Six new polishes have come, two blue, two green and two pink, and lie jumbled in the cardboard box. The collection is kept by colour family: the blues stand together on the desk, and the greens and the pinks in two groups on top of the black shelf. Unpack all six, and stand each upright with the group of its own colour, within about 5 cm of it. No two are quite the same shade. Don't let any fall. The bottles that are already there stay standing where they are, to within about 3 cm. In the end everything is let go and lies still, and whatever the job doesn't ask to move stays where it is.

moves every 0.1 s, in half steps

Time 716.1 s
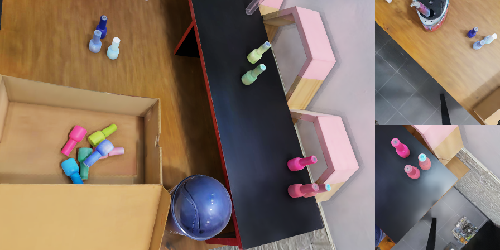C558 R635569248527589537582498443093 L453569375528588538581499441093

R492502506499500502470
R485506511499500502470
R466514526498500506485
R453520536498502509500
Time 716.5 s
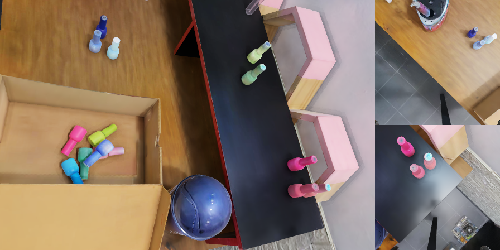C558 R632570250525590536584499445064 L453569375528588538581499441093

R442524545496504510500
R438526547496506510500
R442528545496508510500
R445532545495510509500
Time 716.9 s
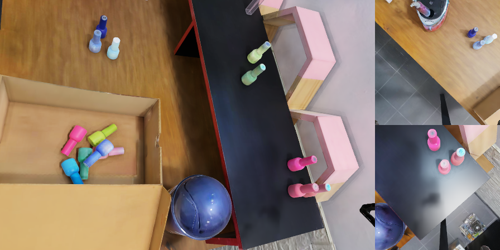C558 R620574259519591536586502449064 L453569375528588538581499441093

R445532545495512509500
R441532547495512509500
R459524536496512507500
R457526534498512506500
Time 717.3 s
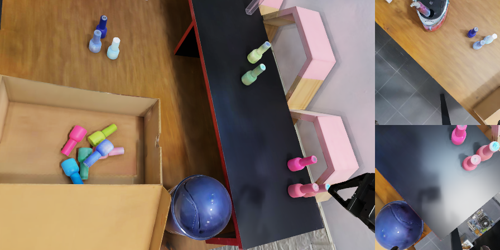C558 R610578266515593533586505448064 L453569375528588538581499441093

R453528536498512506500
R439532543496510507500
R453526536496510505500
R454526534496512505500
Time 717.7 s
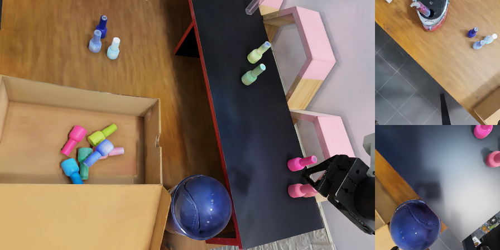C558 R600582272512594532585507448064 L453569375528588538581499441093

R450526536497512503500
R438528541498510506500
R453522533499508504500
R454522534499510504500
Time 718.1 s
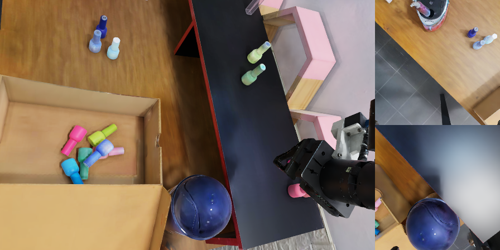C558 R591587278509595529584508447064 L453569375528588538581499441093

R449520535500510503500
R435524541500508503500
R450518536500508503500
R453514536503510503500
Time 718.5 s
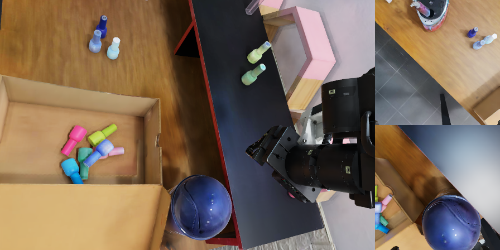C558 R580592282507596527584509446064 L453569375528588538581499441093

R449514538503510503500
R435520541503508503500
R447518533502508501500
R450522530502510501500
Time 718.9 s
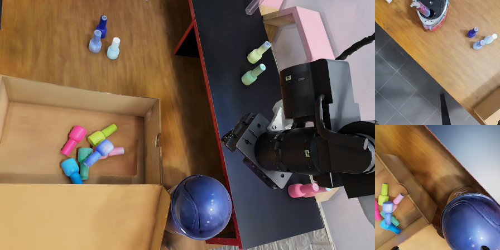C558 R570597287505596526583510445064 L453569375528588538581499441093

R447524531503510503500
R433528534503508503500
R447524528502508501500
R449526528502510501500
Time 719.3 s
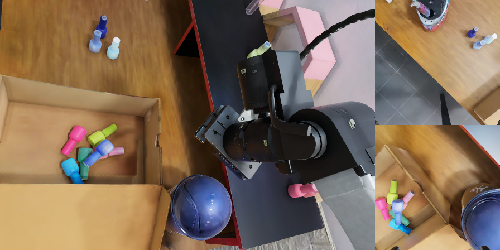C558 R560602291504597525582511444064 L453569375528588538581499441093

R448530526502510501500
R437536527500510503500
R446532522502508501500
R447534518502508501500
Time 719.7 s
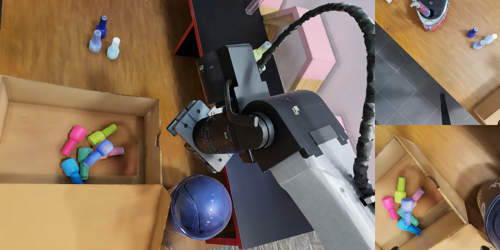C558 R551609293503597524581512443064 L453569375528588538581499441093

R446536517502510504500
R436546519500508503500
R449540516499508502500
R448540514500508503500
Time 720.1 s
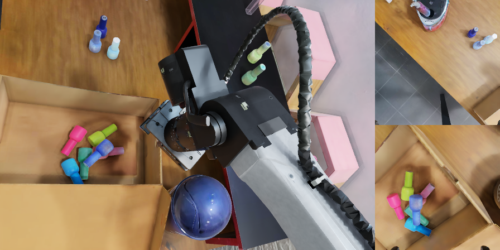C558 R542616295502597523580512441064 L453569375528588538581499441093

R445540511500510503500
R440544511500508503500
R440550508500508503500
R449546506500508503500
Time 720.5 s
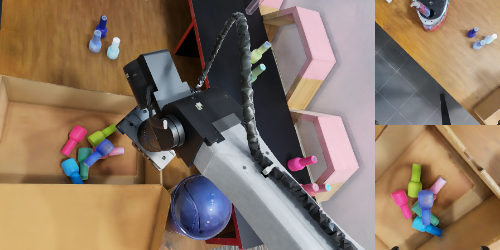C558 R533624295500598522578514439064 L453569375528588538581499441093

R458536506500508503500
R471526506499508502500
R476524503499506502500
R479520503
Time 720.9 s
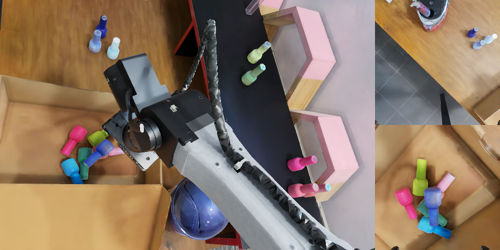C558 R528628296499597522577515438064 L453569375528588538581499441093

R479518500
R480520499
R483522498
R490516499
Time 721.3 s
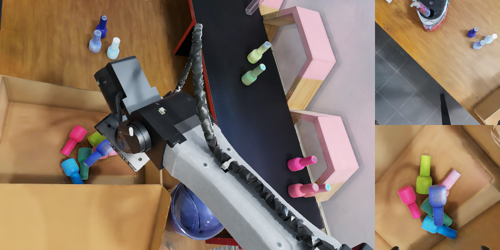C558 R525630296499597523576516437064 L453569375528588538581499441093

R490514499497504500500
R487512499
R486514498
R490512496
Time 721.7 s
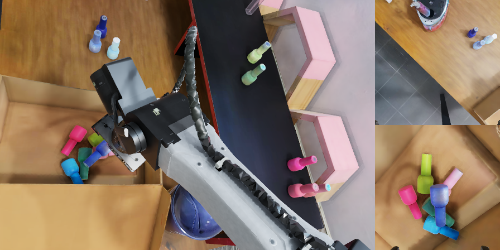C558 R524632296499597523576516436064 L453569375528588538581499441093

R494508498
R496504499
R497504497
R497504497
R497504497
R497504497
R497504497
R497504497
R500504497
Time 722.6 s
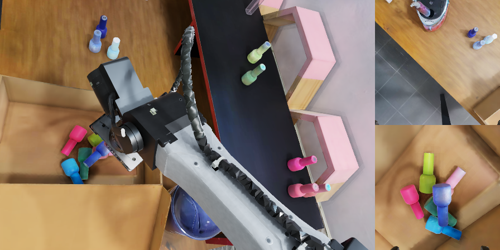C558 R523632296498597523575517436064 L453569375528588538581499441093

R501506496
R501504496
R503502497
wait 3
R503502497
R503502497
R503502497
hold
R501510498
R500520500
R498542506501498496500
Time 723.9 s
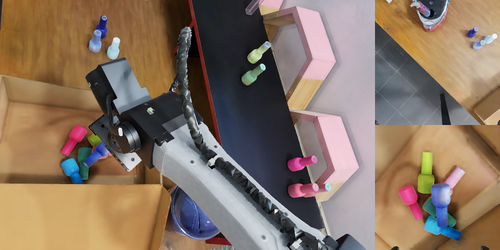C558 R523633296499598522575515436064 L453569375528588538581499441093

R498562509
R498582511504498495500
R502594513507496492500
R502570513508498494500
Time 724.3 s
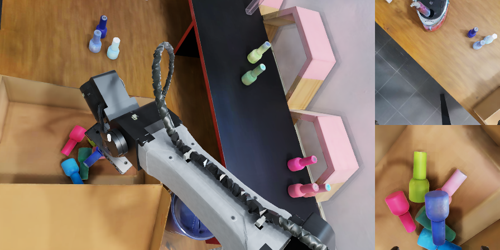C558 R522645296501598521576513436064 L453569375528588538581499441093

R501560517510496495500
R500554518511496496500
R502542515510496495500
R508548509505496494500
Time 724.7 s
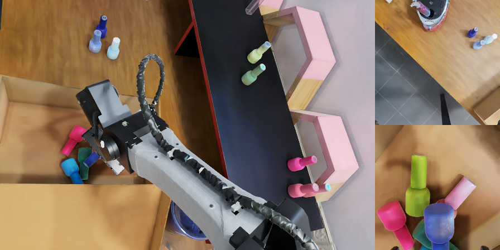C558 R521653298501597523576514436064 L453569375528588538581499441093

R506544508505496494500
R508536507505496494500
R509538505505496494500
R509534502504496495500
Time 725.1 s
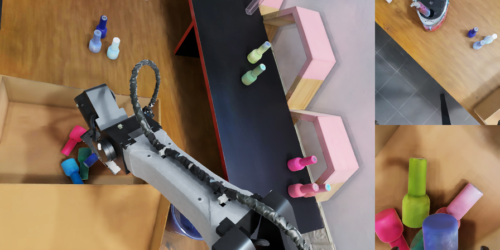C558 R521657299501597524576515437064 L453569375528588538581499441093

R509532502504496495500
R509530502502496494500
R509530502502496494500
R509528502502496494500
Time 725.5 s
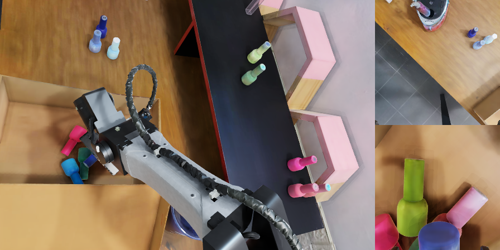C558 R521661300501597524576515437064 L453569375528588538581499441093

R507526504502496494500
R507524504504496495500
R507518504504496495500
R507510504504496495500
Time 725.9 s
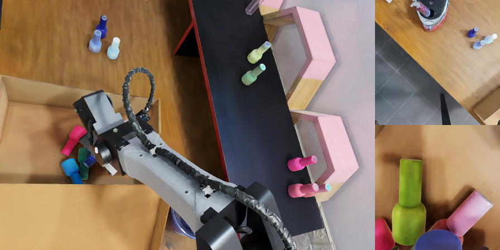C558 R521663300501597524576515437064 L453569375528588538581499441093

R509508502502496494460
R510508501502498494460
R510508501502498494460
R510508501502498494469
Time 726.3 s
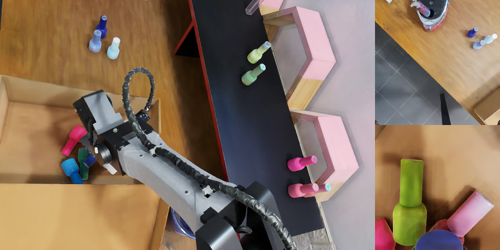C558 R521663300501597524576515437030 L453569375528588538581499441093

R510508501502498494470
R510508501502498494470
R510508501
R508508499
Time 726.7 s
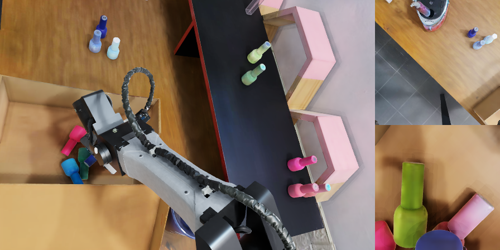C558 R521663301502597526577515438030 L453569375528588538581499441093

R508508497
R507508495
R507508495
R505508494
R507508492
R507508492
R507508492
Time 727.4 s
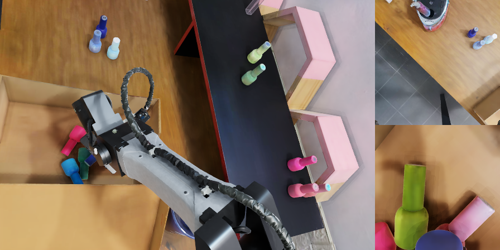C558 R521663301503596527577515438030 L453569375528588538581499441093

R507498492 L507502495501502498460
R508490491 L512504489503504500460
R509474489 L528510474507510498478
R510458488 L538510462511512496500
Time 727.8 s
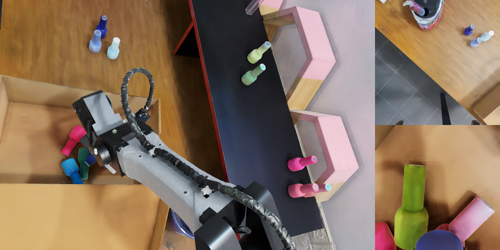C558 R521663301503596527577515438030 L456571372530588537578500437052

R509458492495498506490 L549510453517516493500
R508458497491496511490 L555508452520516489500
R503458503493494515490 L548508463519512490500
R496458510492496522490 L549510465519512487500
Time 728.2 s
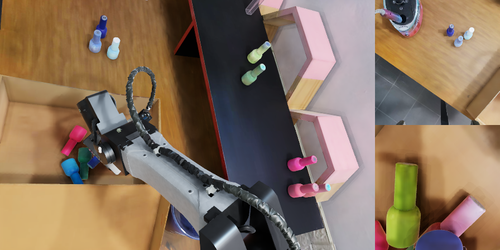C558 R523663300501597523578514439030 L465574361538585538569502427052

R490458512492496527490 L551510465520512486500
R484456515491498532490 L558516458520514486500
R483456514493498526490 L542504476518506489500
R473444516495500530490 L542502479517506486500
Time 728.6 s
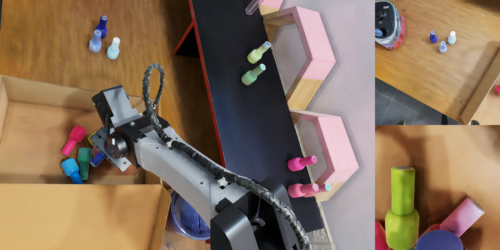C558 R524663300493598518577517438030 L473578353545580539560505420052

R461432517497504534490 L545506476519508485500
R455420522496506541490 L554516457520514486500
R461420524500506537490 L541504472517508486500
R458404524500510537490 L542502476517506483500
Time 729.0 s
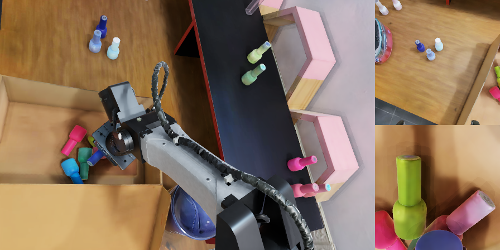C558 R521662300483598512574521437030 L480582345552576538550509414052

R453390523500514540490 L545504473519506482500
R448374526502516544490 L553514454519514482500
R455384527503514537490 L541504472516508485500
R459382526501516538490 L539500476516504482500
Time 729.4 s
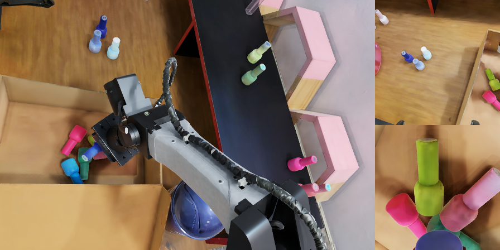C558 R518656301473596511568527432030 L486586336559571537541513410052

R462380523498518538490 L545500470517506480500
R463374518495520543490 L553510451518512479500
R467384519498516536490 L539502470513506482500
R470380522498516538490 L539498470514504481500
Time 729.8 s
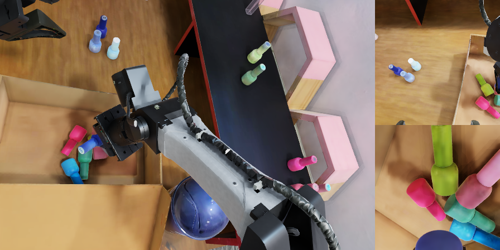C558 R515649302464593509559531426030 L492590328566566536533518407052

R474376520496516539490 L543500466516506479500
R477370520493518542490 L550514445518512479500
R479380519498514536490 L537508466512506484500
R484376518497516537490 L539502468513504482500
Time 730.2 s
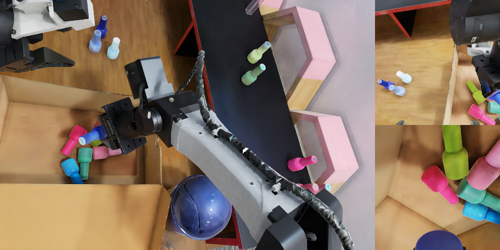C558 R515642303455589508550533420030 L498594319573560533525523406052

R487372518493518542490 L541500459514506478500
R491374519493518542490 L538508453514508481500
R500370524493520542490 L536512452514508483500
R503370524493518542490 L536502462513506482500
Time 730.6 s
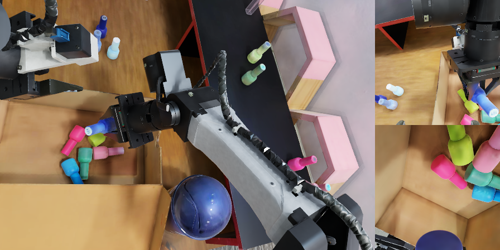C558 R517636305445584507538532413030 L503598310578554531519527406052

R500376521496516539490 L532496469510504482500
R503380518497514537490 L525496474509504484500
R502386515498512536490 L521494479509502487500
R501390514498510533490 L518498479509502487500
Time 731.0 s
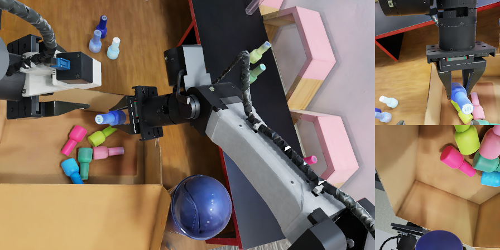C558 R520630307438578507527530409030 L506599304582549529516530406052

R498400511502506528490 L513498488506500490500
R496404510503504527490 L510498495507498492500
R495404509505504525490 L507494498504498493500
R498402511505504525490 L508496497505498494500
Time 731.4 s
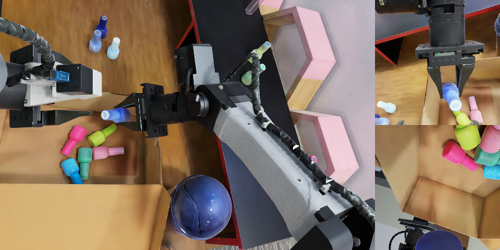C558 R522628308435575507523529407030 L507599302584546529515531406052

R498402511505504525490 L507498495505498494500
R499402513506504524490 L506500500505498497500
R499402513506504524490
R496404510507502522490 L500500506
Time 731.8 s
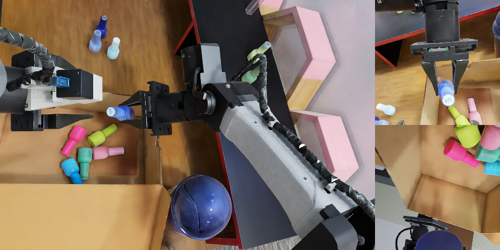C558 R524627309432573507520527406030 L508599301584546529515532406052

R492406509509502521490 L500500506
R489410506510500519490 L500500506
R488410505511500518490 L500500506
R489412506511500518490 L500500506
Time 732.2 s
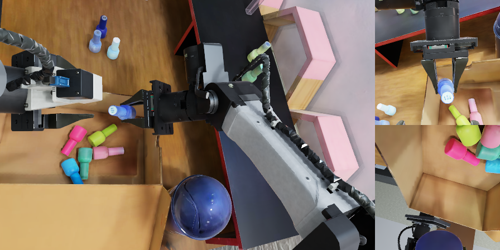C558 R524626309432573507519527405030 L508599302584545529515532407052

R489412506511500518490 L502500504
R489416506511500518490
R489416506510498516490
R489416506510498516490
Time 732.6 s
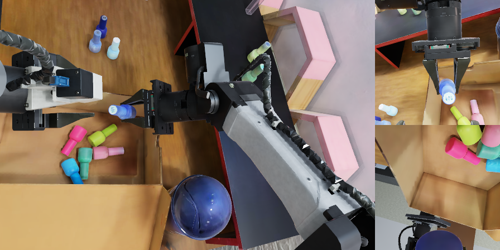C558 R524626309432573507518527405030 L508599302584544530516533407052

R489416506511500518490
R489418506511500518490
R489420506510500516490
R489420506510498516490
R489420506511498518490
R489420506511498518490
R489420506510500516490
R489420506510500516490
R489420506510500516490
R489420506510500516490
R489420506510498516490
R489420506511498518490
R489420506510500516490
R489422506510500516490
R489422506511500515490
R489422506512498516490
R489420506512498516490
R489422506511500515490
R489422506510500516490
R489422506510500516490
R489420506512498516490
R489422506512498516490
R489422506511500515490
R489422506510500516490
R489422506510500516490
R489422506512498516490
R489422506512498516490
R489420506511500515490
R489422506511500515490
R489422506511500515490
R489422506511500515490
R489422506512498516490
R489422506512498516490
R489422506511500515490
R489422506510500516490
R489422506510500516490
R489422506511498515490
R489422506512498516490
R489420506512500516490
R489422506510500516490
R489422506510500516490
R489422506511498515490
R489422506511498515490
R489422506510500516490
R489422506510500516490
R489422506511500515490
R489410506513498519490
R488398508514498520490
R488380508516498524490
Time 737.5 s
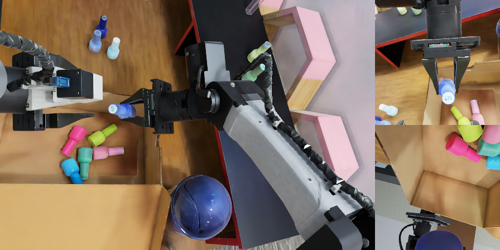C558 R523625309431572507518527405030 L508599302584544530516533407052

R486364509519498527490
R488362508519498527490
R489366506519498527490
R489384504514498523490
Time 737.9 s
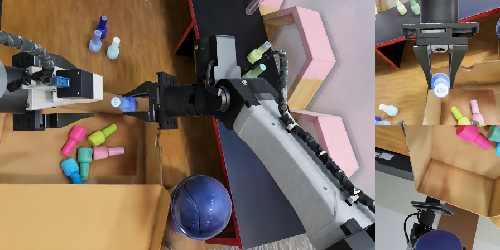C558 R523617310427568510517532407030 L508599302584544530516533407052

R489400504511498520490
R490410502511498518490
R490414502511498518490
R492416501511498518490
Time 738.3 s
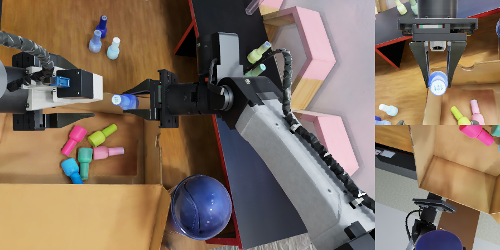C558 R523616310427567510517532407030 L508599302584544530516533407052

R492416501511498518490
R492418501511498518490
R492418501510498516490
R492418501510498516490
R493418502510500516490
R493418502511500518490
R493418502511498518490
R493418502511498518490
R492418501511498518490
R493418502511498518490
R493418502512498516490
R493418502512498516490
R493418502512498516490
R493418502512498516490
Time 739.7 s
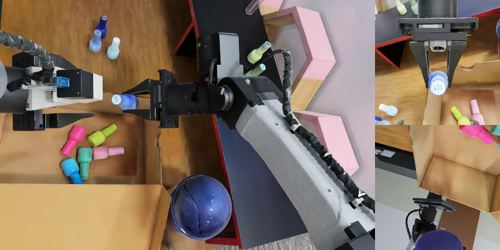C558 R523615310426567510517532407030 L508599302584544530516533407052

R493418502512498516490
R493424502511500515490
R493444502508500512490
R495470503505500507490
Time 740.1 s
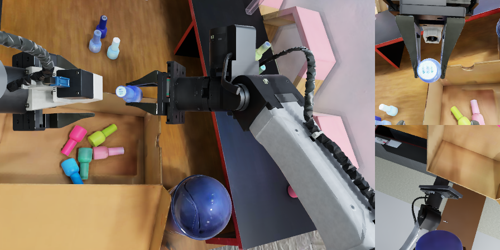C558 R522606310423562513515538408030 L508599302584544530516533407052

R496492505
R498498506
R498498506
R498498506 L506496502
R498498506 L515492505
R498498506 L530482508502498501500
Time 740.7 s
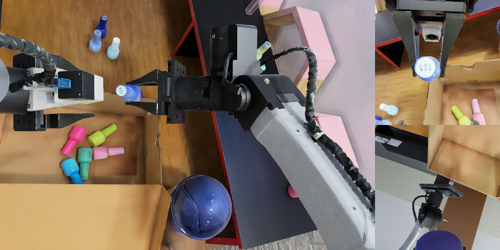C558 R522605310422562513515538409030 L508600303584545531516534407052

R498500506 L546470511503498500500
R497502503 L540464506
R499504502 L540468506501500496500
R499506502 L537476506501502498500
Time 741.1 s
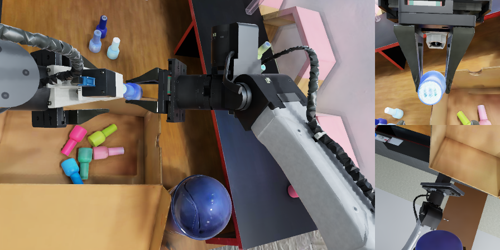C558 R522605310422561513514538409030 L514598305582546534518536409052

R499506502 L536478505
R500506503 L534480503
R499506502 L530482499498504493500
R499506502 L530484499498502493500
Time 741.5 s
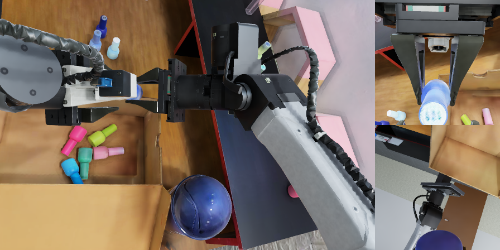C558 R522605310422561513514538409030 L517599306581546535518538409052

R499506502 L530484499498502493500
R499506502 L530484499497502492500
R499506502 L528480501497502492500
R499506502 L527480500495504490500
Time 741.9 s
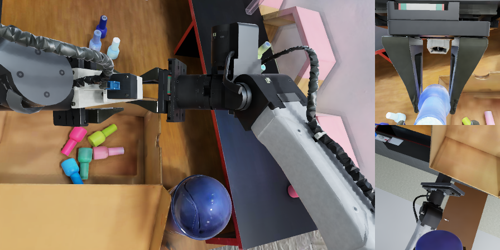C558 R522605310422561514514539409030 L519600307581546536518539410052

R500506500 L528478498494504492500
R500506500 L524478497495504493500
R500506500 L521478494495502493500
R500506500 L517478493497502492460
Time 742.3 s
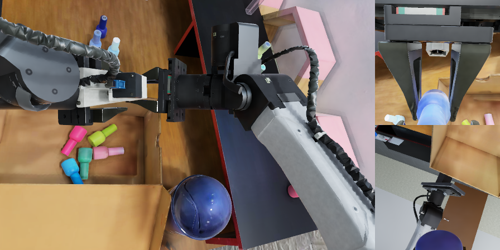C558 R522605311422561514514539409030 L520601308581547535518538409052

R500506500 L515478495497502492460
R500506500 L514478493497502492467
R499506502 L514480491495504493482
R499506502 L514480491495504493482
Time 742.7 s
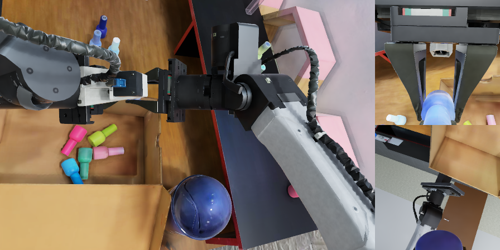C558 R522605310422561513514538409030 L520600308581546537519539410018

R499506502 L514480491495504493482
R499506502 L515480489495504493490
R499506502 L515480489495504493490
R499504502 L514480491495504493490
R499506502 L514480491495504493490
R499504502 L514480491495504493490
R499506502 L514480491495504493490
R499504502 L514480491495504493490
R499504502 L514480491495504493490
R499506502 L514480491495504493490
R499506502 L511480491495504493490
R499506502 L509482492498502493490
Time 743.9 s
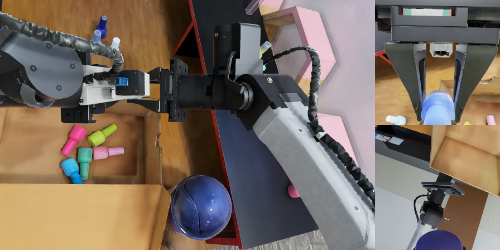C558 R522604311421560513514538409030 L521600309581546536518538410018

R499506502 L509482492498502493490
R499506502 L509482492498502493490
R499506502 L509482492498502493490
R499506502 L509482492498502493490
R499506502 L509482492497502492490
R499506502 L508484494498502493490
R499506502 L508484494497502495490
R499506502 L508484494497502495490
R499506502 L508484494497502492490
R500506500 L509484492497502492490
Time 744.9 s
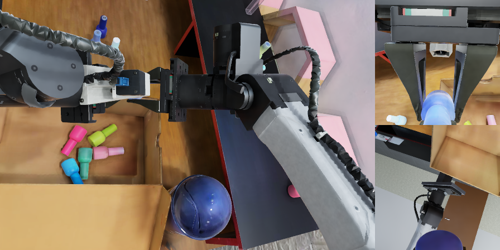C558 R522604311421560514514538409030 L521600309581547536518539410018

R500506500 L509484492497502492490
R500506500 L509484492497502492490
R500506500 L508484494497502492490
R500506500 L509484492497502492490
R500506500498500499525 L509484492497502492490
R500506500498500499525 L509484492497502492490
R500506500498500499522 L508484494497502492490
R504500495 L497500503
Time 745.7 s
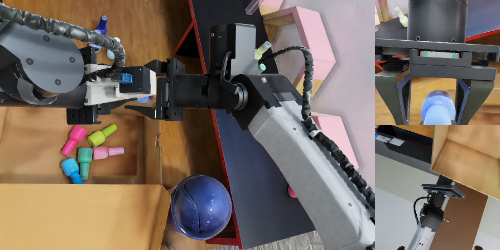C558 R521606312422561514514539409054 L524596306585542532518534408018

R505494494 L489514509503496505490
R507492492 L486518509503496508490
R507492492 L487518512503496508490
R505492491 L487518512505496510490
R514488491 L487518512505496510490
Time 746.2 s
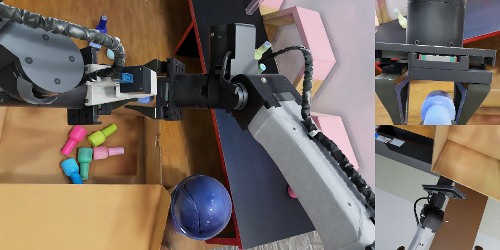C558 R522606312422561515514540409054 L524596306585542531518534407018

R519482490 L487518512505494510490
R536468486 L487520512505494510490
R551456481 L485520514505494510490
R573442484497504503500 L483528520504494511490
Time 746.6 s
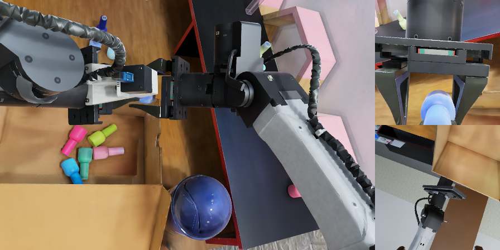C558 R525605313423562515514539409054 L524595306585542531518533407018

R584428483500508506500 L482532524504494511490
R572420478503508505500 L481534525502494513490
R568406474508510507500 L476546537501494517490
R566404473508510509500 L471556552500492518490
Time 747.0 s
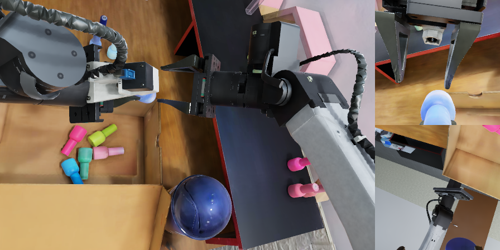C558 R536598315424561523507542410054 L525595307585543531518532407018

R562420472506510508500 L468560552499492520490
R562434472503510508500 L462576559496492523490
R556442469501510508500 L458580567492492525490
R546448468499508507500 L456580565492492525490
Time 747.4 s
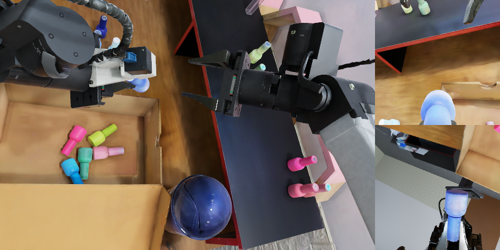C558 R545590316425559532499547412054 L523602316581549532520529406018

R539450468498506509500 L454580566492492525490
R533452465498506509500 L452582562489494525490
R532454467498506509500 L448588569488494526490
R522460466496504507500 L454572550490496523490
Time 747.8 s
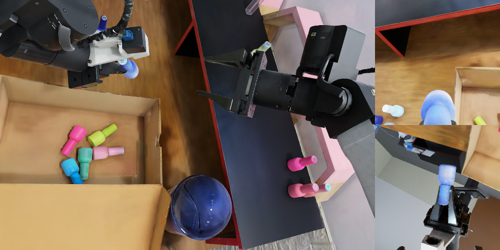C558 R550587316426557536495549413054 L520609327576556533522525406018

R518464468496502507500 L455574546490496523490
R513468466496500507500 L454582547489496525490
R516466466496502507500 L446598559487494531490
R516466466496500507500 L449588546489496528490
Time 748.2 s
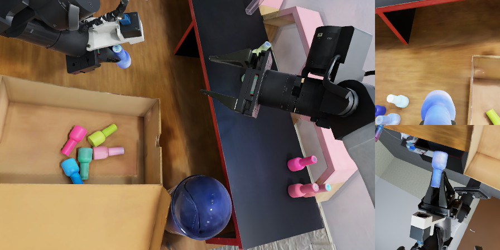C558 R551586316427557537494549413054 L517616336572562532524521405018

R512468465496500507500 L447584539488498526490
R506470466496500507500 L443586541486498525490
R505470467496498507500 L438596553484496528490
R505470467496498507500 L443584538488496526490
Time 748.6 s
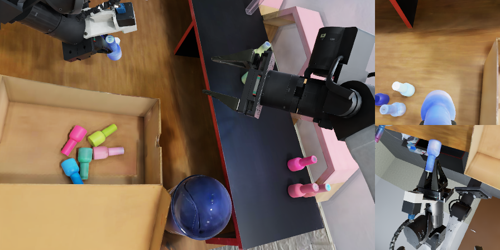C558 R552585316427557537494549413054 L513623345567568530526517405018

R505470467496498507500 L444582531486498525490
R505470467496498507500 L443582532485498524490
R505470467496498507500 L435594544482496527490
R505474473 L441580531485496524490
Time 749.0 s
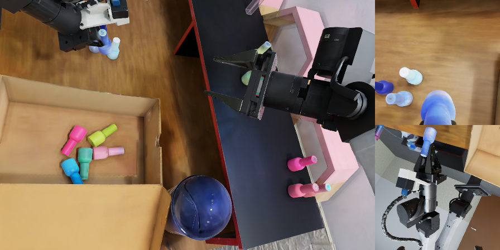C558 R552584315426556537493549413054 L508631354562574528528513405018

R504482477 L442576527486498522490
R504486477 L444572531484498521490
R504486480 L439582543482496524490
R504486480 L448568529484496521490
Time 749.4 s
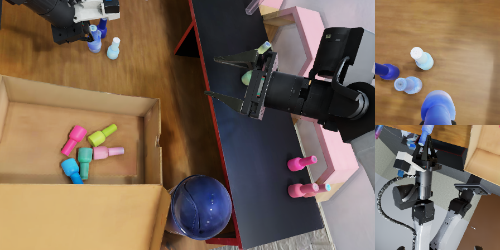C558 R552584314426556537493549413054 L503640362556579526531509405018

R504486480 L454560526484498518490
R504486480 L452560527483498517490
R504486480 L451564529481498518490
R503486481 L446568525481496518490
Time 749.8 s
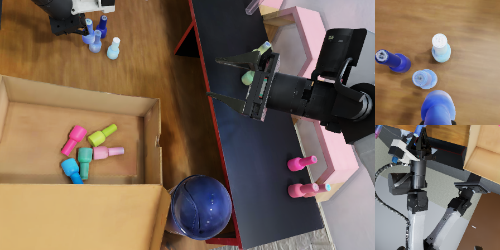C558 R552583314425556536493548413054 L500645369553582524532506406018

R502492486 L451562511483498517490
R499498492 L455556503483500517490
R501504496 L459546499485500514490
R500504497 L467544492487500512490
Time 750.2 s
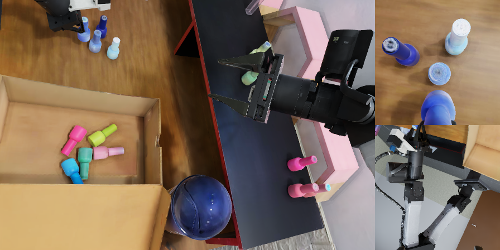C558 R553581312425555536493548412054 L497651374550584521534504406018

R501504498 L471544485487500512490
L475546483487500512490
L475542486487498512490
L475538486488498511490
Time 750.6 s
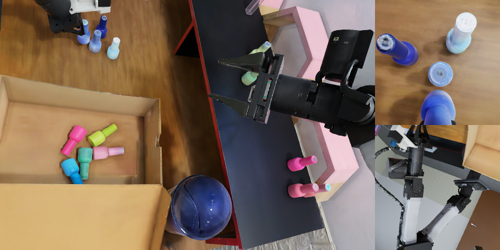C558 R553581312425555536493548412054 L498654375549585520533503406018

L476536485489498509490
L478538483489498509490
L476536482488498511490
L475532481488498511490
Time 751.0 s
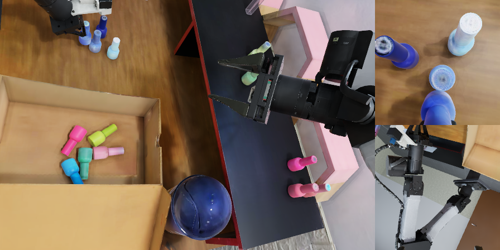C558 R553582312425555536493547412055 L498656375549585520533503406018

L472526481488498511490
L472526478488498511490
L470526477488498511490
L470526477488498511490
L470526477488498511490
L468528475488498511490
L468528475488498511490
L470526477488498511490
L470528477488498511490
L470528477488498511490
L470528477488498511490
L470526477488498511490
L470526477488498511490
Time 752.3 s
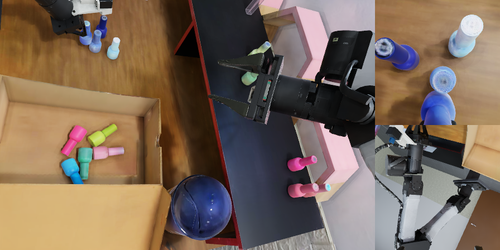C558 R553582312425555536493547412055 L499656376550585520533503406018

L472524478488498511490
L472524478490498512490
L473524479491498511490
L475522481491498511490
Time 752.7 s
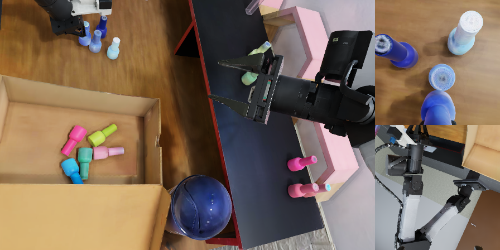C558 R553582312425555536493547412055 L498656375549585519533503406018

L475522481491498511490
L475522481491498511490
L475522481492498509490
L475520481492498509490
L476520482492498509490
L476520482492498509490
L476520482492498509490
L475526481492498509490
L473530482492498509490
L475534483492498509490
L479534487493498508490
L482528490496498505490
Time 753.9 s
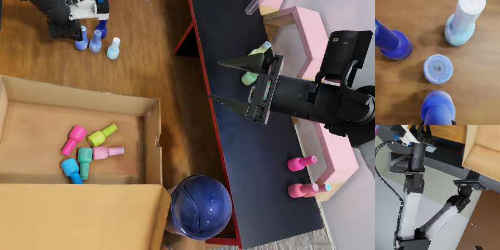C558 R553582312425555536493547412055 L497660374547587517533501406018

L485526493
L487526494
L488524495
L487522494
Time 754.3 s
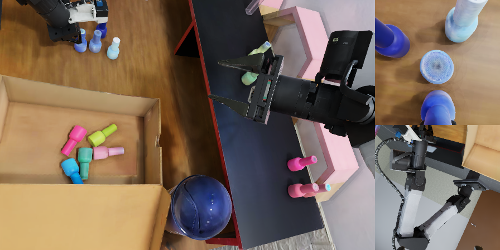C558 R553582312425555536493547412055 L496663374547587517533501406018

L487516494
L487512494
L487510494
L485510493
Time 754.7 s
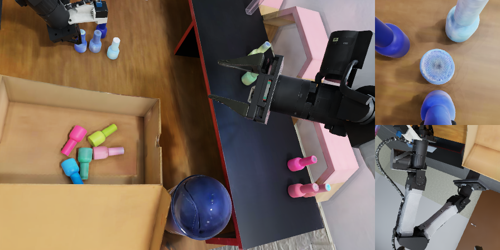C558 R553582312425555536493547412055 L496663374547587517533501406018

L487510494
L491508495
L495506496
L495504496
L494506495
L494504495
L494504495
L494506495
L494506495
L495504496
L494504495
L494504495
L494506495
L494504495
L494504495
L494504495
L494506495
L494504495
L494504495
L494504495
L495504496
L494504495
L495504496
L494504495
L494504495
L495504496
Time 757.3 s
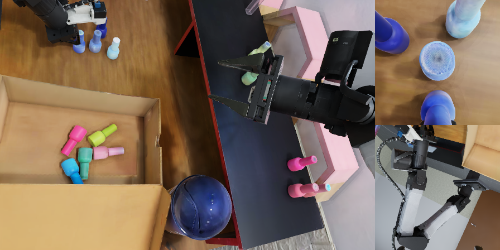C558 R553582312425555536493547412055 L495664373546587517533501406018

L495504496497498503521
L494504495497498503521
L494504495497500503518
L494504495
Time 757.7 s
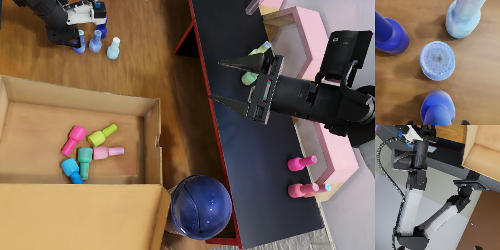C558 R553582312425555536493547412055 L495664373546587517533501406038

L495504496
L494504495
L491496495
L490488494
L484468491
L479446487
L468418475500508503540
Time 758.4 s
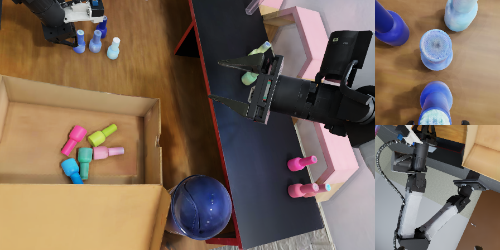C558 R553582312425555536493547412055 L493660372545588517534500406047

L459406459503516505540
L454406428501528511529
L454410404498534514510
L473416384497538516505
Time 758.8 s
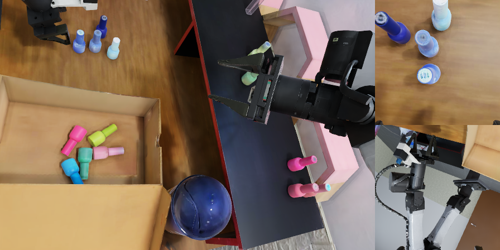C558 R553582312425555536493547412055 L489643365547587516524505403086

L491422370497540516500
L501442377497534516500
L501456395497524516500
L504460416498518514500
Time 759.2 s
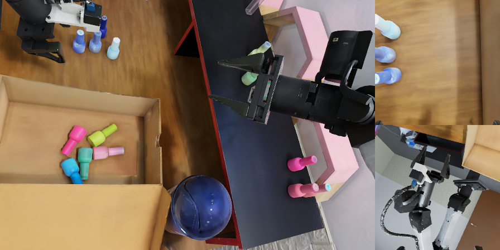C558 R553582312425555536493547412055 L491634346545589506503505400086

L501466450499508510500
L508464451503506505500
L511464441505508504500
L519462426507512504500
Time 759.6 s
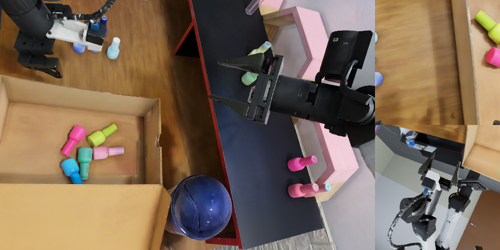C558 R553582312425555536493547412055 L493632335542591502494505400086

L515464452506506502500
L512474455507504501500
L512482447506506502500
L516486427507512501500
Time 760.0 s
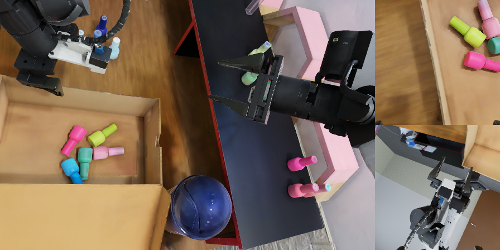C558 R553582312425555536493547412055 L496630324541591500485507401086

L512486450506506500500
L511498457507504501500
L514512454509506502500
L520526438507512504500
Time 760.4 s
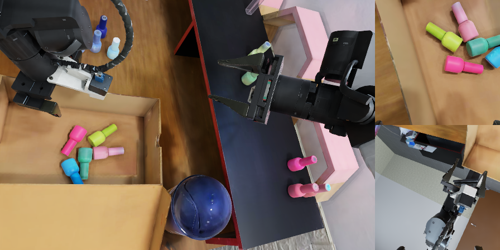C558 R553582312425555536493547412055 L498632314539592498476508403086

L519546442507512504500
L518556455507510504500
L515552471509506502500
L514548481507506501500
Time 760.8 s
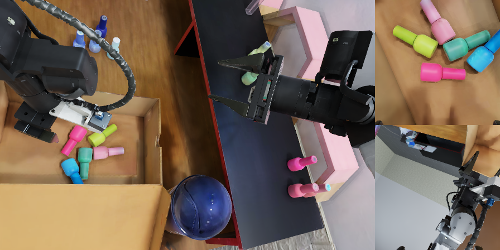C558 R553582312425555536493547412055 L499641305534594497468509406086

L515540489507504498500
L512536492506504500500
L509528492506504500500
L507522495504504498500
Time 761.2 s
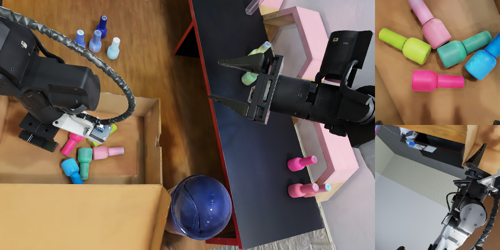C558 R553582312425555536493547412055 L501648303533594497465509407086

L505520497504504498500
L503520500506504500500
L501520498506504500500
L500516497506504500500
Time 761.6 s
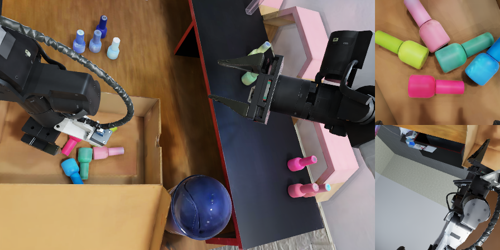C558 R553582312425555536493547412055 L501651303534594497465509407086

L498516499504504501500
L500516500506504502500
L499514502506504502500
L497508500506504502500
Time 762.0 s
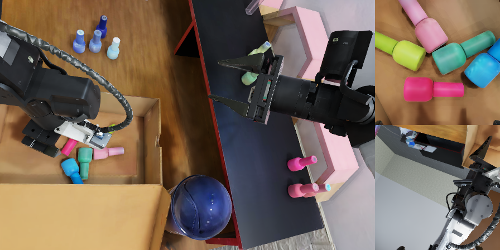C558 R553582312425555536493547412055 L501653303533594496464509407086

L499502502506504500500
L499500502506504500500
hold
L496502502
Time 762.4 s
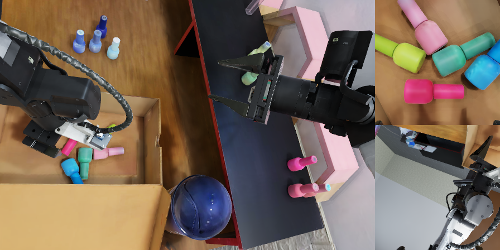C558 R553582312425555536493547412055 L502653302534594496463510408086

L496502502
L495502503
L495502503
L493502502
L493502502
L493502502
L495502503
L495502503
L495502503
L496502502
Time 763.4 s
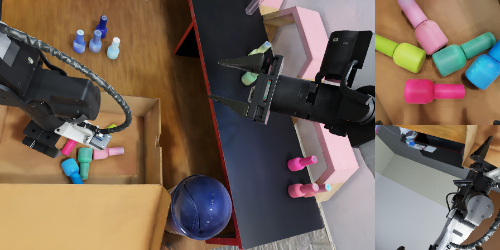C558 R553582312425555536493547412055 L502653302534594497462510408086

L496502502
L496500502
L496500502
L496500502
L496500502
L496500502
L496500502
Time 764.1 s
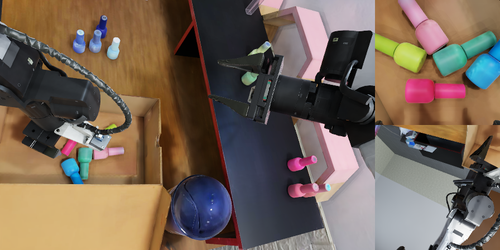C558 R553582312425555536493547412055 L502653303534594498462511408086

L496500502
L497500500
L497500500
hold
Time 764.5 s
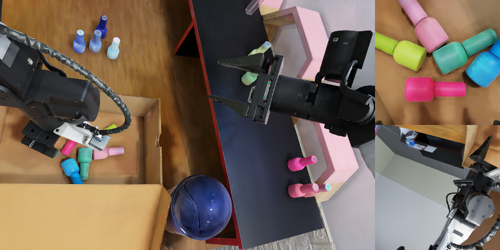C558 R553582312425555536493547412055 L501653303533594498462512408086

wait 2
L501508498498500499500
L503518500497500495500
L506536502494502489500
L513550506492504485500
L522552506490504484500
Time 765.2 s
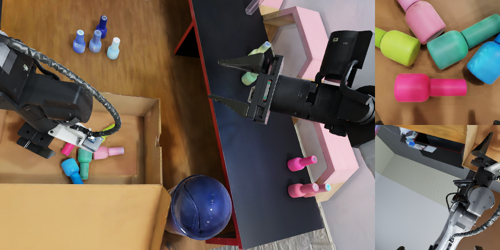C558 R553582312425555536493547412055 L498660304533594498461511409086

L533542505490502481500
L538520499491502479500
L535512496492502482500
L532512496493502486500
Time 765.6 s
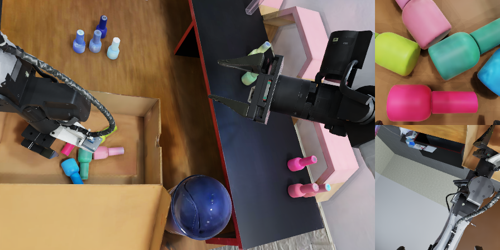C558 R553582312425555536493547412055 L501666305537593496461512409086

L524516497495502490500
L518516497495500493500
L521512497495500493500
L521512497495500493500
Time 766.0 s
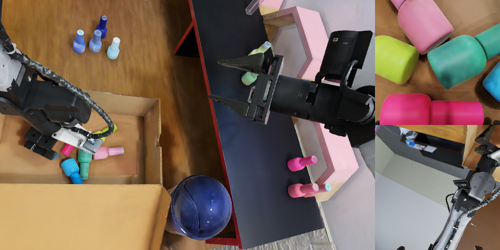C558 R553582312425555536493547412055 L501669305538592495461512409086

L520514499495500493500
L520514499495500493500
L523506498494500492500
L521500497494500492500
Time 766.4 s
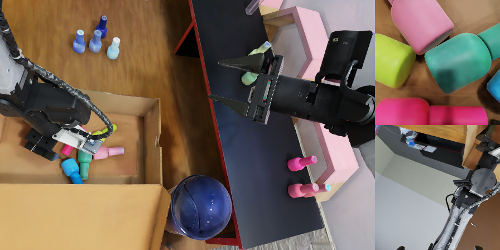C558 R553582312425555536493547412055 L501671305538592495460511409086

L520500499495500493460
L518500497497500495460
L515500498495500496460
L515498498497500495460
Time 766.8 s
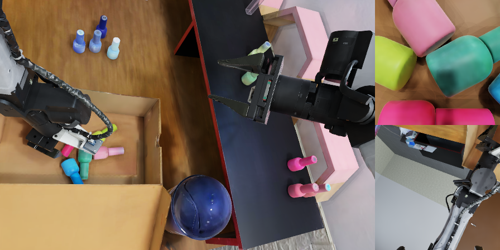C558 R553582312425555536493547412055 L502671305539592495461512409074

L515498498497500495460
L515498498495500496490
L515498498495500496490
L515498498497500495490
L515498498497500495490
L515500498495500496490
L515498498497500495490
L515498498497500495490
L515498498497500495490
L515498498495500496490
L515500498495500496490
L515498498495500496490
L515498498497500495490
L515498498
L515498498
L515498498
L515498498
L513498498
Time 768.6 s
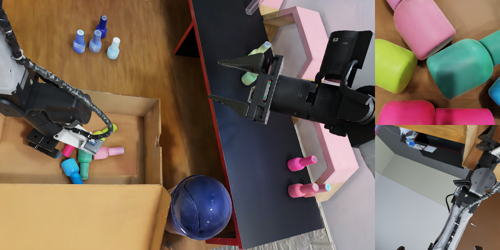C558 R553582312425555536493547412055 L503671305540592494461511409074

L511498499
L508500499
L506500500
hold
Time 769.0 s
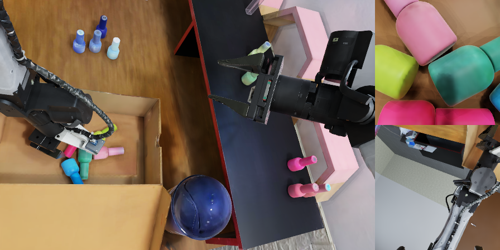C558 R553582312425555536493547412055 L503671304541591494461511409074

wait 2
R500500500503500497500 L498490499
R500502500505498497500 L496482499
R500502497512494492500 L488462495
R501504496519490487500 L481440491497500500490
R501502496529486482500 L477418478487506502490
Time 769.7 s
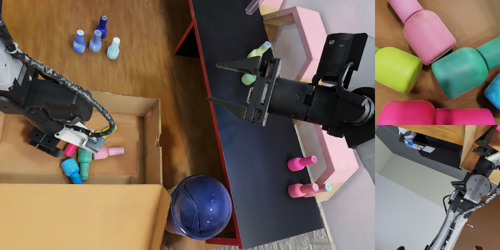C558 R553584311425556535496549413055 L504666304542590493461511409074

R501500496537482479500 L471414467476510506490
R502494494542480476500 L475416462468512509490
R504484495548478475500 L482418463464514511490
R503478497545480478500 L492426472467512508490
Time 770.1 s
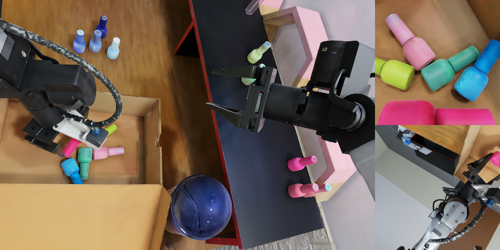C558 R553587310426557536508560421055 L504653300542588479457499410074

R500478497542482479500 L510426482468510504490
R498482499541482477500 L519426493469510502490
R497484497541482477500 L531420501469508499490
R497480497534486482500 L522436496477508499490
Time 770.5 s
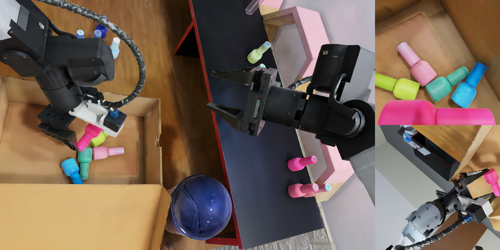C558 R554588310428558538520570431055 L511643301543584467456487411074

R497480497534486482500 L520438496477510499490
R497480497537484482500 L518438500474510499490
R497482497538482480500 L533428510471508496490
R496480499533486484500 L524444505479506497490
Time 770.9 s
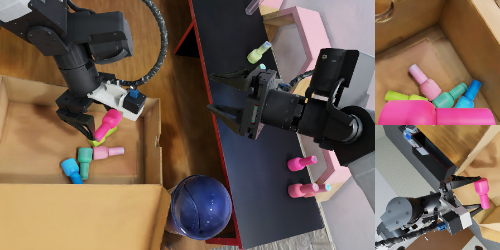C558 R554588310429558540529575440055 L518633305546578459454481413074

R496478499534486482500 L517446499476508497490
R496478499537484482500 L515442498472510499490
R494480498538482480500 L527428505466510497490
R496478499533486484500 L521440503474508496490
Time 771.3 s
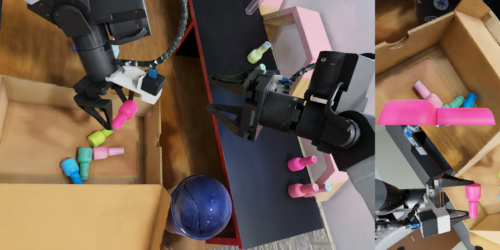C558 R554589309430558541537579451055 L524625308548572450452474416074

R494478500537486482500 L517438496471510496490
R496478499540482479500 L515436495469512497490
R496478499540482479500 L520434499470510495490
R496478502545480476500 L523426507468508494490
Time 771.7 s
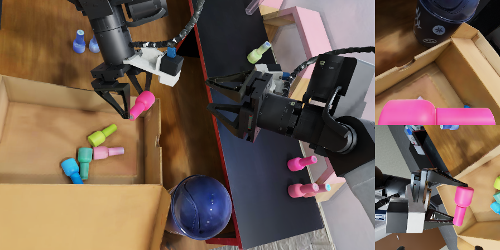C558 R554590309431559543546581464055 L530617310550564442450467420074

R494480500549478474500 L520424504467510492490
R494480500553474472500 L520428501468510494490
R493476502556474469500 L513436501470510495490
R495476503559472469500 L502450494476510497490
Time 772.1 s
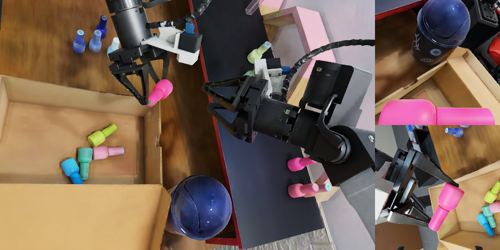C558 R553591308433558546558580485055 L536608314552555434447461425074

R495476503560472467500 L498458490479508497490
R495474503560472467500 L492470488484508500490
R493474505559472466500 L489478488486506501490
R492472503559472466500 L489482488489506501490
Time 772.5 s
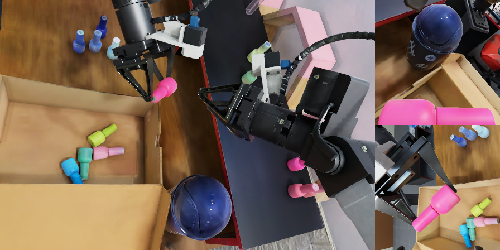C558 R553592308434557549569572510055 L537606313551551431445457428074

R492472503560474467500 L489484491492504501490
R493474502560474467500 L489484491492504501490
R495474503560474467500 L491484492493504499490
R493470505560474467500 L491484492493504499490
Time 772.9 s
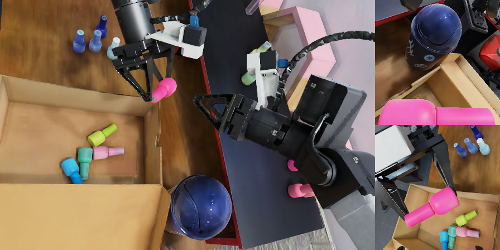C558 R552593307435555553575557533055 L537606313550551430445457428074

R492472506559474466500 L491484492493504499490
R490472505559474466500 L491484492493504499490
R490472502559474466500 L491484492493504499490
R492472501560474467500 L492484491494502500490
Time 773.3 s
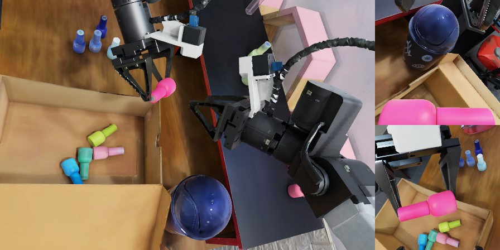C558 R551594306436553556576537554055 L536605313550550429445455430074

R490472502560474467500 L495486493
R490472502560474467500 L497488497
R489472504560476467500 L497488497
R489472501560476467500 L498488499
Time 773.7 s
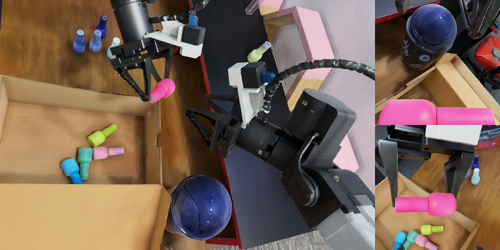C558 R550595306435549558572513569055 L536605312549549428445454430074

R489470501560476467500 L500488497
R489470501560476467500 L500488497
R490472499560476467500 L500490497
R489474498559478469500 L500488497
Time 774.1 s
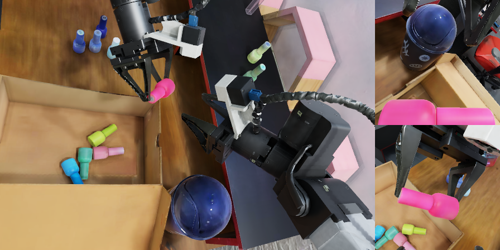C558 R549596305435546561562487577055 L536605312549549428445454430074

R489474498559478469500 L498488499
R487474499559478469500 L500490497
R487474499562478469500 L498490499
R487474497562478469500 L500488497
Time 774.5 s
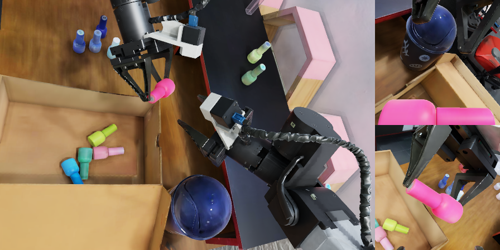C558 R548598304434542563550462578055 L536605312549549428445454430074

R487476497562478469500 L500490497
R487472497562478469500 L500490497
R485474495560478470500 L500490497
R484474494559478472500 L498490499
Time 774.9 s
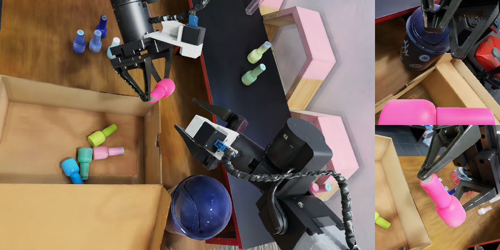C558 R547600303433537564534439571055 L536605312549549428445454430074

R484474491558480473500 L498488499
R484474494552480476500 L500490497
R485474493547482480500 L500490497
R485472495541484483500 L498490499
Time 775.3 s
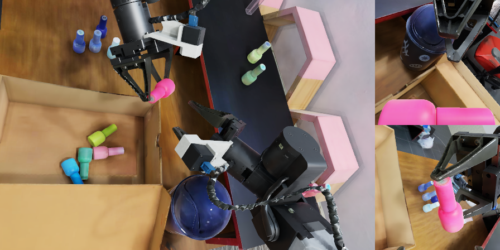C558 R547600302432533566520422560055 L536605312549549428445454430074

R485478493536486486500 L498490499
R487480494529488491500 L500490497
R487482494524490494500 L498490499
R488482495517494496500 L498490499
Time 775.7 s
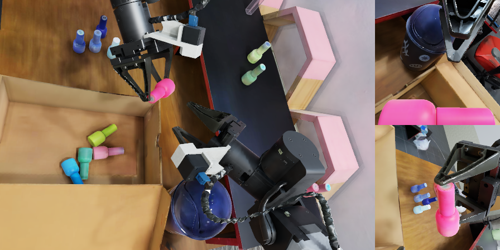C558 R546600301431529566513415552055 L536605312549549428445454430074

R490484496513496498500 L500490497
R490486496508496499500 L500490497
R491486498507498501500 L498490499
R493486496507498501500 L498490499
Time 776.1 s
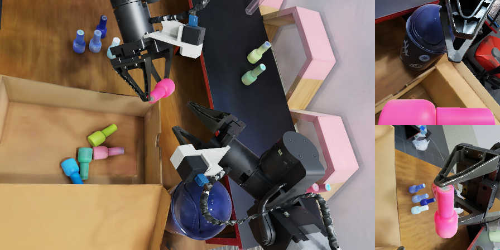C558 R546599301430529566512414550055 L536605312549549428445454430074

R493486496507498501500 L498490499
R493488496507498501500 L500490497
R493488496506498500500 L498490499
R493486496506498500500 L498490499
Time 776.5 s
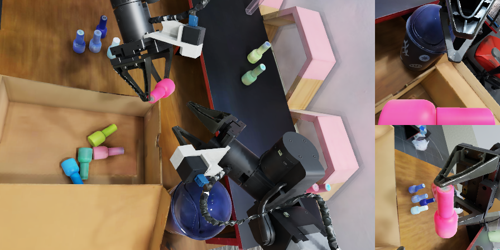C558 R546599301430528566512414550055 L536605312549549428445454430074

R491486498504498501500 L500490497
R491488498 L498490499
R491486498 L498490499
R491486498 L500490497
R493488496 L498490499
R493486496 L498490499
R494486498 L498490499
R494488498 L498490499
R494486498 L498490499
R494488498 L498490499
R493488496 L498490499
R494486498 L498490499
R493486499 L498490499
R491488498 L500490500
R494488498 L500490500
R494486498 L501492498
R494486498 L500494500
R494486498 L500494500
R486488504506498502500 L500494500
R481490510506496502500 L501494498
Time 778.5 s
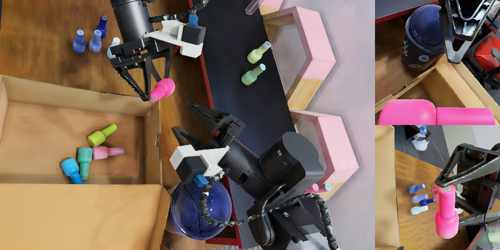C558 R545599301430528566512414549055 L535605312549549428445454431074

R468494525506496502500 L500494500
R459500541506496502500 L500494500
R467492538506498502500 L501496498
R472486539507500504500 L501496498
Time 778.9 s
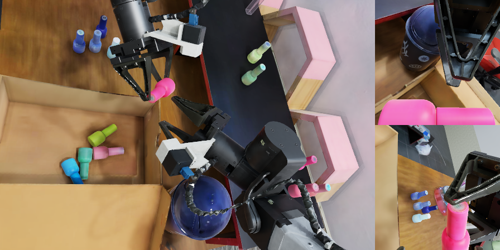C558 R540602304427529563510414550055 L535604312549549428445454430074

R474482539509502505500 L500496500
R476484537507502504500 L500496500
R477488533506502502500
R481486528506502502500 L501496498
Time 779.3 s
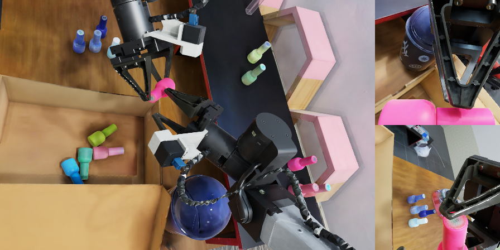C558 R536602308427527562509413549055 L535604312549549428445454430074

R482486530506504502500 L501496498
R482488527505504504500
R483490525505504504500
R486488525505504504500
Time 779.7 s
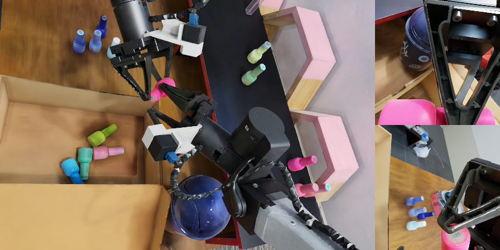C558 R534603310426527562509413549055 L535604312549549428445454430074

R487488524505504504500
R487486524505504504500
R489486519505504504500
R491486519503504503500
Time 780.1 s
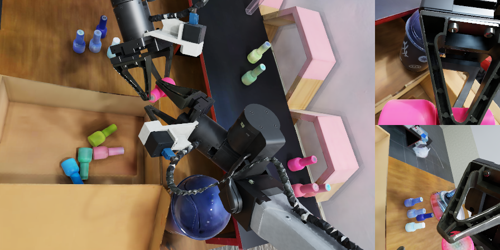C558 R533603311426527562509413548055 L535604312550549428445454430074

R494486516503504503460
R495486515503504503460
R495490512502504504464
R496502507497504503481
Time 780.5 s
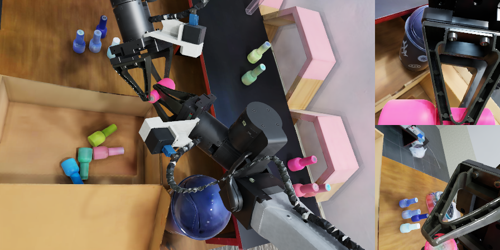C558 R533601312426525563510412546018 L535604312549549428445454430074

R496502507499504502482
R496502507499504502482
R496502507
R496502507
R496502507
R496502507
R495502506
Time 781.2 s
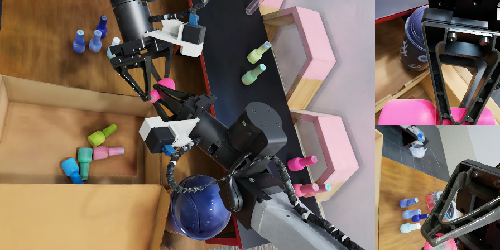C558 R533601312427525563511412547018 L535604312549549428445454430074

R495502506
R496502505
R495502503
R495502503
R495502503
R496502502
R496502502
R496502502
R496502502
R496500502
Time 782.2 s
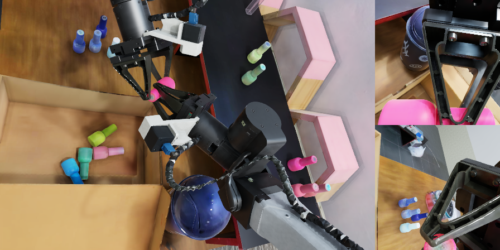C558 R533601313427524564512412546018 L535604313550549429445454430074

R496502502
R496502502
R496502499
R496502499
R496502499 L501500498500502500520
R496502499 L501500498500502500520
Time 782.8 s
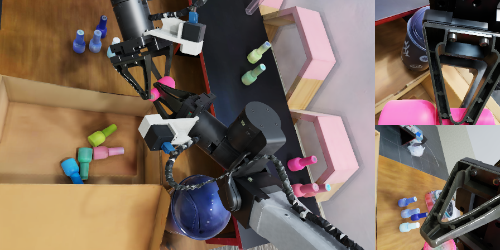C558 R532602313428525564512412547018 L536603313550549429444456430083

R496502499 L501500498500500500518
R503492500 L491514498499500507500
R509484502 L484522497498500511500
R509484502 L481524497498500514500
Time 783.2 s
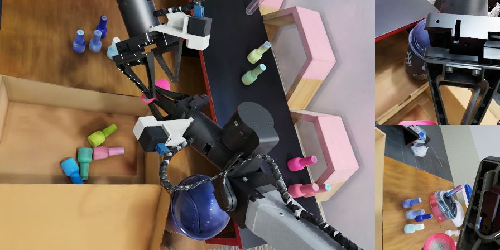C558 R531603312427526563511413548018 L538601313553546428441459430092

R509484502 L481526497498500514500
R507484504 L481526497498498514500
R506484502 L476522503500498516500
R507484504 L471518509500498516500
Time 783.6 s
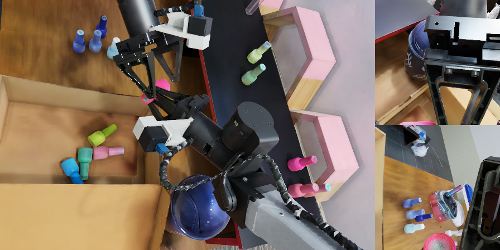C558 R531603312427526563511413548018 L538600313553546428441459430092

R509484502 L459510523501498517500
R507484504 L449502535501498517500
R514482499503502503490 L451516526510490522500
R525480495500502503490 L455536503519484527500
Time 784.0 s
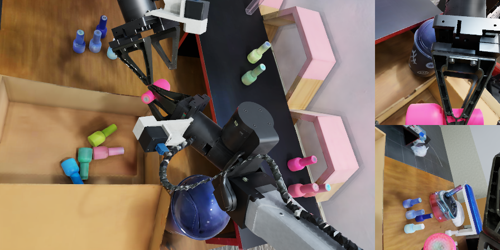C558 R531603312427526563511413548018 L535597318555547431443461428092

R546474484496506507490 L462562480528474532500
R563468473492510512490 L470586471532466536500
R578460459490512518490 L480594480531460535500
R582456452489514519490 L488592495532456530500
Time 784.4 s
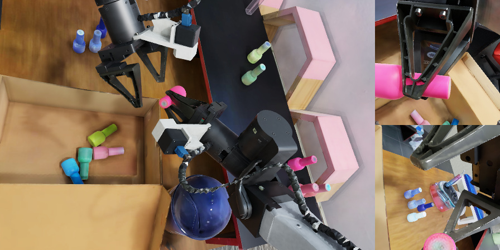C558 R541601310431527567518416551018 L532602309557559443453466419092

R575462454487512521490 L491584508530458526500
R575470451486512522490 L488578508529458525463
R576476449483512522490 L485576508528460522463
R578480446483514522490 L480580504528460522481
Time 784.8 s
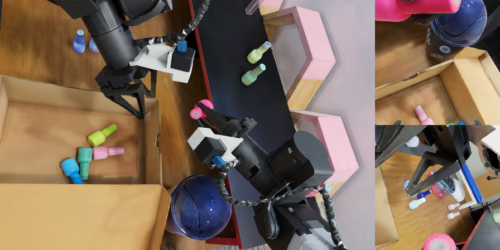C558 R554598305436525573531422554018 L532608305561567457466473410056

R555480455489508519490 L481570513524466521500
R553482454489508519490 L480572514525464519500
R559488453486510522490 L477574514528462519500
R576490446485516524490 L471582509530460521500
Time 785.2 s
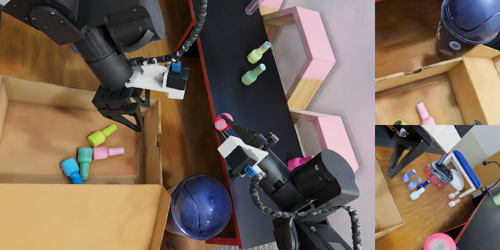C558 R565596300441524577543429556018 L532614302563572470478480405056

R554488457489510519490 L473568513525468519500
R548492457490510521490 L472568520527466518500
R553496454487512524490 L469572521529462515500
R563500449486516525490 L464580517531460516500
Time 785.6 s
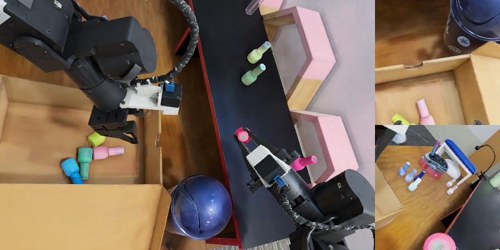C558 R575595296446524581555436555018 L531619298564575482489486402056

R572496448488520526490 L460582510532460518500
R569498448489518528490 L464576517532458515500
R562502450489516528490 L464578527532458515500
R560506449489516528490 L460584531532460518500
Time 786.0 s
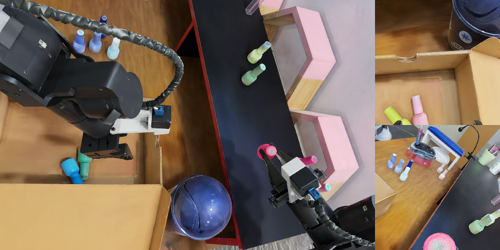C558 R589595290456522587569446549018 L529622292565575495500493400056

R559508448491518529490 L457590534534462519500
R553508451492516527490 L457586534532466518500
R553510451492518527490 L456582536531468519500
R556510451494518529490 L456576539530470518500
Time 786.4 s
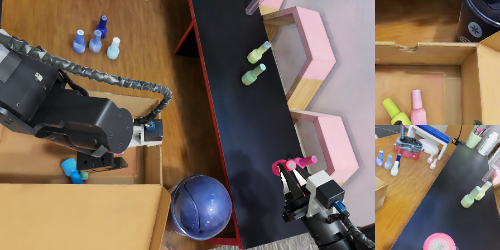C558 R601597285466522591581458540018 L528628290564576506510499401056

R551512454495516527490 L459570541528474516500
R552516455495518527490 L460564542528478516500
R552518455498518527490 L459562544528480516500
R550518458499516526490 L459562544527482518500
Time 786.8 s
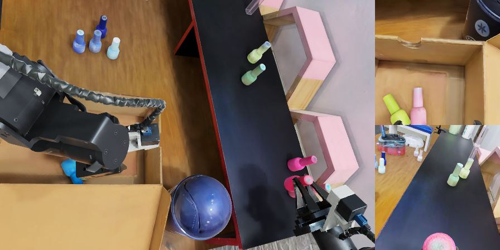C558 R612600279477522595591471529018 L527629289565575512516502401056

R553520461500518524490 L460560542524484518500
R554522462502518525490 L459558544524488518500
R551522462502518523490 L462554544524488518500
R553524461503518524490 L460554542524490518500
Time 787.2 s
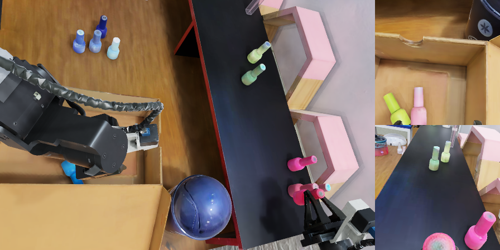C558 R622604274486522597597482518018 L527630290564575513518502402056

R550522461504518522490 L460552542523490520500
R540520466506514518490 L462554541523490520500
R532516469505512515490 L460554542523490520500
R524512473506508511490 L460554542523490520500
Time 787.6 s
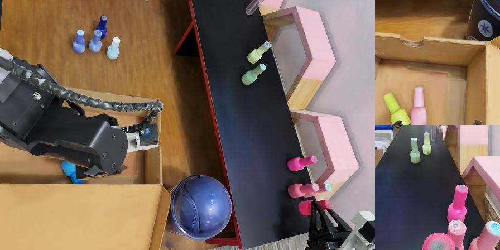C558 R632609269496521598600494505018 L527630290565575514518502402056

R519510475506508511490 L462554541523490520500
R510508479506506508490 L460554542523490520500
R502508489506502505490 L460554542523490520500
R500510494506500502490 L460554542524492521500
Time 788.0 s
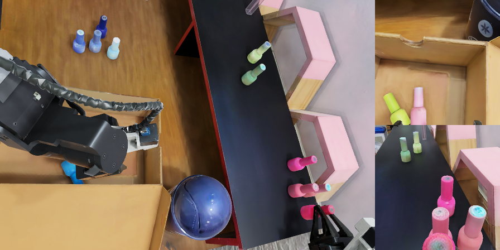C558 R636612267500520598600499500018 L527630290565575514518502402056

R500512497506500502490 L460554542524492521500
R498512496 L460554542524492521500
R497504497506500500490 L460554542524492521500
R494502500 L460554542524492521500
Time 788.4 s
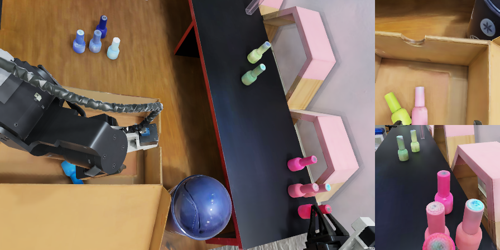C558 R637614268500519598600501499018 L526632290563576515519504402056

R493504502 L462548538521492518500
R493506502 L471532530518494513500
R493504499 L486512519512496508500
R493500496 L494502513509498502500
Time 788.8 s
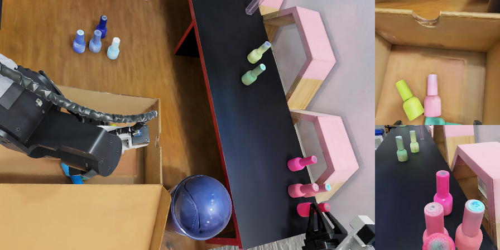C558 R637615269501519598600501499018 L523636293558579521521511403056

R492498493 L495502512507498501500
R490500494 L496502510507498501500
R490500494 L498502509506498502500
R490500494 L496502507
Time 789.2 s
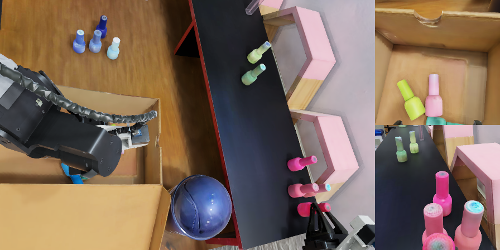C558 R637615269501518598600501499018 L522636294558579522521511403056

R491500492 L496502507
R491500492 L498500509
R490500494 L499500507
R490500494 L499500507
R490500494 L499500507
R490500494 L499500507
R490500494 L499500507
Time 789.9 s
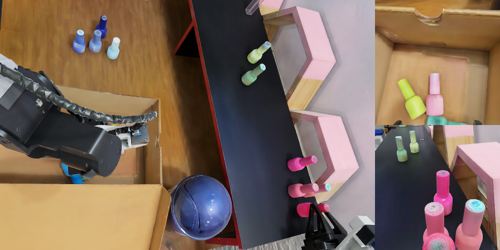C558 R636615268501519598600501499018 L522637294557579522521512403056

R494498495 L499500507
R497494497 L502498504
R498492499
R500494497
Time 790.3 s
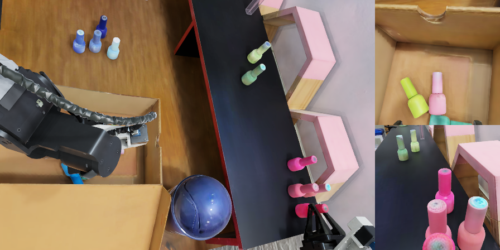C558 R636616268501519598600501499018 L522637295557579524522514403056

R498494499 L503496500
R498494499 L503496500
R498494499 L503496500
R498494499 L503496500
R498494499 L503496500
R498494499 L503496500
R498494499 L503496500
R498494499 L504496498
R499498502 L506504500
R499504504 L509514502
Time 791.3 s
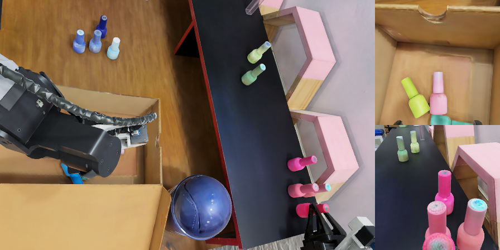C558 R636615268501518598600500499018 L522637295556579524521514403056

R499512510 L516538503
R498522514 L522556506
R499530513 L528574511
R502528507 L531580513
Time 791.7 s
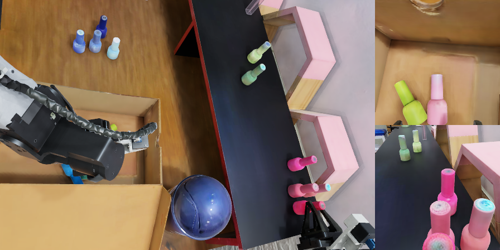C558 R635617270499517598600500500018 L524647296555580526521516404056

R505520504 L526562510
R504516501 L524558505495500496500
R503516503 L526556504494502495500
R502516501 L526560504494502495500
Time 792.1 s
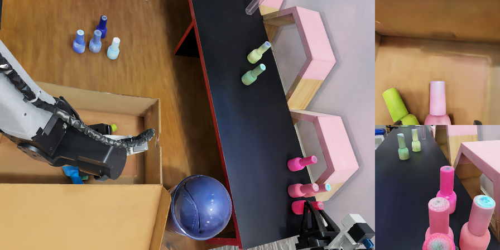C558 R636618270500517599600499500018 L526658299554580527522518404056

R502514501 L526556504494502495500
R502512501 L527542500492502491500
R502512501 L530530497492502491500
R502514501496502502520 L527526497492502491500
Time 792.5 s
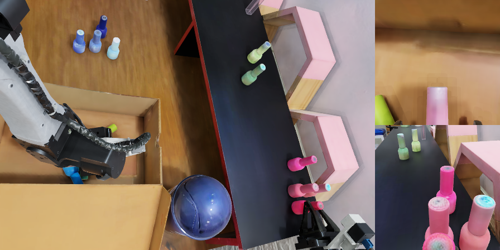C558 R636618270500517599600499500019 L528667300554580527522518404056

R502514501496502502520 L524524497492502493500
R502514501496502502518 L517522496492502493500
R502512501 L512520495494502495500
R501506493 L504514493494502495500
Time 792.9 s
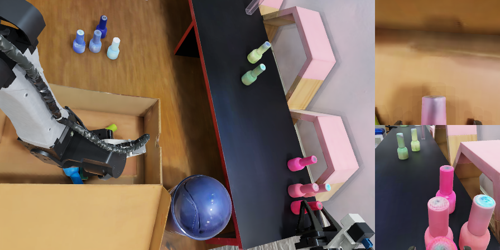C558 R636618270500517599600499500038 L529670300555579527522517404056

R502500486 L495510490493502496500
R500486466 L487508491494502498500
R498474451 L477510490494502500500
R494484458 L478508492
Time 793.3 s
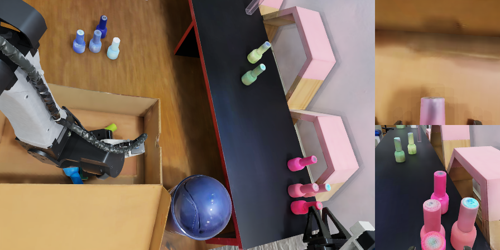C558 R638613266504516599600496497038 L529670300557578526522516404056

R486492461496496507500 L475508492
R482502463492494512500 L473508492
R485498463494494510500 L471506494
R487490475496494507500 L471504494
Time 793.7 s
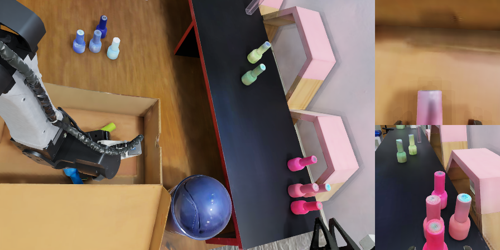C558 R637611260504517598600497497038 L528671300557578526522516404056

R489488488496494507500 L470504495
R494484495498494506500 L470504495496500505500
R498478496 L471504496496500505500
R500478497 L473504498496500505500
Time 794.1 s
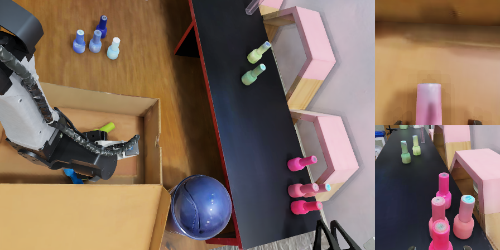C558 R636609259502518598600499498038 L527671299558577525522516404056

R500486497 L476504497496500505500
R501484496 L476504497496500505500
R502482494 L479504497496500505500
R502480494 L479504497495500506500
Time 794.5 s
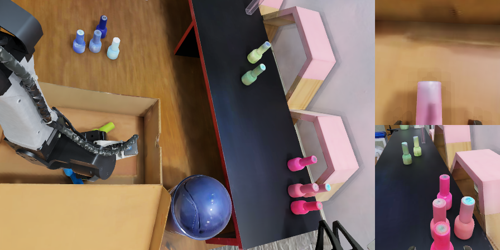C558 R636607259502519598600500498038 L526671299558577525522515404056

R501484496 L479504497496500507460
R500490497 L479504497496500507460
R501492498 L481502497496500505464
R501492498 L484502494495500503471
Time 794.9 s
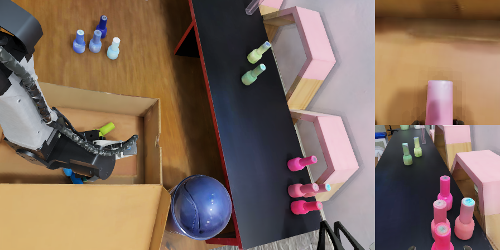C558 R635607259501519598600501499038 L525671300557578526522516404030

R503490500 L484502494495500503471
R503490500 L484500494495500503471
R503490500 L484500494495500503490
R503490500 L484500494495500503490
R503490500 L484500494495500503490
R501492498 L484502494495500503490
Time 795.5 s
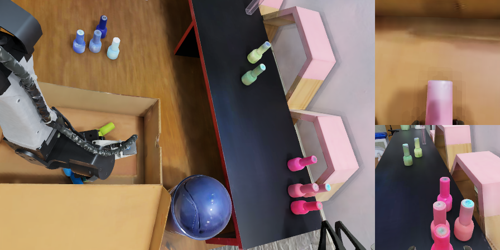C558 R636606259501519598600500499038 L525671300557578526522516404030

R501494498 L487502494495500503490
L491502495
L493500496
L493500496
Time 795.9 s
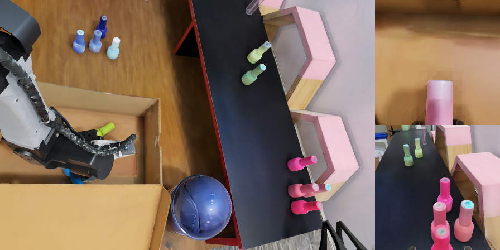C558 R636606259500519598600500500038 L524671299557578526522516404030

L493500496
L493500496
L493500496
L494500498
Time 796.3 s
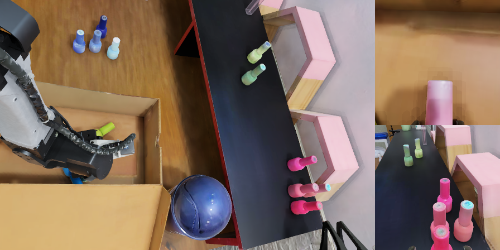C558 R636606259500519598600500500038 L524671299556579525522515404030

hold
hold
hold
hold
R495496503500498500513 L503490497
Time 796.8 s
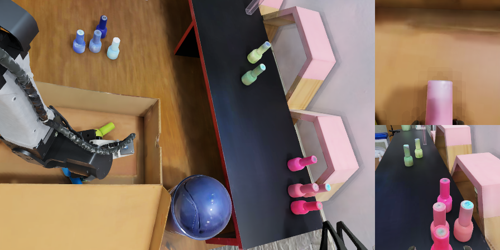C558 R636606258500519598600500500041 L523671299556579524522515403030

R491494508499496502513 L504482495
R479484519493490505507 L508466497
R469480526488486508500 L515452495
R449474535481478513500 L524438505502500491490
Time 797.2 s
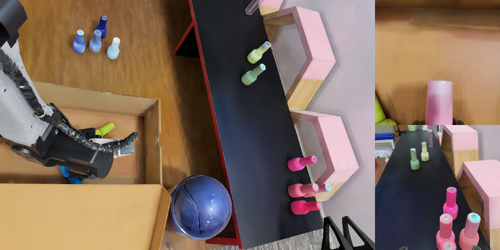C558 R633600262494520598600499506051 L522668299554581524521515403030

R434480536474476517500 L534432516502502489490
R423494534470474522500 L541428535506504484490
R418504530466472524500 L545424552510506482490
R433516519469478521500 L540436551512506484490
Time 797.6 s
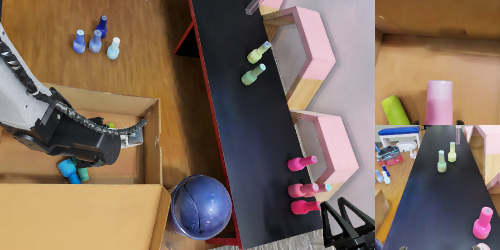C558 R622593268477528593597505522051 L526658303558578524521515403030

R439518516469480518500 L539430544517508480490
R439524516469478518500 L541422538521512479490
R440524517469478518500 L544416538524512476490
R433522522467474516500 L551402518533512471490
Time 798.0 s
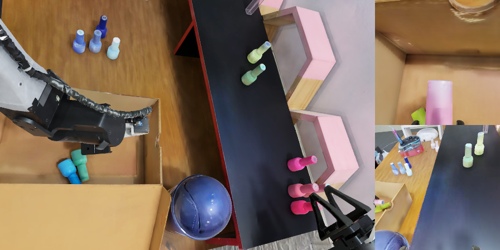C558 R613592272463536586593514534051 L528650308563573527517521404030

R425522522466470515500 L552396498542514470490
R443522514473476513500 L543416493537510476490
R443524511471476512500 L545412478538510475490
R438526510468474512500 L554404475541508472490
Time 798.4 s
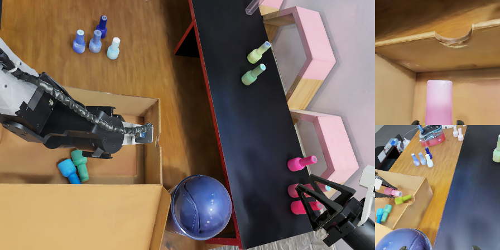C558 R604592276449542575586522546051 L530643305568566532509536407030

R444522512474476509500 L555406479535504469490
R439524513471474509500 L565390477536506465490
R436526510469472508500 L568382485539504465490
R445524511472476508500 L563392491533502468490
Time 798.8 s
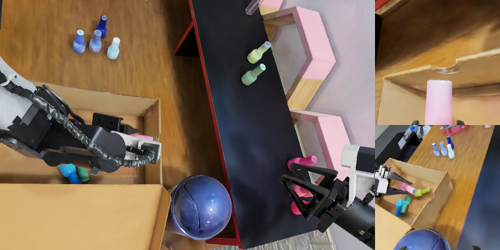C558 R594592280437547562577530556051 L536635301575555537505550414030

R438528510469472508500 L566386488535502466490
R431528509467468508500 L564384484536504468490
R419530517465460507500 L564384479536506468490
R412532516462458507500 L559388477535504469490
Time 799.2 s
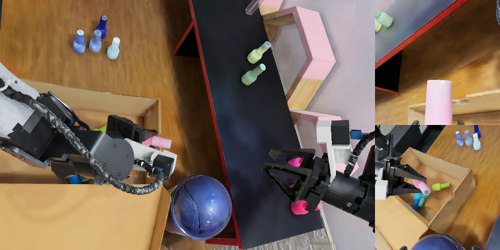C558 R583593285426551544565538566051 L542623297582542539505563423030

R420534510464462505500 L551404481529502472490
R429534505465466504500 L543420487527500475490
R450532496470476503500 L535438493518498479490
R458530493472480502500 L530452497513496482490
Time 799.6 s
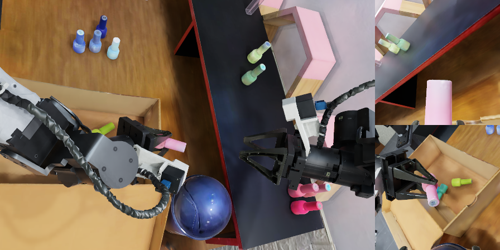C558 R573595289419553525553546571051 L546615295585532541506571430030

R464528493475482502500 L527460497509496484490
R464526495477482502500 L527464497506496484490
R471528494479486500500 L524468497503496484490
R477528490479488500500 L523470498503496484490
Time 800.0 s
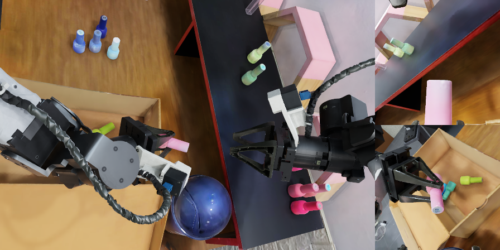C558 R569596290417554517547550573051 L547614294586531541506573432030

R479526490482490500500 L523472498500496484490
R478526492482488500500 L523474498500494484490
R478528492482488500500 L521476497499494486490
R480528493482490500500 L520476499499494486490
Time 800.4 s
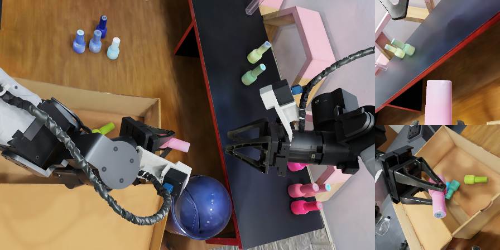C558 R566597291417554512544552573051 L547613294586530541506574433030

R481528491482490500500 L520474499499496486490
R485524490483492498500 L520476499499496486490
R488522490484494500500 L520476499499494486490
R491522486484496500500 L520476499499494486490
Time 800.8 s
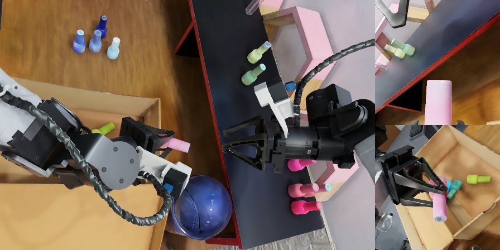C558 R565597292416554509542553574051 L547613294586530541506574433030

R493522486484496500500 L520476499499494486490
R492522488487496499500 L520476499499496486490
R492522488487496499500 L520476499499496486490
R492522488487496499500 L517478499498496487490
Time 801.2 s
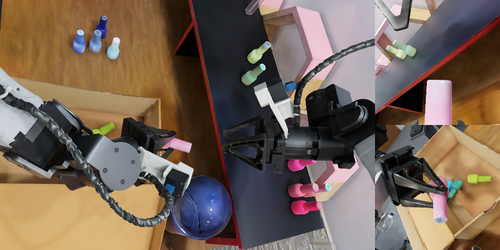C558 R565597291416554509542553573051 L548613294586529542508574433030

R492524488487496499500 L516480500499496489490
R492522488487496499500 L516480500499496489490
R492524488487496499500 L514482499499496489490
R492522488486496498500 L513482501499496489490
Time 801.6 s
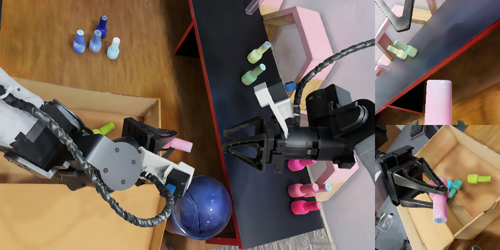C558 R565597291416554509542553574051 L548612294586528542508574433030

R492522488486496498500 L513482501499498489490
R492524488486498498500 L514482499498498490490
R494522489486498501500 L514484499498498490490
R494522489486498501500 L511484499499498492490
R494522489486498501500 L511484499499498492490
R494522489486498501500 L511484499499498492490
R494522489486498501500 L513484501499498492490
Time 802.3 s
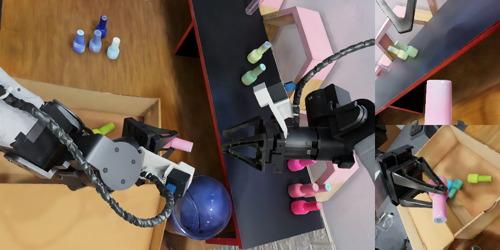C558 R565598291416554508542554573051 L548612294586528542509574433030

R494522489487498499500 L511484499499498492490
R494516489490498499500 L511486499499498492490
R495510490493498499500 L510488501498498493490
R498508490493498499500 L510488501498498493490
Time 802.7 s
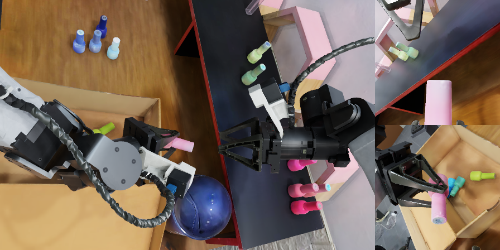C558 R564599291416554506541556572051 L548612294587527542509574433030

R499508492493500499500 L510490501498498493490
R500508494 L510490501498498493490
R500508494 L510490501498498493490
R500506494 L510490501498498493490
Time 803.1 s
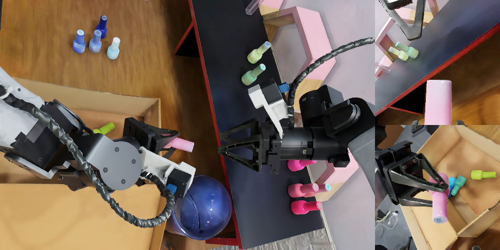C558 R564599290416554506541556572051 L548612294587527542509574433030

R493512496 L510490501498498493490
R485518495497500500500 L508490499500498494490
R467530498499502502500 L504492501
R455536500500502503500 L502494501
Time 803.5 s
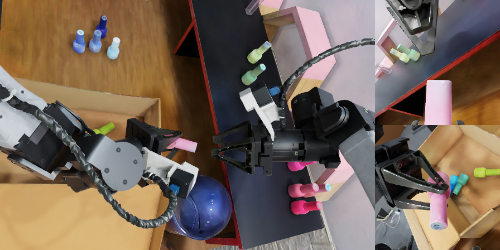C558 R561604289416554503540559570051 L549611294587525542511573433030

R464520505503504503500
R465506512510506504500
R471498515512508505500
R474492512510506506500
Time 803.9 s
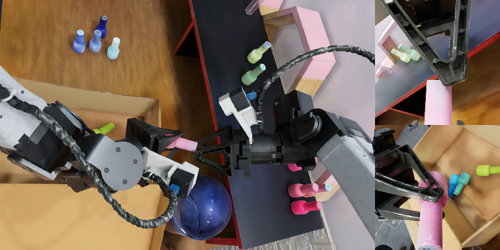C558 R556609289416555502541560569051 L549610294587525542512573433030

R471490512510504506500
R474488512510504506500
R475488507510504506500
R478484507510504506500
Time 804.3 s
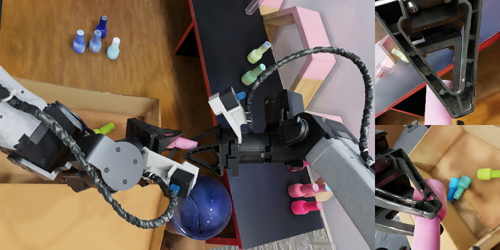C558 R553612290416554503541560569051 L549610294587525543512573433030

R479482509510504506500
R482480508509502505500
R482482506509502505500
R482482506509502505500
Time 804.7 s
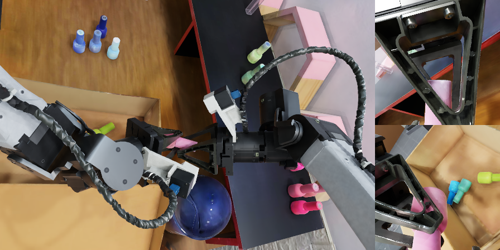C558 R550613290416554504541559569051 L549610294587525543512573433030

R486482504507502504500
R492478503509502505500
R493478502509502505460
R492478501509502505460
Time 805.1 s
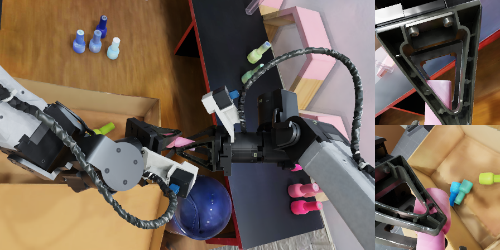C558 R549612290415553504541560569025 L549611295586525544512574434030

R493480502507502504468 L503496497
R497484503507500501482 L502494494
R497484503507500501483 L502494494
R497484503507500501483 L502494494
R498484506510500501490 L502494494
R498484506510500501490 L502494494
R498484506510500501490 L502494494
R498484506509500502490 L502494494
R498484506510500501490 L502494494
R499484504507500501490 L502494494
R497484503507500501490 L501494496
R497484503507500501490 L501494496
R498484506509500502490 L502494494
R498484506509500502490 L501494496
R497484503507500501490 L501494496
R497484503507500501490 L501494496
R497484503507500501490 L501494496
R497484503507500501490 L501494496
R497484503507500501490 L501494496
R499484504507500501490 L501494496
R499484504507500501490 L501494496
R498484506509500502490 L501494496
R498484506509500502490 L501494496
R498484506509500502490 L501494496
R497484503507500501490 L501494496
R497484503507500501490 L501494496
R497484503507500501490 L501494496
R497486503507500501490 L503494497
R498486506507500501490 L503494497
R499486504507500501490 L503496497497500497526
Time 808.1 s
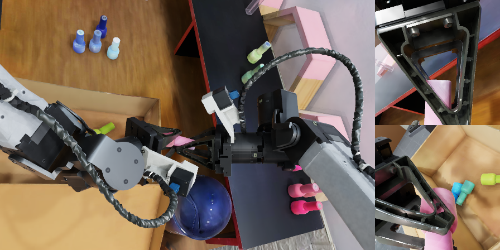C558 R549612290415553504541560568018 L549611295586525544512574434031

R497486503507500501490 L503496497497500497526
R496486505507500501490 L501496498498500499522
R496486505507500501490 L496506510503496503500
R497486503507500501490 L491516519506494508500
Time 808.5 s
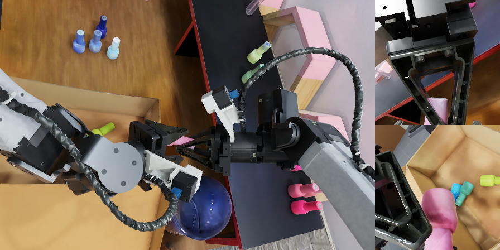C558 R549612290415552505541560569018 L551608291589522540514570430054

R499486504507502501490 L489520522506492511500
R500486503507502501490 L480522520508492512500
R499486502507502501490 L473520516509492514500
R506486500505500497490 L451520508507490514500
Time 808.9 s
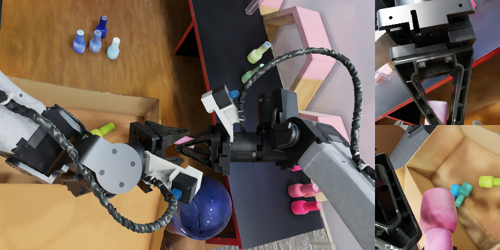C558 R549612291415553505541559570018 L551606290590521538514569429054

R511484499505500494490 L432520502505490515500
R528478501506498487490 L423550521497480521500
R544472504508494478490 L429578542488470526500
R569468507511490469490 L435608566481460531509
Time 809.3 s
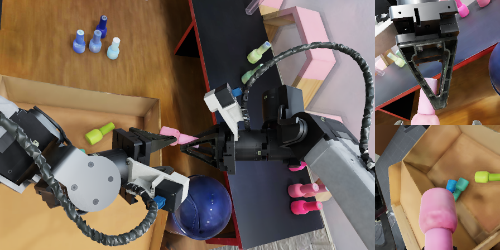C558 R552610291419558505543554572018 L544606286590524537516562423056

R588474502507488461490 L432624579477456536509
R569492491499490470490 L441606571488464532500
R571506482495488466490 L439604574488464532500
R577510479493486462490 L436604574488462532500
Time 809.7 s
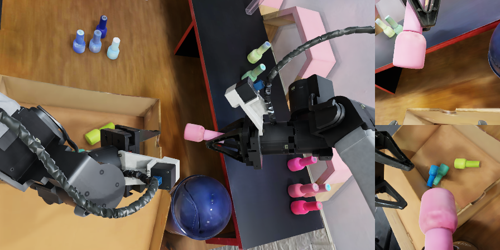C558 R563606293429570505549544576018 L540615290583536542522549416063

R573504486495488466490 L438598571491466532500
R584504488499488462490 L434602570488464535500
R591510484499486459490 L433606569484464537500
R574512485497488463490 L436596561491470535500
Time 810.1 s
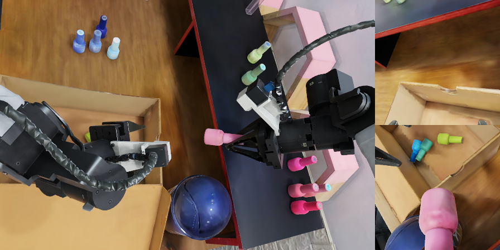C558 R575606293443582504552532579018 L535623294575547546530537412063

R581516486499486462490 L436598558488468535500
R588518484498486456490 L435602557486466538500
R574514488499488465490 L439592555491472537500
R583514484497488460490 L433594556488468538500
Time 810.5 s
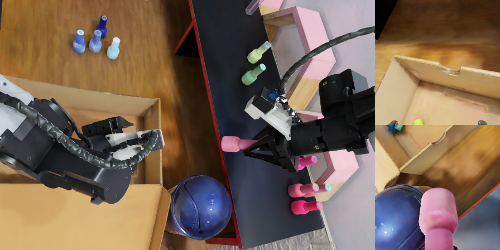C558 R585607292459591502552522582018 L532630297567558546538526411063

R588514478497484458490 L426594555487466539500
R572512481496488465490 L433584550493472536500
R581510477494486461490 L428586552491470537500
R587508473494482458490 L423588552489466540500
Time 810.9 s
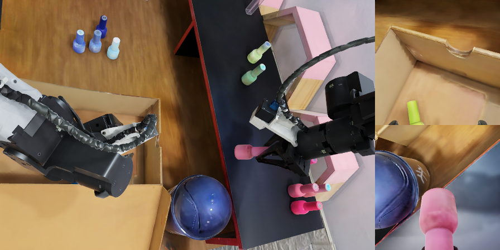C558 R594609290473596500551514585018 L529636299560567544545517413063

R572504475495486464490 L428580549494472537500
R582502470494484461490 L425580549493470539500
R589502468493482457490 L420578547491470540500
R575500472495484464490 L425570546498476538500
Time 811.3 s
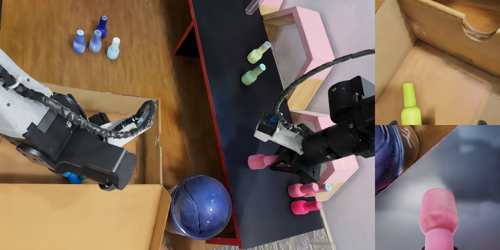C558 R606612287493600494545508589018 L525643300550577541556507417063

R580494475497484460490 L425568546498476538500
R581490477499484459490 L425564544498478538500
R568486480500486466490 L431558543503480537500
R567484481499488467490 L431554543505482536500
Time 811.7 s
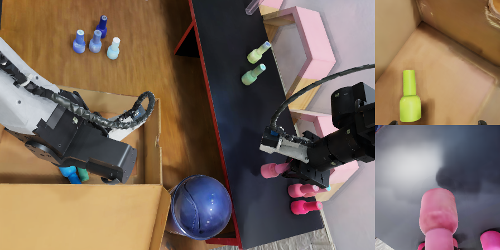C558 R615613284508599492540504592018 L523647301543582537562503421063

R563486483499490470490 L432552542507484535500
R558486482498490472490 L431548543507486535500
R551492484500492476490 L432546544510488535500
R544494486500494482490 L435542544512490535500
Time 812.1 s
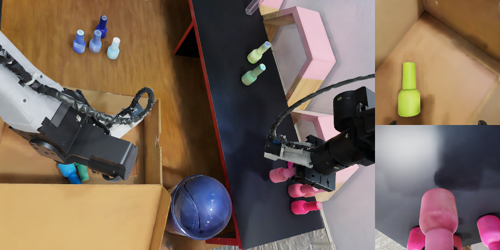C558 R621614283518598491536502593018 L522648301540585534565500424063

R537496487502496486490 L436542543514492533500
R533496489503498487490 L438540541515492532500
R528494490503498487490 L438540544516494533500
R525494493504498490490 L438538544518494531500
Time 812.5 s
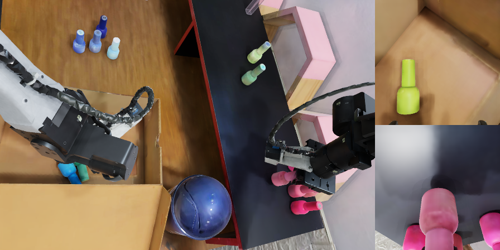C558 R624616282521597490534502594018 L522649301539586534566499425063

R525494493504500490490 L438538544518494531500
R523494491504500493490 L439536545518494531500
R519492490502500491490 L439536545518496531500
R515488492504500493490 L439536545518496531500
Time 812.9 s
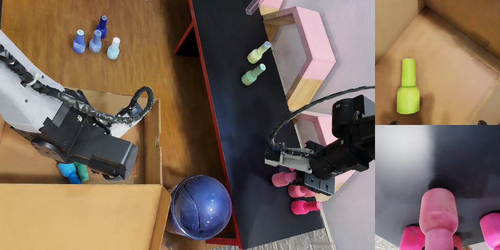C558 R625617282521597491534501594018 L521649301539586533566499425063

R514484493504500493490 L439536545518496531500
R514484493502500494490 L439536545518496531500
R512484492502500494490 L439536545519496533500
R512482492502500494490 L439536545519496533500
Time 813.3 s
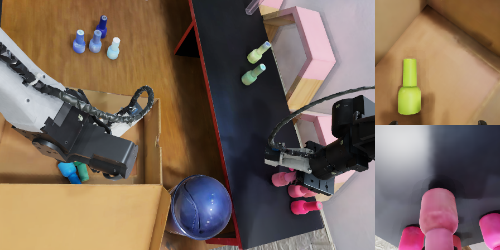C558 R625617282522597491534501594018 L521650301537586534567500426063

R512484492502500494490 L443532541518496529500
R512482492502500494490 L449524535517498526500
R512482492502500494490 L453520533517498523500
R512484492502502494490 L453520533517498523500
R512484492502502494490 L453520533517498523500
R512482492502502494490 L451520535517498523500
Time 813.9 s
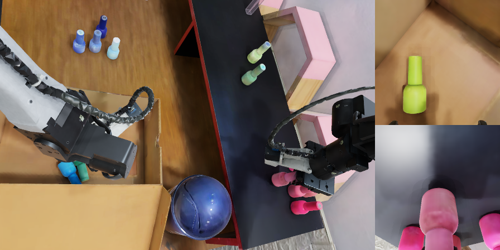C558 R625617282522597491534501594018 L520651302536587534567502426063

R512482492502502494490 L453520533516498524500
R512484492502502494490 L454520532516498522500
R512484492502502494490 L458518530514498520500
R512484492502502494490 L459518528514498520500
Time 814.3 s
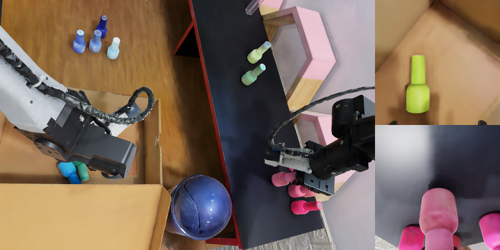C558 R625617282522597491534501594018 L519651302535587535567503426063

R512482492502502494490 L459518528514498520500
R512482492502502494490 L459518528513498519500
R512484492502500494490 L462516528513498519500
R511486494501500493490 L462516528513498519500
R511488494501500493490 L462516528513498519500
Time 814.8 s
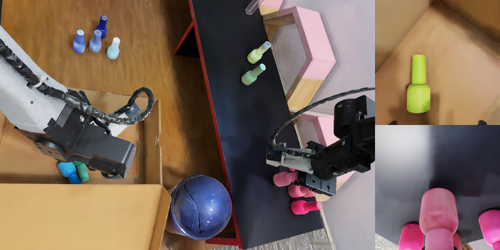C558 R626617282522597491534500594018 L519652303534587536567504426063

R509488492 L462516528513498519500
R508490494 L462516528513498519500
R508490494 L465514525512500516500
R508490494 L473508516509500514500
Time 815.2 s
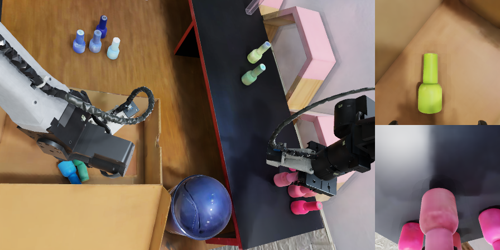C558 R626616281523597491534500594018 L516653305530587539568509427063

R508490494 L481504510506502508500
R508490494 L483504507505502507500
R508490494 L486504504503502505500
R508490494 L486504504503502505500
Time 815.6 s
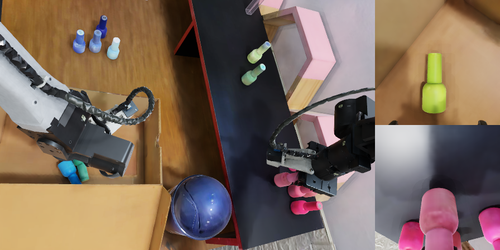C558 R626616281523597491534500594018 L516653306529587540568511427063

R507492495 L486504504503502505500
R505494497 L486506504503502505500
L486506504503502505500
L486504504503502505500
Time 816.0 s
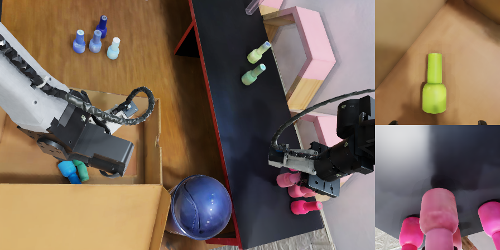C558 R627615281525597492534499594018 L516653306529587540568511427063

L486506504503502505500
R504504498 L486512504501502508500
R505506497 L488518505499502510500
R511512496 L488530508493500515500
R514516496 L491540508487500518500
R513518498 L495540503483502520500
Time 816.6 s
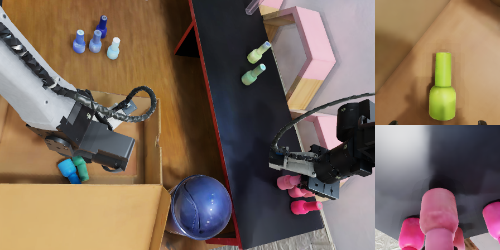C558 R628617280525596491535500594018 L515657309523589539569514429063

R511518499 L497538497480502520500
R507516504 L498540493483504517500
R505514504 L495544493485504514500
R503512505 L492546493488504511500
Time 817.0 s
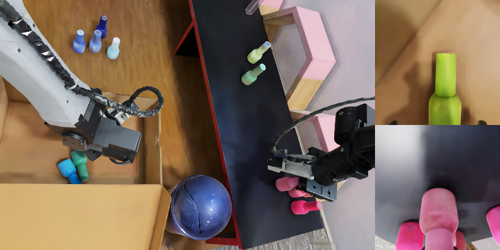C558 R629619279525596491534500594018 L514664310516592535568515428063

R502512504 L495542493490504505500
R502508504 L502536494492504501500
R500506503 L504532493493504499500
R500506503 L500530494494504500500
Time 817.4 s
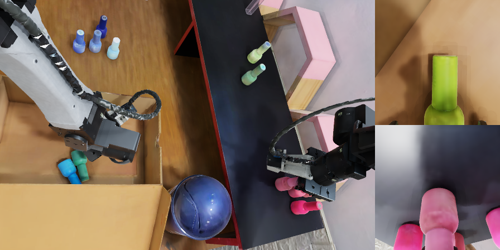C558 R630620280525596492534499594018 L515669310515593533567515428063

R500506503 L494528495495504503500
R500506503 L494520495495504503500
R500506503 L492514493495502503500
R500506500 L492510493496502502500
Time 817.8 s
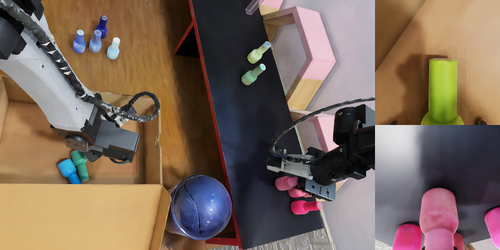C558 R630620280525596492534499594018 L515671311516593533567514427063

R500506500 L491508492496502502500
R500506500500500503521 L491508492495502503460
R500506500500500503521 L488508492495502503460
R500506500499500502518 L488508492495502503460
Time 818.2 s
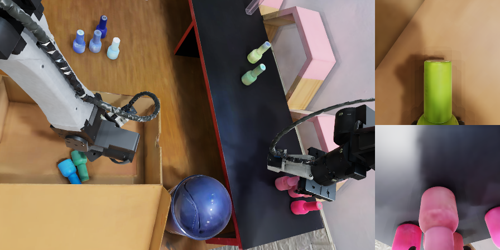C558 R630620280525596492534498594037 L516671310516593533567514427030

R497504500 L488508492496502505470
R496504502 L488508492496502505470
R494504500 L490508494496502505470
R496504502 L490508494496502505490
R496504502 L490508494496502505490
R494496500 L489500491496502505490
R493486502 L491490486496502505490
R486470504 L496468480496502502490
R478454507 L500444476497504500490
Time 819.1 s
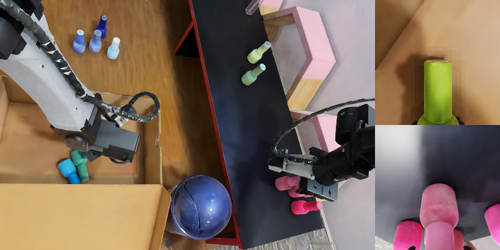C558 R630618280525596492534498594038 L515671310515593533567515427030

R457476516502500504500 L519422485502504489490
R433506519503502508500 L542400491507506474490
R432524515502504510500 L551406499508506470490
R425520519508510518514 L553406509515506465490
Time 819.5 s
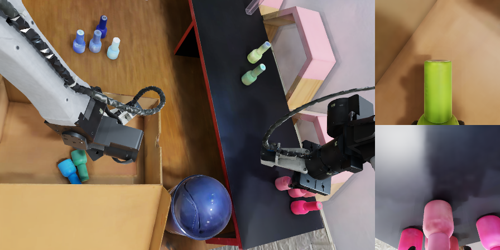C558 R623618282524597493532498595041 L518661309522591534566511426030

R418508530519516524514 L552408516519508463490
R421502532522518524507 L548416515519508466490
R413492533525520529500 L555406516521508460490
R410484536526522534500 L562398517522508456490
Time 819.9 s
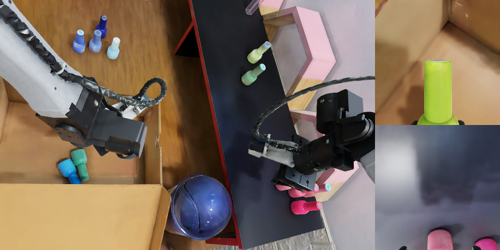C558 R612618286514599501538494592051 L524652312535584540565509425030

R423484531523518531500 L552408513520506459490
R417480531522520535500 L560402510522506456490
R413478530523520538500 L566396510524508452490
R424480527518518534500 L557410507520506459490
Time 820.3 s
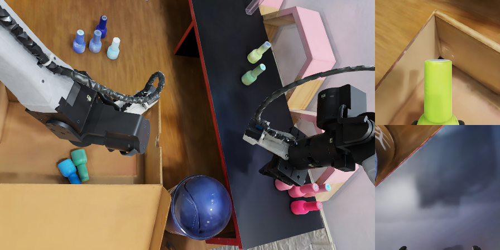C558 R602615290501599511546490588051 L531644314549574547564506423030

R421476527518518537500 L562402508521506455490
R418472530520520541500 L570394511523506449490
R431476525517518536500 L559402509520504456490
R430472526517518539500 L563394510521504452490
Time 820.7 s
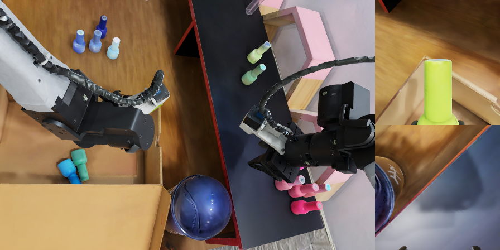C558 R594612292488598519554490583051 L538636316560561551562504422030

R427470529517520541500 L569386512523502446490
R438476526514518536500 L559398511519502453490
R438476528514520542500 L557400510521502452490
R440474533516522546500 L558406513522502453490
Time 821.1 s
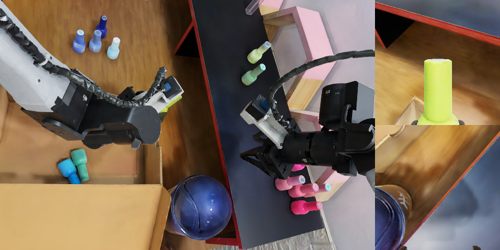C558 R587609295476594526563494578051 L546626317572544554560500420030

R442474540516526551500 L556410514522500453490
R446472543518528553500 L552416516521500455490
R451470547519530554500 L545420512517500459490
R455468551518530555500 L540416509514500459490
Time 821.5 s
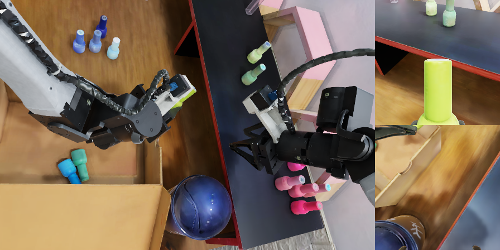C558 R581608298462586535572504569051 L552620319577528557560500420030

R458460554520530557500 L533422505510500464490
R459454557520528557500 L530428502508502470490
R454450553518526558500 L521438500504500474490
R453442554518524558500 L517448499503500479490
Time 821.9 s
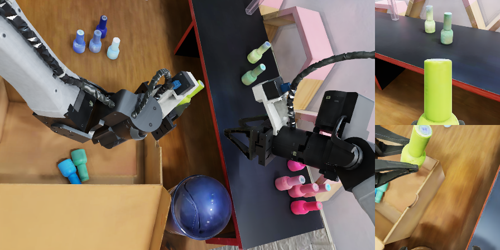C558 R576606304450573546580518558051 L554616320579520558560499420030

R455440551517520557500 L515456498500500482490
R458440545515514553500 L513462498500502484490
R463446537514508542500 L513462498499502486490
R467452532513506537500 L513462498498502485490
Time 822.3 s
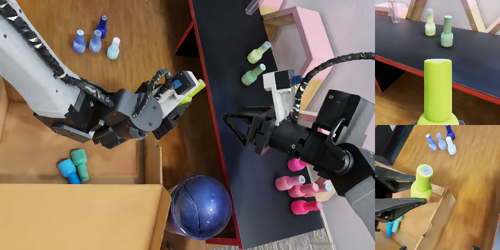C558 R573602309441561554580532551051 L555615320579519559560499420030

R471456528512504532500 L513464498498502485490
R473458525511504530500 L512464495498502485490
R476462519510500525500 L512464495498502485490
R476462519512500523500 L512464495498502485490
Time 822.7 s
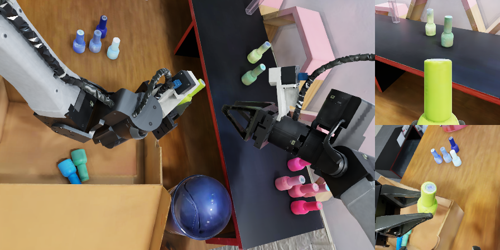C558 R571600311438553557578540548051 L555615320579519559560499420030

R476464519512500523500 L512464495498502485490
R477466514510498519500 L512464495498502485490
R478466513508498518500 L511466496499502486490
R478468513510496516500 L508474497499502489490
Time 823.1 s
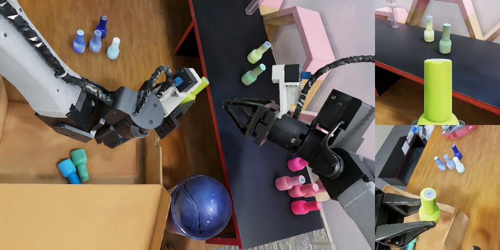C558 R570598313436549559577544546051 L556612320580516558560496420030

R478472510509496514500 L504484498
R481476507509494511500 L503490497
R482478506508494509500 L503492497
R482478506508494507500 L503494497
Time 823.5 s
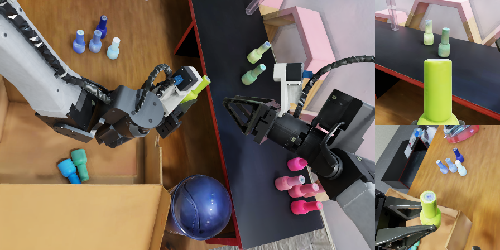C558 R570597313435547560576546546051 L556611320580514558560495420030

R482480506508494507500 L503496497
R482480506508494507500 L503494497
R482480506508494507500 L503496497
R483480504508494507500 L503496497
R483480504508494507500 L503496497
R483480504508494507500 L503496497
R483480504508494507500 L501496498
R483480504508494507500 L501496498
R486482504506494505500 L501496498
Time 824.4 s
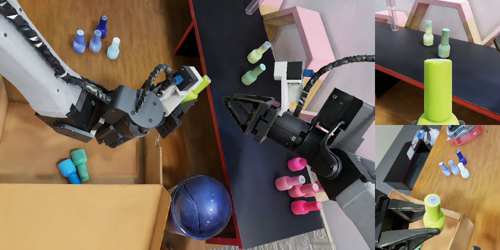C558 R569596314433545560574546548051 L556611320580514558560495420030

R489488504505496504500
R495492503
R497494503
R499496502
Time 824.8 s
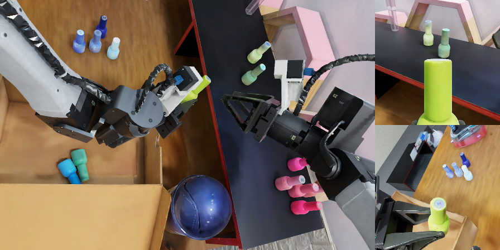C558 R568595314432543560573547550051 L556611320580514558559495420030

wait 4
R493502508
R487506512
R473518522
R465532534
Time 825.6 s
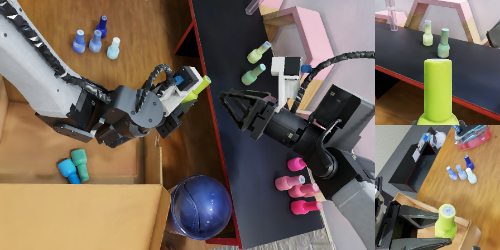C558 R564594314431541559572546552051 L556611320580514558559495420030

R477536533
R483544535496506499500
R487540536497508497500
R490534533498508496500
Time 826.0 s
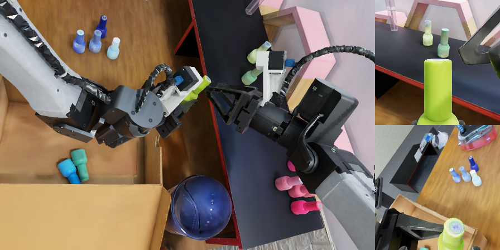C558 R559597317430541558571547553051 L556611320580514558559495420030

R488536532497508497500
R494532532497508497500
R497532531497508497500
R496530529498506496500
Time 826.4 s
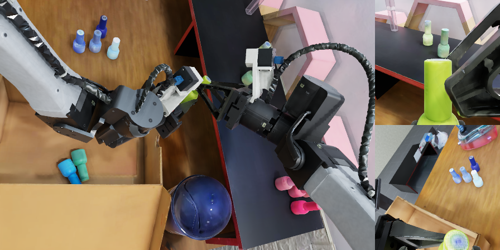C558 R557600320430541559571547552051 L556611320580514558559495420030

R496526529498506496500
R498522530498506496500
R498520530500506497500
R498518530500506497500
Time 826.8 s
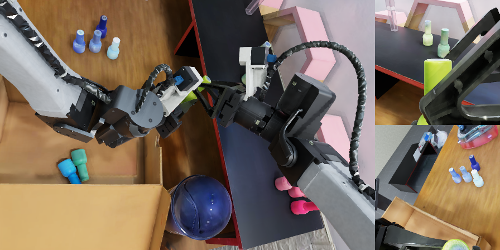C558 R555602321430541558571547552051 L556611320580514558559495420030

R500516527500506497500
R503514524500506497500
R507512522500506497460
R509512521500506497460
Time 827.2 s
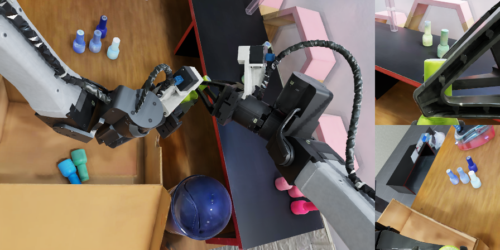C558 R556602322432542560573547550025 L556611320580514558559494419030

R504512517500502497468
R492508512500498500482 L499504502
R492508512500498500482 L499504502
R492508512500498500482 L499504502
R492508512 L499504502
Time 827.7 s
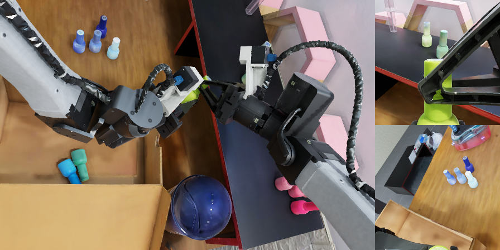C558 R556603323433542561574547549018 L556611320580513558559494419030

R492508512 L499504502
R492508509 L500504500
R493508505 L500504497
R495506503 L501502493
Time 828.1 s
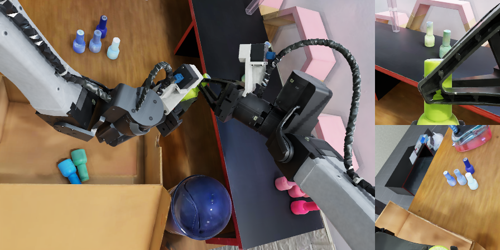C558 R556603324432542561573547550018 L556611321580514559560495420030

R496506502 L501502493
R496506502 L501502493
R496506502 L501502493
R496506502 L501502493
R494506500 L501502493
R494506500 L501502496
R496504499
R496506499 L501500496
R496504499 L501500496
R496504499
R496504499 L501500496
R496504499 L501500496
R496504499
R497504500
R497504500
R497504500
R497504500
R497504500
R497504500 L501500496500502500525
R498504499 L501500496500502500525
L501500496500502500522
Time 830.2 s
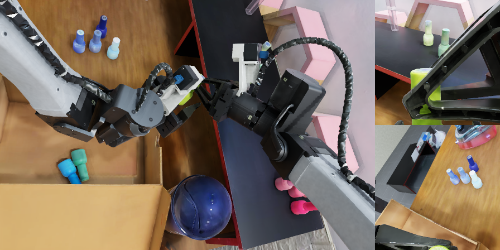C558 R553604324431542558572547551018 L556611320580514558559494420054

R514496502
R524492505501506498490 L499498507
R527494505501506498490 L499498507
R527492505501506498490 L499498507
R529494506501506498490 L498498506
R529494506501506498490 L492498501
R529492506501506498490 L484496494
R529492506501506498490 L468496482502500501500
R529492506501506498490 L450496470502502504500
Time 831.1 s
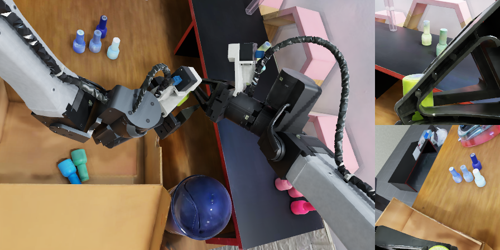C558 R552605323430543557571548551018 L554611318581514557558495419054

R536492510503508497490 L454504468504512511500
R545492515505510494490 L466514475506520518500
R563494523511510491490 L476528485508528528509
R579496529510512488490 L478548486511536536509
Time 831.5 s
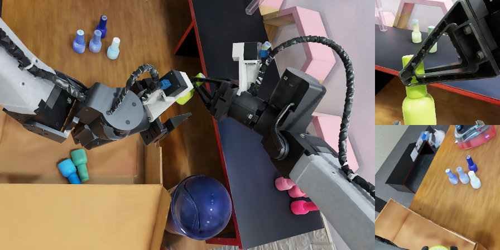C558 R555604325432543560573545551018 L550609313586517548549499413061

R597502534512514484490 L478556489511536539500
R603502537513514482490 L478560489510536538500
R593504530513512482490 L481556489508532533500
R594504526513512482490 L478554489507530532500
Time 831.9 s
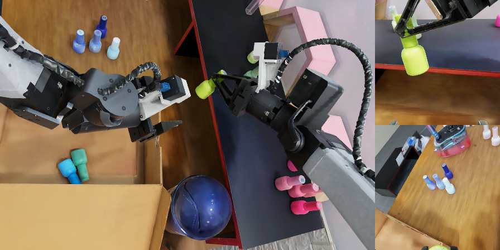C558 R568605331439543566579537548018 L548613311590528534533508406063

R597504523513512479490 L477554490508530531500
R605502522514514478490 L474552490508530531500
R583500517512512484490 L477546493506522524500
R585504513512512484490 L474546493505522525500
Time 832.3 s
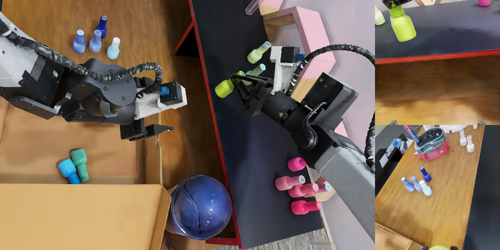C558 R580606334447544572584528545018 L546617309591536522519513403063

R589506514514512481490 L473546492505524525500
R602504520517514478490 L468548494505526528500
R588498518514512481490 L473542498504520522500
R591492518518514479490 L471546494505522525500
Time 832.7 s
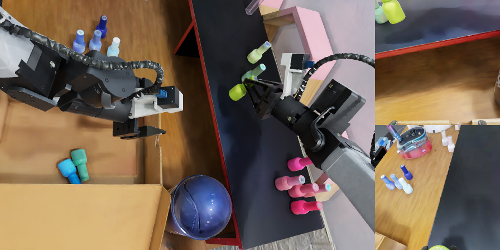C558 R592608336454546576589520542018 L544619308590543512506515401063

R592490519520514477490 L467552492506526529500
R591492518518514479490 L466552494506526529500
R601496518520514477490 L461554493508532531500
R606496518518516476490 L457558489508538533500
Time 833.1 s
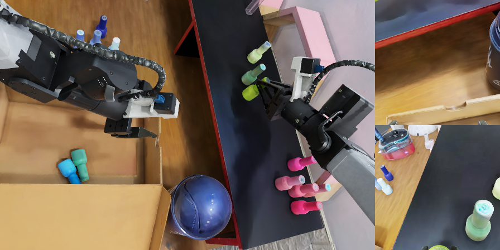C558 R602610338462545581592511538018 L542623307586552502491518402063

R585502524517512480490 L451562486507544538500
R563508528514510483490 L448564484507546538500
R536508526512506486490 L448560481507548538500
R524506521509506489490 L450554478505550536500
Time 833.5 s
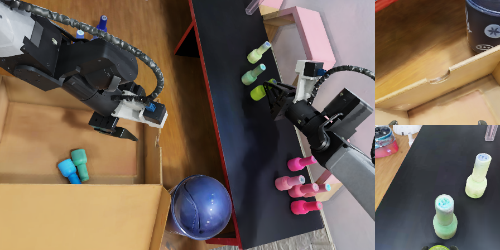C558 R610614341467544584594504535018 L535631305575565487468519407063

R521494513509504492490 L450552478504550535500
R518484510510504495490 L446556480503550537500
R518480507510502495490 L439566479501550538500
R517482504507502495490 L433574479501550541500
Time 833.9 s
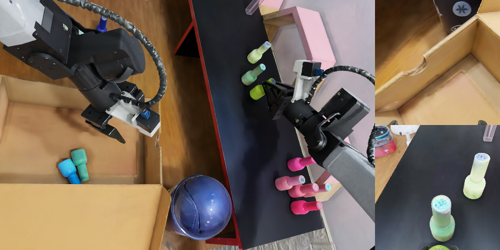C558 R610614342468543584594503534018 L531633303563573473445517418063

R517484504507502495490 L428582480500552543500
R516486503505502497490 L424580481500552543500
R516490500505504497490 L422576483500552543500
R517490502505504497490 L421572481500550543500
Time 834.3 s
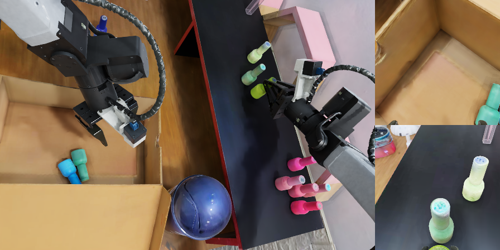C558 R610613343468543585594502534018 L525641302544582463426510434063

R516490500505504497490 L434558485497538534500
R516492500505502497490 L432556486497534534500
R516492500 L433552489495532533500
R516492500 L441546491495526530500
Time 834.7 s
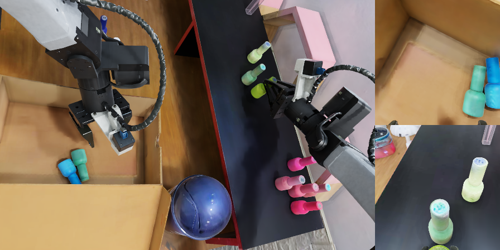C558 R610613343468543585594502534018 L520646300529586458415504448063

R516492500 L441544491495524530500
R516492500 L444540491494520529500
R516492500 L447538491494518529500
R514492499 L451534492493514526500
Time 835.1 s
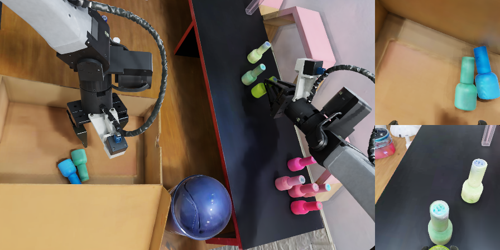C558 R610613343468542585594501534018 L517648300520588457410500457063

R510494501 L450534494493512526500
R510496498 L450532494493514526500
R508498497 L453532493493512526500
R508498497 L456530493493510523500
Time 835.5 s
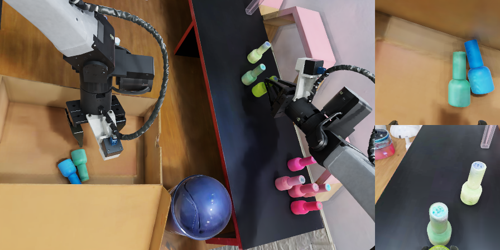C558 R610612343469541585594500535018 L515650300514589456407497463063

R508498497 L456528493493506523500
R508500497 L457526495493504523500
R508500497 L461524496492502522500
R508500497 L464524495493500520500
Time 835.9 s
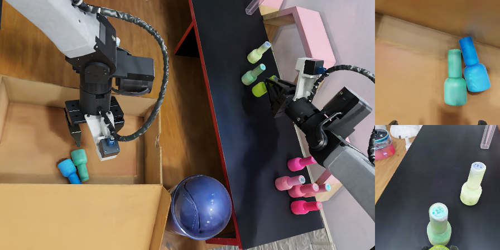C558 R610612343469541586594500535018 L514650300512589456406495466063

R508500497 L466522494493500520500
R508500497 L466522494493498520500
R508500497 L466522494493498520500
R505500497 L466522494493498520500
R505500497 L466522494493498520500
R504500498 L466522494493498520500
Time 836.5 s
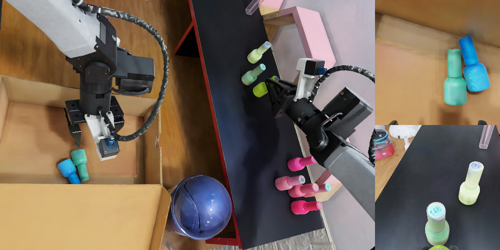C558 R611612343469541586594500534018 L514650300512589456406495466063

L466522494493498520500
L466522494493498520500
L469520497493498518500
L479510497495498512500
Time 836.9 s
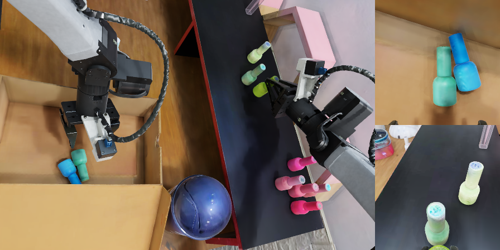C558 R611612343469541586594500534018 L511653299506589454407488466063

L489502498498500506500
L493500496
L494500498
L496500499
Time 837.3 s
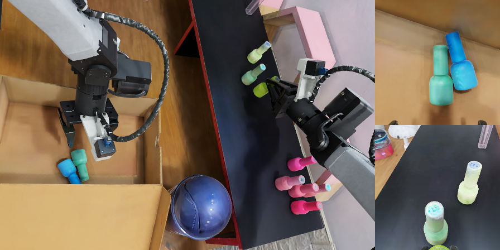C558 R611612343469541586594500534018 L510653299505588454407487466063

L497500497
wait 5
R499504502 L496510499
R499506502 L496518499497498500500
R498514506 L493536499
R495520509 L490552499496496499500
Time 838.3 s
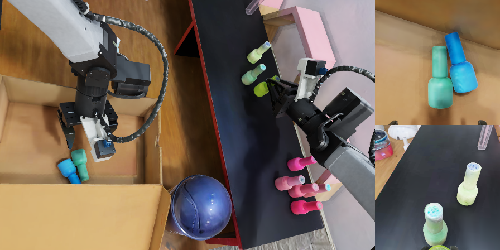C558 R611612343469541586594499534018 L510655299504588452407486466063

R494528510 L484560500496496499500
R492532509 L487560499496496499500
R495528509 L497550497498496496500
R495522506 L504542495500498494500
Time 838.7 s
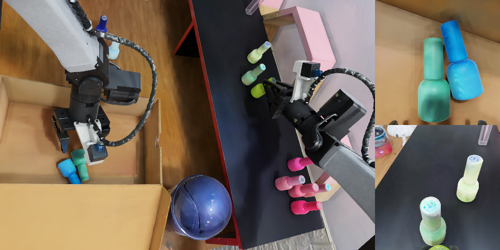C558 R612616344469541586594499534018 L507664298503587451408484465063

R496520505 L502536494500498494500
R495518503 L500534494
R494518500 L495532493
R494518500 L497530492
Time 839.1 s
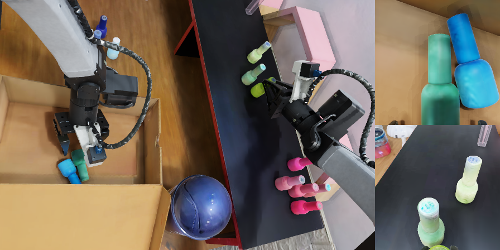C558 R612616345469540587594498534018 L508668298505587451407486465063

R493518499 L498522487
R493520499 L499516483
R493520499496502502521 L496510486
R493520499496502502521 L495508490
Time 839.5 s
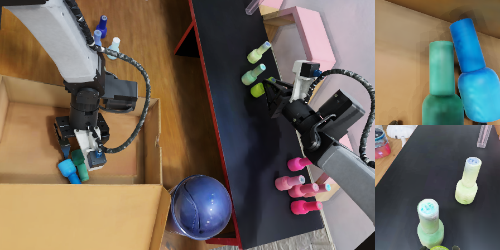C558 R612615345470539587594498534029 L509670297506587451407487466063

R493520499494502500517 L493508496
R493522496493502502500 L491508495
R493524496493502502500 L491508495
R493524496493502502500 L490508496
R493524496493502502500 L490508496
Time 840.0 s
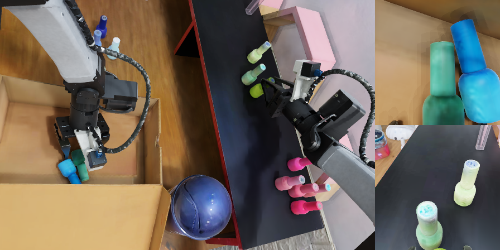C558 R612615345470538587594497534038 L509670297506587451407487465063

R491524495493502502500 L491508495
R492518491492502503500 L491508495
R495510485492502503500 L491508495
R501490472492502503500 L490508496
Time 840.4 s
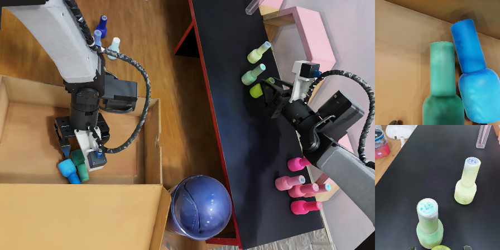C558 R612616345470539587594498534038 L509670297506587451407487465063

R505470457492500503500 L491508495
R502464462493500502500 L493506496
R503442469 L494506498
R498444475 L494506498
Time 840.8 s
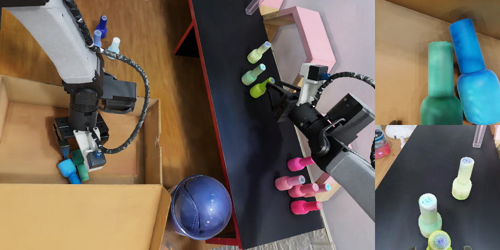C558 R614612341471540587595498533038 L508670296506587451407487465063

R494454476495496503500 L494506498
R493456483495498503500 L494506498
R492456491 L494504498
R491452498 L494504498
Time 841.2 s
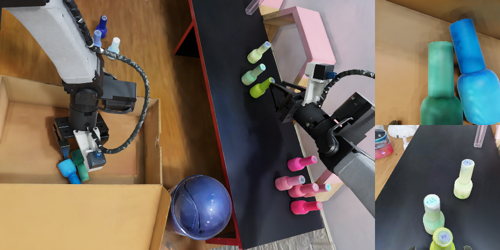C558 R614609339470542586594500533038 L508670296506587451407487465063

R490448499 L494504498
R490448499 L494504498
R490450496 L494504498499498502460
R491450495503500500500 L494504498499498502460
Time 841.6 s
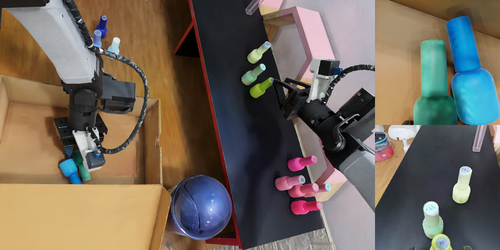C558 R614606340470542586594500533038 L508671296506587451408486464037

R491454495 L498502499500500500460
R493458496 L500502497500500500469
R493464496 L498502499500500500469
R493466496 L498502499500500500469
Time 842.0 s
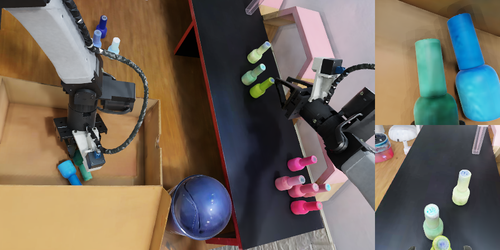C558 R614605340470542586594499533038 L508671296506587451408486464031

R493466496 L498502499
R493466496
R493466496
R494468498
R494476498
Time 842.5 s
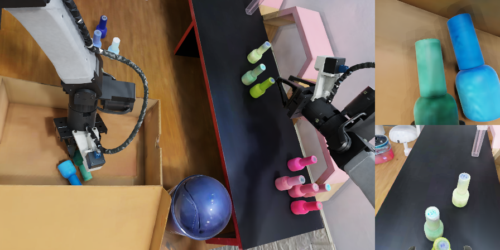C558 R614603340470541586594499533038 L508671296506587451408486464031

R494480498
R494482498
R494482498
R494482498
R494482498
R494480498
R493482499
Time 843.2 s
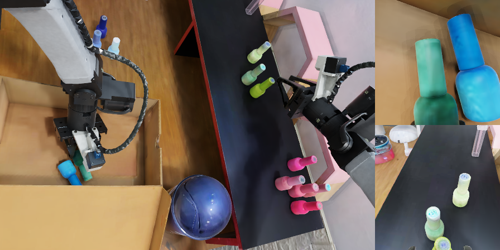C558 R614602339470541586594499533038 L508671296506587451408486464031

R494486500
R496492502
R496496502
R496494502
R496496502
R497496500
R496496502
R496496502
R496496502
R496496502
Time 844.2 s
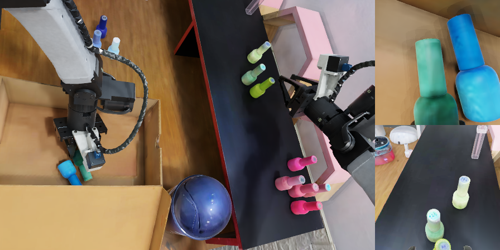C558 R613601339470541586594499533038 L508671296506587451408486464031

R491492498499502502513 L500492500
R485490495497506503513 L502482501
R473482485495512506507 L507458504498498499490
R464478477491518508500 L513434506497498497490
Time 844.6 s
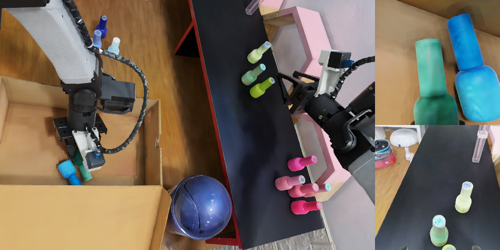C558 R610597339472540587595499531050 L507670296505587451408485464031

R451482462487526512500 L529410504488490490490
R443486456484534515500 L551390502481484479490
R461502463485530514500 L554404502480484477490
R465506461484534515500 L554410502478482476490
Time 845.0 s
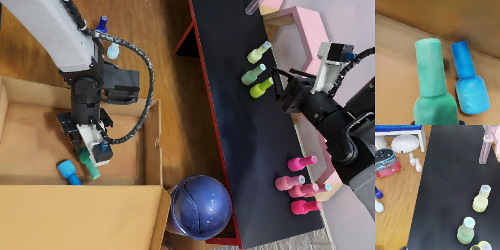C558 R599590333478541588597505522050 L511660296513583445409488460031

R469510457484538515500 L552416501476482476490
R465514451483538517500 L555412500475482473490
R455506448487538518500 L562404501474482469490
R457504446490542518500 L568402504474480466490
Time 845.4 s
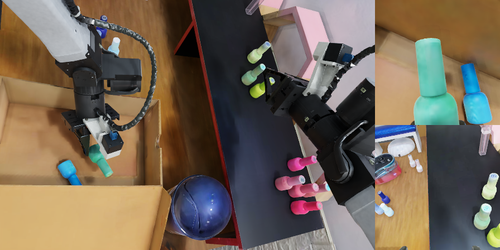C558 R589586326487544589599513508050 L516653295523575438412489454031

R463512444488542516500 L568404504474482466490
R466516441490544518500 L570406505471482467490
R469520438491546516500 L574404506471482464490
R472526438491546516500 L574406509472482465490
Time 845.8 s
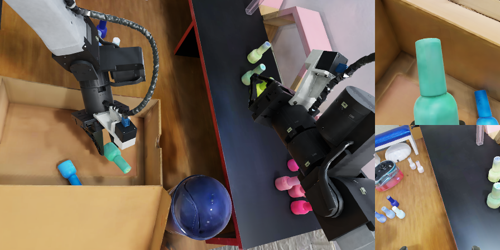C558 R578583317497544590598521493050 L524646294536564432416491447031

R472528438494546516500 L578402514471484464490
R476530436498546517500 L581400520470484461490
R479534436498546514500 L578402523472486462490
R480536435501546514500 L578404526470488461490
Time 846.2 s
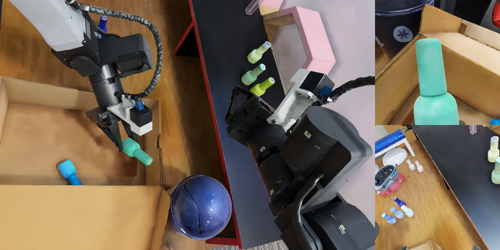C558 R568584307506544590593529479050 L532638296549549428420492441031

R480536435505548515500 L579408529469490462490
R484540436505546515500 L576416532469492465490
R486546440508546515500 L582410534471494464490
R489546445509546514500 L585398534470494461490
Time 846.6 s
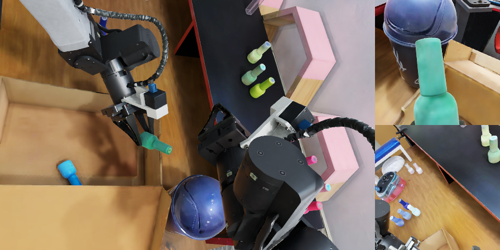C558 R560587298516542590586538467050 L541632299556533424422490438031

R498544456509540511500 L573400529477496462490
R501540469512536508500 L566402525480498465490
R506544478509534505500 L555406522484498467490
R500546484509530502500 L553412522485498468490
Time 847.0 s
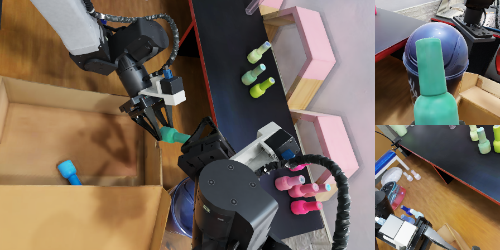C558 R556589292524538589579546459050 L549624300560518422422489438031

R502544489506524500500 L541424523490498472490
R507542492506520500500 L537430522493498475490
R507540495506518500500 L533434520494498476490
R504540498504516498500 L533436520496496478490
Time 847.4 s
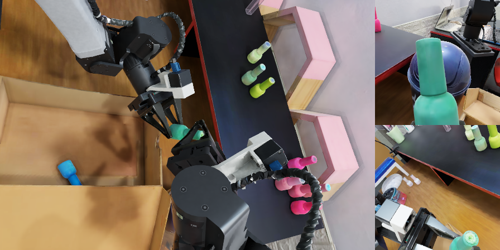C558 R554592292528536589574551457050 L552620300560510420421489439031

R503542497503514497500 L530440521496496478490
R505540497501514496500 L527446521498496477490
R505540497501514496500 L527446521498496477490
R503542497501514496500 L527446521498496477490
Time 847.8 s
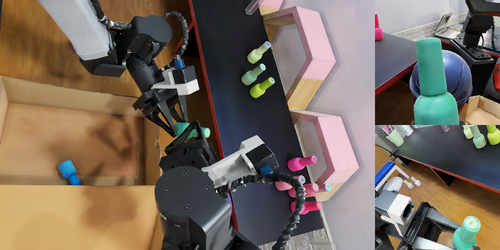C558 R552593292530534589572553455050 L554618300559506420421489440031

R505540497500512494500 L524448521500496479490
R508534497498510493500 L520452520503494481490
R513528498499508492500 L517456520504494483490
R513526498499508492500 L517458520504494483490
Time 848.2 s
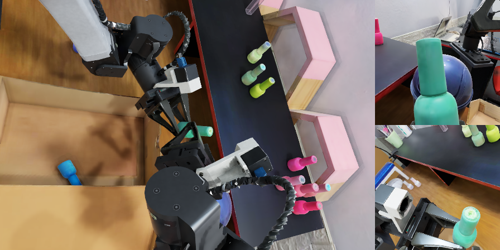C558 R551594292531534589570555455050 L555616300559504419420489441031

R513528498498506490500 L517458520504494483490
R513530498496506489500 L517458520504494483490
R512532495495506490500 L517458520504494483490
R514532496494506489500 L517458520504494483490
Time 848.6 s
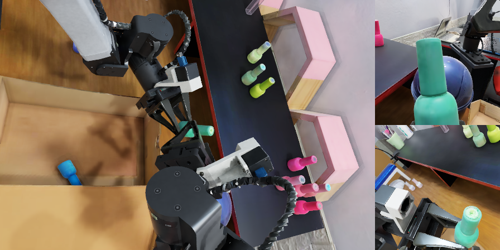C558 R551594292531533589570556455050 L555615301559503419420490441031

R514532496494506489500 L514464517503494484490
R514532496494506489500 L511470515503494487490
R512532495494506489500 L511472515502494489490
R514532496494506489500 L511474515504494490490
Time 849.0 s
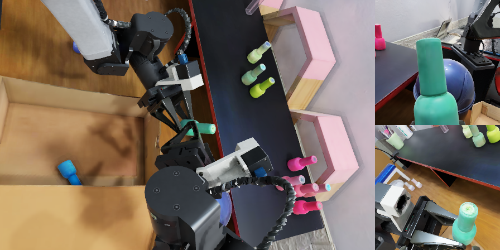C558 R551594292531533589570555455050 L556614301559502420420491441031

R512530495495506490500 L511474515504494490490
R512528495495506490500 L511474515504494490490
R512528495495506490500 L511476515504494490490
R512526495495504490500 L511474515504494490490
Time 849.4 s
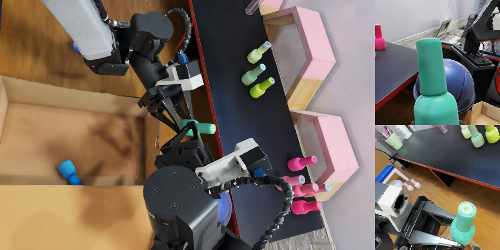C558 R551595292532533589570555454050 L556614301559502420420491441031

R512526495495504490500 L511474515504494490490
R510526495497504492500 L511474515504494490490
R511524496497504492500 L511474515504494490490
R511522496497504492500 L511474515504494490490
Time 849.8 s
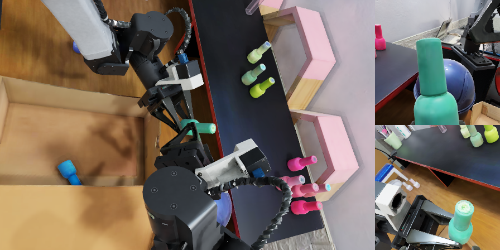C558 R552595292532533589570554454050 L556614301560502420420492441031

R510522498497504492500 L511476512502494491490
R510520498497504492500 L509478508502496491490
R510520498497504492500 L506482505501496493490
R510520498497504492500 L505484504502498494490
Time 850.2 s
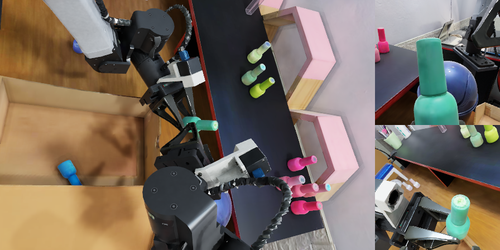C558 R552595292532533589570554454050 L556613302560502420420493440031

R508520497497504492500 L505486504502498494490
R510520498497504492500 L505486504
R508518497498504493500 L503488503
R508516497497504495500 L503488503
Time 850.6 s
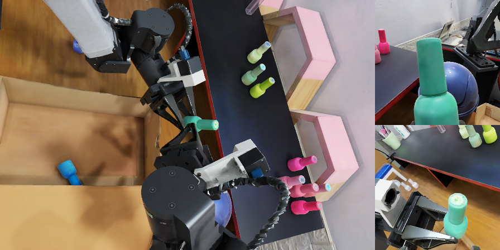C558 R552596292533533588570554454050 L556613302560501420420494440031

R507516498497504495500 L503488503
R507516498497502495500 L503488503
R507516498497502495500 L503488503
R507514498498502496500 L503490503
R507514498498502496500 L503490503
R513514503497502495500 L503490503
R519514509497502495500 L502490501
R531516519495500493500 L502490501
R540518530494500495500 L502490501
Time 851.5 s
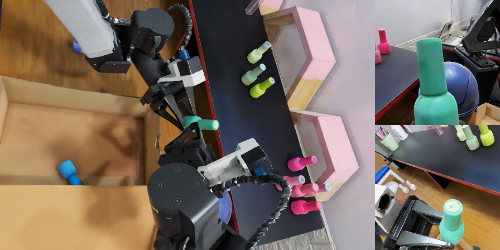C558 R555597293535533588570553452050 L557613303560501420420494440031

R530518523494498495500 L502490501
R520516526494494495500 L502490501
R513520525494492495500 L502490501
R510520522494492495500 L502490501
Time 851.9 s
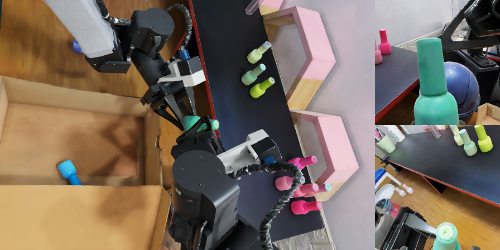C558 R559597297535534587570552452050 L557613303561501420421495439031

R512524523494494495500 L502490501
R504524522494494495500 L500490500
R504524520495496496500 L500490500
R504522520495496496500 L500490500
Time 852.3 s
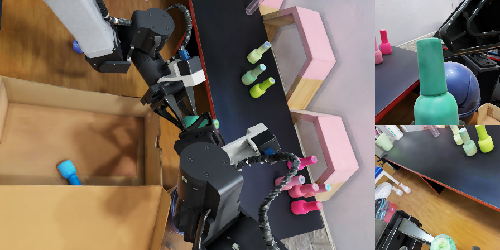C558 R561599300535535587572550451050 L557613303561501421421495439031

R504516520 L500490500
R503514518 L500490500
R503512518 L500492500
R503510518 L500494500
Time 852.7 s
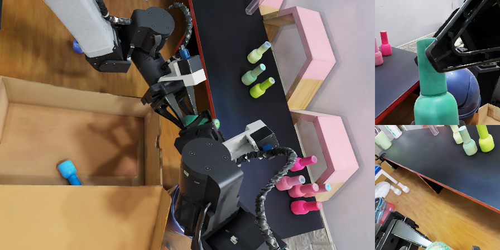C558 R562601301535536587572549451050 L557612303561501421421495439031

R501508517
R499506513
R496504510500498500460
R498502509500498500460
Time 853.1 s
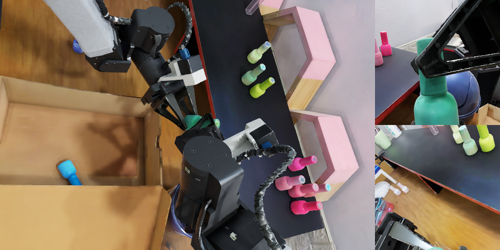C558 R562601302534536587572549451025 L557612303561501421421495439031

R498502509500498500469
R499504507498498499482
R499504507498498499482
R499504507498498499482
R499504507
R499504507
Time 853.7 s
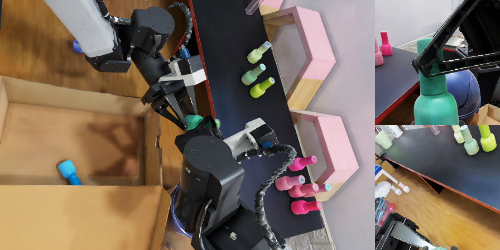C558 R562601302534536587572550452018 L557612303561501421421495439030

R500504506
R499504504
R500504503
R499504502 L500498497
R499504502
hold
hold
R499504502
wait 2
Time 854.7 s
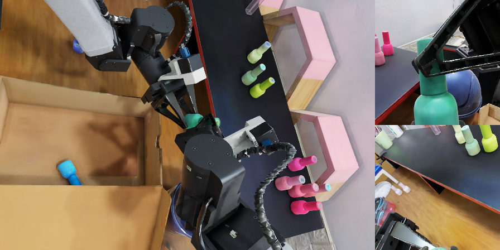C558 R562601303534535587573549452018 L557612304561501421421495439030

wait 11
L501498498500500500525
L501498498500500500525
L501498498500500500522
R504488498 L500510497
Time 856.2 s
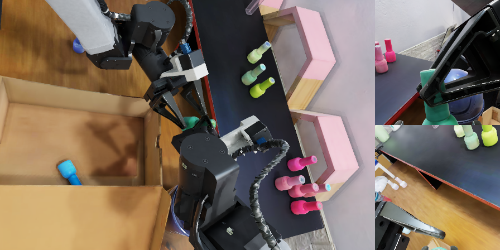C558 R561604303533538586574547451018 L557608304562499421421500438054

R504480501507504501490 L493522505496500510500
R504480501509504502490 L488526511496500510500
R504480501509504502490 L475526526496500510500
R504480501509504502490 L463528539496500510500
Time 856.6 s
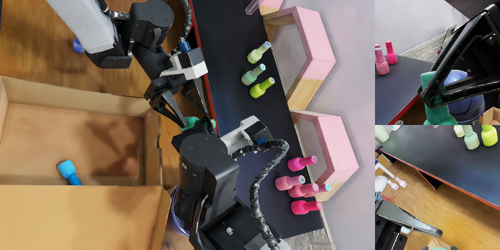C558 R561604303533538586574547451018 L557608305562499421421501438054

R509482505507504501490 L459522565495496512500
R514482512506504500490 L463512579495494512500
R515482513504504498490 L469510563495496512500
R519484524501506496490 L472508560495496512500
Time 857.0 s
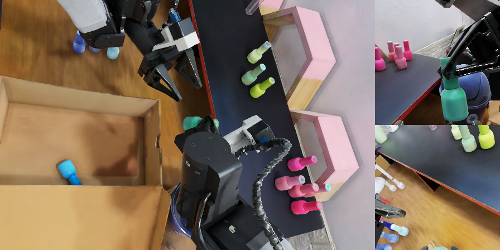C558 R563604304534538586574546450018 L553605318566498425425503434054

R521486534500504494490 L473510561493494515500
R523488541498504493490 L474512567491492516500
R536494550493504486490 L476512577491490516500
R544496562489504482490 L476510580488490516500
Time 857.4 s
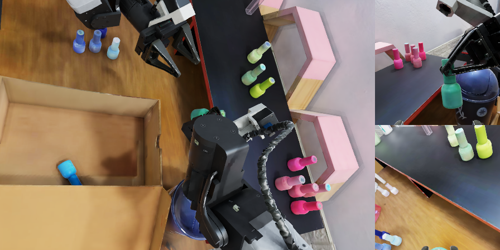C558 R568604310539539583574541447018 L550601330571497429430505429054

R540494558490504484490 L482514561488494516500
R542496558488502484490 L485512551490496515500
R544498559486502483490 L487510542491496513500
R549500566486502480490 L487510542491496513500
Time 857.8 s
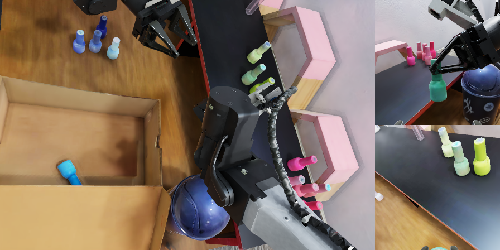C558 R575605320545541579575531442018 L548600338574497433433504426054

R557502568484504478490 L487510542490496515500
R556504567483502477490 L489510540488496514500
R553502564484502478490 L490512533488496514500
R556500564484500478490 L492516525488498514500
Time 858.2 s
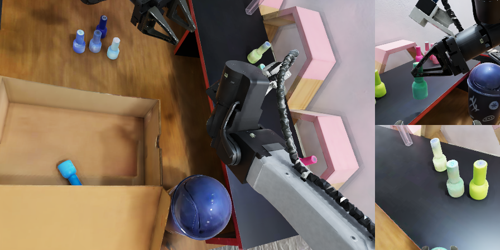C558 R585607331551543574576517438018 L547598345576497436436503423054

R555500561484500478490 L493516520491500511500
R545498552487500481490 L495516515492500512500
R539500544488500484490 L495518512492500512500
R532502536491500486490 L495522506492500512500
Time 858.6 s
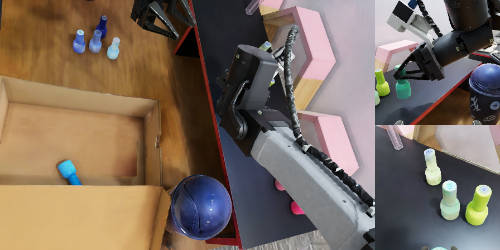C558 R592608339556543571577506436018 L547597346577497436436502423054

R529500533492500488490 L496522505492502512500
R526500525495500490490 L496524505492502512500
R521500521497500495490 L496524505492502512500
R515502519 L496524505492500512500
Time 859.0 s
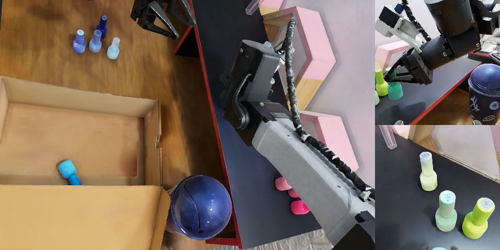C558 R596610342558544569577500436018 L547597346577497436436502423054

R513502519 L496524505492500509500
R512504516 L496522505492500509500
R512500516 L497520503493500508500
R511496518 L497522503493500508500
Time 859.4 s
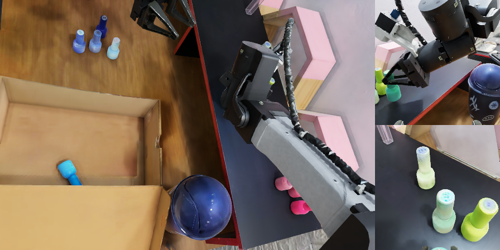C558 R598613343558545568577498436018 L547597346577497436436501423054

R511494520507502498490 L496522505493500508500
R507490519508502499490 L497522503493500508500
R506486518508502499490 L497522503495500509500
R504482514510502501490 L497522503495500509500
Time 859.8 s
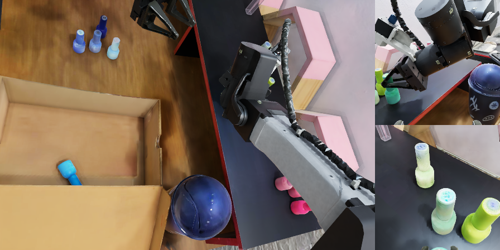C558 R598615344558546567577497436018 L547597347577497436436501423054

R504480514510502501490 L497522503492500509500
R505482512510502501490 L497520503493500508500
R505480512510502501490 L497520503493500508500
R505482512510502501490 L497520503493500508500
R505482512510502501490 L497520503493500508500
R505482512510502501490 L497520503493500508500
R505482512510502501490 L497520503493500508500
R505482512510502501490 L497522503493500508500
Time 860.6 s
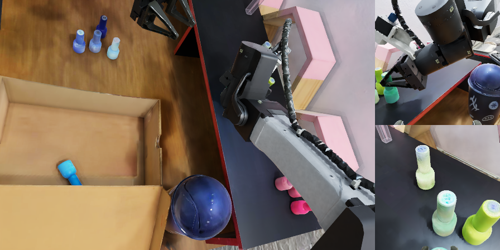C558 R598614344558545568577498436018 L547597347577497436436501423054

R504484511508502499490 L497520503495500509500
R503488508506500500490 L497520500496502507500
R502494504 L497520500496502507500
L497518500496502505500
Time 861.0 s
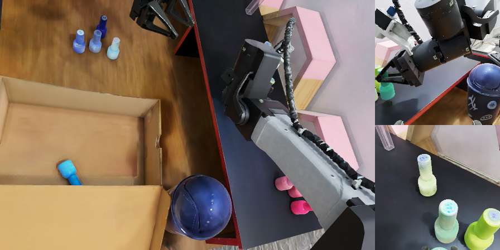C558 R599612346558543569577500436018 L547598347577498436436499423054

L499518502
L499516502
L500518500
L500520500498500506500
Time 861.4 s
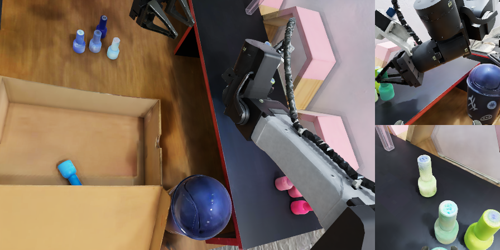C558 R599612346558543569577500436018 L546597347577497436436500423054

L500520500498500506500
L500520500498500506500
L500518500496500505500
L500518500496500505500
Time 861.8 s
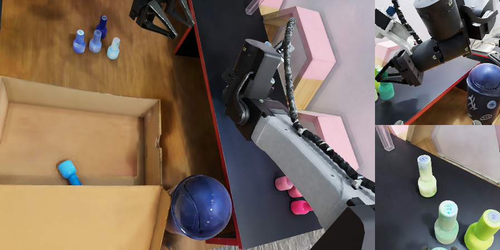C558 R599612346558543569577499436018 L546598347577498436436499423054

L500518500
L500518500496500505500
L500518500496500505500
R502504501 L500520500498500506500
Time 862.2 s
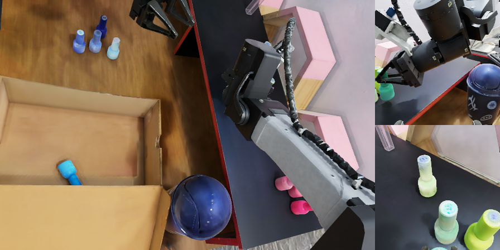C558 R599612346558543569577500436018 L546597347577497436436500423054

R503506503 L500520500498500506500
R506514505 L500520500496500507500
R509520508 L500518500496500505500
R509522508 L500518500
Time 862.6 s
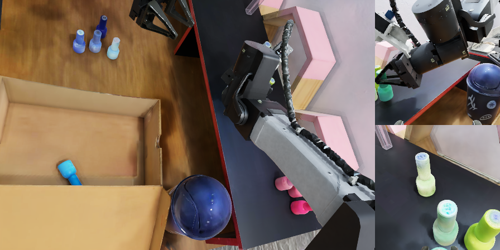C558 R600614346558543569577499436018 L546598347577498436436499423054

R508522509 L500516500
R503518505 L500518500
R499514504 L500520500498500506500
R499512502 L500520500498500506500
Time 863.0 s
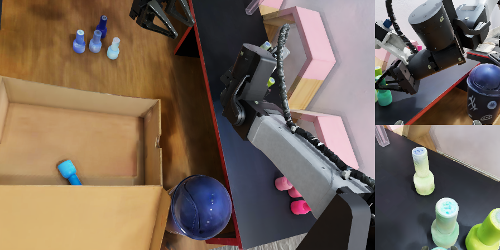C558 R601617347558543569577499436018 L546598347577497436436500423054

R499512502 L500520500495500506500
R498512499 L500518500496500505500
R500514497 L500518500496500505500
R498512496 L500518500498500506500
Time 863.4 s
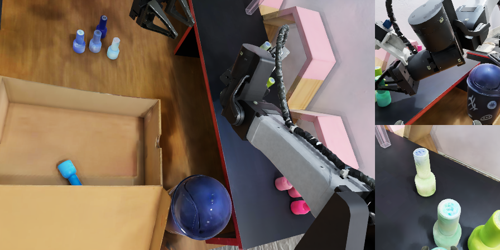C558 R601617348558542570577500436018 L546597347577497436436500423054

R498512496 L500520500498500506500
R500512494497500500521 L500520500495500506500
R500512494497500500521 L500518500496500505500
R500512494497500500518 L500518500
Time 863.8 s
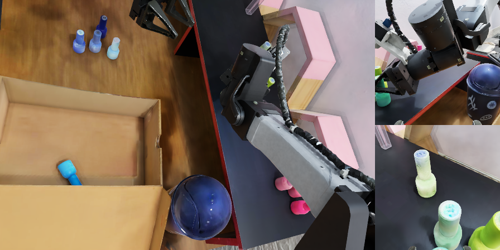C558 R601617348558542570577501436038 L546598347577497436436499423054

R500514494 L500518500
R500514494 L500520500498500506500
R500514494 L500520500498500506500
R496508489 L500518500496500505500
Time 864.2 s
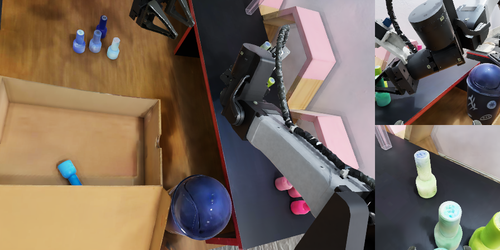C558 R601617348558542570577501436038 L546598347577498436436499423054

R492500485 L500518500496500505500
R481484473492498501500 L500518500
R470470461489496501500 L500518500
R458474448479488500511 L500518500498500506500
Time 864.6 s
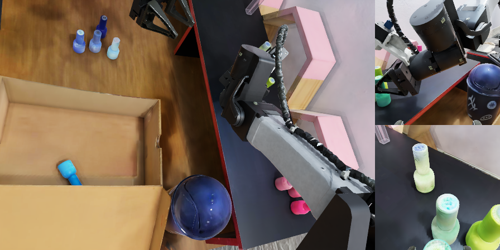C558 R600617346558544569577498436040 L546598347577497436436499423054

R446472443470482501511 L500518500498500506500
R438484438463474503505 L500518500496500505500
R434504432455468503500 L500518500
R430516426449464504500 L500516500
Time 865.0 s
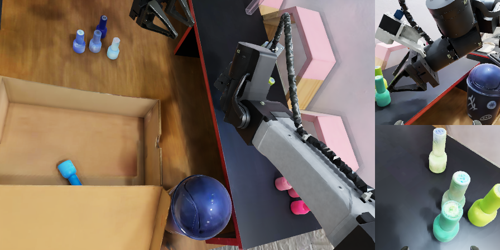C558 R592615340549554568584491446048 L546597347577497436436499423054

R424522420448462505500 L500518500
R416522419449462506500 L500520500498500506500
R412518418452460506500 L500520500498500506500
R430510431462470504500 L500520500498500506500
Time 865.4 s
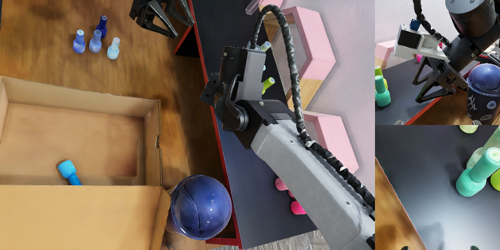C558 R580619332536569562592483465048 L546598347577498436436499423054

R430504434465470507500 L500518500496500505500
R427500434467470508500 L500518500
R434490442471472509500 L500518500
R427482444471472509500 L500518500
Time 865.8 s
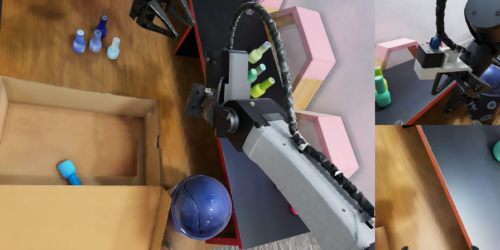C558 R571623325527579555596482479048 L546597347577497436436499423054

R422482443471470509500 L500518500
R432484447474474509500 L500520500498500506500
R426498441468470509500 L500520500
R425506437465470510500 L500520500498500506500
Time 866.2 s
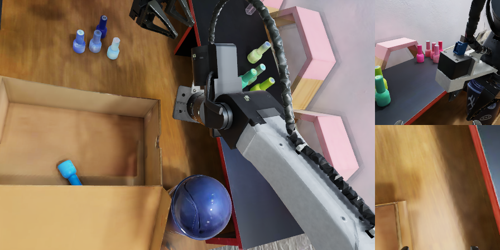C558 R559622320515586548599485495048 L546598347577498436436499423054

R437508445469474508500 L500518500
R434526442464472508500 L500516500
R430546437457470507500 L500516500
R442544445459474504500 L500516500
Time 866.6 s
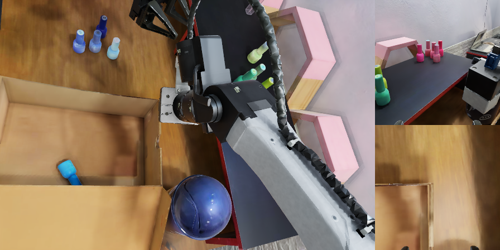C558 R549624316505592539599490510048 L546598347577498436436498423054

R435544441459472504500 L500516500
R432542438458470506500 L500516500
R441536443464472505500 L500514500
R439542439461472506500 L500512500
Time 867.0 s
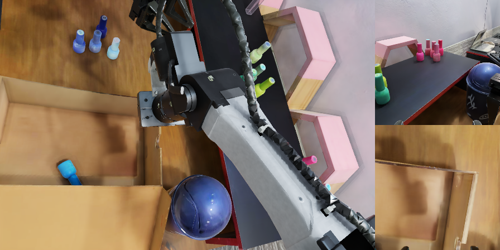C558 R539629312498596527597496523048 L546598347577498436436498423054

R437548435459470504500 L500512500
R439542442462472504500 L500510500
R436546434461472506500 L500510500
R434546429459472507500 L500510500
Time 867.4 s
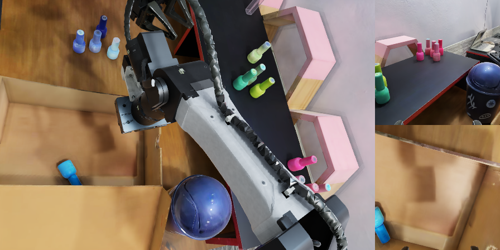C558 R529636309492599514593502536048 L547599347577498436436498423054

R437544429461472506500 L500510500
R437548426461472506500 L500510500
R435550422459470504500 L500510500
R445542426462474504500 L500510500
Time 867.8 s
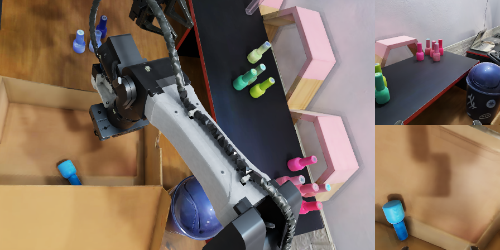C558 R518643304487599501587511547048 L547599347577498436436498423054

R452538427465476504500 L500508500
R464532426466480502500 L500508500
R468526433469482502500 L500506500
R477518441473486500500 L500506500
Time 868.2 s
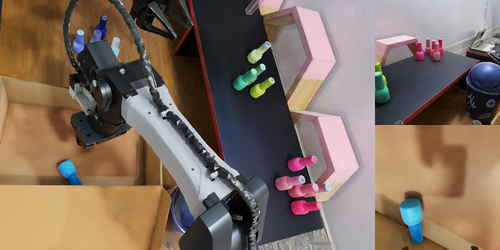C558 R511649300484598492582518554048 L547599347577498436436498423054

R483516443475486502500 L500506500
R488514444476488500500 L500504500
R489512448477490499500
R488512450477490499500
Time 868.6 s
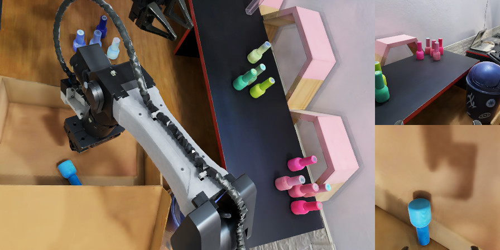C558 R508651298483598487580521557048 L547599347577499436436497423054

R489512448479490497500
R492512448479492497500
R493510447479492497500
R494508452480492499500
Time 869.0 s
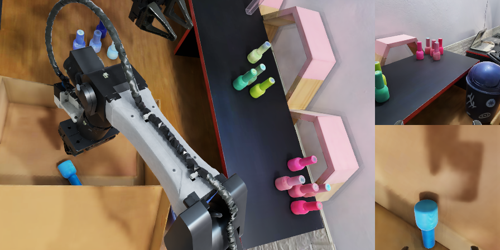C558 R506653296483597484578523558048 L547599347577499436436497423054

R497506455481494497500
R501502459481496497500
R503502460483496496500
R503500460483496496500
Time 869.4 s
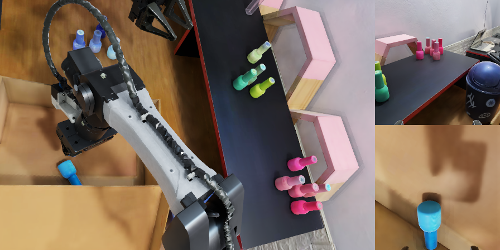C558 R505653296482597484577524559048 L547600347577499436436497423054

R506502460483496496500
R506502460483496496500
R506502460483498496500
R506502460483498496500
R506502460483498496500
R506502460483498496500
R506502460483498496500
R506502460483498496500
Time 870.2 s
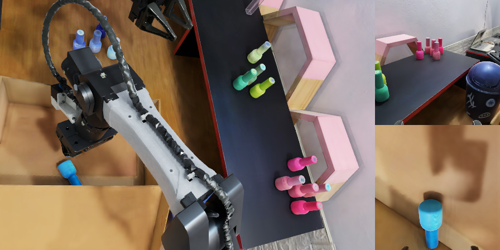C558 R505653295482597482577525559048 L547600347577499436436497423054

R506504463485498495500
R505504470488498495500
R506504478493498496500
R507504485494500498500
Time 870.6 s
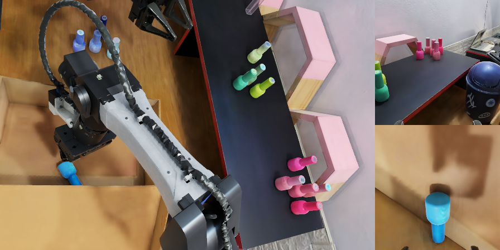C558 R505653292483596478576527559048 L547600347577499436436497423054

R509504489494500498500
R507500492
R504498495
R504498495
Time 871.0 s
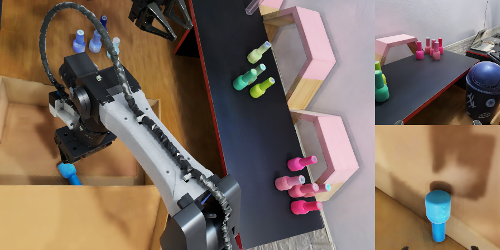C558 R506653291483596477577527558048 L547600347577499436436497423054

R505498497
R505498497
R504498498
R504498498
R504498498
R501508496
R500516494
R495536490
R491554486
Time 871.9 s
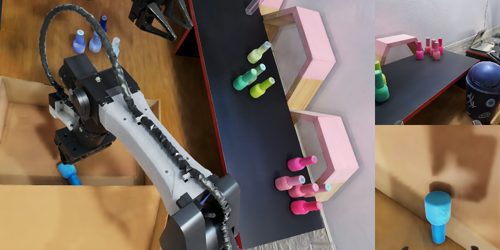C558 R505655290484596477576527559048 L547600347577499436436497423054

R488564484
R486564488
R487554494
R489546498
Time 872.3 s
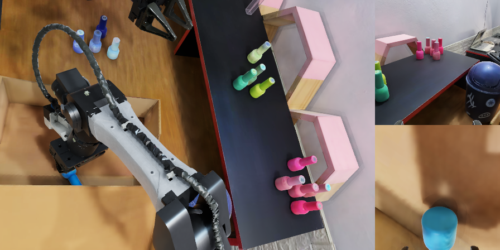C558 R504664288484596476575527560048 L547600347577499436436497423054

R491540498
R492536493
R494534492
R495530493
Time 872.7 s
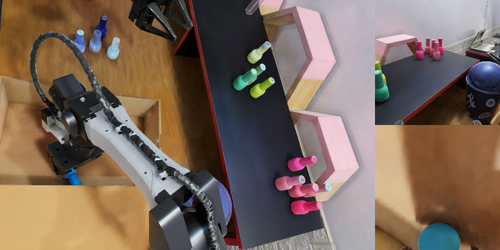C558 R502668287484596476575527560048 L547600347577499436436497423054

R497522495
R500516497
R501512496
R501510496
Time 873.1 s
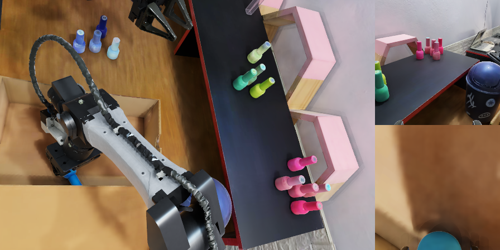C558 R502670287484596477575527560048 L547600347577499436436497423054

R503510497498502499460
R501508496498502499460
R503510497498502499469
R503508497498502499470
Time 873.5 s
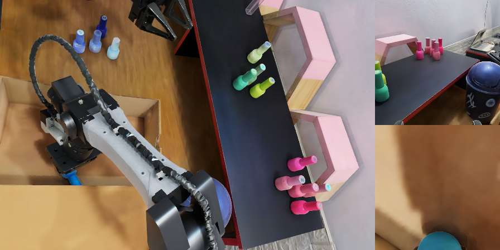C558 R502670287483596477575528560030 L547600347577499436436497423054

R503508497498502499470
R503508497
R503508497
R504500498
R506492502
R509472511
R513452522501500498490
R516444522513490501490
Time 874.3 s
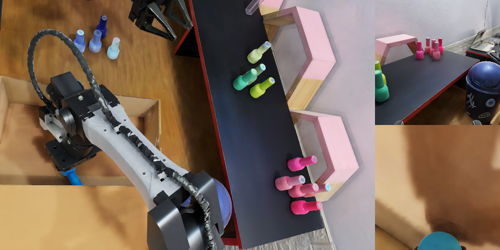C558 R501667289483596477575528561030 L547600347577499436436497423054

R522446517521482500490
R540432518526486504490
R537398540534492516490
R529386552537498522490
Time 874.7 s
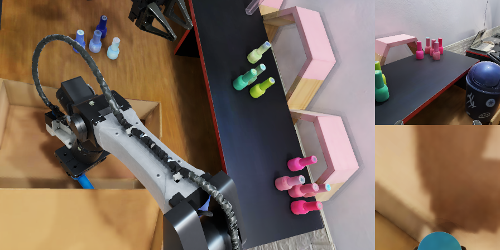C558 R508662287484597480571525566030 L547600347577499436436497423054

R531384562527512526490
R531392562519524530490
R524418545510522525490
R527418536500528527490
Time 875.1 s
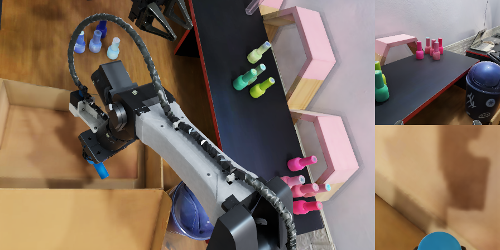C558 R514651294473596489574528561030 L547600347577499436436497423054

R524408534498534530490
R528396529492538533490
R532384530491542537490
R533382529488544538490
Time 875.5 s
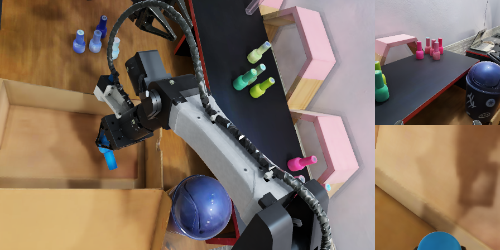C558 R519642299459590490579541546030 L547600347577499436436497423054

R534386519487544536490
R531392511484542537490
R529394504481542537490
R529396504481542537490
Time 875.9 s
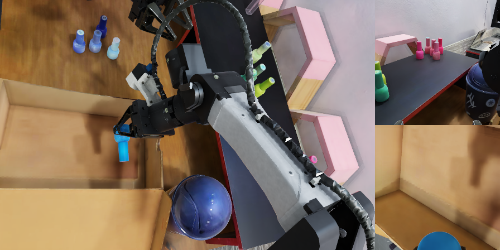C558 R526631301444582493579556525030 L547600347577499436436497423054

R529396504481542537490
R527398505481542537490 L498500496501498498500
R527398508483540538490 L498500493503496497500
R526400512482540540490 L496500483509492492500
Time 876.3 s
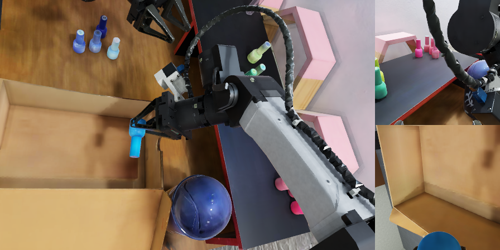C558 R531621302432573496573569501030 L546602346577499436436495423054

R527400518483540541490 L496492478516488488500
R529400525484540539490 L495482466526480480500
R530400526484538539490 L494464455535476472500
R529402528486536538490 L494452449544472467500
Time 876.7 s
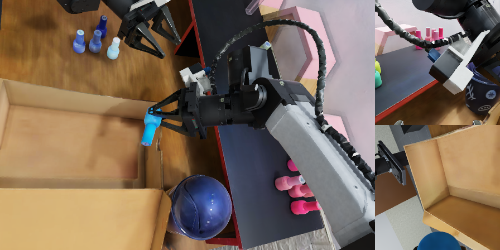C558 R537613306421561503559577478030 L543607340581503441441501419054

R530404526486532538490 L495448451550468464500
R526410522487528534490 L494452455553466464500
R523414520489524531490 L493456459554464465500
R520416517495520527490 L493456462556464466500
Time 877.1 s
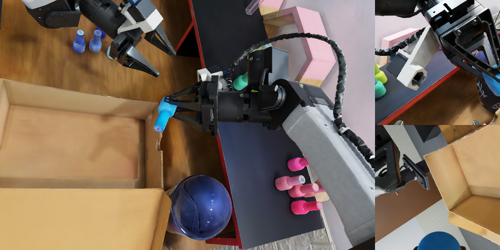C558 R542608309415552509545580461030 L540606329587506452452524416054

R517418514499518523490 L492454467556464466500
R514424512503514518490 L492452469556464466500
R512432508505510515490 L491452471556462466500
R507442504508506512490 L489450470554462468500
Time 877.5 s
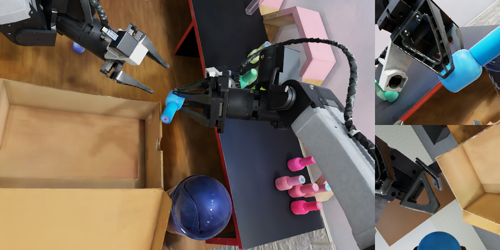C558 R543604311413547512537581454030 L537606320593508465465548419054

R506448502509504511490 L488446471554462468500
R504450501512502508490 L487442473554462468500
R503452500510502506490 L486442477552462468500
R506452500512502505490 L483442477552462468500
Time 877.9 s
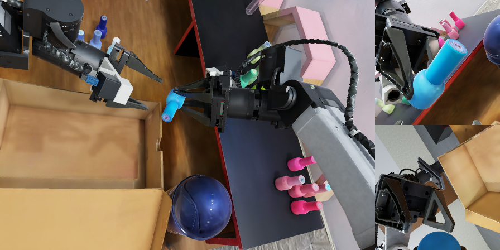C558 R543603311412546512536581453030 L535605311597508477478569431054

R506452500512502505490 L481440479550462470500
R506452500512502505490 L479436482547462470500
R506452500512502505490 L481434489542464473500
R506452500512502505490 L485438502532470475500
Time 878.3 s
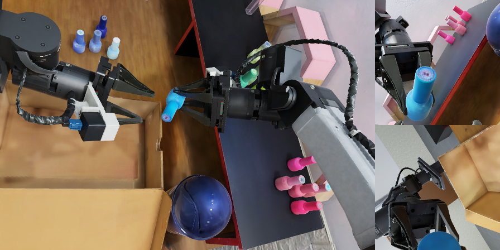C558 R543603311412546512536581453030 L532603304599505489490585448054

R506452500512502505490 L486442507525472477500
R506452500512502505490 L485446505521476479500
R503458500512502505490 L485448502517480480500
R502472501509500505490 L489446501511484481500
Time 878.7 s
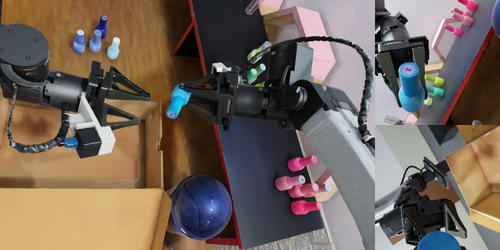C558 R544597311411544515534584457030 L530602302600503497496591458054

R499492502 L489444504510486479500
R499506502 L487446499510486479500
R500508500 L487448497509488481500
R502510501 L489448498506488481500
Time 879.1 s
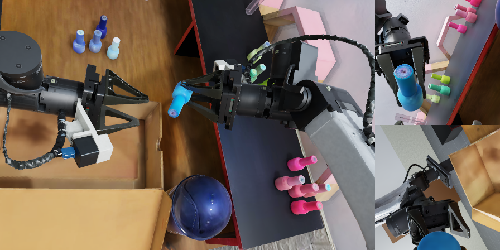C558 R544596311411543516533584458030 L529601301600502501499593464054

R502510501 L487448502506490481500
R502510501 L489450506502490483500
R500510503 L492452506499494483500
R499510502 L493452505497494482500
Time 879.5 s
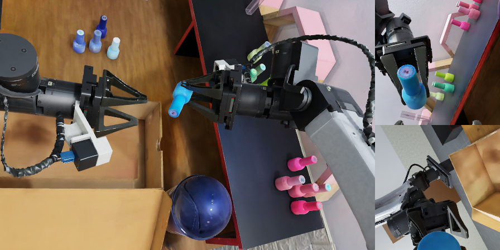C558 R544596311411543516533585458030 L529601301600501504501594467054

R499510502 L493454505496496483500
R500510503 L493456505496496483500
R500510500 L495458503496496486500
R500510500 L495458503496496486500
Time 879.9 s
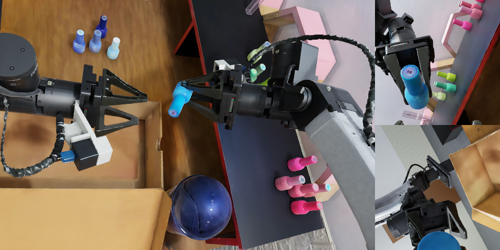C558 R544596311411543516533585458030 L529600301600500504502594467054

R500510500 L495460503496498486500
R500510500 L493460502496498486500
R502510501 L493460502496498486500
R500508503 L495460503496498486500
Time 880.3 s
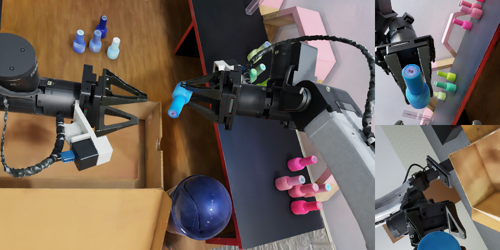C558 R544596311411543516533584458030 L529600301600500504502594467054

R500506503 L493458502496498486500
R500506503 L495460503496498486500
R500506503 L495458503496498486500
R500506503 L495460503496498486500
R500506503 L493460502496498486500
R500506503 L493460502496498486500
R500506503 L495460503496498486500
R500506503 L495458503496498486500
R500506503 L495460503496498486500
R500506503 L493460502496498486500
R500506503 L495458503496498486500
R499506502 L495458503496496486500
R499506502 L495460503496496486500
R499504502 L495460503496498486500
L493460502496498486500
L503458503496498486517
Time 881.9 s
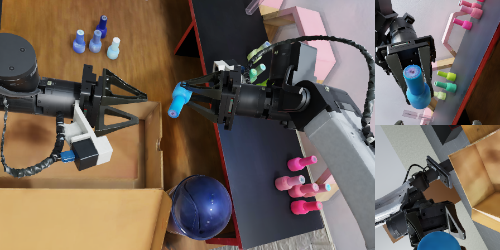C558 R544596311411542516533585458030 L529600301600500504502595467058

L511456502496498486517
L533452502496498486509
L551450502496498486500
L544458501496498489500
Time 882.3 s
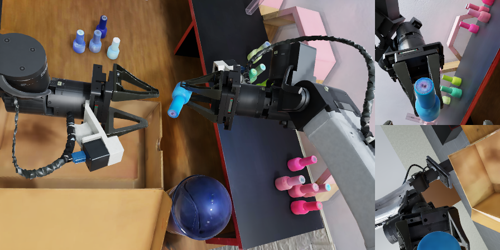C558 R544597311411542516533584458030 L533596301600496505505594467071

L541470504497500492500
L537474503498500493500
L536474502497500492500
L531472501497500492500
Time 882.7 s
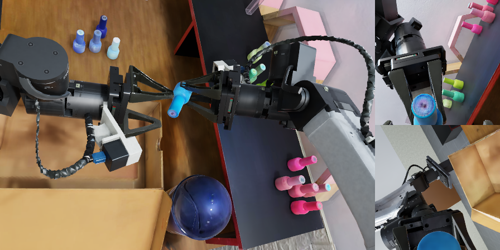C558 R544597311411542516533584458030 L538596301600496505505594467071

L527472502497500492500
L527472502497500492500
L526472504497500492500
L523474501497500492500
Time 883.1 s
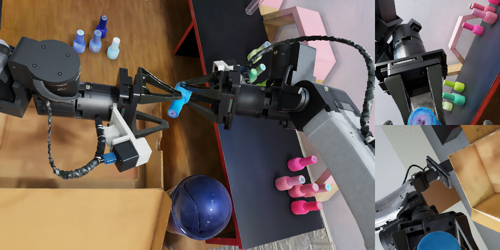C558 R544597311411542516533584458030 L542596301600496505505594467071

L520472501497500492500
L520472501497500492500
L520472501497500492500
L516474503497500492500
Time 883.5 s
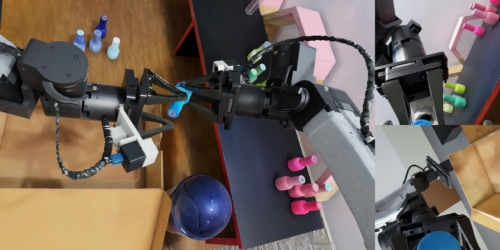C558 R544597311411542516533584458030 L544596301600496505505594467071

L511474502497500495500
L509474502497500495460
L507472501497500492460
L506468502495500490460
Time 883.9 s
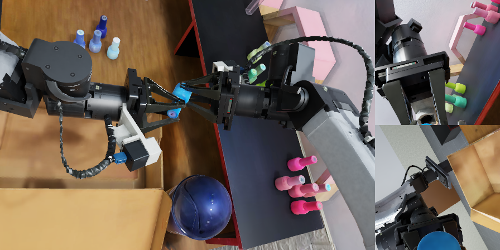C558 R544598311411543515533584457030 L545595302600496506506594467027

R500496500 L504476498497502492467
R500494500 L504482495497502495477
R500492500 L504484495497502497482
R498492499 L504484493497502497482
R498492499 L502484494497502497482
R498492499 L504484495
R500492500 L504484495
R498492499 L504484495
R498492499 L504484495
R498492499 L504484495
R500492500 L504484493
R500492500 L502484494
R498494499 L504484495
R498492499 L504484498
R498492499 L503484497
R500492500 L504484495
R498494499 L504484495
R498494499 L504484495
R498492499 L503484497
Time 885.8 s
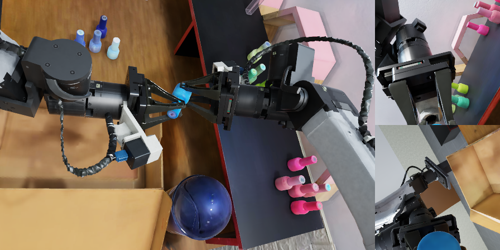C558 R544598311411543516533584457030 L545595303600495506507594467018

R501492498 L503484497
R500494500 L503484497
R498494499 L503484497
R498494499 L503484497
R498494499 L503484497
R498494499 L501484496
R498494499 L501484496
R498494499 L500484497
R498494499 L500484497497502495490
R498494499 L501484496
R498494499 L501484496
R498494499500500500526 L500484497
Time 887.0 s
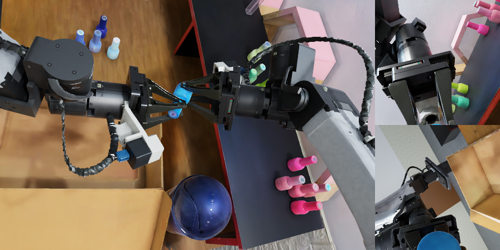C558 R545598312411543516533584457032 L545595303600495507507594467018

R498494499500500500526 L500484497
R498494499500500500522 L500484497497502495490
L500478497497502492490
L498474499498500490490
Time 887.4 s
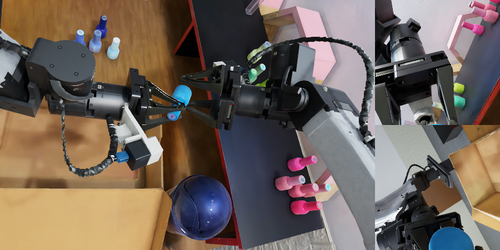C558 R544597311410542515532585457055 L545596302600498505504594467018

L500474500498500490490
L500474500498500490490
L499474502498500490490
R508496499 L500474500498500490490
R515494498 L500474500498500490490
R534484495 L500472500498500490490
R549478492 L499474502498500490490
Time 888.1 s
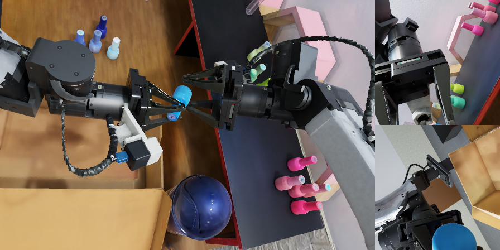C558 R546596311411542515533584457055 L545596302600498505504594467018

R571470501504508498500 L496476510495498493490
R583470506506514500500 L494480516492498493490
R564482503504512501500 L493478515492500493490
R560472507507516501500 L484480537490498496490
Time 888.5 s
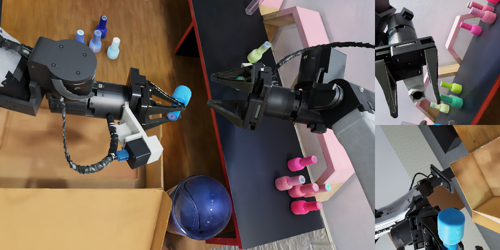C558 R558593313413543523530584455055 L545597303600499505503594465018

R563460513511518502500 L475486553486498501490
R552462511511516502500 L475486547486498501490
R550468512510516501500 L470492553482500503490
R548476512509516502500 L467500559479500506490
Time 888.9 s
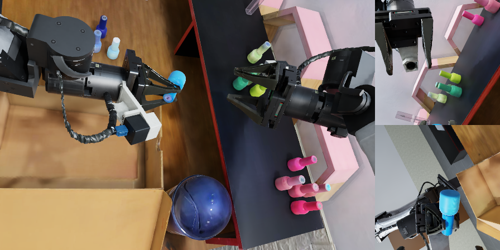C558 R565587315415541532526587458055 L542597312600503507500591459018

R543482511506514502500 L462506568477500509490
R540484509506514502500 L460506571475500510490
R536486507504512501500 L459510565472502510490
R532486506504510501500 L456516565471502512490
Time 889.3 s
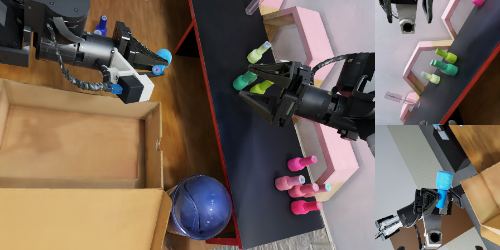C558 R570585317417540538523588458055 L538599324599510509496586449018

R523490504504508501500 L466514545479502509490
R521490503504506501500 L466516542478502510490
R517490502504506501500 L463518545477502509490
R517492502504506501500 L456520560472502510490
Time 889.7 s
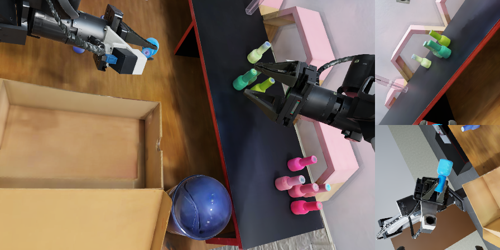C558 R573584318418539541522588458055 L532604335598519509491578438018

R516492500 L464512548478500507490
R513496498 L465514541478502507490
R510498498 L462518541478502507490
R508498497 L457520553475500507490
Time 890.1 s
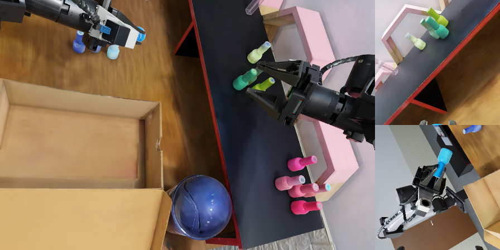C558 R574583319418539543521589459055 L526608345596527509488569429018

R508498497 L463512545479498506490
R508498497 L464514538479500506490
R508498497 L465514541478502504490
R508498497 L458516554478500504490
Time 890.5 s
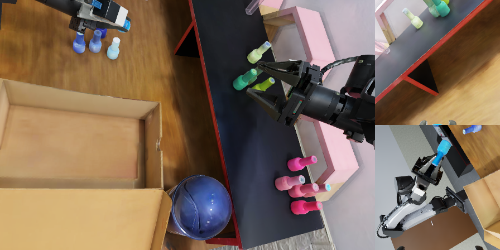C558 R574583319419539543521589459055 L519613355594533509487559420018

R505498497 L470510543482500503490
R503498497 L474516539482500503490
L472526542479500503490
L464534554475498505490
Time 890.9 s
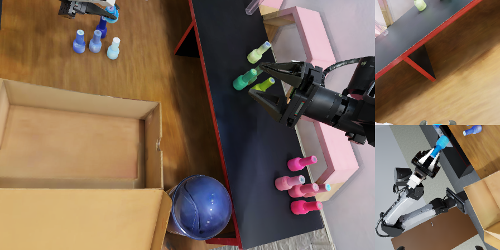C558 R575583318419539544521589459055 L513617363592537509488550414018

L471524546480498504490
L476526540480500501490
L476532540477500499490
L471546549473498500490
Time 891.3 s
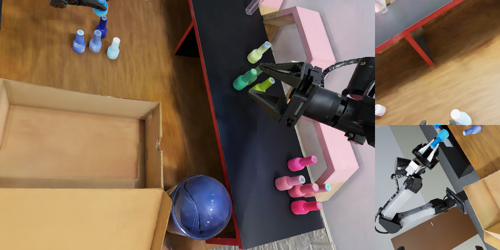C558 R575583318419539544521589459055 L508623372591541508491539408018

L474538539479498500490
L481538531479500500490
L484544531477502499490
L482558540473500498490
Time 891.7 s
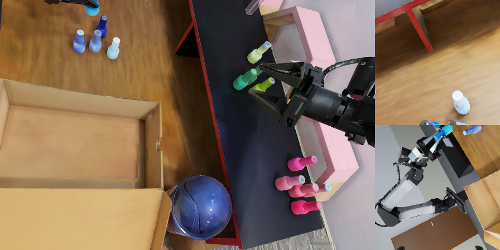C558 R575583318419539544520589459055 L504631379590544506493527404018

L481548531477498499490
L483550522476498497490
L487552521477500496490
L488558526477498496490
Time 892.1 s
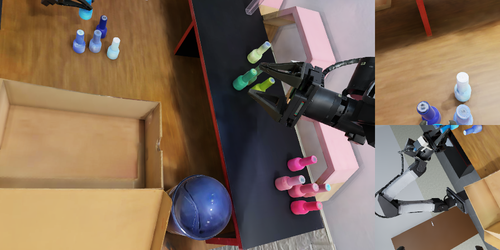C558 R575583318419538544520589459055 L501641384589546504497514401018

L483562522477498496490
L488550516481498494490
L494538513487500494490
L496524510492500493490
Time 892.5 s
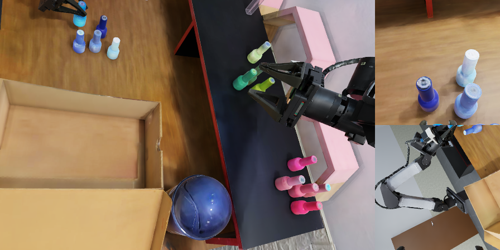C558 R575583318419538544520589459055 L498651387588548501500502400018

L502518507495502493490
L508516507498502493490
L509516505498502493490
L509516502498502493490
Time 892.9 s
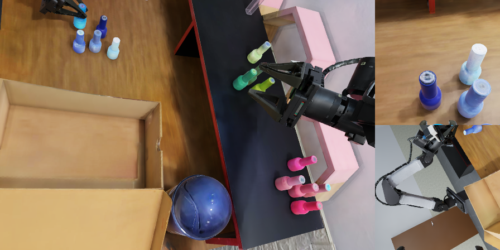C558 R575583318419538544520589459055 L498654388588547501501500400018

L510512501498502493490
L513510501500504494490
L514510502502504494490
L513508501502504494490
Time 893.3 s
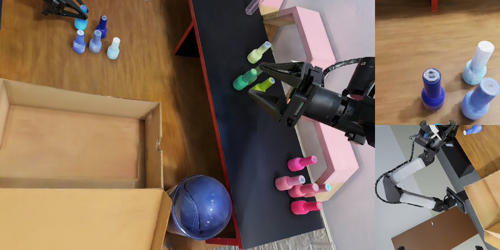C558 R575583318419538544520589459055 L499656390588547501502499400018

L511506496501504496490
L508502494501504496490
L507500495501504496490
L505500497
L505500497
L505500497
L505502494
L505502494
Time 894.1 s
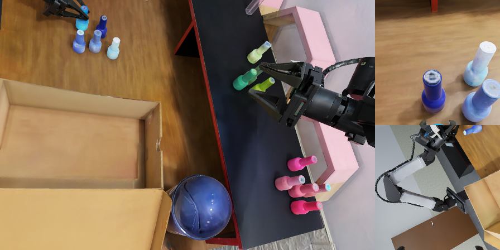C558 R575583318419538544520589459055 L500656390589546501502499400018

L505502494
L505500494
L504500493
L502500494
L502500494
L502500494
L502500494
L504500495
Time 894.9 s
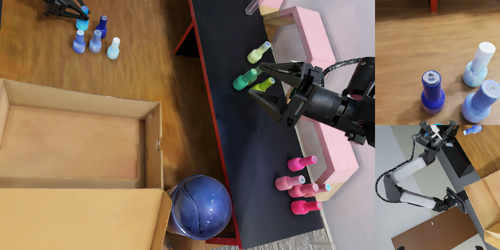C558 R575583318419538544520589459055 L500656389589546501501499400018

L502502494
L501502496
hold
hold
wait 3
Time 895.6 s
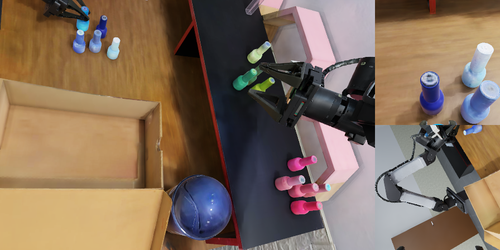C558 R575583318419538544520589459055 L500656389589545500501499400018

L504504498
L506506500
L510510501
L515512505
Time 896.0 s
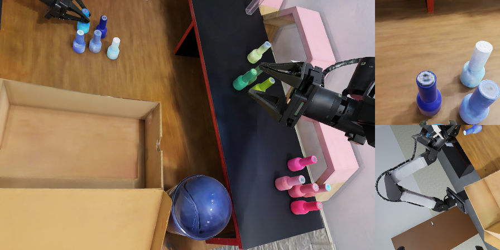C558 R575583318419538544520589459055 L501658389589545499500499400018

L513514506
L512516508
L506516508
L503514508
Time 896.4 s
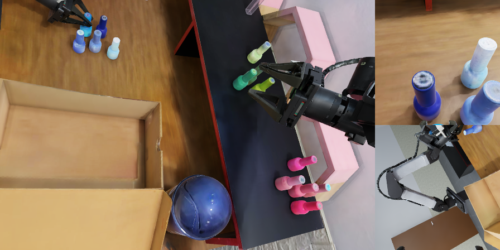C558 R575583318419538544520589459055 L502661388590545498499499400018

L501510508
L501506508
L501504508
L502504507
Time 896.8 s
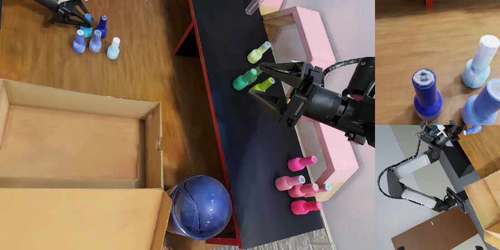C558 R575583318419538544520589459055 L503661389590544499499499400018

L500504506
L500504506
L499504504502498501521
L499504504502496501521
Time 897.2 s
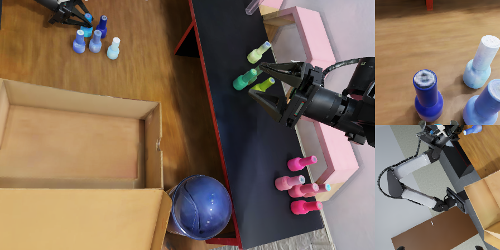C558 R575583318419538544520589459055 L503661389590544499499500400029

L499504504502498501518
L497504503
L497508500
L497508500
L492500501
L487494502
L473478500496496505500
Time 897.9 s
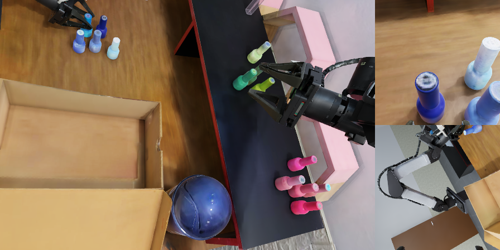C558 R575583318419538544520589459055 L503661389590543499499500400038

L460462497496496505500
L439450497496492507500
L428444501496488507500
L445462500496492507500
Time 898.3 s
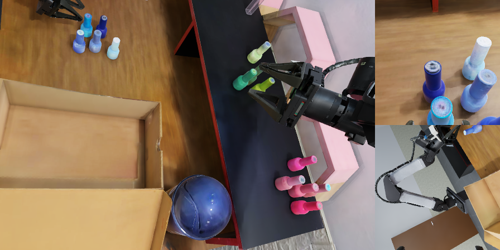C558 R575583318419538544520589459055 L495655390589545503503499400038

L477458496497498503500
L505448494499504502500
L517438493501506498500
L523430498504508498500
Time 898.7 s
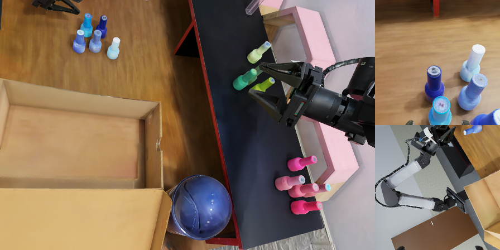C558 R575583318419538544520589459055 L495649390589545502503498400038

L518442500504506498500
L511458496
L502474494
L501480496
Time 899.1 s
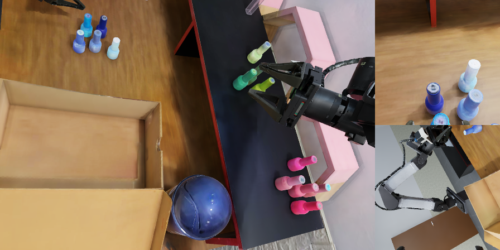C558 R575583318419538544520589459055 L497645390590544500500499400038

L498482499
L498482499
L500480500
L499480502
L499480502
L499480502
L499480502
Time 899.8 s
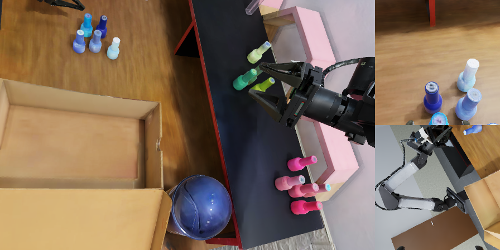C558 R575583318419538544520589459055 L497645389590544500500499400038

L499480502
L499482502
L499490502
hold
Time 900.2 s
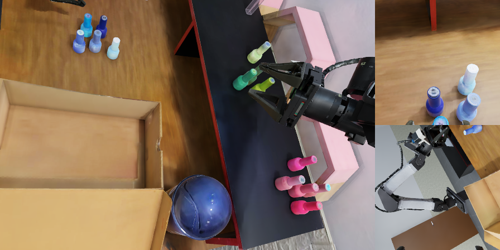C558 R575583318419538544520589459055 L497642390590544500500500400038

L498506499
L498504499
L500504500
L499504502
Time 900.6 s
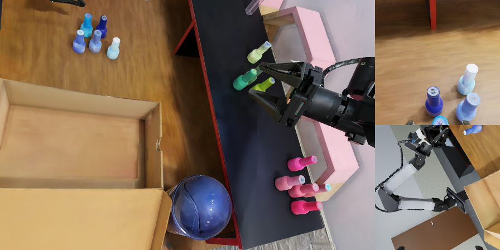C558 R575583318419538544520589459055 L497642389590544500500500400038

L498504499
L500504500
hold
L500504500
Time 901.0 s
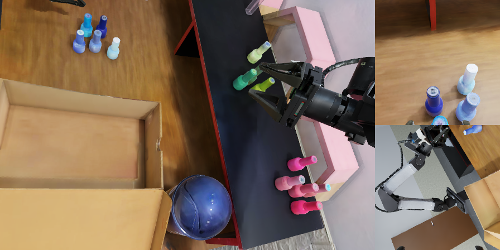C558 R575583318419538544520589459055 L497642389590544500500500400038

L499504502
L499504502
L497504500
L499504502
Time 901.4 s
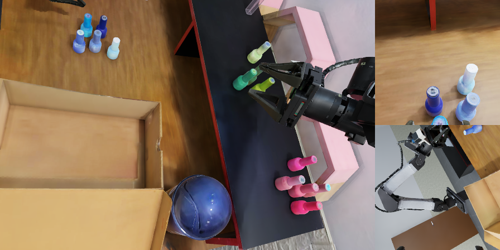C558 R575583318419538544520589459055 L497642389590544500500500400038

L500504500
L499504502
hold
L499504502
L499504502
L499504502
done
